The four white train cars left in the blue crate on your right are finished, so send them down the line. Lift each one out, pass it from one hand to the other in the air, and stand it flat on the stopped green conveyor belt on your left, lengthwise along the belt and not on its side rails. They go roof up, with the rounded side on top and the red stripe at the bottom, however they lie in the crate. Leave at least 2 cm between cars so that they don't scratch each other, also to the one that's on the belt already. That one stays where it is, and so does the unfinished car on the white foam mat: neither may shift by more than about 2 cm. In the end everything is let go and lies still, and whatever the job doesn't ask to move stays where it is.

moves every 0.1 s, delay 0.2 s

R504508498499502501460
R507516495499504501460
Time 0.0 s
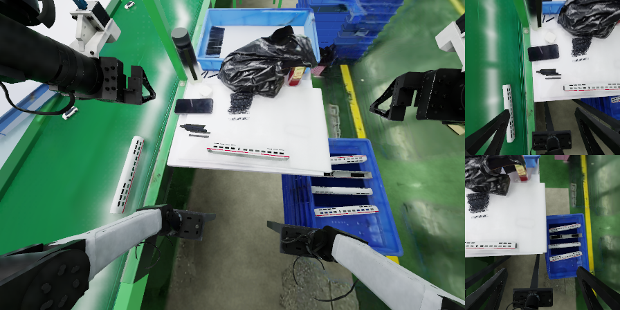C570 R581565297504589545599501489094 L445566311506589545599499488095

R513527491498507502478
R516530488499509502500
R519530489501511502500
R519530491501511502500
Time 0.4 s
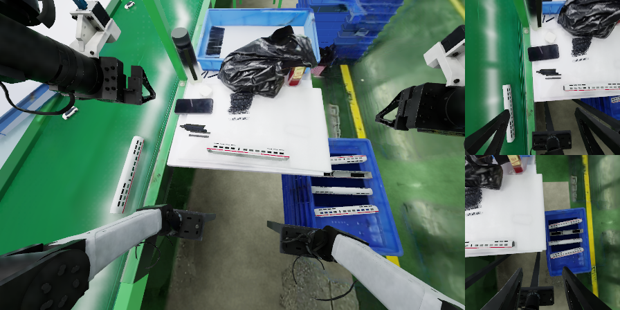C570 R583572295505591540599502484055 L445566311506589545599499488095

R518530492501512502500
R518530493501512503500
R518531493501513503500
R519531493501514503500
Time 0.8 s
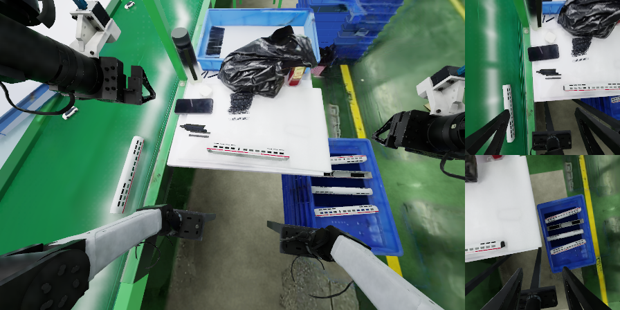C570 R590585290507593536596503472054 L445566311506589545599499488095

R519532493501514503500
R519532492501514503500
R519532492501515503500
R519532493500515503500
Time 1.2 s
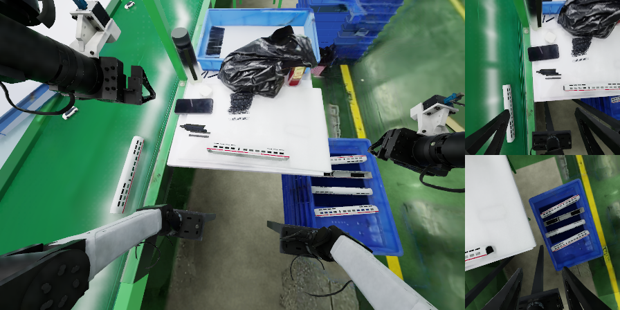C570 R596599285508595531590506457054 L445566311506589545599499488095

R520533493500515503500
R521535493499516503500
R521537491498516503500
R521537491498516503500
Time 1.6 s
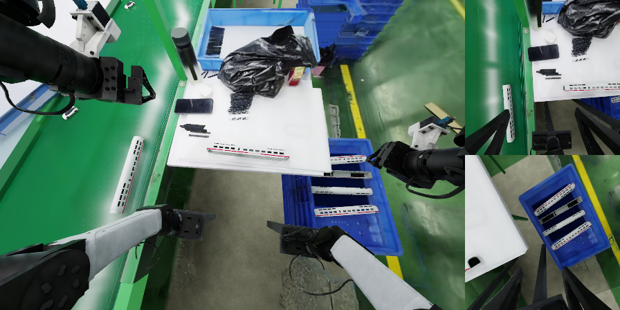C570 R602610281509596527582508444054 L445566311506589545599499488095

R522537490497516503500
R522538490497517503500
R521538490497517503500
R521538489497517503500
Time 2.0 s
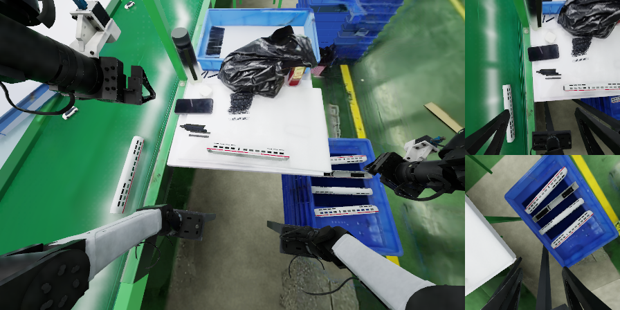C570 R608623278509597521572508431054 L445566311506589545599499488095

R522537489497517502500
R522538489497516502500
R521538488497516502500
R521538488497516503500
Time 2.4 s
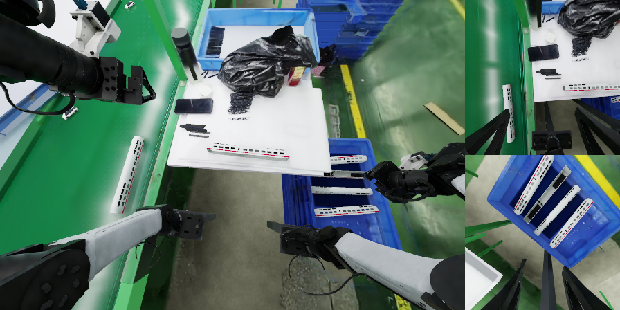C570 R614635274508598516559508420054 L445566311506589545599499488095

R521538488497516503500
R521539488497516503500
R521539487496516502500
R521538487496516502500
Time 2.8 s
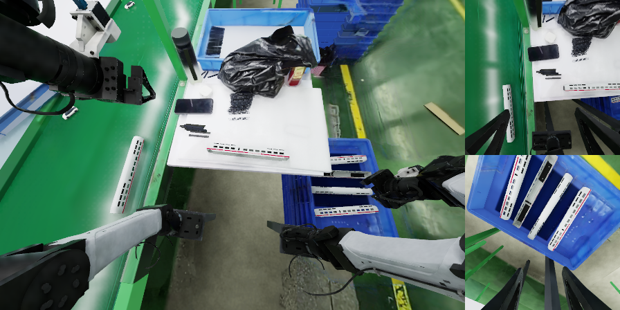C570 R620648270505599511546507412054 L445566311506589545599499488095

R523536488497515502500
R525535490497515501500
R526535490497515501500
R524536489497515501500
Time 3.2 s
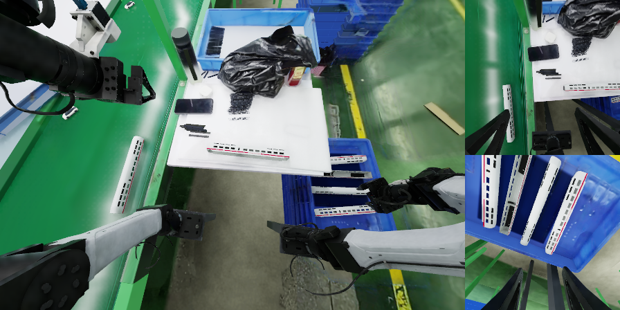C570 R624660266502600506534505406054 L445566311506589545599499488095

R523537488496514502500
R521538486496514502500
R520538486496513502500
R519538485496512503500
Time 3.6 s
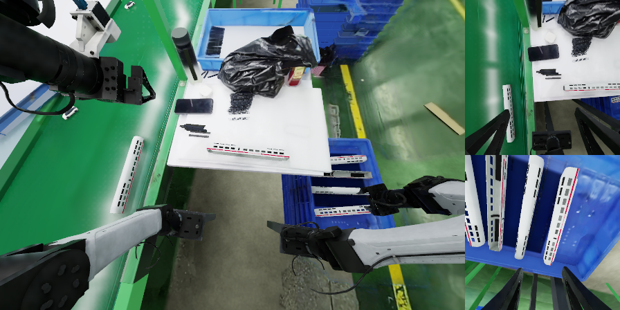C570 R631672263501600503521503402054 L445566311506589545599499488095

R518538485497509502500
R516535486498505501500
R509527488498503501500
R507522490
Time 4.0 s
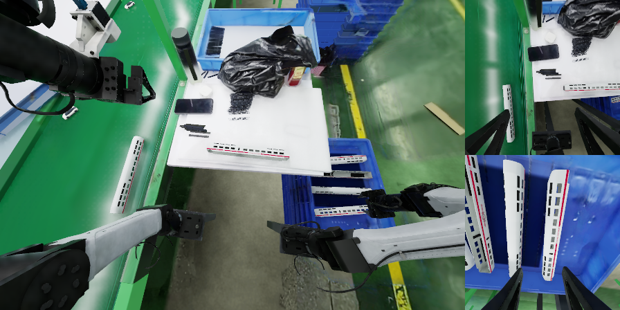C570 R639685259501600501509501400054 L445566311506589545599499488095

R507519492
R506519492
R502518491498499502500
R500515491498499503500
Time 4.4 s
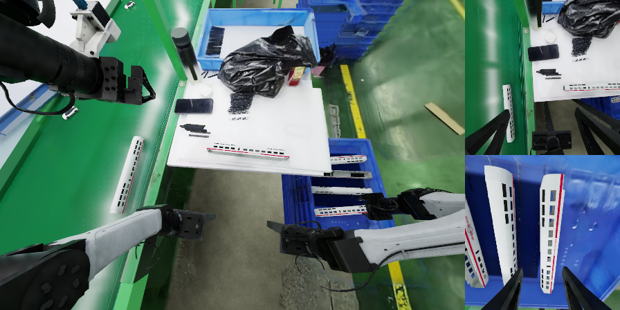C570 R643691257502600501507501400054 L445566311506589545599499488095

R498513492498499503500
R499512493498499503500
R498512493498498503500
R498513492498498503500
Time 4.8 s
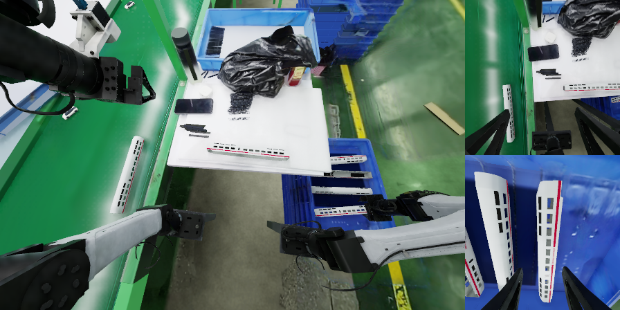C570 R645694256502600501507501400054 L445566311506589545599499488095

R496511492498499503500
R495509493498499503500
R494506494498499503500
R494506495499499503500
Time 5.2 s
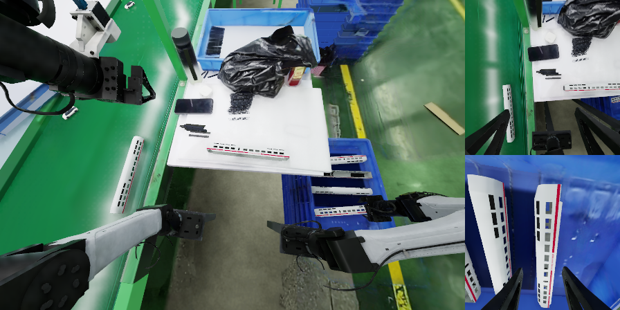C570 R646696255502600501507501400054 L445566311506589545599499488095

R494505495499499503500
R493505495498499503500
R494505496499499503500
R494503497
R496501498
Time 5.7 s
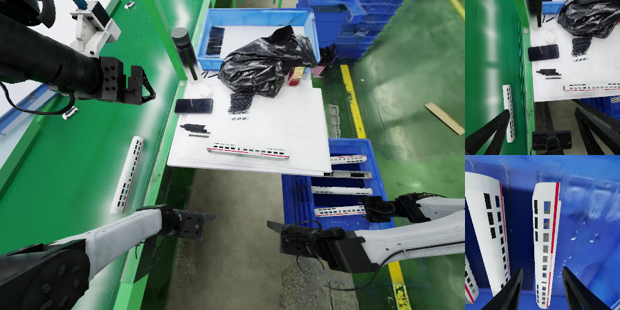C570 R645697255501600501508501400054 L445566311506589545599499488095

R497500499
R498500499
hold
hold
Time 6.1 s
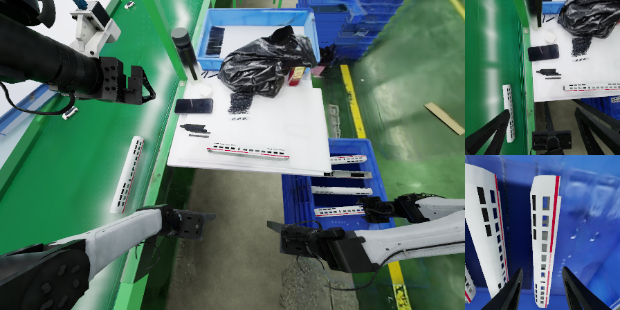C570 R644698254500600500509500400054 L445566311506589545599499488095

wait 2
R503505501
R506511501500501500500
R506517501
R503520501
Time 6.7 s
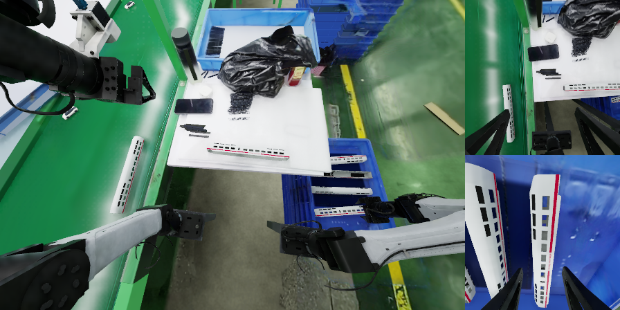C570 R645699254500600500509500400054 L445566311506589545599499488095

R500521500
R501522501
R501522501
R501522500
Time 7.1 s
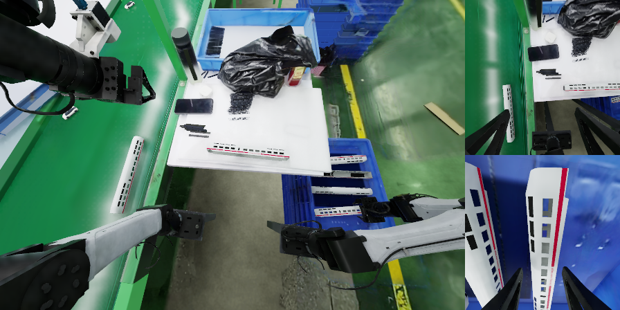C570 R645706254497600499509500400054 L445566311506589545599499488095

R501514501
R504507501
R506501502501501497500
R507499502501501497500
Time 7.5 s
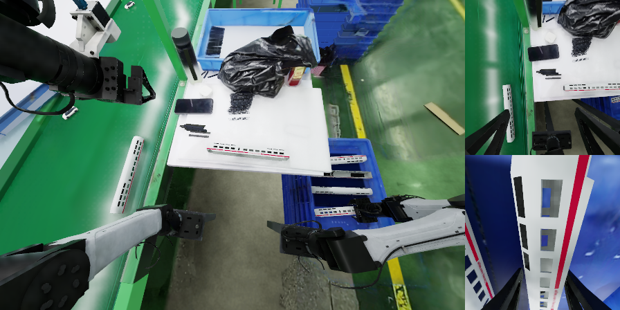C570 R643711253497600499509499400054 L445566311506589545599499488095

R505500502
R504500502
R503500501500501498460
R502500501500501499460
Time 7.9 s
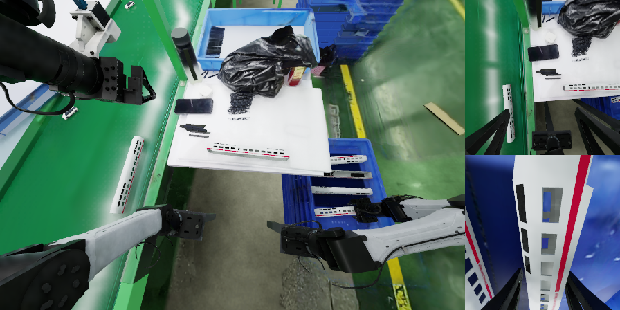C570 R644711254498600500509500400054 L445566311506589545599499488095

R501500501500501500464
R500500500500501500464
R501500500500500500464
R501492501 L503501499500501500475
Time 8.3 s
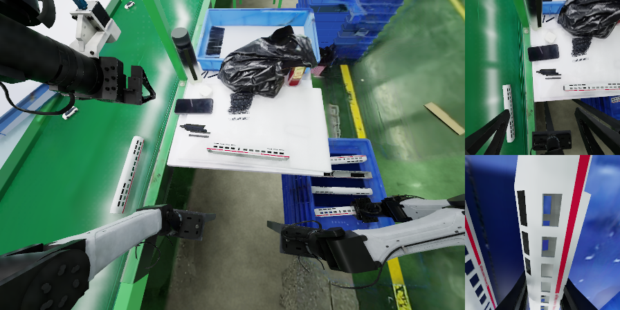C570 R645711254499600500509500400037 L445566311506589545599499488095

R501484501 L507503499499503499475
R500469500 L512505498499505498487
R501455501 L516505498499507498500
R505452502 L516504498499507498500
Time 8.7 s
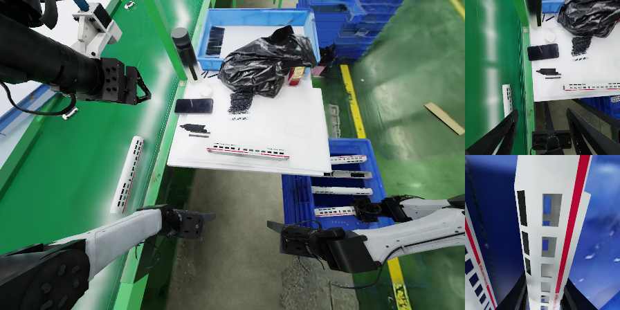C570 R643710253498600499508500400037 L446567310507590544599499487070

R506450502 L517503497500508497500
R503450501500500499490 L518503497500508496500
R496448499500500500490 L520504496500509495500
R497445500501499498490 L522502496500510495500
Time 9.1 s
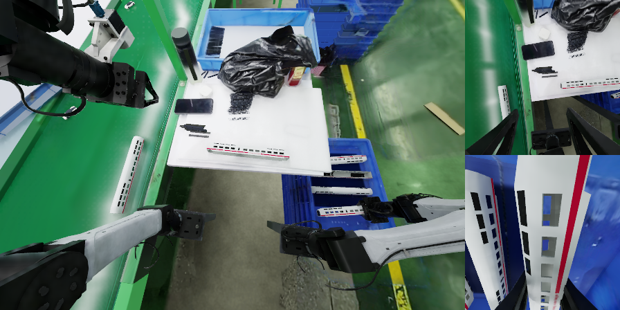C570 R646697254501600500508500400037 L449569310510591540598498481070

R499445502502499496490 L522501496501510495500
R499446502502498494490 L522501496501510495500
R499447503503498494490 L522502495500510495500
R499447505504498494490 L522501495500510495500
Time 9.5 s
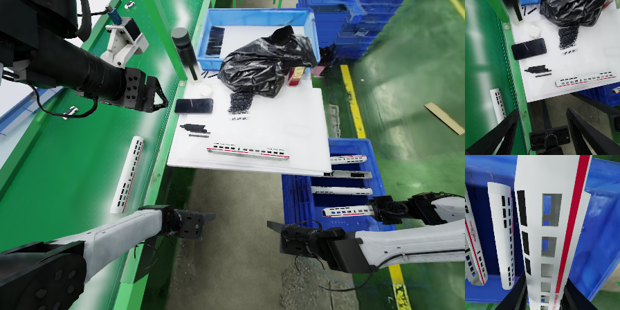C570 R646683254504600501508501400037 L454571309515591538596495473070

R499447506504497494490 L522501495500511495500
R498462505503497496490 L516500496500508496500
R496463506504497496490 L516501496500508495500
R494461507505497496490 L517502496500509495500
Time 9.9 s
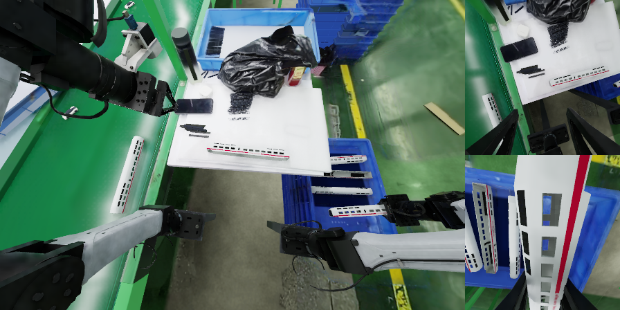C570 R647668254512599504508503400037 L459572308521591535593492465070

R493453509507496495490 L521504495499510494500
R497446512508496494490 L522503495499511494500
R499445513509495493490 L523503496499511494500
R495448513509495495490 L522504496498512494500
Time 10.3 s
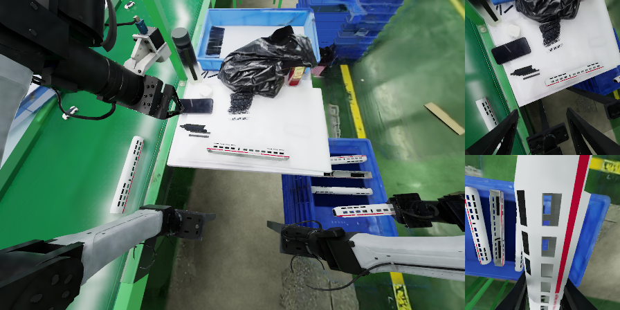C570 R646655255518598508509507401037 L464574307527591532590488458070

R491450513510494496490 L523505496498512494500
R489451513510494497490 L522506496497512494500
R489450513511494497490 L523506496497512494500
R485451516512493497490 L523506496497512494500
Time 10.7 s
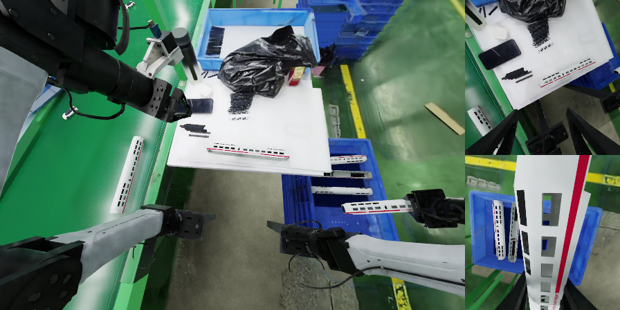C570 R646640258523596517512515402037 L469576307533590527585485450070

R484450519513493496490 L523506495497512494500
R483449520513493496490 L522506495497511494500
R477452522514494496490 L524506494497512493500
R472455524515494497490 L527506494496514492500
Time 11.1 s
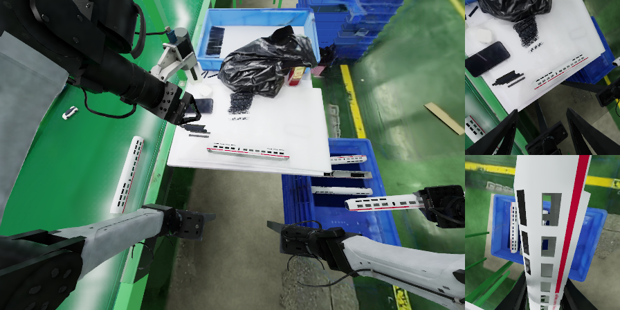C570 R643629261525593526515523404037 L474578306537590522580481443070

R476467522512494498490 L522505495497511493500
R470476522512495500490 L523505495496512493500
R464482522512495502490 L525505493496513493500
R456484525514495503490 L530507492495515492500
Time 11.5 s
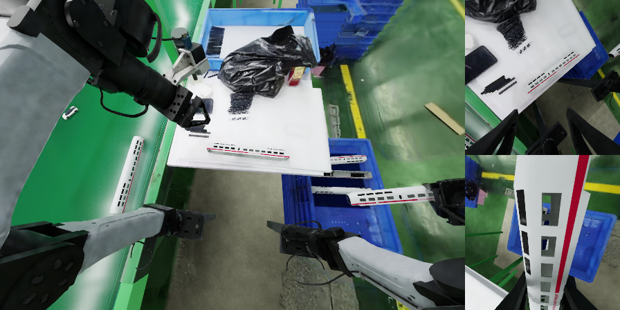C570 R638617266528589537520532407037 L479580305543589516573477435070

R454481527516494502490 L531507492495516491500
R456483527516495502490 L530507492495515491500
R456487527516495503490 L530507491495515491500
R456490527516495503490 L530507491495515491500
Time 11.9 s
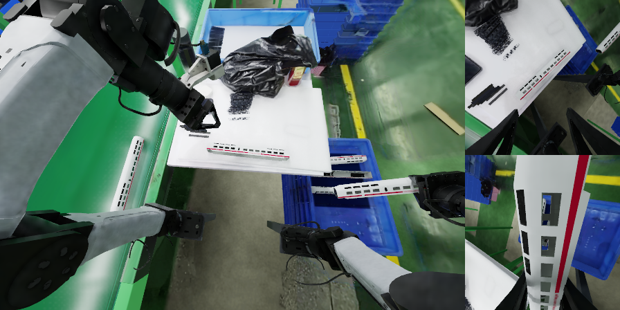C570 R625614272524585547522542412037 L486583305548588506563471428070

R457491526517495503490 L530506490494515491500
R459490527517495503490 L530506491494514491500
R460489528517495504490 L530506491494514491500
R461488528517495504490 L530504491495514491500
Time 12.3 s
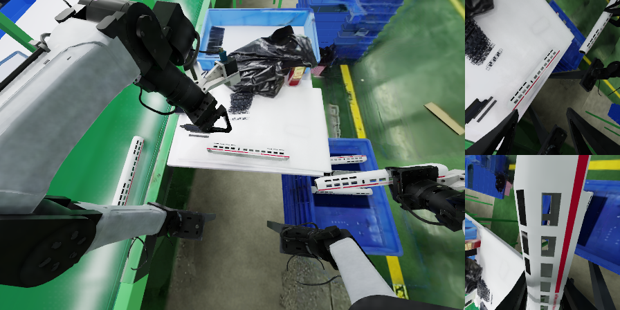C570 R611614278517580557523553418037 L494586303552585496551465421070

R461489527517495505490 L530502491495513491500
R461488526517495505490 L530501492495513491500
R461488527516495506490 L530500492496512490500
R460488527516495506490 L529501492496511490500
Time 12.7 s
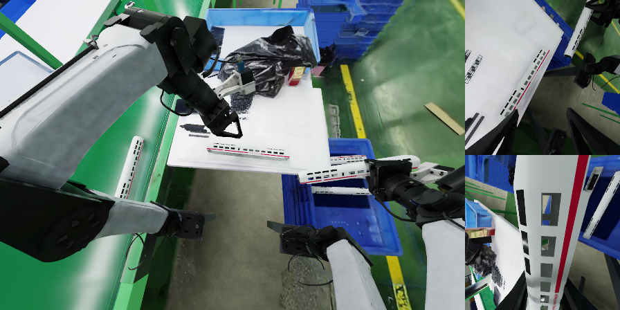C570 R596614285508573568524565427037 L503591301555582483537458417070

R461487527516496507490 L527503490495511491500
R462487526516497507490 L526506489495511491500
R464486525515498507490 L524509488495509492500
R464485525514498507490 L521510486496508492500
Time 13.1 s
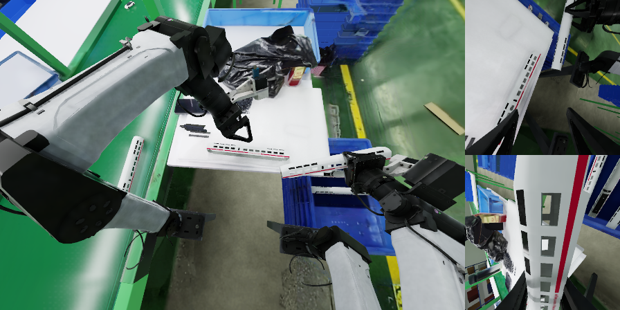C570 R583614291498567574522572435037 L509594300556579476528454415070

R464483523514498507490 L517513484496505494500
R464480520514499507490 L515517483496503495500
R465477516513500506490 L513517484496501496500
R468475513512501505490 L511513486497500496500
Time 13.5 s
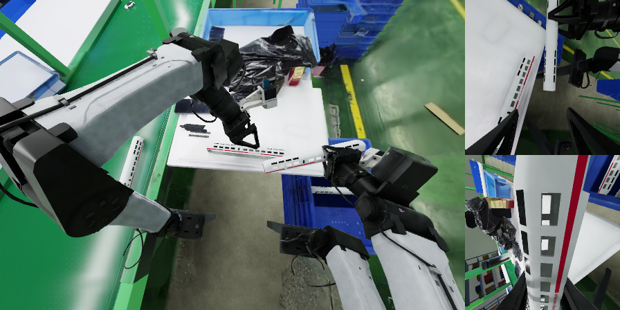C570 R567614296486561578519579442037 L515600296557577470519452414070

R478478510510503503490 L509505490498500495500
R484481508509504502490 L508500491499500495500
R487483506507505500490 L507497491499500495500
R487483506507504500490 L506496490499500495500
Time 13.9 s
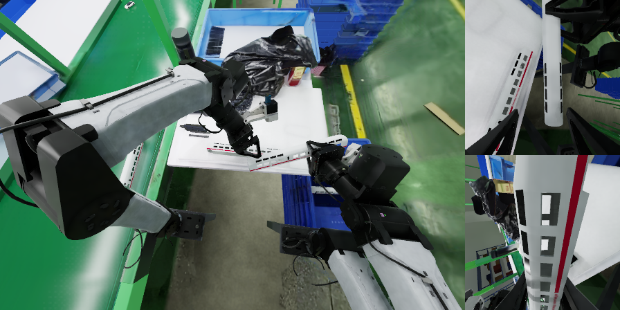C570 R556610298481556581516583446037 L516607294556576469519451415070

R489482506507504500490 L505494490498500495500
R493481506507504500490 L505493491498500495500
R496481507508503500490 L505491492498500495500
R496479507508502500490 L505491491498500496500
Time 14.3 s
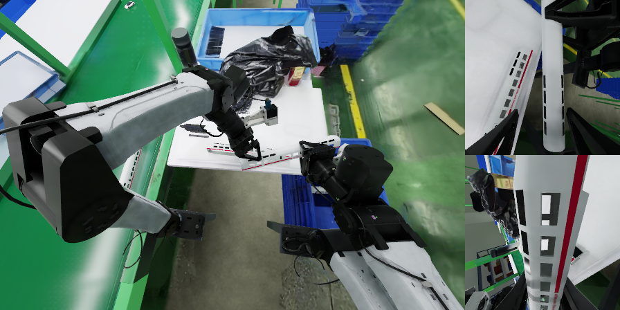C570 R551610298482557580516582445037 L517610293557576469519451415070

R494478507508502500490 L504490490498500496500
R491477507508501500490 L504491490498500496500
R491477507508501500490 L503491490498500496500
R495477508508501500490 L503491491498500496500
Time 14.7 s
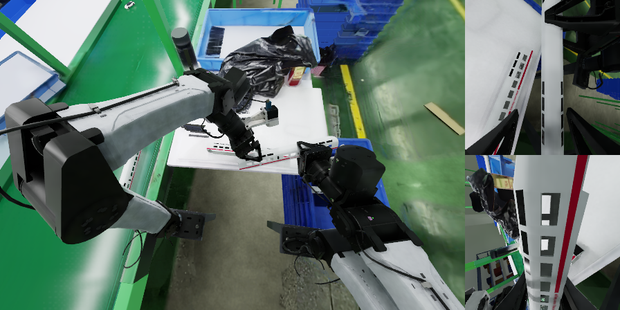C570 R550610298483557580515582445037 L517610292557576469519451415070

R497479507508501500490 L503490492498500496500
R499479507508501500490 L503489492498501496500
R498480507508501500490 L503489492498501496500
R498480507508500500490 L503489492497501497500
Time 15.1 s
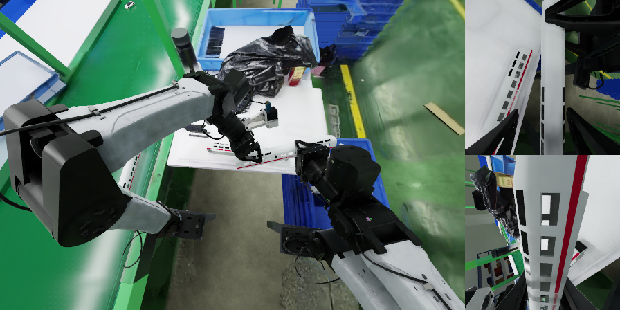C570 R548609298484556581515583446037 L517611292557576470520451415070

R498480507508500501490 L502490493498500497500
R498482506507500501490 L501494495
R498485505506500501490 L500496497
R499490503504500500490 L500500498
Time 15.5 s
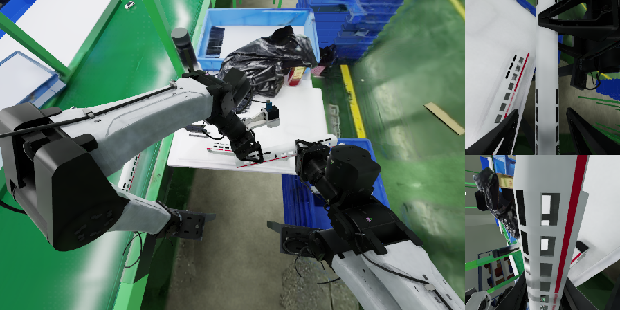C570 R548607299484554583515584448037 L518608291560574469518451415070

R500495502 L499502498
L499502499
L499502499
hold
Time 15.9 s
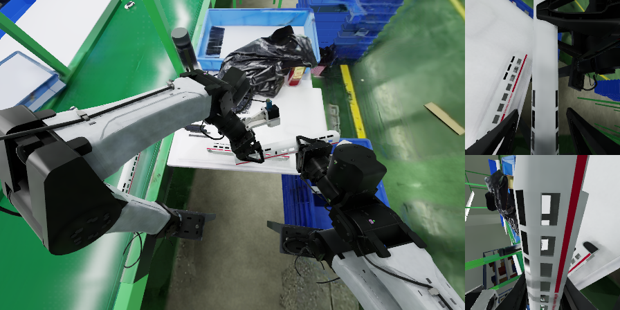C570 R548604300484551585515586451037 L518608290560573469518450415070

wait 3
L500501501500500500460
L500501501500500500460
L500501501500500500460
L499502502500500501466
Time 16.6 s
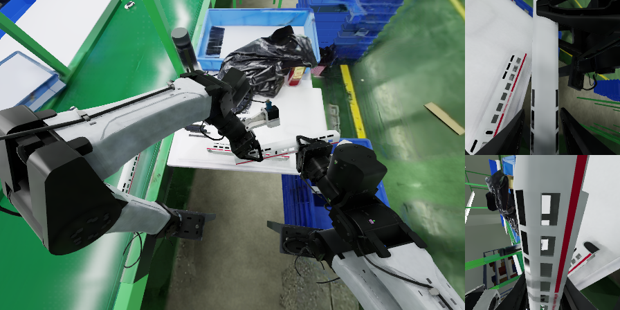C570 R548604300484551585515586451037 L518608290560573468517449416035

L500501502500500501467
L500501502500500501467
L500501502
L500501502
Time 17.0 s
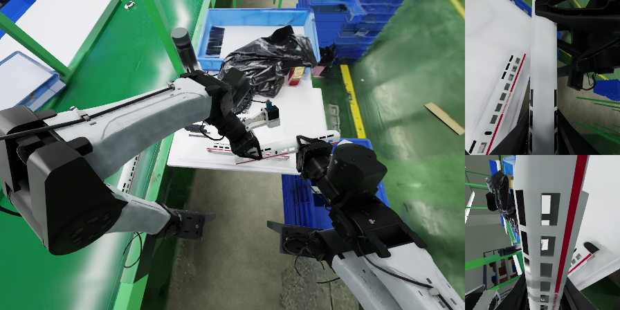C570 R548604300484551585515586451037 L518608290560573468517449416034

R500500499500499500525 L500501502
R501500499500499500525 L500501502
R508498496500499500523 L492504505
R515496493 L485505509
R526495489 L473507512
R530498485497498500500 L464509514
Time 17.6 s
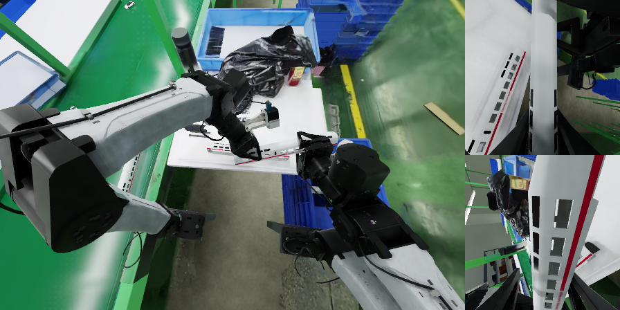C570 R549603300484549585514587452061 L517609290559574467518448416034

R532506483495496499500 L458509511502500500490
R528513482495494500500 L456510505501499501490
R524522483492494498500 L455508500502496502490
R521525485491494496500 L454503498503494503490
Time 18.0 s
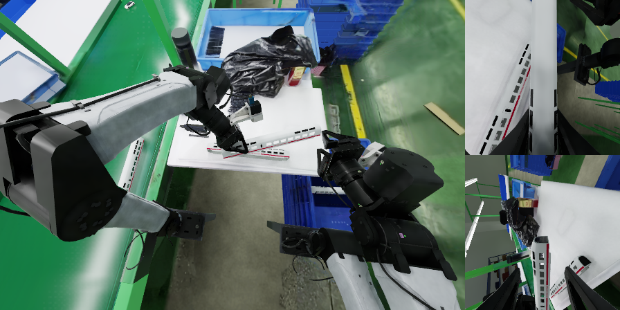C570 R564599297491547588512588454061 L507610296560574471521450416034

R520529487488496494500 L454497497505493503490
R523530488487498493500 L454492498506492503490
R526528489487500492500 L454494497505491504490
R529526490488501492500 L454496496504491504490
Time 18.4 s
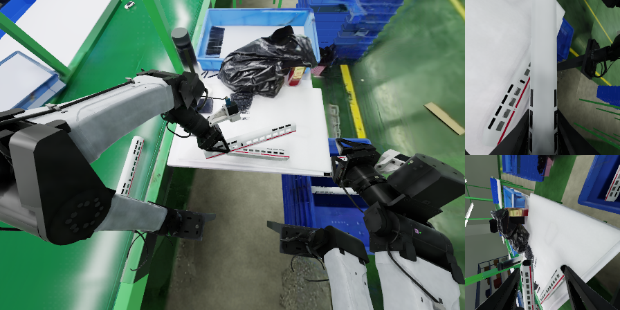C570 R574605294496555584515583446061 L492612297560577477531452418034

R530526490488502492500 L455497495504491505490
R531528490487503492500 L455497495504490505490
R532528490486504492500 L455497494504490505490
R534527492486504491500 L455497494504489505490
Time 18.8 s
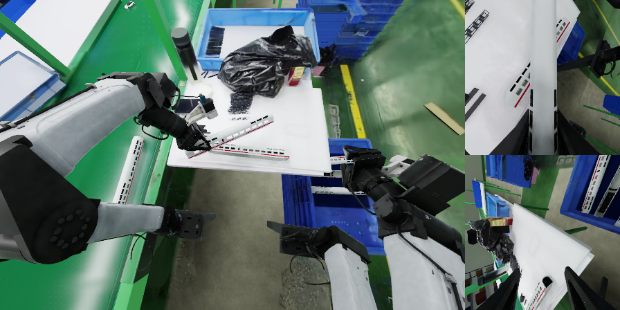C570 R585613291503565576519574435061 L477611299559580489543457421034

R535527492486505491491 L456498494504489505490
R535528492486505492491 L457498494504489506490
R535528492486506493494 L458498495504489506490
R535530492486506493500 L458499495504489506490
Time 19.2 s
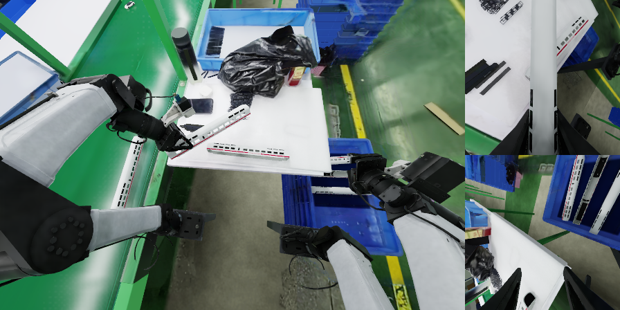C570 R595624288511577562519560422053 L460610300555584502559463428034

R533531491485506494500 L458500496504489506490
R532533490485506495500 L458500497504489506490
R531533490485506497500 L458501498505489506490
R530534490485506498500 L457501500506489506490
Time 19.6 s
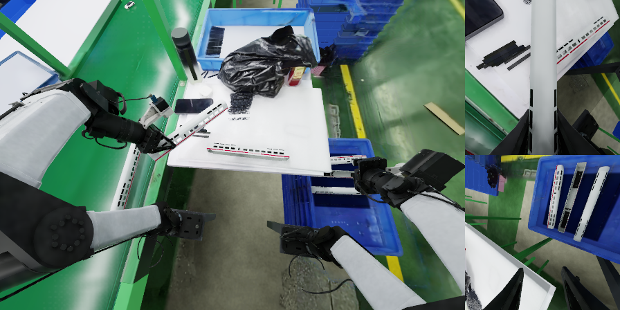C570 R604632287516584551517549414052 L447610300550586511570468436034

R528536489484506499500 L456501503506488507490
R526538488484506501500 L455502505506488507490
R524539487484506502500 L455504507506488507490
R522540486485506503500 L453505509506488507490
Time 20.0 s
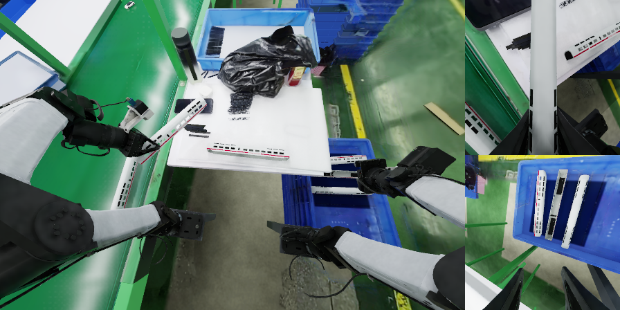C570 R614644286520591536513534407052 L432611299542588522581475448034

R520540485485505505500 L453507509506488508490
R518541484485505506500 L452507510507488508490
R517541483486505507500 L451507510507488508490
R514542482486505509500 L450507511506488508490
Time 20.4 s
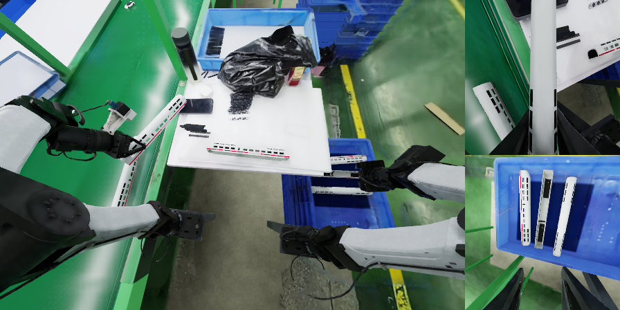C570 R622654286519595524508523403052 L420614300534589529588480458034

R512543480486505510500 L450507511506487508490
R510544479486504512500 L450507511506487508490
R506544478486504513500 L450508510506487508490
R504544476486504514500 L448507511506487507490
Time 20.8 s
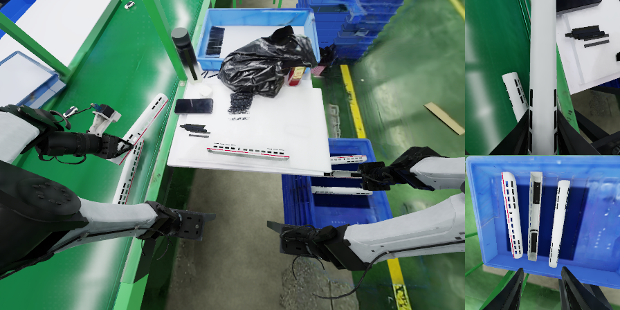C570 R632665285515598515503515401052 L406617302525590537594487469034

R502544475487503514500 L448507511506487507490
R501544475487503515500 L447507511506487507490
R500544475489502513500 L451512510505489507490
R498542476491502511500 L455515509505490507490
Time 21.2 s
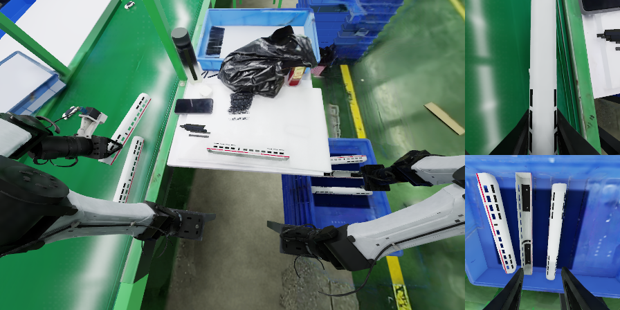C570 R641678284509599507498508400052 L391621304515589542598492482034

R490533476492501510500 L466512507504493506490
R488529477493501509500 L474513506504495505490
R489526480494500508500 L479513505503497504490
R491526482494500507500 L482515505503498503490
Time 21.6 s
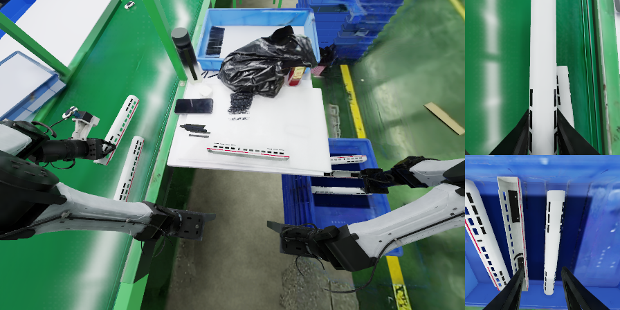C570 R646688282505600505497505400052 L382627305509589545599495489034

R489525481494501507500 L485515503502498503490
R486522481494501507500 L487510503503499503490
R485519482494501507500 L490508502503499503490
R486518482495501507500 L492509501502499502490
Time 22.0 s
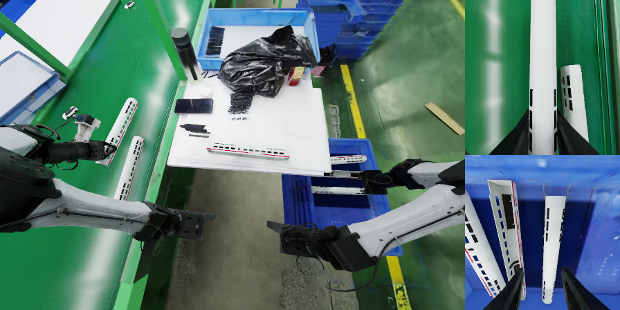C570 R649692282505600504498504400052 L379631306509589545599496489034

R486518483495501507500 L495510500
R485519482495501507500 L496512500
R484519482494501507500 L497513499
R484518483495501507500 L498512499
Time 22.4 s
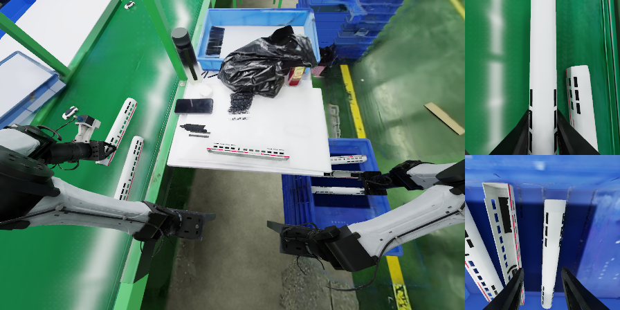C570 R650694281505600504498504400052 L377633307507589546599497490034

R483515483495501507500 L498509498
R482513483495502507500 L498505498
R481512483495502507500 L498504499
R481512484495502507500 L498504499
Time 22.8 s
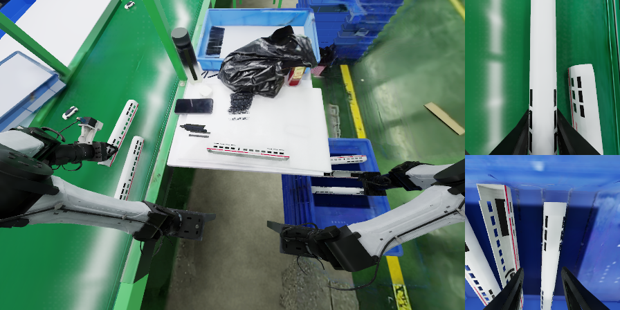C570 R651696281505600504498504400052 L377635307507589546599497490034

R481512484495502507500 L499504498
R483511485495502506500 L499503498
R486507488496501505500 L500502499
R489503492497501504500
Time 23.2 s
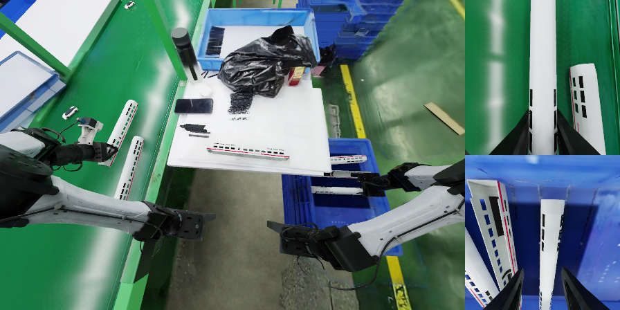C570 R650697280503600503498503400052 L377636306506588546600498490034

R493501495498501503500
R496501498
R498500499
hold
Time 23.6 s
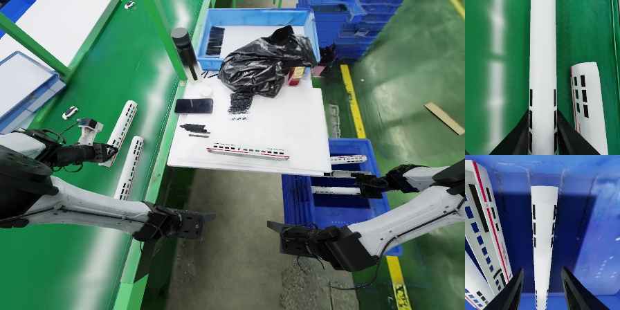C570 R647699277499600500497500400052 L376636306506588547600499491034

hold
hold
hold
R503505503 L501506501501500500490
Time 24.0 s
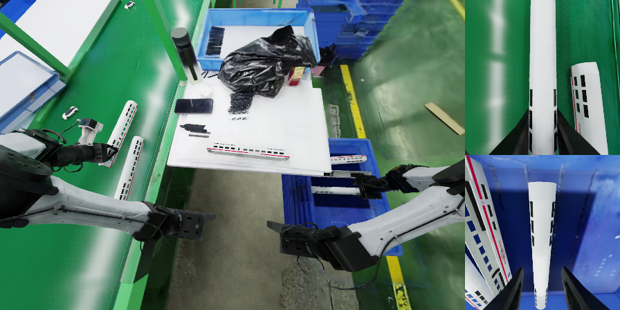C570 R646699277499600499497499400052 L376636306506588547600498491034

R506509505 L501512502
R507515505 L500516502502499500490
R507517505 L498516503
R505517504 L497512504503499501490
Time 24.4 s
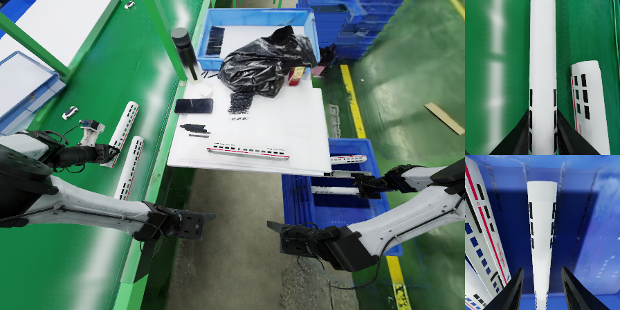C570 R647702277498600499496499400052 L377640306506588547600498491034

R504517504 L496510504503499502490
R504517503502499497500 L496505504502499502490
R504518503502499497500 L496502503
R506511504502499496500 L497501502
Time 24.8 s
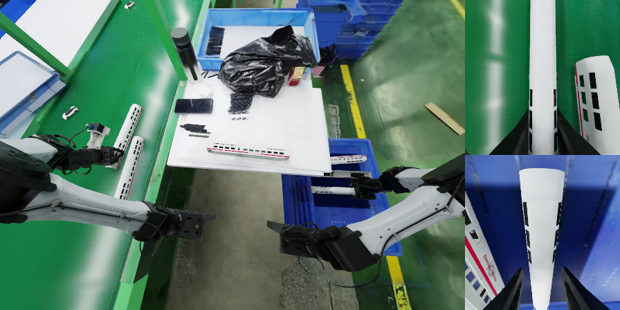C570 R646708277496600498496498400052 L377643306506587548600499490034

R507505506502499497500 L498501501
R510499507503499496500 L498501501
R510498507502499496500
R509498506502499497500
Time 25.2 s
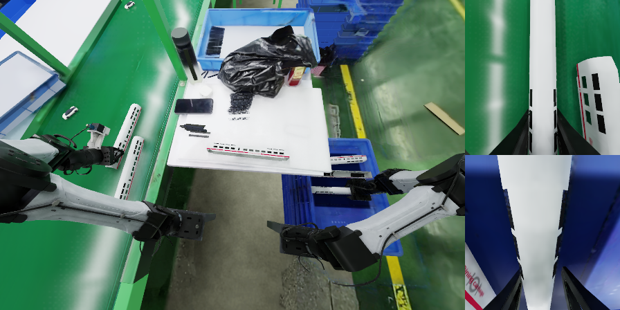C570 R645711276496600498496498400052 L377643307505587549600499490034

R508498506502499497500
R507498505502499498460 L499501500500499500523
R506498504501499498460 L499501500500499500523
R504498503501499499466 L500501500500500500521
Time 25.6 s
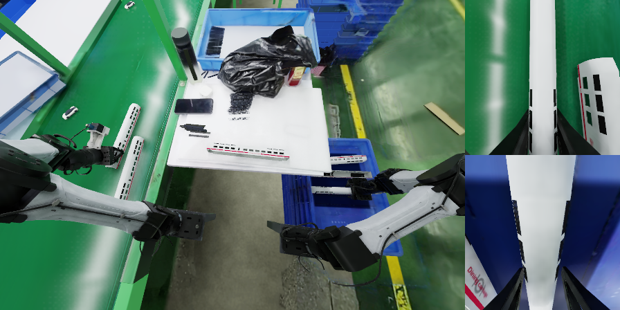C570 R646711277498600499496499400034 L377643307505587549600499491035

R503499503501500499467
R502499502501500499467
R502499502
R501499502
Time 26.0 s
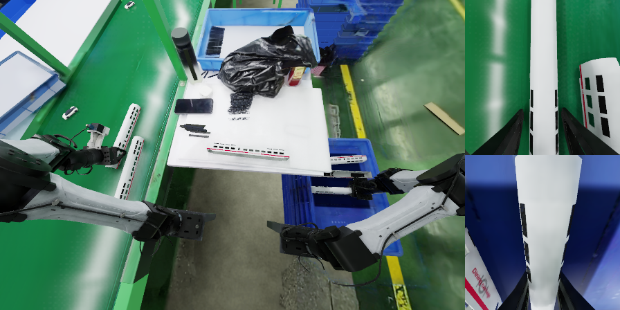C570 R647711277499600499496499400034 L377644307505587549600499492056

R501492501 L501490499
R501484501 L501482499
R500468501 L503462499
R502452502 L503441500
R505441503 L509439501502502503500
R506439504 L517449500502505503500
R500445501 L526467496500506500500
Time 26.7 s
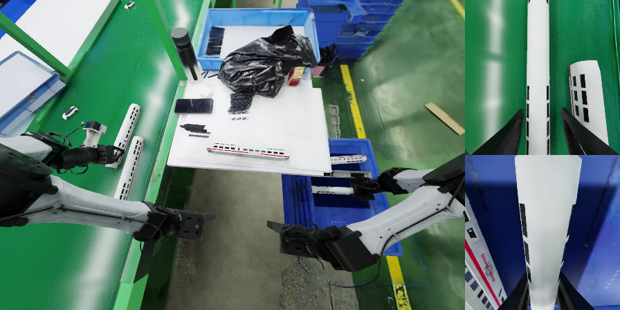C570 R646705277499600499496499400034 L378636306506587548600498492056

R494450497 L534480495499509499500
R490451495498500504490 L536484495500510499500
R490452495499500504490 L535484495501510500500
R491449496499499503490 L534483497502510501500
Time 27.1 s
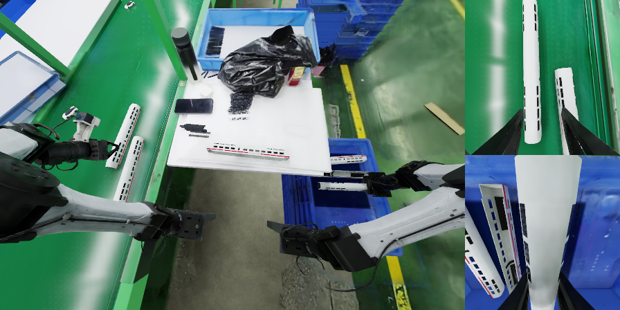C570 R649688279502600501496501400034 L384627306507587548599499487056

R491448496 L534483497503511501500
R490449496500499503490 L534483498503511501500
R489449496500499503490 L533483498503511501514
R487450496500499504490 L534483498503511501514
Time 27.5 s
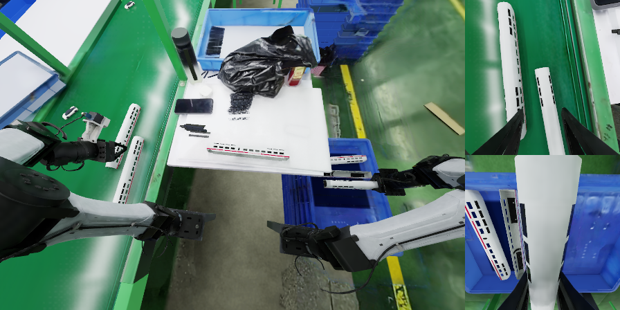C570 R650672279503600502496502400034 L394624304512587547597499477056

R487451496500499504490 L534484497503511500508
R487450496500499504490 L534485496503512500500
R489448497500499504490 L534485496503512500500
R491448499500499503490 L535486496502512500500
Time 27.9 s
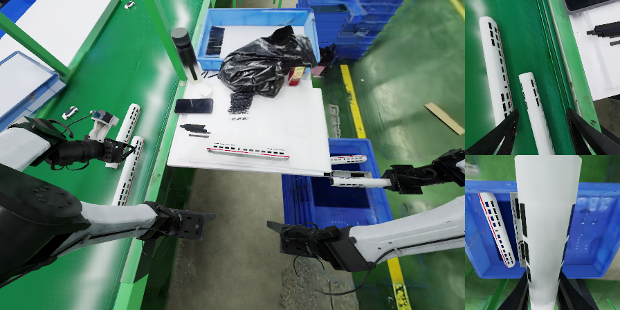C570 R649660279503600502496502400034 L402621304515587547595500469069

R492445500 L535485496502512500500
R491445500501499502490 L536485495503512500500
R489446499 L535486495503511500500
R486446499 L535486494502512499500
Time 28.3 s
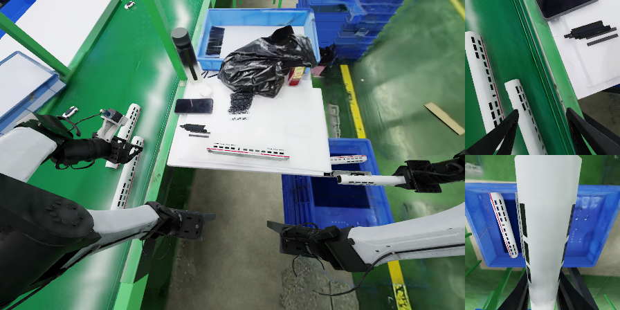C570 R649647279502600502497502400034 L411619303520587546591501459069

R482446500501499503490 L535486495502512499500
R479448501502499503490 L534487495502512499500
R472449503502499503490 L537487493502512499500
R467451504 L538487493502513499500
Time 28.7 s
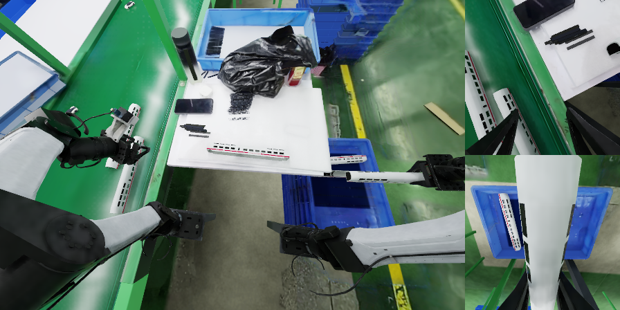C570 R647631279502600503497503400034 L422615302525586544585502448069

R468458504 L534488493502511499500
R465463505 L538487492502513499500
R461467505502502502490 L542486491502514499500
R457469505502502502490 L547485491502516499500
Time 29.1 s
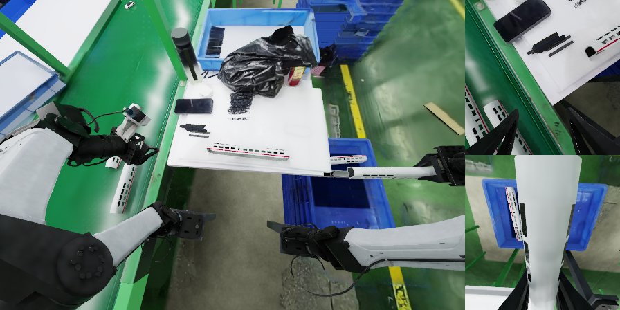C570 R641621280501600503499503400034 L431613301529586542579503439069

R452475504501502502490 L547484490502516499500
R450482503501502503490 L547485490501515498500
R449487502500503503490 L546486489501514498500
R449491502500503503490 L545485489501513498500
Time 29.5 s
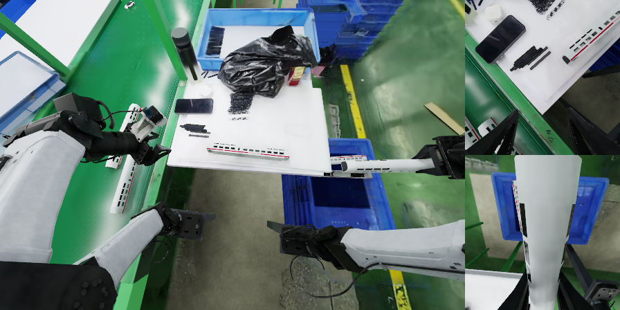C570 R629612283502600506501506400034 L446609300537585537565505424070

R450492503501503502490 L544485490501513499500
R451493503501503502490 L542485491501512499500
R453494503501504502490 L541483492501512500500
R453495503501504502490 L539481495502511501500
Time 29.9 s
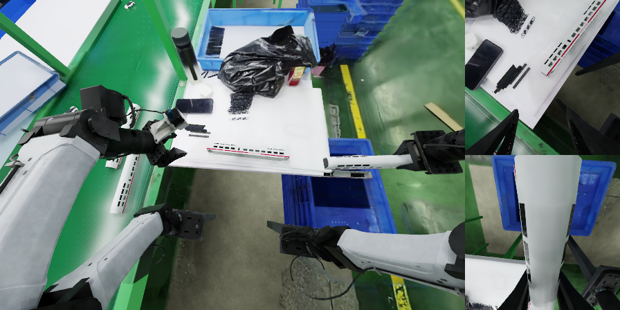C570 R614610286501600506502506400034 L462606297545585529549504413070

R454496502501504502490 L538479497504510501500
R454496502501505502490 L537480497504510501500
R455496502502505501490 L536480499504509501500
R454496502501505501490 L537479501505509501500
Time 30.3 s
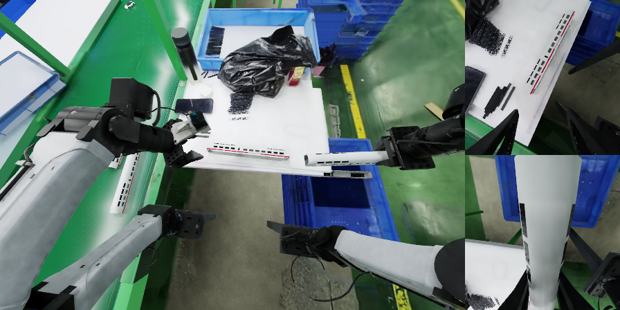C570 R602609288501600507503507400034 L474603294549585521536503407070

R455497502501505501490 L538480503505509501500
R457497503501505501490 L539482502505509501500
R458498501500506501490 L539482503505509501500
R459497500501506500490 L540481503505508500500
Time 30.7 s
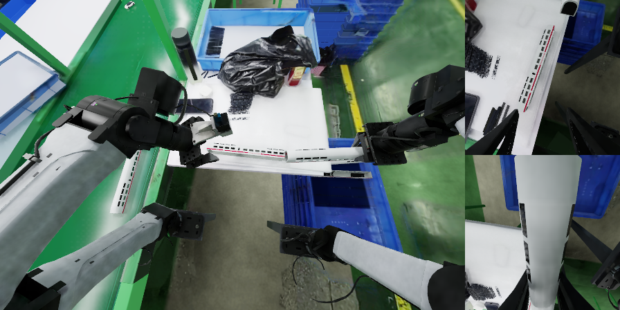C570 R585608291499600509504509400034 L489599292551585513519504402070

R459497500501506500490 L540480504505508500500
R460497498500506499490 L541481504506508499500
R461498498500506499490 L542483504506508499500
R461498496500506499490 L537496505505506499500
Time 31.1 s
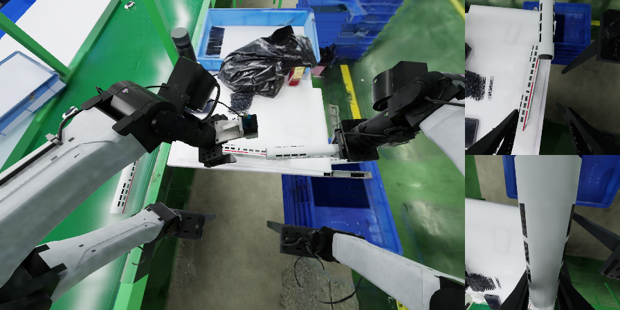C570 R572608293498599510504510401034 L501596290552585508507504400070

R464498495500507499490 L532506507505503499500
R476498495500507499490 L521508509505500499500
R482498495500507499490 L512511510505499499500
R485498496501506499490 L506514510505498499500
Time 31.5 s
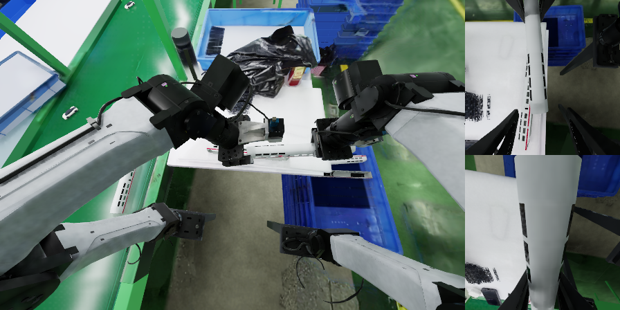C570 R558608294498600510504510401034 L513597289552585504498505400070

R484498496501504498490 L504516509504498499500
R485498497500504499490 L504514508504499499500
R490498497500504499490 L504510509504499498500
R492498498500504499490 L504507508504499498500
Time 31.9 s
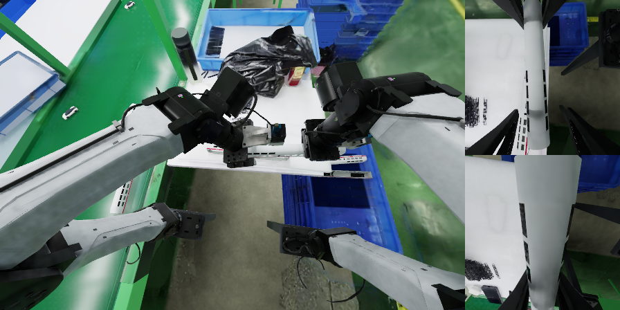C570 R552608293498599510502510401034 L514603290552586504499506400070

R493498498500503498490 L503506508504499498500
R493498499 L503505507504499499500
R493497500 L503506507503499499500
R494497500 L503505507503499499500
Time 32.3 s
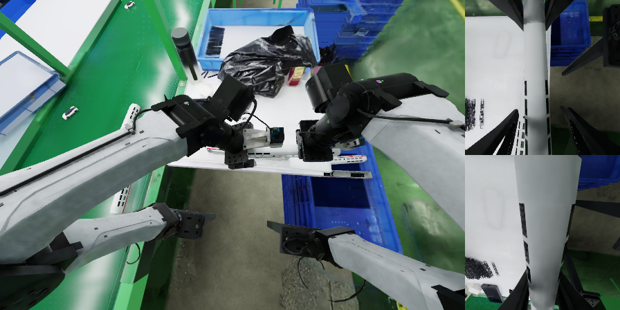C570 R549608293498599510501510401034 L514606291552585505499507400070

R497497499 L502503506503499499500
R499498499 L502500505503500499500
R501498499 L502498505503500499500
R501498499 L502498505503500499500
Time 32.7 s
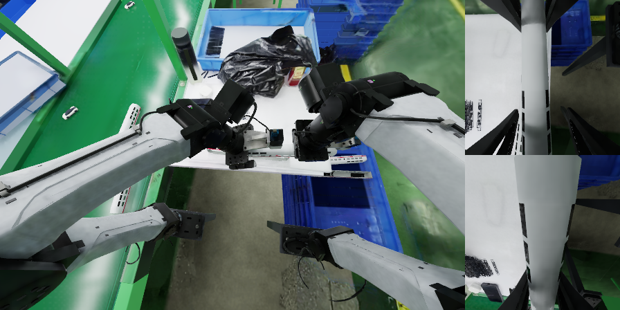C570 R547607293498599510500510401034 L515608291552585505499507400070

R501498498 L501498505503500499500
R501498498 L501498504503500499500
R501498498 L500498504
R501498498 L500499503
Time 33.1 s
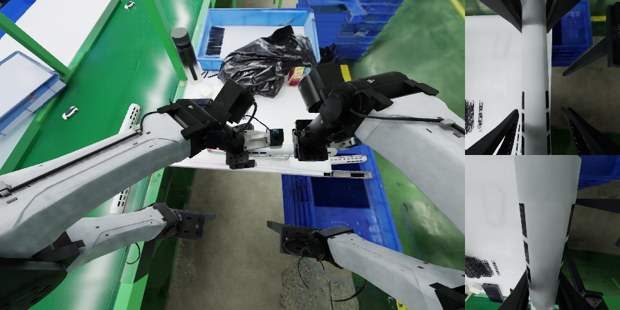C570 R547607293499599511499511401034 L515608291553585506499507400070

R501499498 L499499502
R501500498
hold
hold
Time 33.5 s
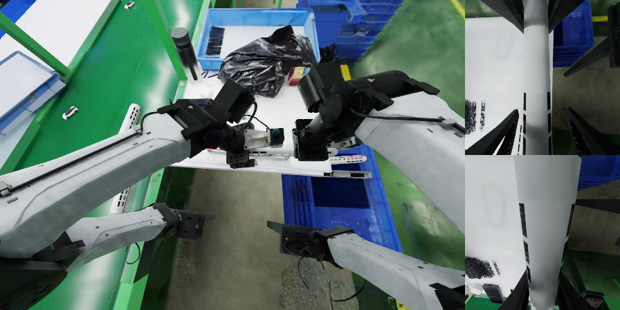C570 R547607293500599511499511401034 L515608292553584507499509400070

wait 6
L500494502500499499500
L500491504500499498500
L501491503
L502492502
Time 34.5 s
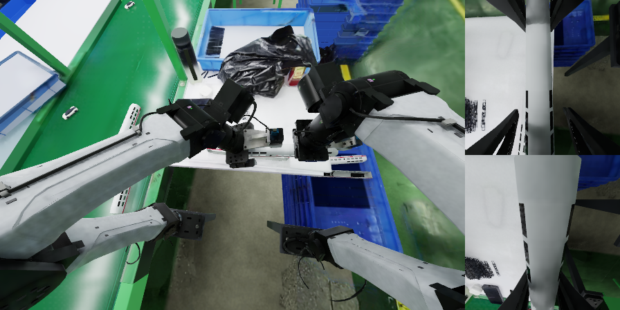C570 R547607293500599510499510401034 L515608293553584508499509400070

L503492500
L503492500
L503492500
L503492500
L503493500
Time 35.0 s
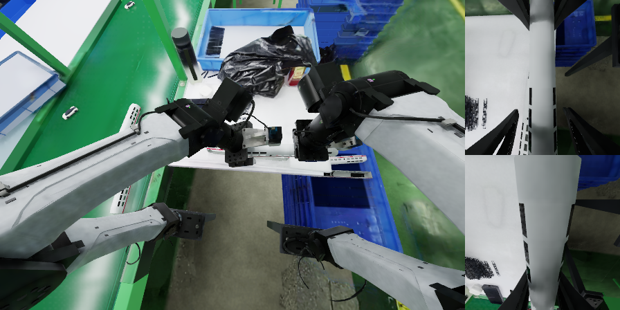C570 R547607293500599510499510401034 L514608293553584508500509400070

L503495499
L502497498500501499460
L501499498500501499460
L501499499500500499460
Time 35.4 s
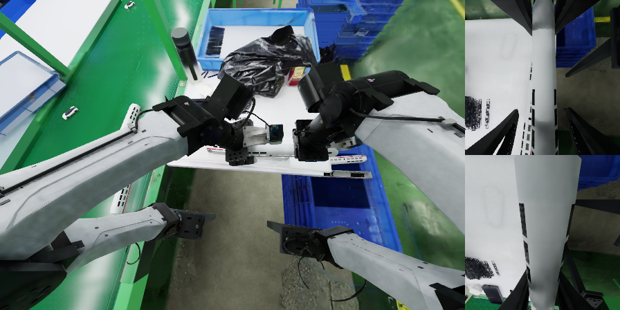C570 R547607293500599510499510401034 L515606294554584508500510400052

L501500500500500499466
L501500500500500499467
L501500500500500499467
hold
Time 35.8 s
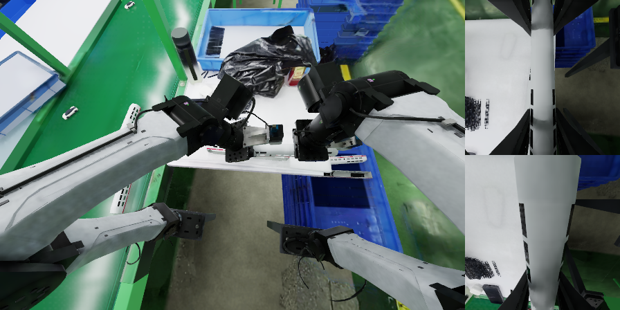C570 R547607293500599510498510401034 L515606293554584508500510400034

hold
R501500499500500500529
R501499499500500500529
R508495499500500500526 L494505500
R514490498 L486513502
R525485498 L474521503
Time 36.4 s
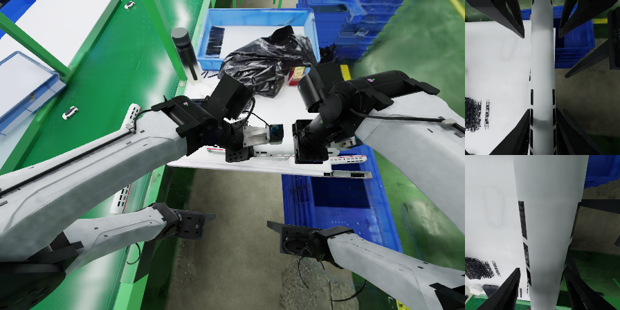C570 R547607293500599510499510401061 L515606293555583508500510400034

R532481498 L467525504
R536485499 L463522505501499501490
R537491499501497501500 L462518506501498501490
R536502500500496501500 L461511507501495500490
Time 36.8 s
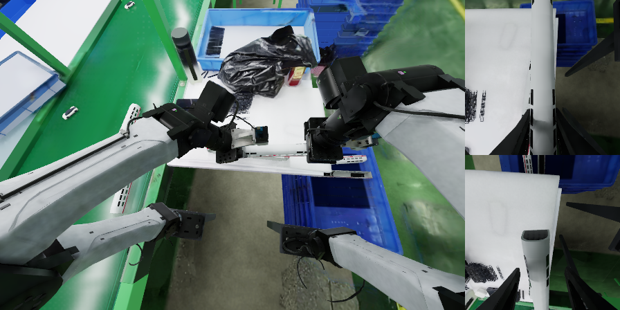C570 R556604293501599510496510401062 L506611294555583509503508400034

R535509502500495501500 L461507507500493500490
R533516503499495501500 L459504506499491500490
R533521504499495501500 L459504504497490501490
R533523506499495501500 L458505502496489501490
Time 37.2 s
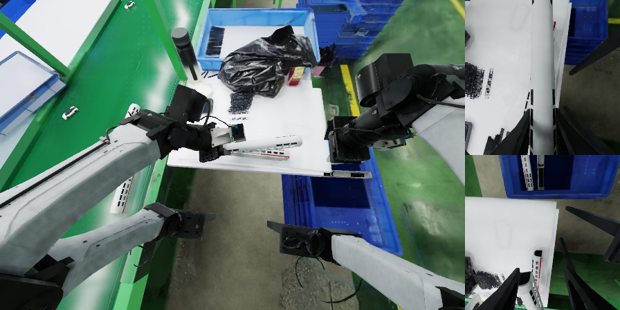C570 R569604292501600510494510401062 L493613299555582516513511401034

R533525508500495501500 L458506500495489501490
R533525509500496501500 L458506499494488500490
R533526509501496501500 L458506499494488500490
R533527509500496501500 L459506498494488500490
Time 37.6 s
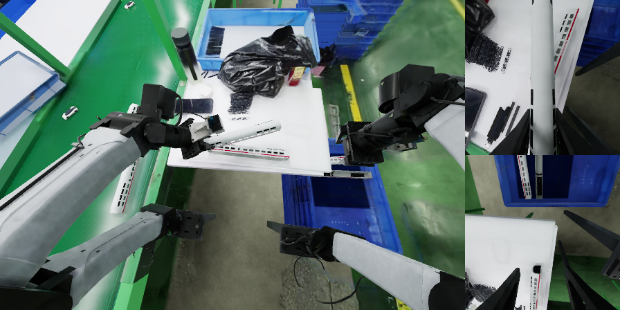C570 R580610292501600507495507400062 L479612303552581526529512405034

R532529509500496501500 L460505498494488500490
R531530509501497501500 L461504499494488499490
R530532509501497501500 L461503501494487499490
R529533508 L462502504494487498490
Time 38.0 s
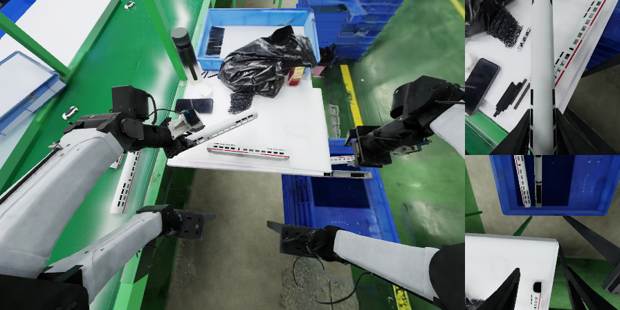C570 R591618293500600506495506400062 L464613305547582533546510412034

R529534509 L462501506494486498490
R527536509501498500500 L462501506495486498490
R526537509 L461502506495486497490
R525538509501498500500 L462502508495486497490
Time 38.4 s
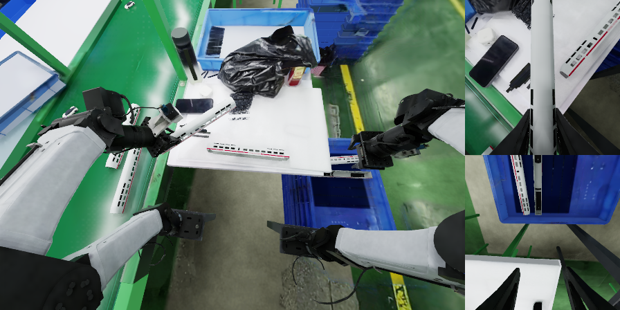C570 R601629294500600504496504400062 L448612308540582541563508423034

R525539507 L462503511494485497490
R524540507500499500500 L464504514495485497490
R522541507 L463505517495484497490
R520542507 L462507521495483497490
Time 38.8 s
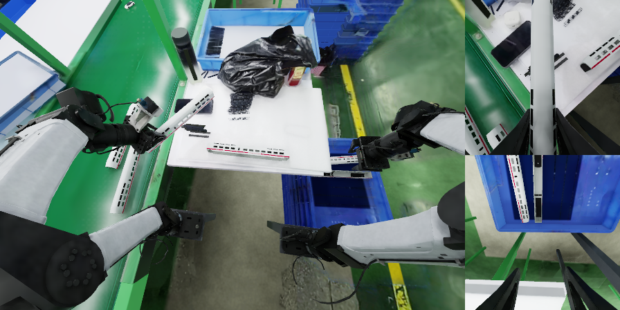C570 R607638295499600503496503400062 L437612311535582545574506433034

R522541508 L461507524495482497490
R523541508501499498500 L462509527495482498490
R522541508 L462510529495481499490
R523541510 L463513531495481499490
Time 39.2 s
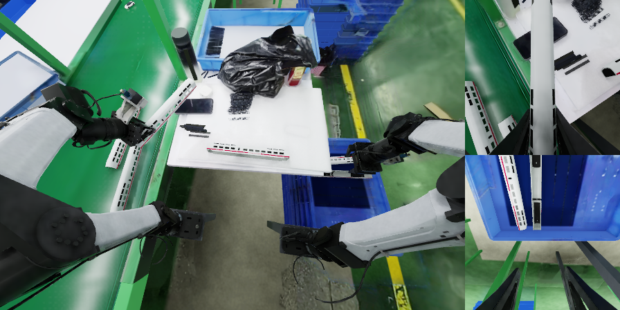C570 R612653295497600501496501400062 L424612319529582550585503447034

R525539510502500497500 L464514533495480500490
R526539510502500497500 L465515535495480500490
R525540508 L466516537495480500490
R524541507501500498500 L469517539495481500490
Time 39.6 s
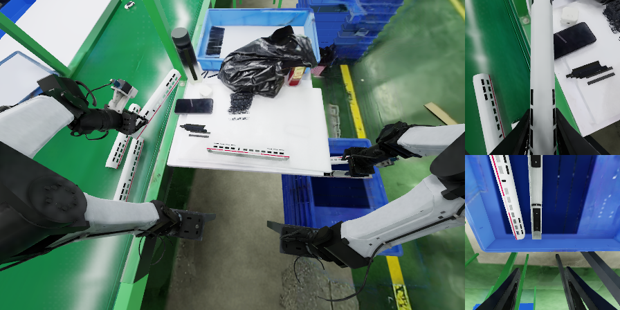C570 R616664296497600500496500400062 L416614327523582553592500460034

R523542506 L471518539495481500490
R523542505 L474520539495482501490
R522542504500500498500 L474522538495482501490
R521541504 L476529533496486501490
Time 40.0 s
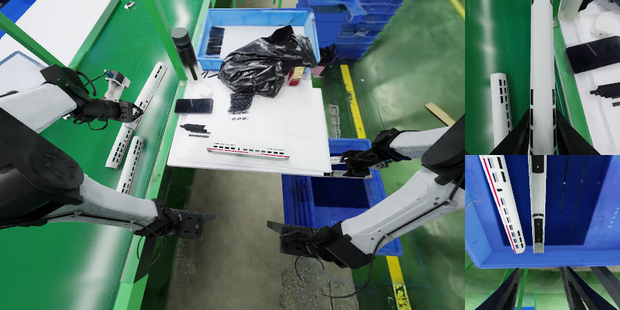C570 R622676298497600500496500400062 L407617339515583554597499476034

R519538503 L479534527496489501490
R515531502 L484533518496492501490
R513526500 L489531513496494502490
R511523500 L492526510497496503490
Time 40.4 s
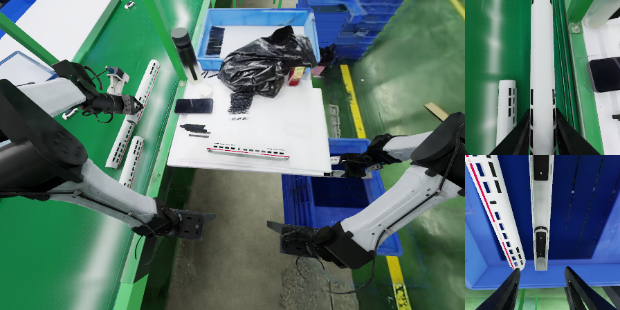C570 R628688299498600500496500400062 L401624349509584554599497488034

R510521500 L494524509498497503490
R508520498 L495525506498498503490
R507518497 L496526503497498502490
R506517497 L497528501496498501490
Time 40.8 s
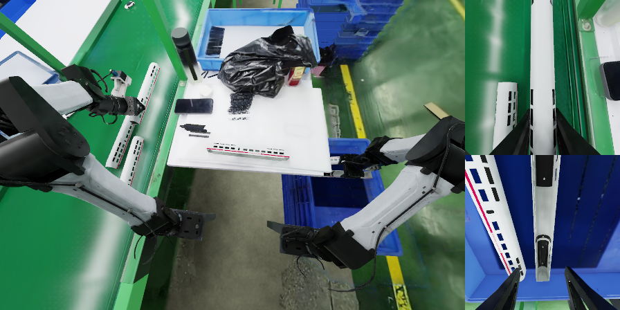C570 R630693300499600500496500400062 L399628351507583556599498490034

R505515497 L499527499495498501490
R505515497 L499528497494498501490
R505515497 L500528496494498501490
R505515496 L500528497494498501490
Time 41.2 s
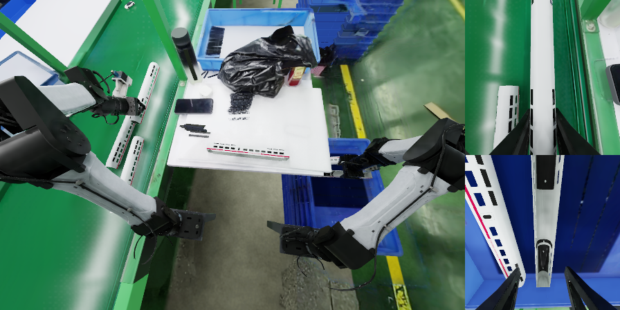C570 R631695300499600501496500400062 L399629352507582557599499490034

R503513496 L500527496494499500490
R502511495 L500525496494499500490
R502510496 L501522496495499501490
R502510496 L500520496495499501490
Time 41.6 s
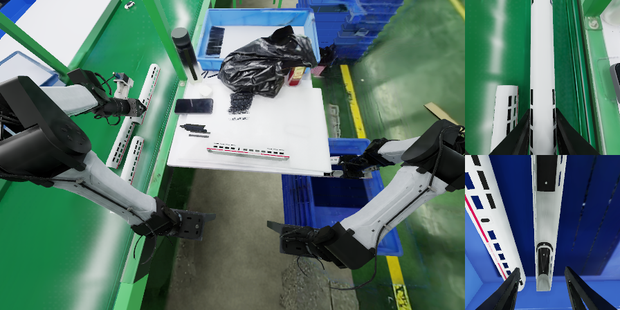C570 R632696300499600501496500400062 L399632352507583556600499490034

R502509496 L501520496495499501490
R501508496 L501518496495499501490
R500505497 L501512497496499501490
L500505499
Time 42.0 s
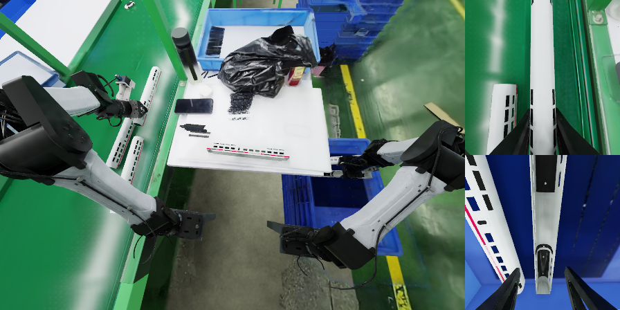C570 R632698299499600500496500400062 L399635352506584554600499491034

hold
hold
hold
hold
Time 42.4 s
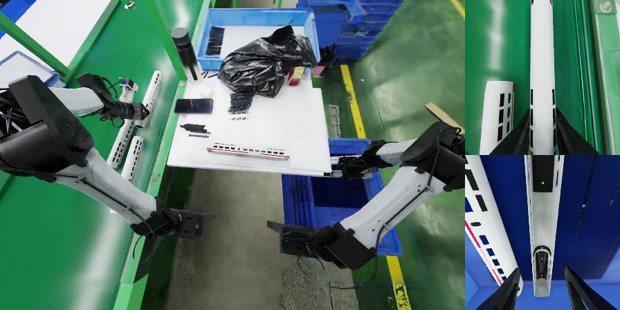C570 R632699299499600500496500400062 L399637351505585552600500491034

hold
R504500500
R508499500
R510500499
R508500496
R504501495
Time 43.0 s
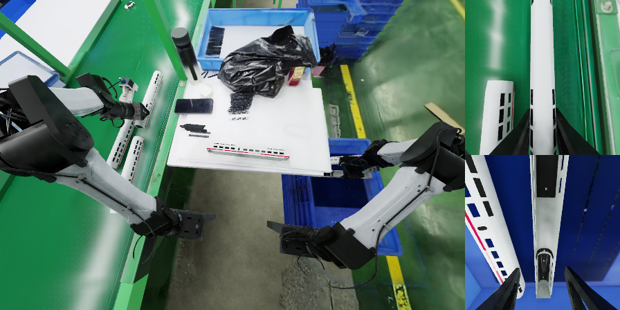C570 R636698301501600501496501400062 L399637351505585552600499492034

R503501495498499502500
R503501496498499502500
R502500496
R499500495
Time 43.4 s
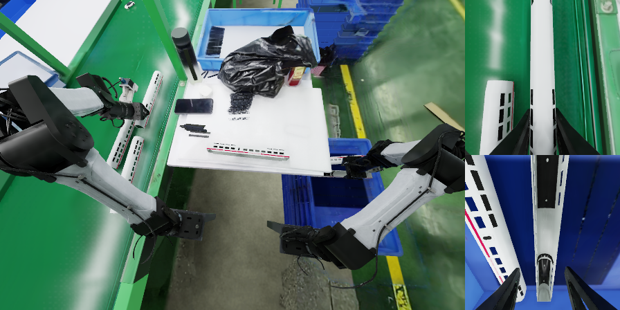C570 R638698300501600501496501400062 L399637351505585552600499492034

R496501495
R496501496
R496501496
R496501496
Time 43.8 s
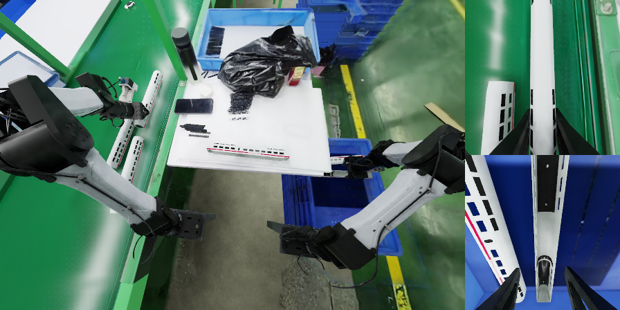C570 R639698300501600501496501400062 L399637351505585552600500492034

R497501497
R498501498
R498500499
R499500500
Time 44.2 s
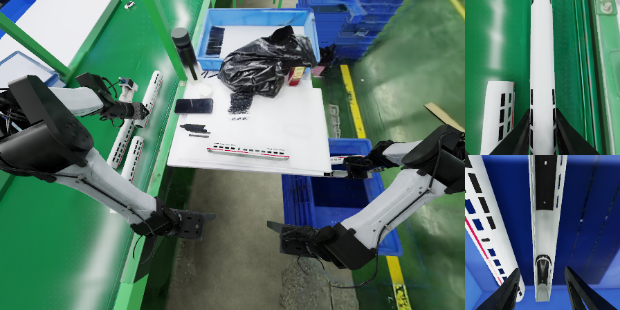C570 R638699299499600500496500400062 L399637351505585552600499492034

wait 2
R501504501 L500505500
R502509502 L500511500
R503515502 L500515500
R502518502 L500516500501500499490
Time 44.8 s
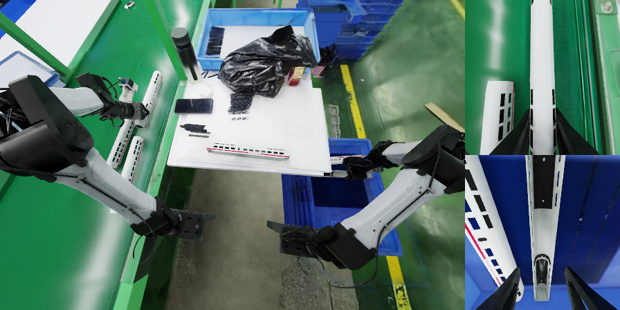C570 R638700299499600500496500400062 L399638351505585552600499492034

R501518501 L500511499
R502515502 L501508498
R504512503 L501505497
R505509504 L501504497
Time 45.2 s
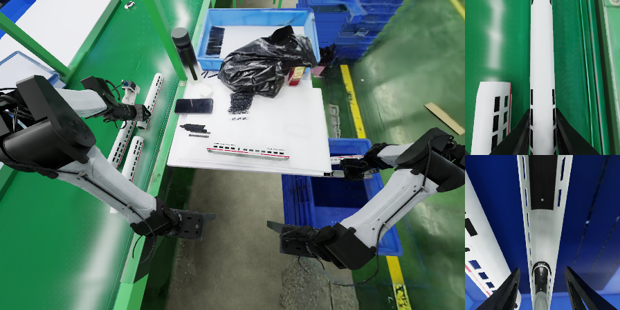C570 R637706298497600498496498400062 L398641352505585552600499492034

R505508504502500498500 L502505496
R504508504 L502505496
R503509503 L502504497
R503508503
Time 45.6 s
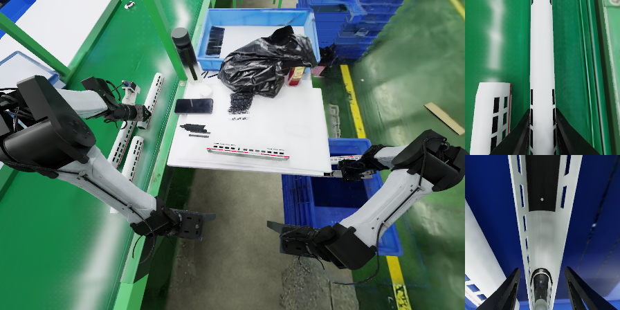C570 R637709299498600498496498400062 L399641351506585552600499491034

R503505503
R504502504
R505500504
R504500504
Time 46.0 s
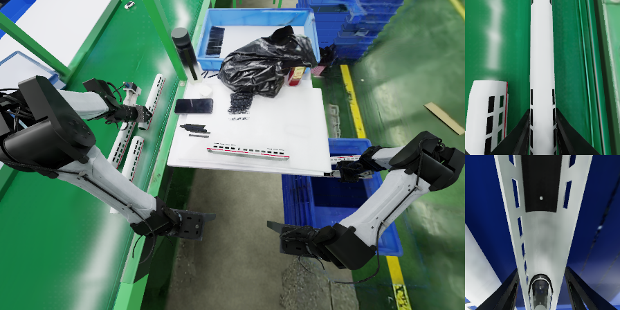C570 R637711298497600498496498400062 L399642351506585552600498491034

R504500503
R503500503
R503500502
R502500502
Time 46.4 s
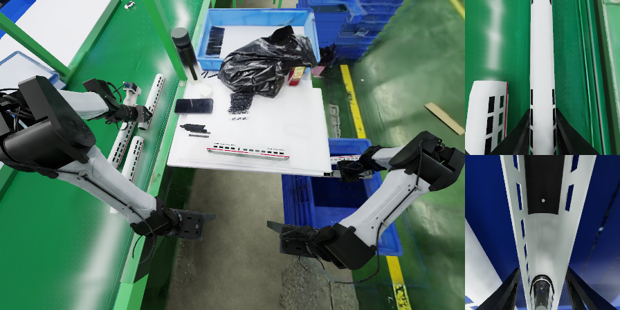C570 R638711299498600499496499400062 L399642351506585553600498491034

hold
hold
hold
hold
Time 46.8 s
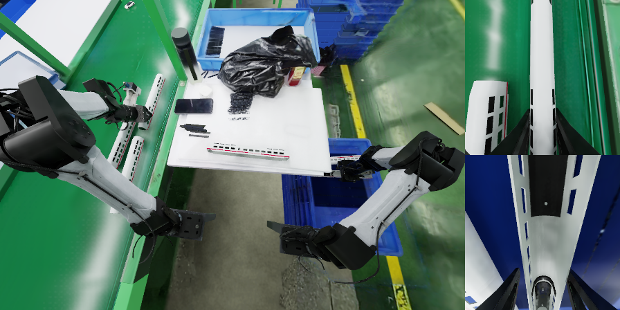C570 R638711299499600500496500400062 L399642351506585553600498491034

R500500500500500500460 L500499499500500500523
R500500500500500500460 L500499499500500500523
R500500499500500500460 L500500499500500500521
R500500500500500500467
R500500500500500500467 L499498501
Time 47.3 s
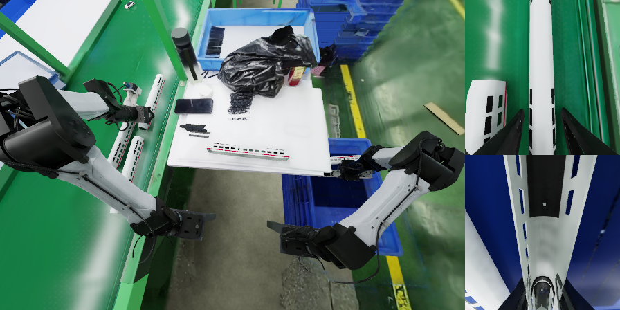C570 R638711299499600500496500400034 L400642351506585552600498491055

R500500500500500500467 L499498501
L499498500
R499492500 L499491500
R500484500 L499484501
R499466499 L499468500
R500448500 L499451501
R504435504 L504444503503499500500
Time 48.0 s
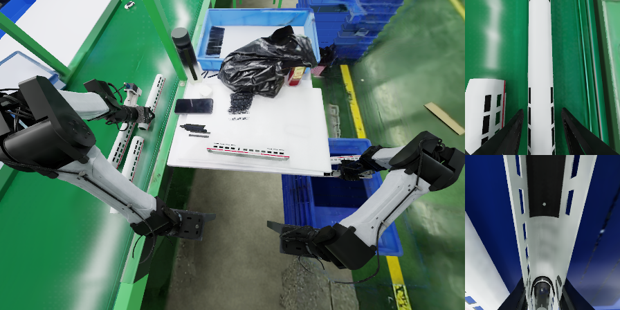C570 R637710298498600499497499400034 L400642350508586551600497491056

R510431510504500497490 L510446502505499499500
R509434509505500497490 L518458497504498497500
R502440503507500499490 L524473494503498494500
R497443501509500500490 L529483493503498492500
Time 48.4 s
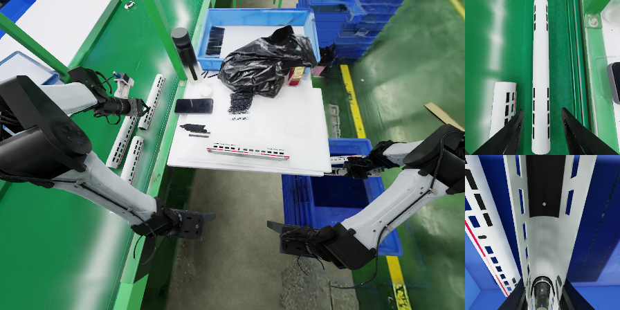C570 R639693299500600501497501400034 L400627351506583555600498493056

R496443502511500500490 L530488492503497491500
R499456505509499500490 L520489496504497494500
R500455509511499499490 L519485500506498494500
R498453508512498500490 L519482502508498494500
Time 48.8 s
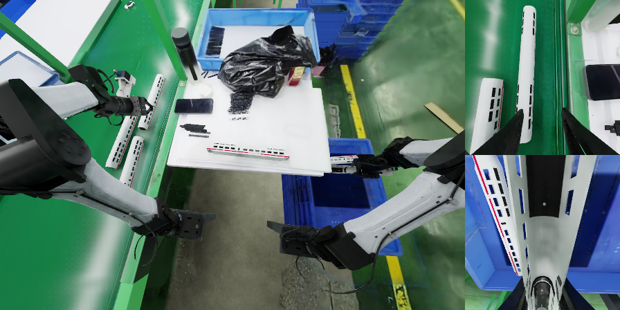C570 R638681297500600506496506400034 L408626348511583555599490495056

R494446505514498500490 L524482501508498493500
R499454508512499499490 L518483502507498495500
R499452509514498499490 L518482503507498494514
R495452508514498501490 L519482502507498493514
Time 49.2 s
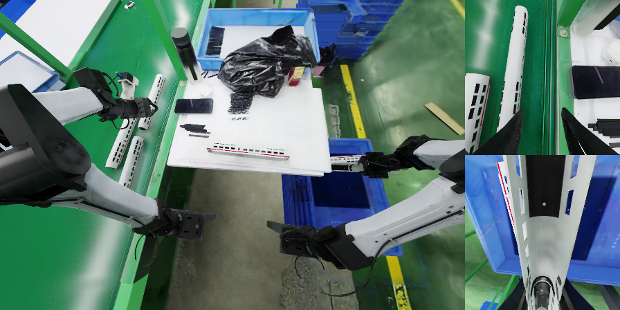C570 R638668297501599516496516401034 L416625347516580558598482497056

R491447505515497502490 L524483500507498491508
R495455506513498501490 L519484501507499494500
R495453508514497501490 L519483502507499493500
R491453506514496502490 L520483502507499492500
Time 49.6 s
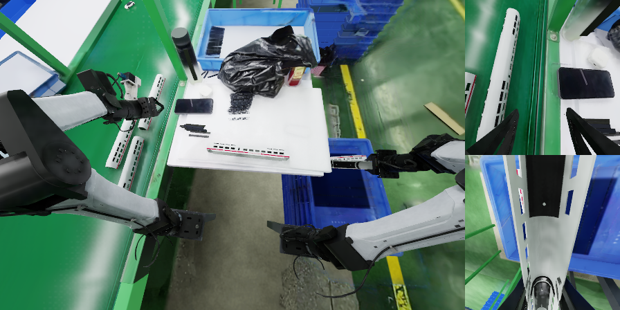C570 R637659298499597524496524403034 L421623346520577561597476499069

R487448504516495504490 L525482501507499490500
R490456505513496502490 L519483502506499493500
R488454506514496503490 L519483502506499492500
R484453506515495504490 L520483501507499491500
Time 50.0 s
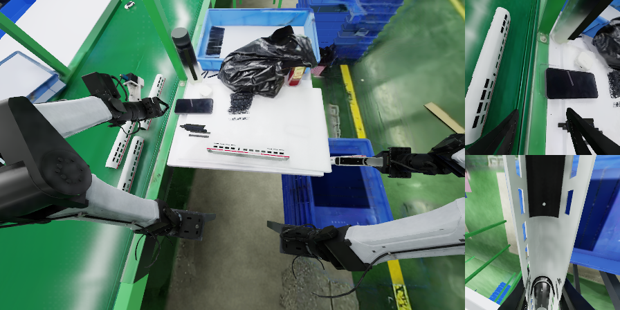C570 R637645298498593537498536407034 L428621345527572564594466499070

R481447505517494505490 L525484499506499489500
R478442505518493505490 L527483499506500488500
R473442506519492506490 L527481501506500487500
R468445507519492507490 L527481500506500487500
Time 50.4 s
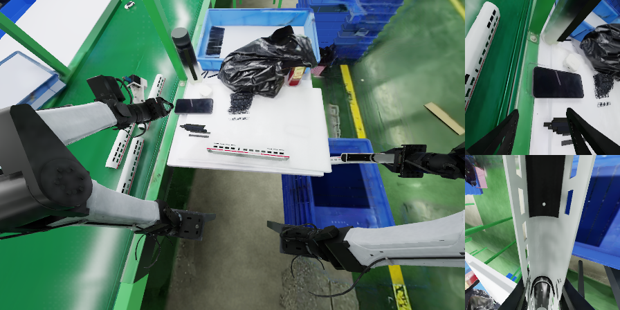C570 R634634298494588547499547412034 L435620344533568566590456500070

R462448507519491508490 L531480499506501485500
R458451506518491509490 L535479498505502483500
R466462505515492507490 L526481500505501486500
R464464506515492507490 L528480499504502485500
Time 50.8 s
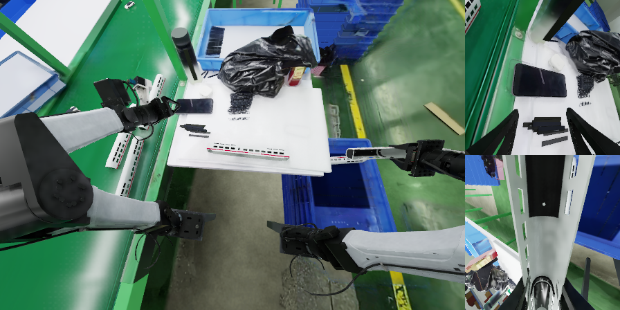C570 R628622299486581557501558418034 L443618342541562567584445499070

R460466506515492507490 L531480498503502483500
R452465506516491508490 L538479496502504481500
R449463507518490508490 L541478495501505479500
R446465509518488509490 L540477496500505479500
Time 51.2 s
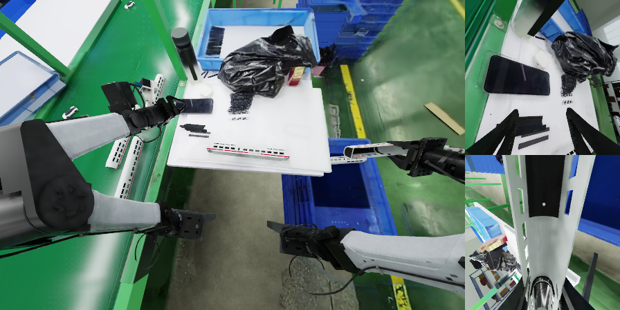C570 R619615299478574564501565424034 L452616341551554566573432499070

R444469510518487510490 L540477495499506478500
R443472510517487510490 L540476495498507478500
R443474509517487510490 L540477494498508479500
R444473508517487509490 L540478494496508479500
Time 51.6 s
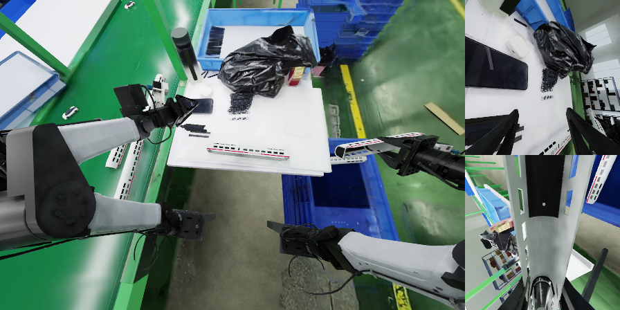C570 R606610300466564569501574433034 L465613338565544561557418499070

R446472508518488509490 L540480493495509480500
R447472508517488509490 L540482493493510481500
R448472508517488510490 L540485494491510481500
R449472508516488511490 L540488493489511482500
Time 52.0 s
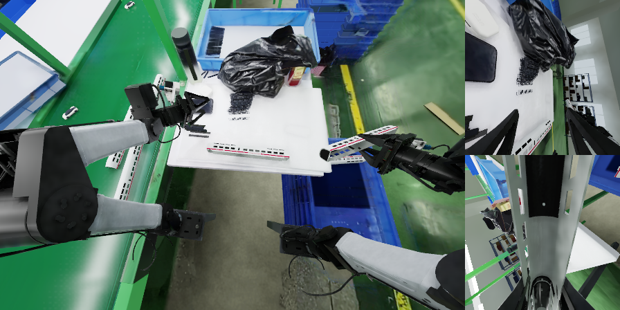C570 R590606302453554570502580440034 L477607336578533553539408499070

R449473507515488511490 L539488493489511483500
R449472506514487511490 L538487493489511485500
R449472506514487511490 L538485494490511485500
R450472505514487511490 L539484495490512486500
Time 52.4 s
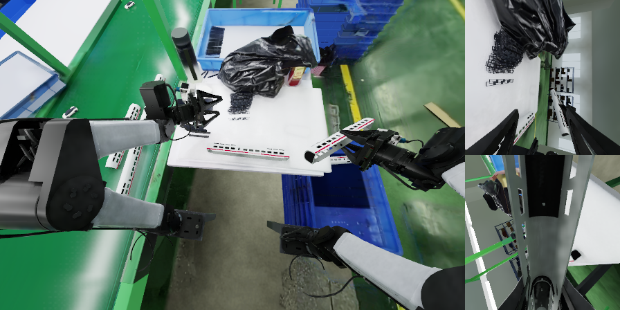C570 R573603304440542568502586449034 L491605333589523539521403509070

R450473504513487511490 L539482496490512487500
R451472504512487510490 L538480497491512489500
R451471505512487510490 L538479497491512489500
R451472504512487510490 L538482495491511491500
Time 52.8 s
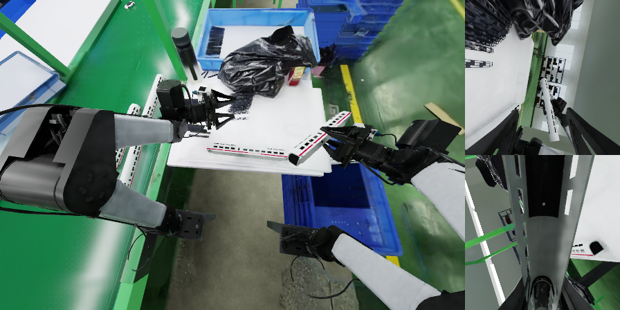C570 R558600305429532562500589455034 L504602329596515524510403521070

R452472503512488509490 L538484493490511491500
R453472502512488508490 L537485490492509493500
R453472502512488508490 L536485490494508494500
R468475502511492505490 L524488495497504496500
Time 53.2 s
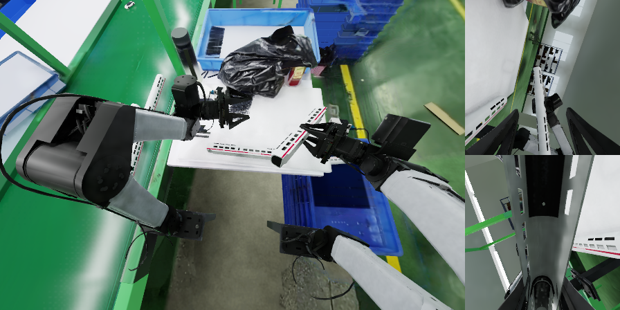C570 R543598306419523554498591458034 L516599326599509511505405531070

R472478502509496503490 L521489498
R475483503508499502490 L519492499
R472486501506499501490 L520492499502497499500
R479487500506499501490 L517493500503497499500
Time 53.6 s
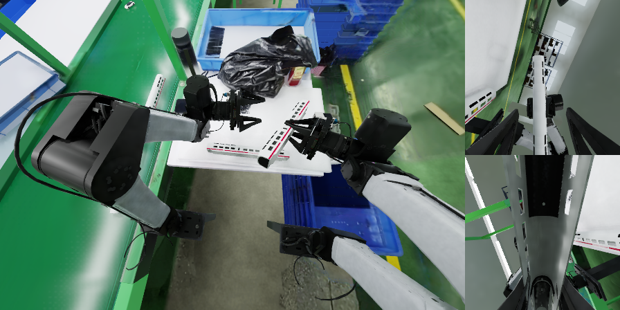C570 R533594307415518550497593462034 L523597322600507504505407536070

R484486501506500501490 L513493502503496499500
R486487500506501501490 L510493504503496499500
R484489498506500501490 L510493504503496499500
R486489498506500501490 L510492502504496499500
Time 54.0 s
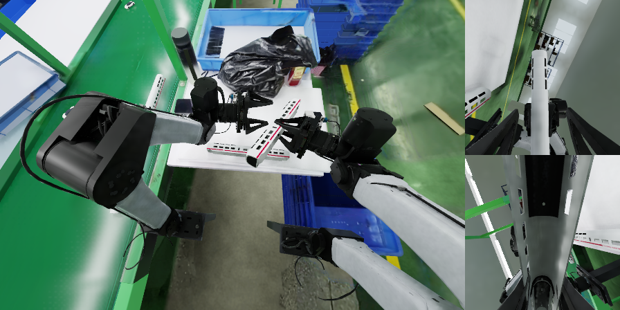C570 R528594307415517549497593462034 L528597319600507503505407536070

R487488499506499501490 L509492503504496499500
R488487499506499501490 L508492503504496499500
R489488498506499501490 L507491503504497499500
R490488498506499501490 L506491503504497499500
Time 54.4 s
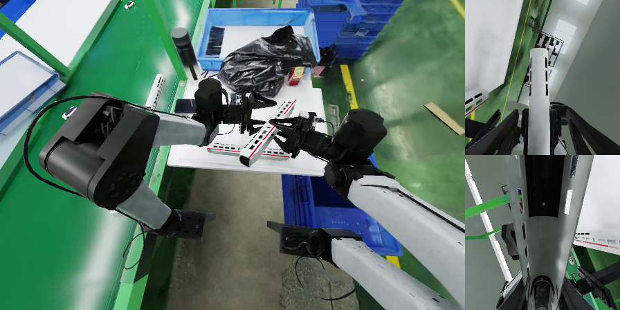C570 R524594307415518550497593462034 L531597318600507503505407537070

R491488498506499502490 L505491504504497499500
R493489497505499502490 L504491504504497499500
R494489497505499502490 L503491505504497499500
R495490497505498501490 L502490505504497499500
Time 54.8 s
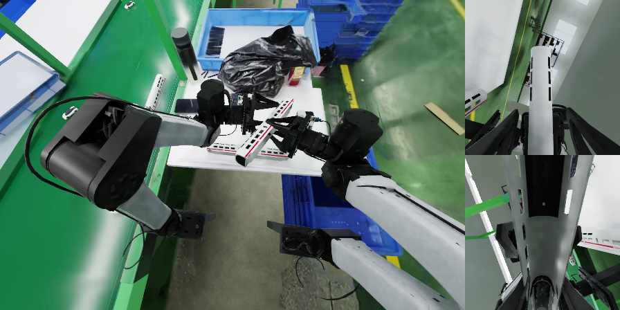C570 R522593307415517550497593463034 L532597318600507503506407537070

R495490496505498501490 L502490505504497499500
R495490496505498501490 L502491505504497499500
R495490496505498501490 L502491504504497499500
R497491497504499501490 L501491503504498499500
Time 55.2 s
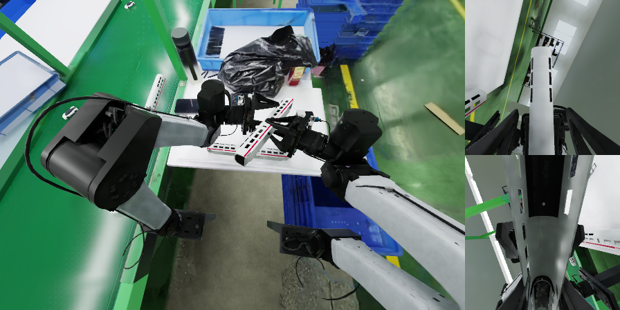C570 R522593307415517550497593463034 L532597318600507505505407537070

R499492498504499501490 L501492503503499499500
R500495499 L501494502
L500498501
hold
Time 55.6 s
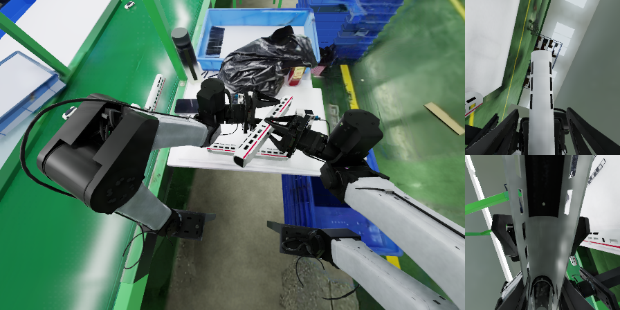C570 R521591307415514550496594467034 L532595319600507506504406535070

hold
hold
hold
hold
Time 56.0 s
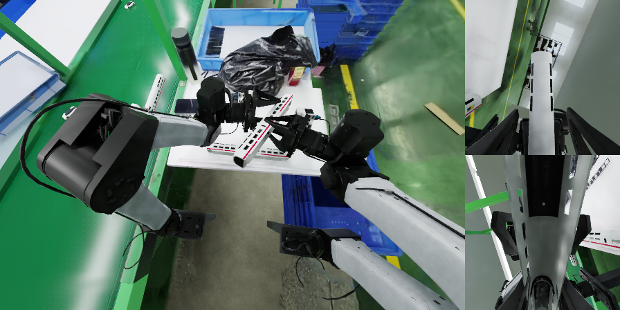C570 R521591307414513550496595468034 L532594319600506507504406534070

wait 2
L502500498501500500500
L505500496
L505500496
L504500497
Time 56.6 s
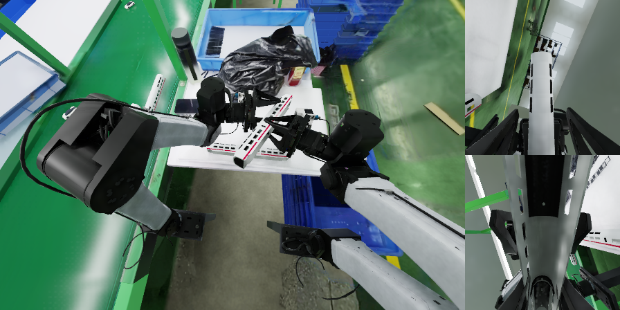C570 R521591307414513550496595468034 L533594319600506506504406533070

hold
hold
L500500500501500499460
L500500500501500499460
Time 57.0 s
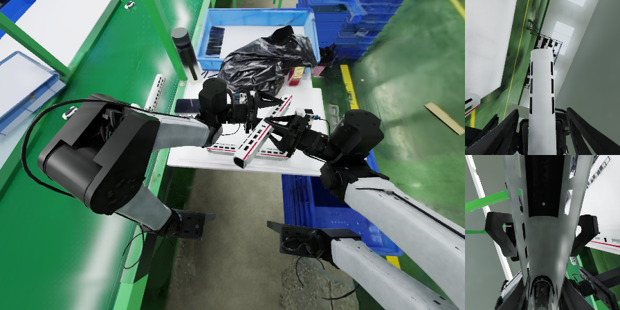C570 R521591307414513550496595468034 L534594318600506506504406533070

L500500499500500499460
R500502500 L500500500500500500466
R500502500 L500501500500500500467
R500502500 L500500500500500500467
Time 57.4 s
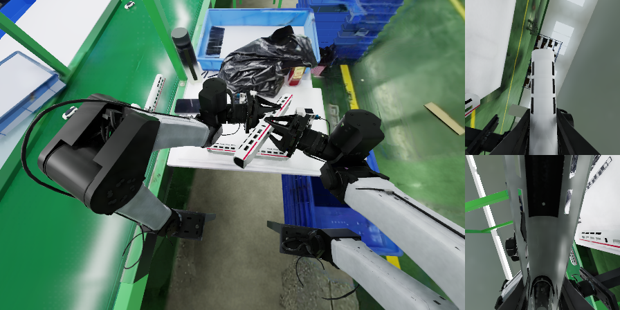C570 R521590307414513550496595469034 L534594318600506506504406533034

R500502500 L500501500
R500502500
R501502500498500500529
R502502500498500500529
R509502499498500500526 L492500502
R517499498 L483501504
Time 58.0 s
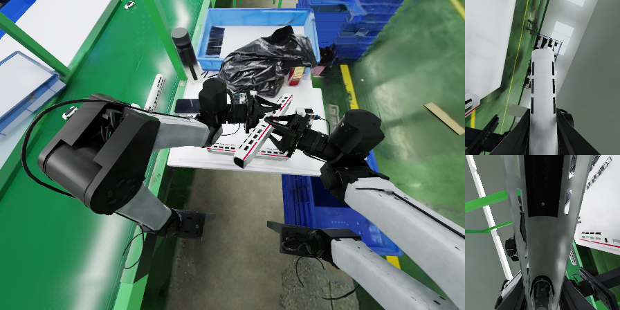C570 R521591306414514549496594467061 L534594318600506506503405532034

R529499498 L470501506
R535499496503499499500 L458499508500499501490
R537498494505498499500 L454496506
R536500495505498497500 L455498502505498503490
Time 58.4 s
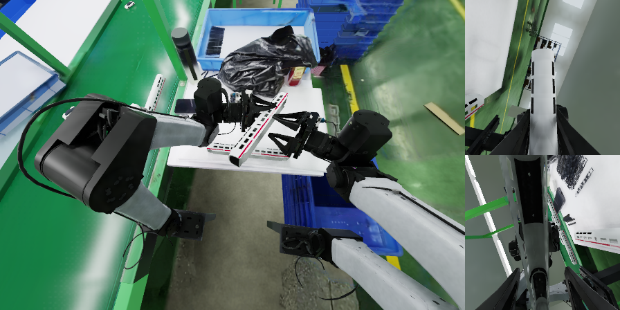C570 R528593307416515551494593463061 L529595320599506509503405532034

R534501497505500496500 L456501500507497505490
R533504499504501495500 L457505499508495506490
R533510499501504495500 L456507500509493507490
R534513500500506494500 L456510500509492508490
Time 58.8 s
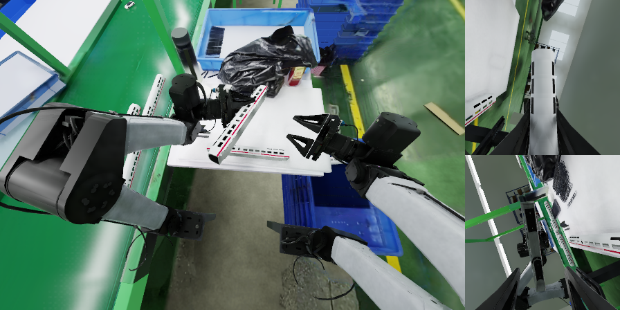C570 R541595307418517555494593463061 L514593324598507516502403526034

R535513501499508492500 L456512500509492509490
R536513502499508491500 L456511501510492510490
R537514504498509490500 L456511500509492511490
R539516504497511489500 L456512499509492512490
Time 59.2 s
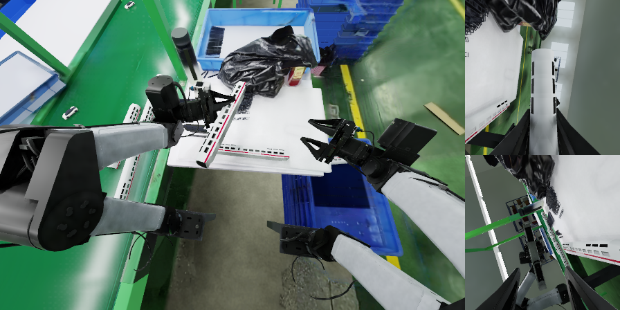C570 R555600307426523563495592460061 L498593327594512531509401512034

R539518504496511488500 L457513498509492513490
R540517505496512487500 L457514498508492514490
R541517506495512487493 L457515499507492514490
R542517506494512486493 L456514500507491515490
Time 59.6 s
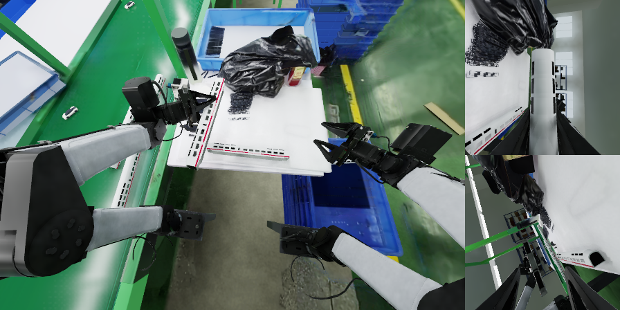C570 R567606308437533570498590456061 L483595329588518544520402501034

R543517507493512486495 L456511502507491516490
R544518507493512485500 L456507503508492517490
R544519506492511485500 L455505504508493518490
R544520506491511485500 L455505504508493518490
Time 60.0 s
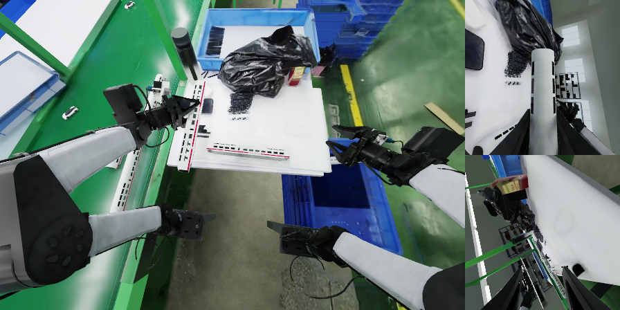C570 R577611309448543574500586450055 L471599329580526554533406497034

R544522506490511485500 L455507502506493519490
R543523506489511485500 L456508502505494519490
R543525505489511485500 L456508502504495519490
R544525506489510484500 L456509503504495520490
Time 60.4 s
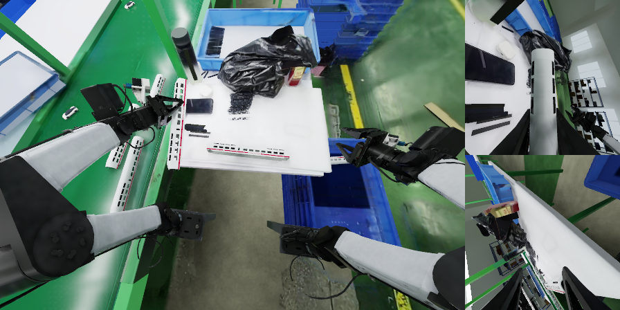C570 R590619310464558573503579439054 L454600332567535565553415492034

R544526506489510484500 L456513503501496519490
R544526507488510483500 L456517502499496519490
R543528507488509483500 L455517503498497518490
R543528507487508484500 L455517502498497519490
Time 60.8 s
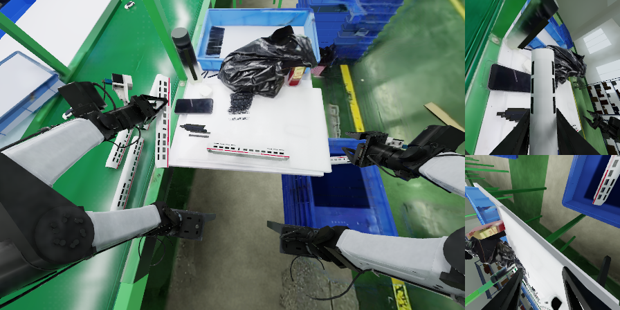C570 R600629311477571567505570428054 L439601335554544572570429491034

R541530508487508484500 L455517502497498518490
R539531508486507485500 L455517502496499518490
R535531507486506485500 L456517502495499517490
R533532508485505486500 L456518501494500517490
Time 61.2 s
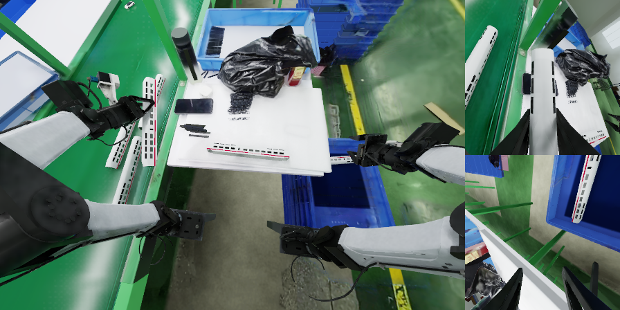C570 R609638311489580558506559420054 L427604336542551575582443493034

R533533507485505487500 L457519500493500516490
R532534507485505488500 L457519500492500515490
R530534505485505489500 L457520500492501515490
R529534504484504489500 L457519499491502514490
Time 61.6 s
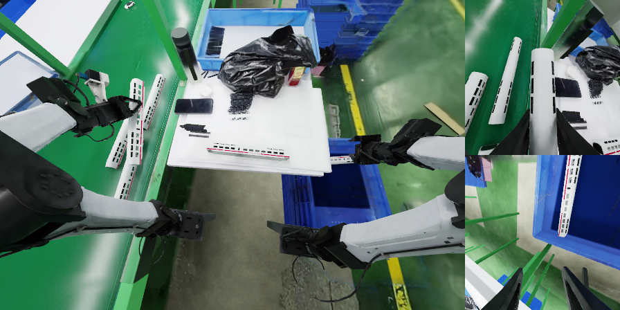C570 R618651313501590544507544410054 L410608339528561574592462497034

R528535503484504490500 L457520499491502513490
R527536502483504491500 L457520498490503512490
R525537500482503493500 L458521497489503511490
R524537499482503494500 L458521497489503510490
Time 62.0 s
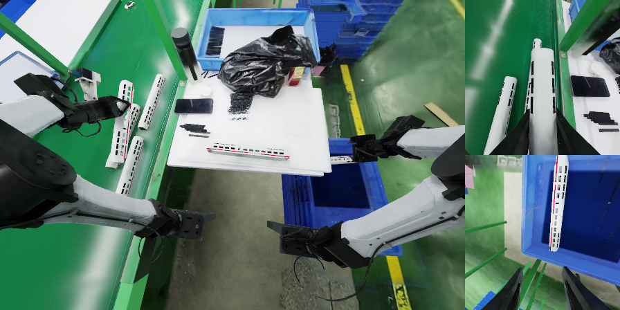C570 R626662316509595531507530405054 L396611342517568571597478497034

R523537498482502495500 L459521496489504508490
R522537496482502496500 L460522496488504507490
R520538494481501497500 L461523495488505506490
R519538493481500497500 L462524494487505505490
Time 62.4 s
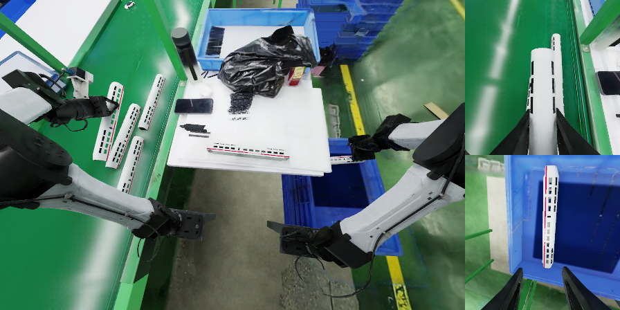C570 R634674318514598517506516401054 L380615344509574567600491496034

R518538493485500498500 L466530493488505503490
R517536492488499498500 L470534492488504502490
R511526491491499499500 L483531489490503499490
R511523492493499499500 L491533489492502497490
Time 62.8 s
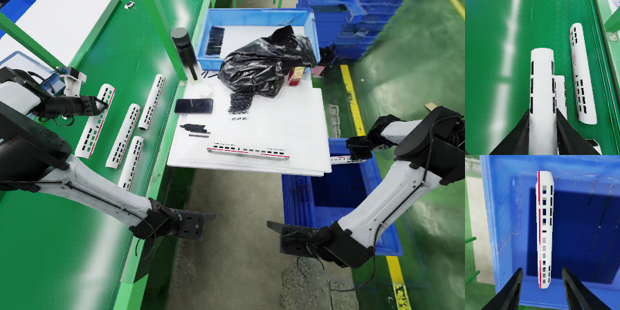C570 R641686320516599506505505400054 L367619346503579561600501493034

R513520492495499499500 L496531490494502496490
R515521493496500499500 L495530492495501496490
R513520492496500499500 L494529493496500496490
R510517492496500499500 L495525494497500496490
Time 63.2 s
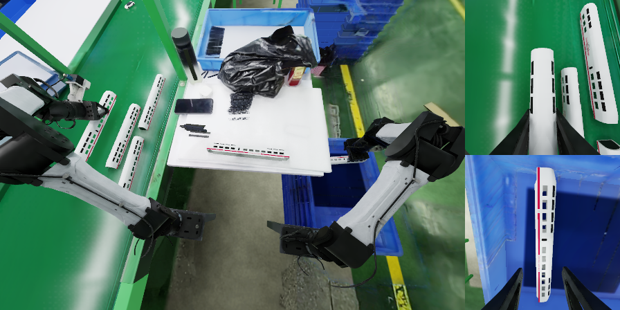C570 R643692320515599504506503400054 L364627345504582558600502491034

R508514494496499499500 L497521495498500496490
R508512494496499499500 L499520495498500496490
R508512494496499499500 L500520494498500496490
R507512492496500499500 L502522493497500495490
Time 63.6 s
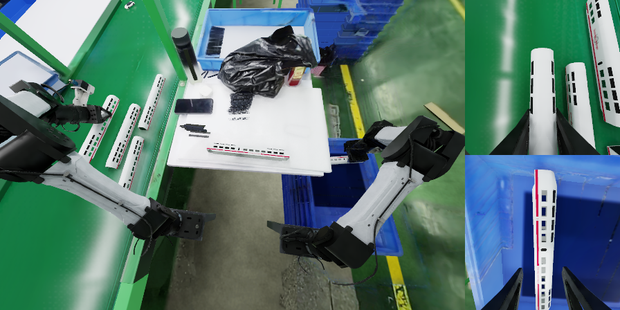C570 R646695321516599504506503400054 L362630345504582557600502491034

R506512491496500499500 L503525492496500495490
R505511491496500500500 L505526490496500494490
R505509492496500499500 L505524489496500494490
R504507492496500499500 L505521490496500494490
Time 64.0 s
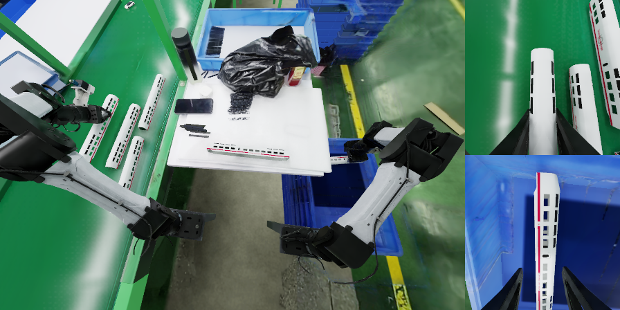C570 R647697321516599504506503400054 L361631346502581559600504491034

R503506492496500499500 L505518490496500494490
R503505492496500499500 L505518490496500494490
R503505492496500499500 L505518490496500494490
R503505492496500499500 L505517490496500494490
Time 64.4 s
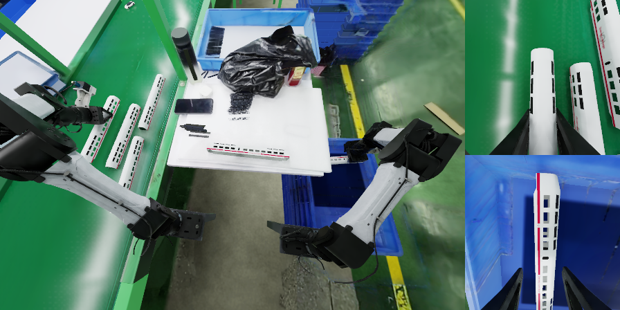C570 R647698321516599504506503400054 L362633346502581558600504491034

R502505492496500500500 L506511492497500495490
R501503494 L506505496498500496490
R501501496 L505500499
L503498501
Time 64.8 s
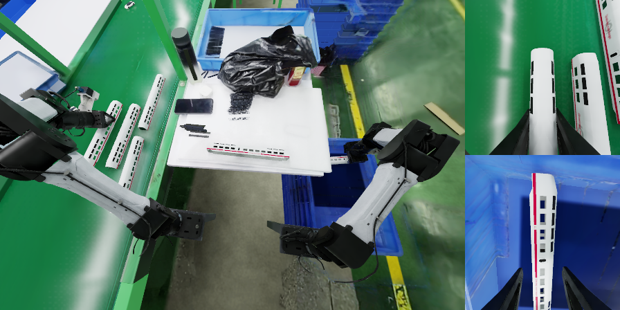C570 R648699319516599501506500400054 L362637343505583555600500491034

L502497502
L501497503
L500497503
L500497503
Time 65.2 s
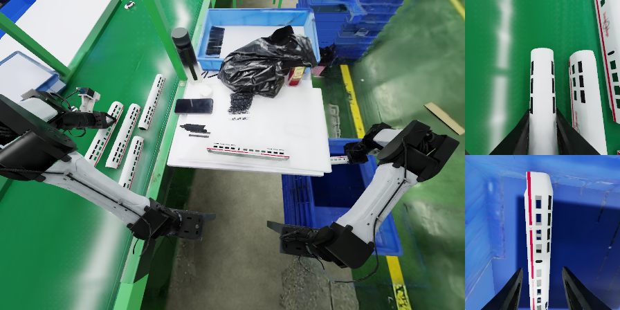C570 R648699318516599500506499400054 L363638343507583555600498491034

L499497503
L499497502
L499498502
L499497502
L499498502
R503505504 L498503502
R505509507501500500500 L499508501502500501490
R506515506 L498512501
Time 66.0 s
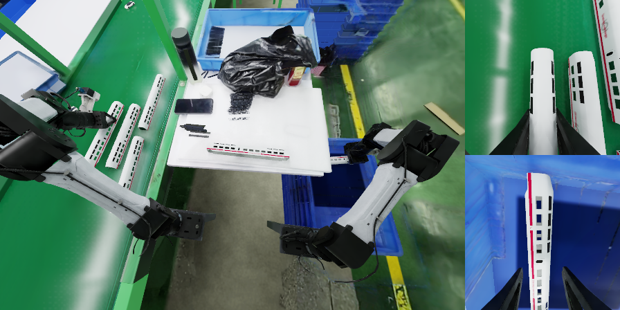C570 R648699319516599500506499400054 L363637343507583555600498491034

R503520502 L499516500
R500521498 L501519498
R499519496 L502519497
R498514496 L502517497
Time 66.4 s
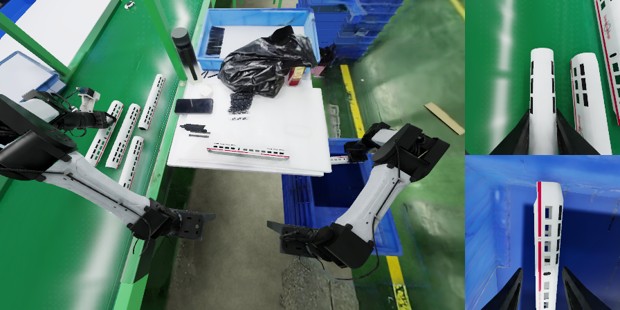C570 R651703321518598501506500400054 L362638344506582557600499491034

R499511498 L501513498
R499510499 L501510498
R499510498 L502509497
R498511497 L502509497
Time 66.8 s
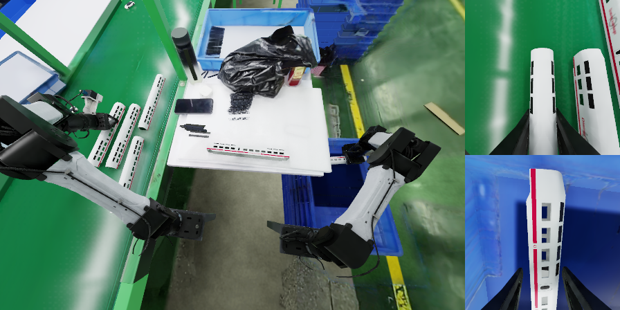C570 R651708320517599500506499400054 L362641344506582557600499491034

R499510498 L502509497
R499507499 L502508497
R500503501 L501505498
L501503498
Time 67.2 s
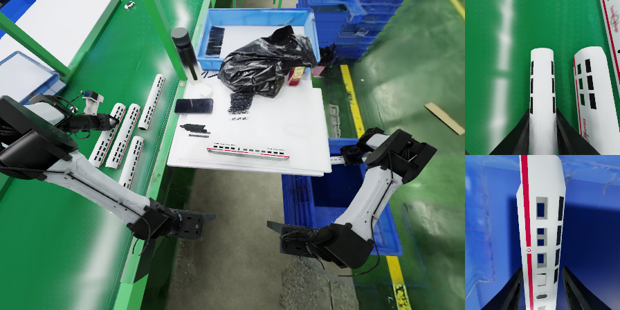C570 R650711319516599499506498400054 L362642344506582557600499491034

L501503498
L501503497
L501503497
L501502497
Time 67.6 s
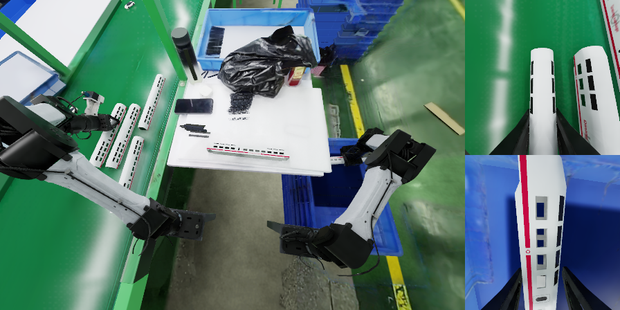C570 R650711319516599499506498400054 L363642344506582557600499491034

L501502497
L501502497
L501502497
L501502497
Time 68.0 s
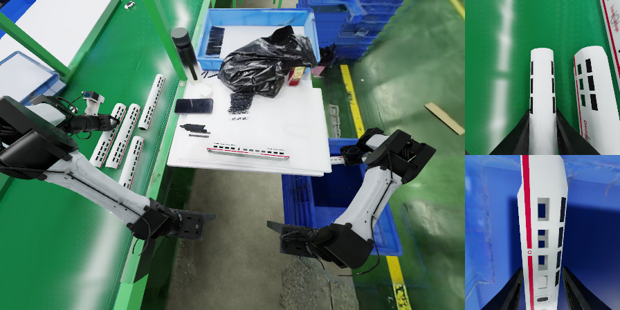C570 R650711319516599500506499400054 L363642344506581558600499490034

L501502497
L501502497
R499501499500500500460 L501502497499500499523
R499501499500500500460 L500502497499500499523
R499501499500500500464 L500501498500500500521
R499501498500500500463 L496497502
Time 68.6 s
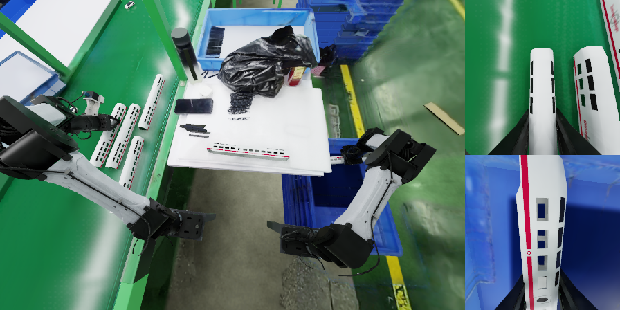C570 R650711320516599501506500400037 L364644343508582556600497491054

R499501498500500500463 L495496503502500502500
R499501498 L495496503
R499501498 L496496503
R499495498 L496487504
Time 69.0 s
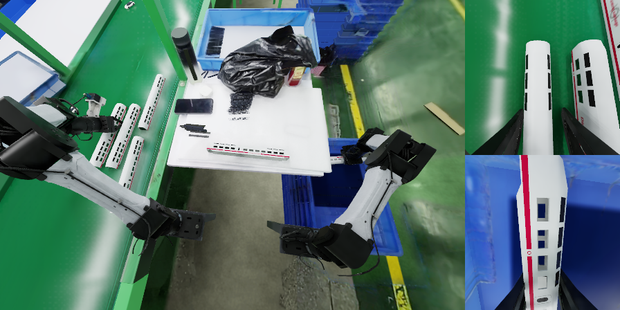C570 R650711320516599501506500400037 L364644343508583556600497491056

R499490499 L497479504
R499478498 L500459503
R500466499 L503439502
R502452501 L512436500503504506500
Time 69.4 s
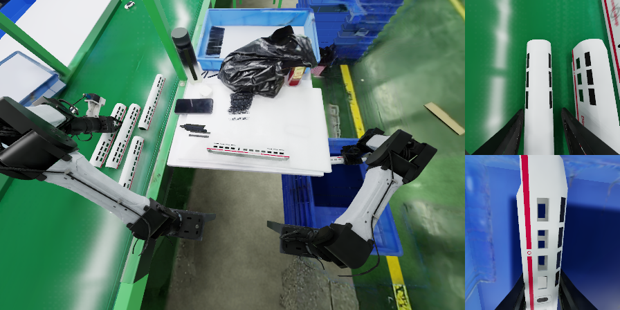C570 R650711319516599502506500400037 L364643342509583555599495491056

R507438508 L521437498504508511500
R512438514502500496490 L523451498504509511500
R513434515503500496490 L530468495503511512500
R510436511502500497490 L533478496502513513500
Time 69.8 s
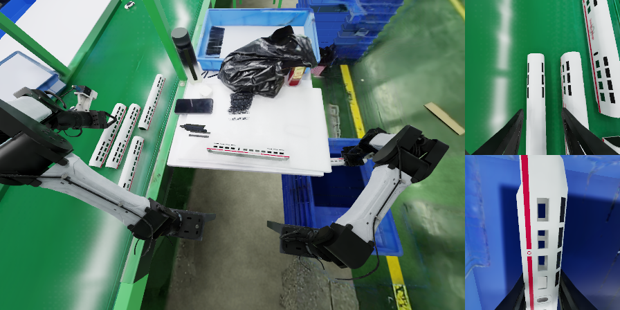C570 R648702317514599499506498400037 L367629340506583556599501488056

R504445505 L529481496502512512500
R503443504501501500490 L526474500505513515500
R502440503 L525470501507514517500
R501444503501502501490 L523472500507512516500
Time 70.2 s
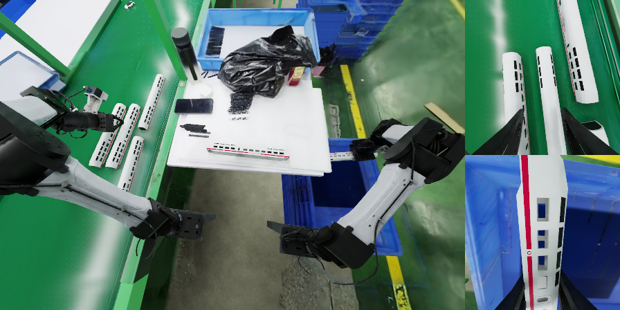C570 R650690319515599500506499400037 L377629336507584553597506477056

R502440503 L525472501507513517514
R501438503502503501490 L525473501508514517514
R500442502502503501490 L523476500507513516508
R498439501502503501490 L525475501508514516500
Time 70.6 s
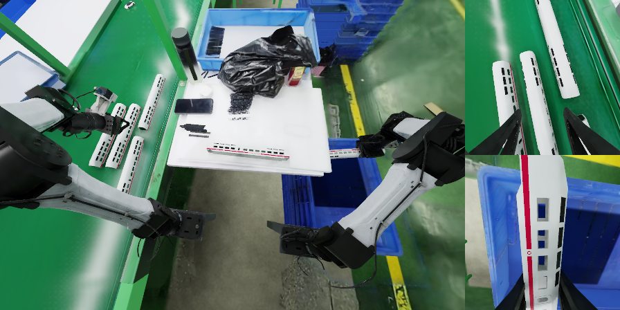C570 R649678318513599499506499400037 L386627333504584554592518466069

R497438499502503502490 L526475501508514517500
R496444498502504502490 L524477500508513515500
R495442497502504502490 L525475500508513516500
R494439497502504502490 L526475500509514517500
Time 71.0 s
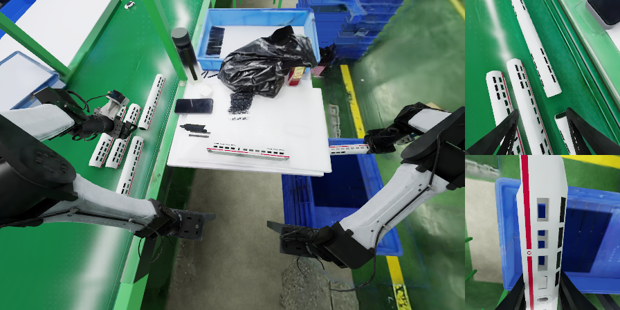C570 R649665318511599500506499400037 L396625330502583556585528455069

R494443497502504501490 L524478500509513516500
R494439498502504501490 L526477500509514516500
R495435498503504501490 L526477500510513516500
R496440499503504501490 L524478500509512515500
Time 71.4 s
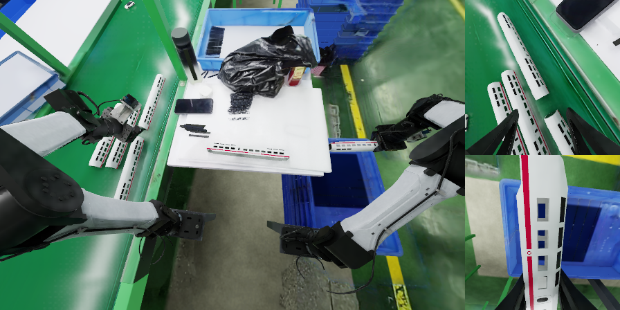C570 R647655317509600499504499400037 L404622328500580560574540447069

R494436499504504501490 L527478500510513515500
R491434498503505501490 L527478499511513516500
R489440497503504501490 L525480499510512514500
R485439497503504501490 L526478499511512514500
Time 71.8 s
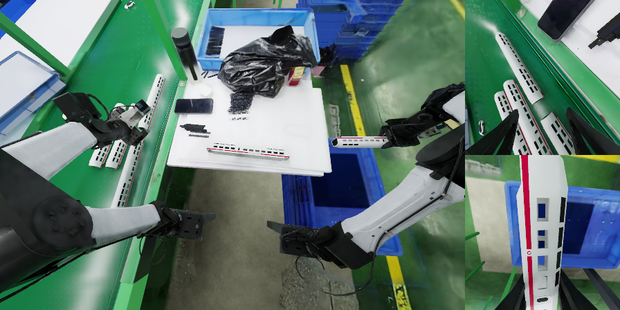C570 R645643316506600500502500400037 L413620325498577564562551440069

R479439496503504501490 L526477500512513515500
R479444497503504501490 L525480499511511513500
R477446497503504501490 L529479497512512514500
R472449499503503501490 L532478497513513515500
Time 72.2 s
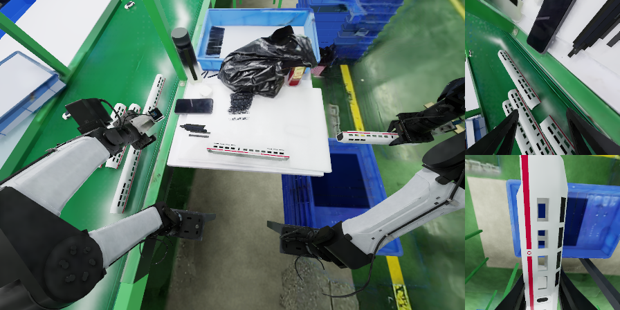C570 R642632313504600500499500400037 L422618322499573569548561436069

R467452499503503501490 L538478494515515516500
R463454498503503501490 L539477494516515516500
R459460496502503502490 L538477494517514516500
R458465495502504502490 L538477494517514515500
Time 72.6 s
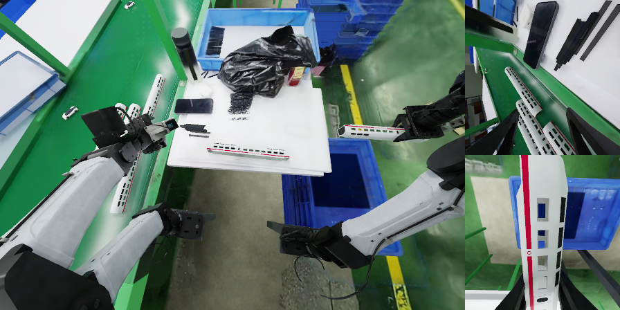C570 R636623313503600501497502400037 L434615319501566575529572437069

R457470494502504502490 L538477494517513514500
R457473494502504502490 L537477494517512513500
R458474495503504502490 L537477493518511512500
R458476497503504501490 L536478493518509511500
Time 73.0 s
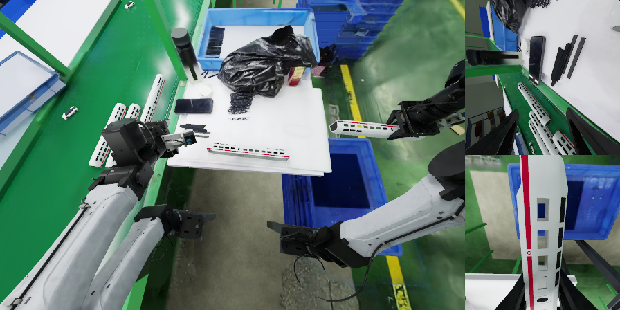C570 R624618312500600501496501400037 L448612315507557582508582443069

R458479497503505501490 L536477492518508510500
R458481498503505501490 L535476493518507508500
R459482498504505501490 L534475493519506507500
R460482499504505501490 L532475493519505506500
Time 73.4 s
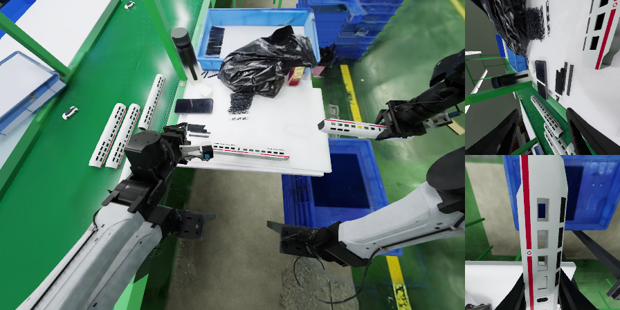C570 R612615310498600500495500400037 L463610311516547587490588454069

R460482499504505501490 L533475493519504504500
R461483499504505501490 L533472494519503502500
R460484498504505501490 L533471494519502500500
R460484497504505501490 L534470494519502499500
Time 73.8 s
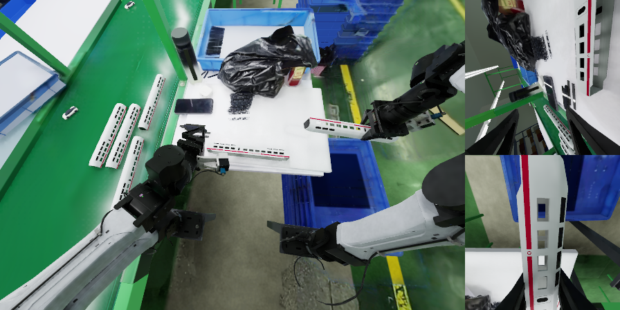C570 R600614310496600501493501400037 L477608307524538590477592468069

R460484497504505501490 L534471493519502498500
R460484497504505501490 L534469493519502496500
R461485497504505501490 L535466493518501494500
R461485496504505501490 L536465493517501492500
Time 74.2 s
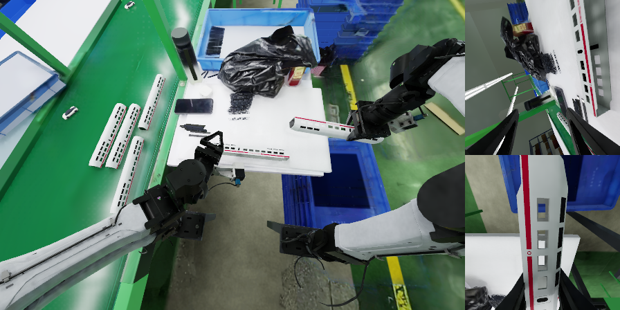C570 R588613309494600502491501400037 L490607303530530590468593481069

R461484496504505501490 L538462492517502490500
R461484496504505502490 L539459492516502489500
R461483495503505502490 L542455493516502487500
R461483494503505502490 L545454493515502485500
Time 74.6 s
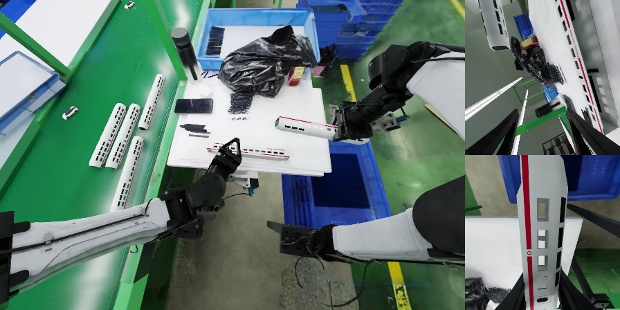C570 R578613309493600503491502400037 L500607299535524591462592491069

R461482493503505501490 L542457504512501486500
R462481492502505501490 L538460513510501486500
R473483493502505501490 L526462513508500487500
R478484492501505501490 L517469517506500488500
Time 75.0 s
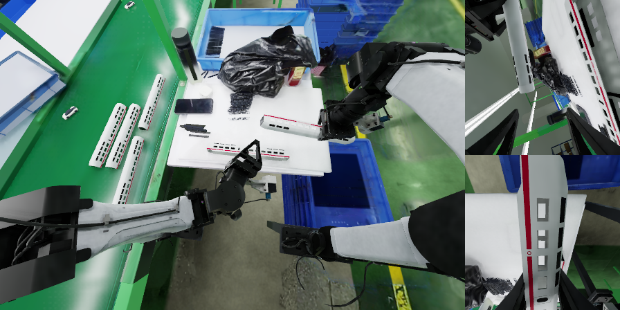C570 R566611309492600504490503401037 L514602298540514590463593502070

R481484491501505501490 L511474519504501490500
R480483491501503500490 L511478521503501492500
R481482491 L512479517503502492500
R487483492502502500490 L512481509503503493500
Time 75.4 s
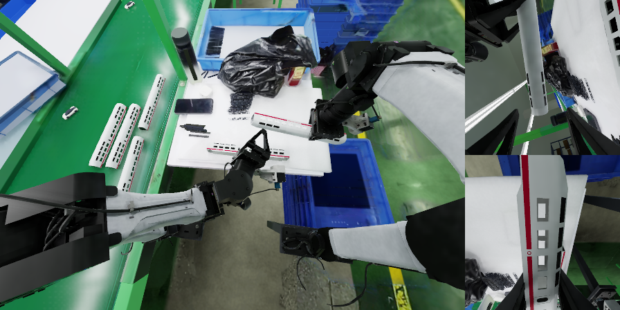C570 R559610308492600504488503401037 L517599304538509592467594504070

R491483493502503500490 L511482508503503493500
R492483494502503500490 L510481508503503493500
R491483494 L509480510503503493500
R491482495 L509480509503503492500
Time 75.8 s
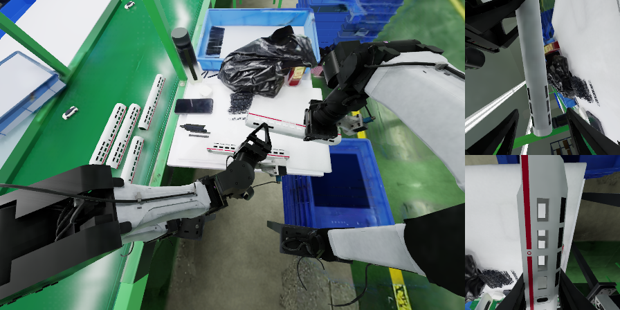C570 R556609308491600504487503401037 L519598308538510592467594504070

R491482495503501500490 L509481509503502493500
R491482495503501500490 L510482508503502493500
R493482495503501500490 L509481506503502493500
R495482496503501500490 L508481503503502493500
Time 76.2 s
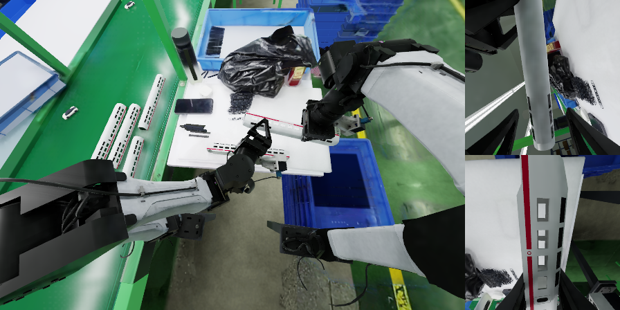C570 R554609307491600503487502401037 L519598311538510592467594504070

R497483496503502500490 L507482501503502493500
R497483496503501500490 L507482501503502493500
R497483496503501500490 L506482501503502493500
R497483496503501500490 L506482501503502493500
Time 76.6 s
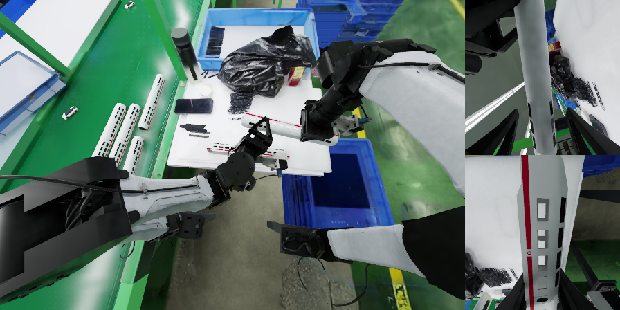C570 R553609307491600503486502401037 L520598312539510592468595504070

R497485497 L505483501503501494500
R498491497 L503487500503501495500
R500498498 L501491500502500497500
R501502499 L500496499
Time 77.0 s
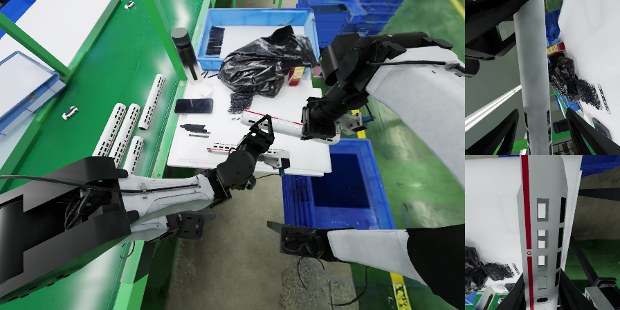C570 R552605306491599507486505401037 L521595312540506591471596506070

hold
hold
hold
hold
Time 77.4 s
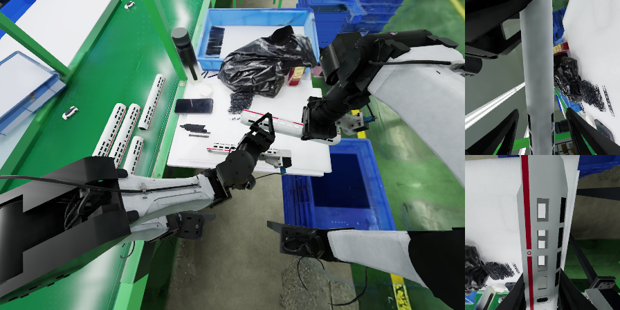C570 R552604306491599506485505401037 L521594312541504591473596507070

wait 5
L500500500500500500460
L500500500500500500460
L500500500500500500460
L500501500499500500466
L500501500499500500467
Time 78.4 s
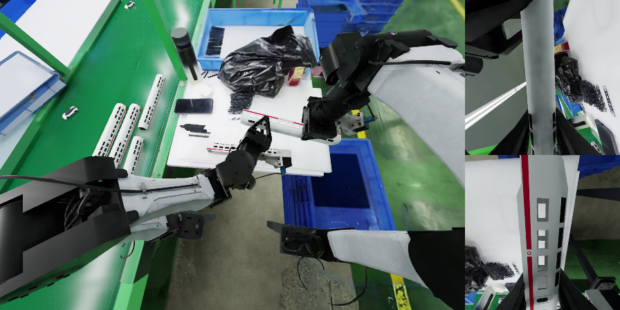C570 R552604306491599506485505401037 L521593312541504591473596508034

L500501500499500500467
hold
hold
R500500500500500500525
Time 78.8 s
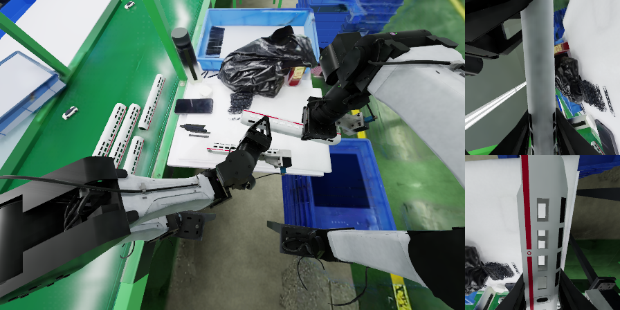C570 R552604306491599506485505401037 L521593312541504591473596507034

R501499500500500500525
R509495498500500500523 L492504502
R516491496 L485506503
R528485492 L472511504
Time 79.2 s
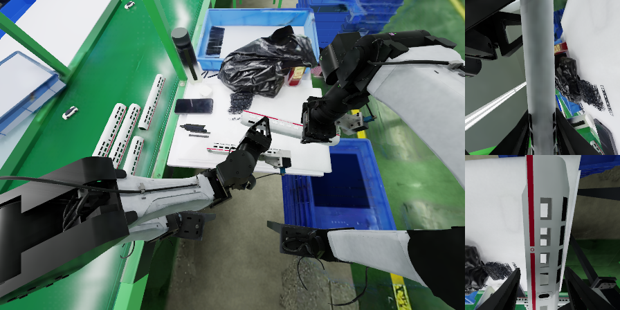C570 R552604306491599506485505401061 L521594312541506591472596507034

R536480488 L462514504500499498490
R538477485 L460511504501500496490
R534478482500491497500 L461505502499499492490
R529478481501485494500 L462501501498497489490
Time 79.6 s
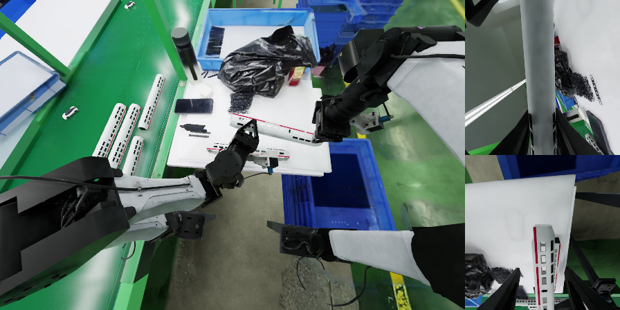C570 R562603306492600506482504402061 L511600314538509592469595503034

R524481482502479489500 L461497498496495486490
R523483484503477486500 L460499498494494486490
R522486485502475484533 L458503497492493487490
R523490484501475484533 L457510497489492489490
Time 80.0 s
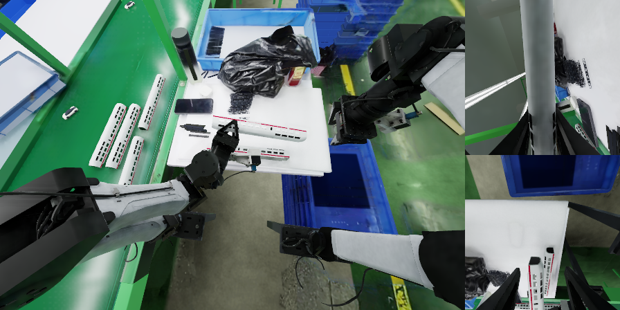C570 R571599303497600506493506400061 L498601315533508594477597499034

R524493485501475483518 L457516497487492490490
R524493487502475483500 L458520497485492491490
R525492489503474482500 L458524496484492492490
R525490491503474482500 L459527495482492492490
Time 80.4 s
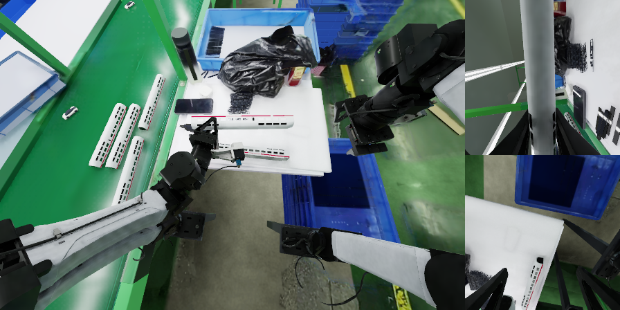C570 R577598298511599508520505402094 L481597315522508597494600493034

R527490491503475482500 L459530495481493492490
R528490492504475482500 L460532495480493491490
R523491494503480485500 L461531495480493490490
R517491497503484488500 L464526495481494489490
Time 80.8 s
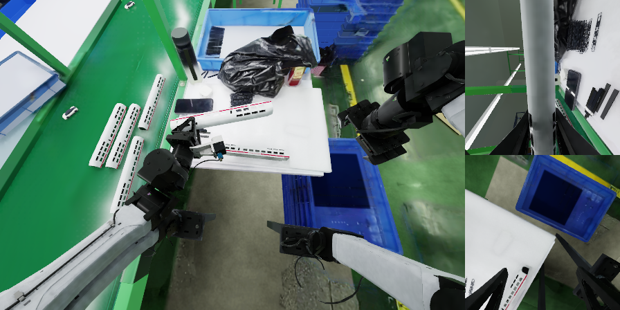C570 R583597295522597513541503409094 L467598314511514598506599485034

R511492501503490492500 L466520496482494487490
R507495500502494495500 L467513496484495486490
R505494500502497497500 L468512497485495485490
R503494499502498498500 L469511497486495485490
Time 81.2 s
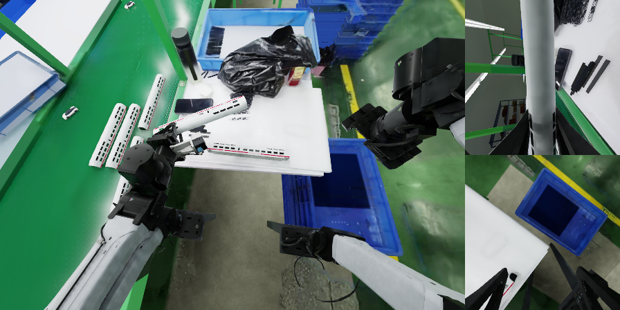C570 R587596294529594517553499415094 L451604313499529596519594471034

R503494499502499498500 L471510498486495484490
R503494499502499498500 L471509499487495484490
R503495499 L470510499487495484490
R502496499 L469509500488495484490
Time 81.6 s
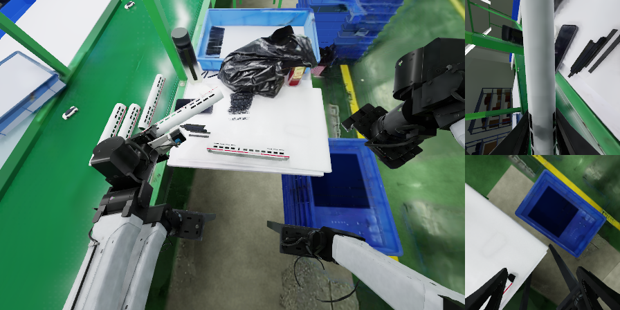C570 R587596294530594518555498417094 L436605312491541591536586464034

R501498499 L469508501489495484490
L469507501490494485490
L468508501490494485490
L467507501490494486490
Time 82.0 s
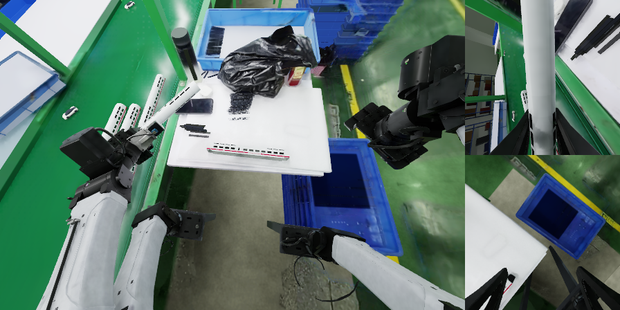C570 R588594294531593520555499417094 L420609311486557581556572459034

L465508501490493485490
L465510501489493485490
L466511500489493485490
L466512499489493485490
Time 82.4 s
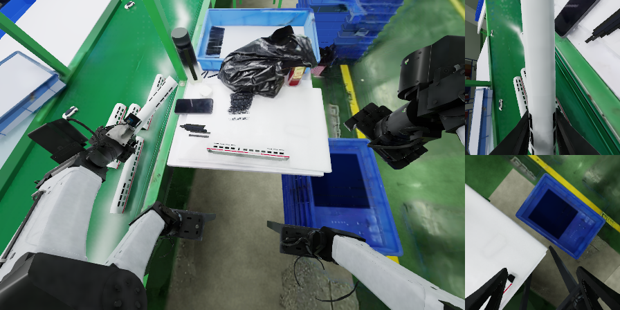C570 R588595294531593519555499417094 L406610311484567573569560460034

L466513498489492485490
L466514498489492485490
L466515497489492484490
L465516496488490484490
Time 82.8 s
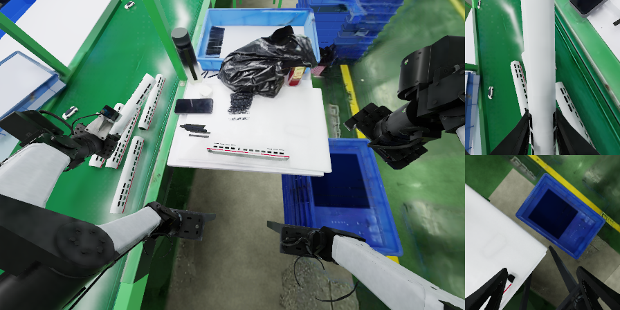C570 R588595294531593519555499417094 L392612311485576563580547463034

L465517495488490483490
L466518494487489483490
L465519493487489483490
L466520491486489483490
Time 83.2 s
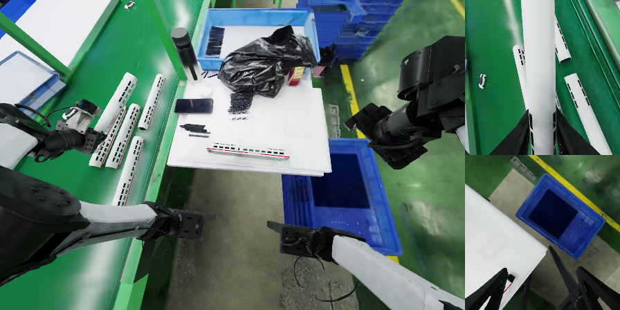C570 R588595294531593519555499417094 L378613312488583555588534468034

L467521490486489483490
L468522490486489483490
L469523489487489483490
L469523489487489483490
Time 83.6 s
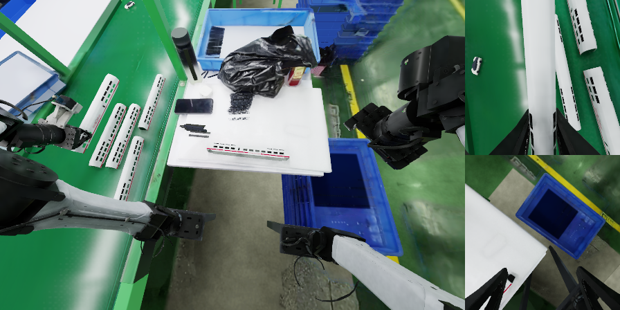C570 R588595294531593519555499417094 L365614312490588546594524475034

L470525488487489482490
L471527488487490482490
L478535487488492483490
L487540486489494484490
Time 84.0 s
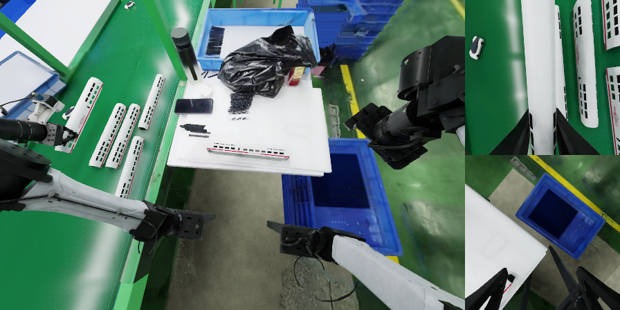C570 R588595294531593519555499417094 L349616313493592538598514484034

L498539486491496486490
L504537488493498488490
L507535490495499491490
L505533492497499493490
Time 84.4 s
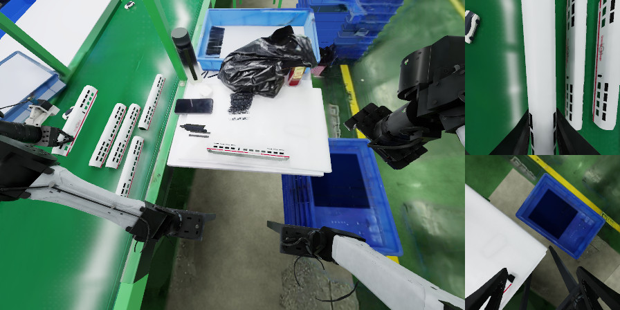C570 R588595294531593519555499417094 L341623311498595531599505490034

L504533493497499493490
L504533493497499493490
L504532493498499494490
L505532493498500494490
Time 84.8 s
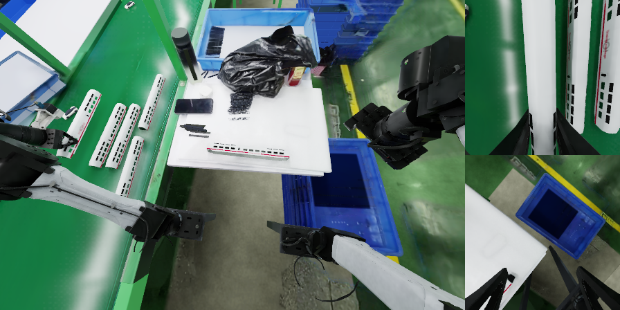C570 R588595294531593519555499417094 L341627311500595530599504490034

L506532493498500494490
L505529494498500494490
L506528494498500494490
L506527493497500493490
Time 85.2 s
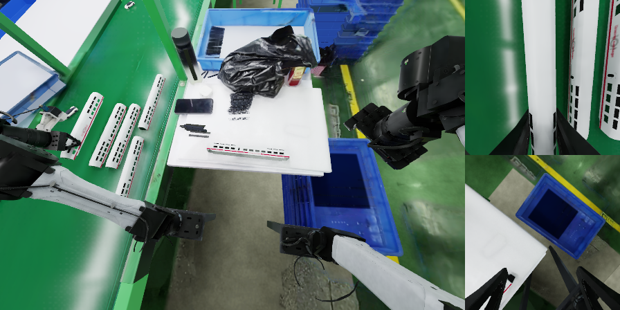C570 R588595294531593519555499417094 L341630311499595530599504490034

L508526493497500493490
L508525493497500493490
L507522493497500493490
L508522493497500493490
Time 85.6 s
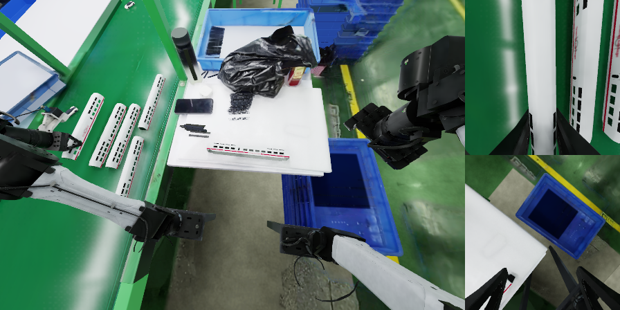C570 R588595294531593519555499417094 L341631311499595530599504490034

L507520493498500494490
L506512495499500496490
L504504498
L502499501
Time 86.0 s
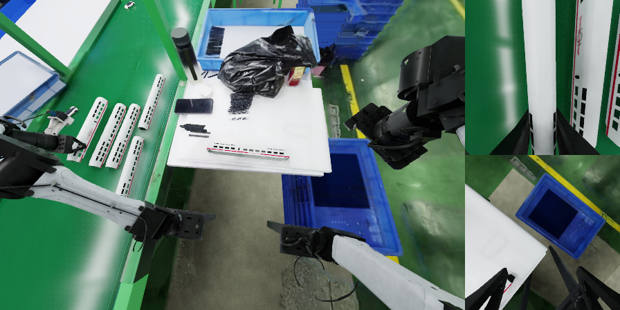C570 R588595294531593519555499417094 L342637309503596528600499491034

L502498502
L502499502
L502499501
L502499501
L502499501
L501498502
L500498502
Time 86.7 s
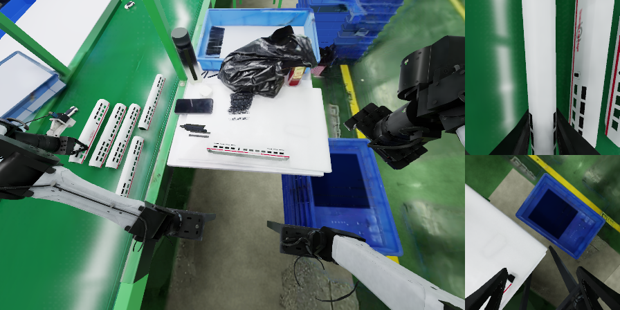C570 R588595294531593519555499417094 L342637309504596528600498491034

L500497501
L500498501
L499502501
L498507500501502501490
L498510500
L497513500501503501490
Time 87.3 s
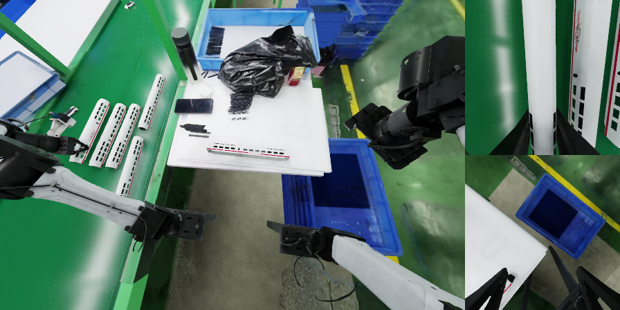C570 R588595294531593519555499417094 L343638309505596528600498491034

L496513501
L495514500
L497514499
L497513499
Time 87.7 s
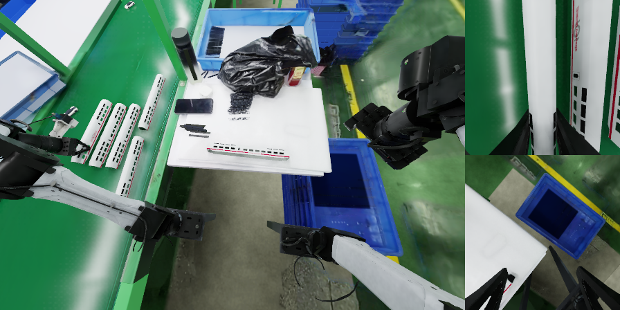C570 R588595294531593519555499417094 L343639309504596529599499488034

L498510498
L498509498
L498508498500499500523
L498508498500499500523
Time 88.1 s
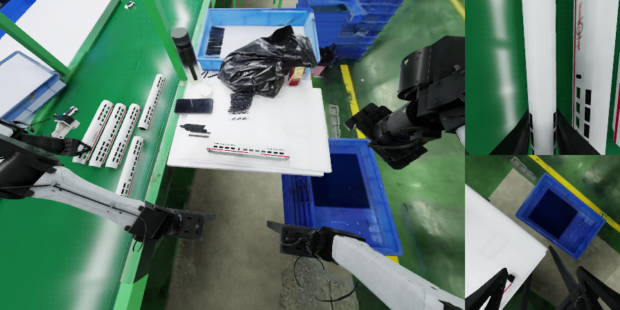C570 R588595294531593519555499417094 L342641309505596529599499487034

L498507498499499499521
L498505498
L499503499
L498498500
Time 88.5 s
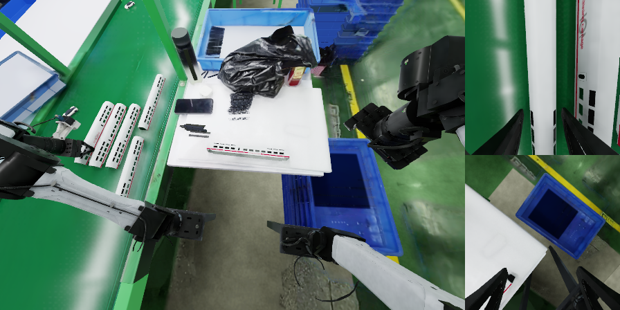C570 R588595294531593519555499417094 L342642309505595529599499488056

L498495500
L498486500
L499479500
L501460498
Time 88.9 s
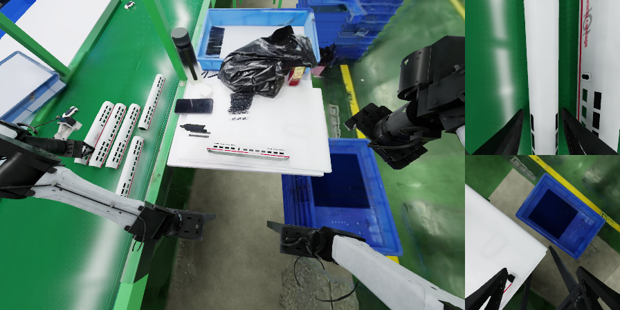C570 R588595294531593519555499417094 L342643309505595529599498488056

L504446497
L516440490499500500539
L525435483499500500539
L532438478499500500521
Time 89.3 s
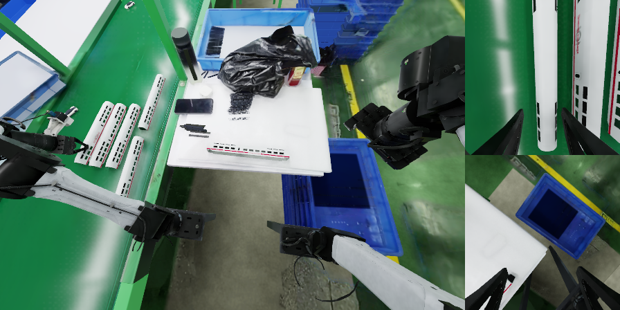C570 R588595294531593519555499417094 L341633310505595530599499488074

L532443478
L530455480
L527466482
L519478487
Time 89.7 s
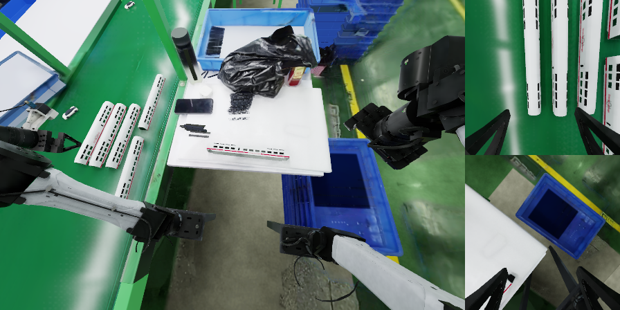C570 R588595294531593519555499417094 L349617304504595530599499489094

L512485492
L507489495
L506490496
L505489496
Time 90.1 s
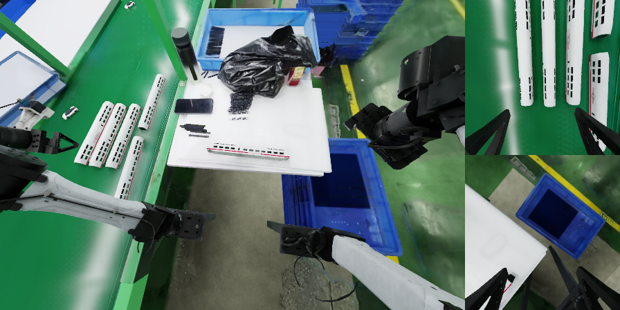C570 R588595294531593519555499417094 L353614302505596529599498489094

L505489496
L504489497
L502492498
L501496499
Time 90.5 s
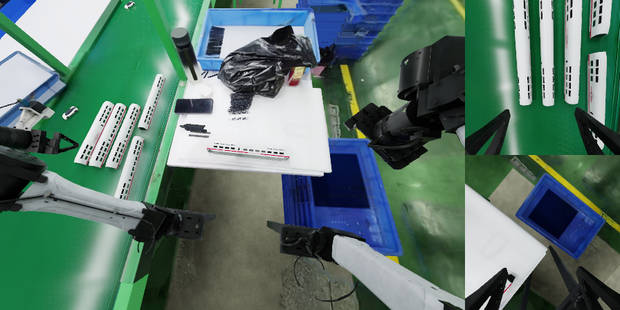C570 R588595294531593519555499417094 L354612302505596529599498488094

hold
L500503499
L500502499
L499502499
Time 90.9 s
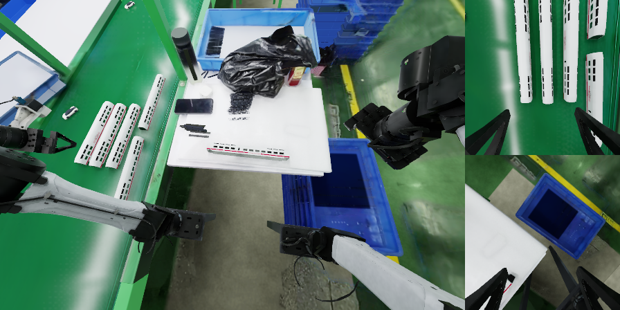C570 R588595294531593519555499417094 L354610301504595529599499488094

hold
hold
hold
hold
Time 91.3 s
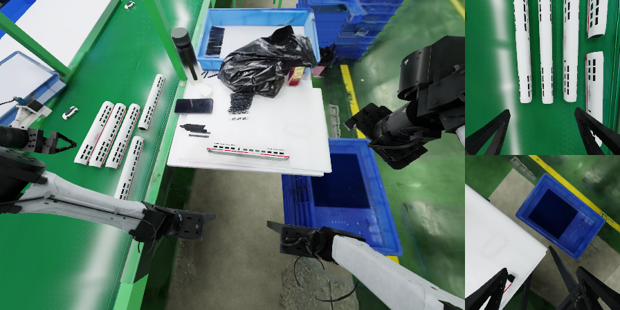C570 R588595294531593519555499417094 L354611301504596529599499488094

hold
hold
hold
hold
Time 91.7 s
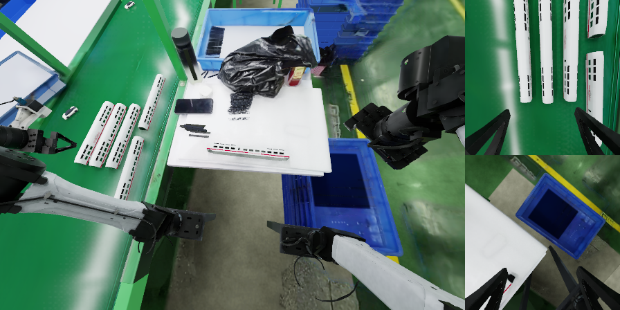C570 R588595294531593519555499417094 L354611301504596529599499488094

hold
hold
hold
hold
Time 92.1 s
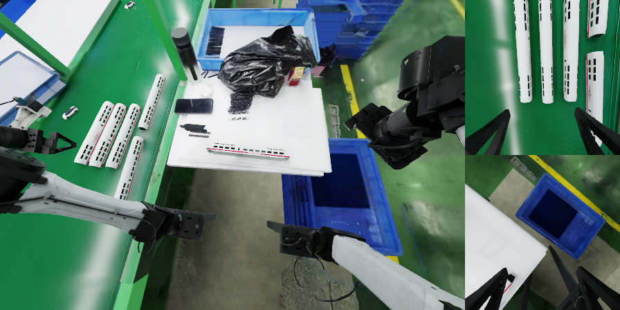C570 R588595294531593519555499417094 L354611301504596529599499488094

done
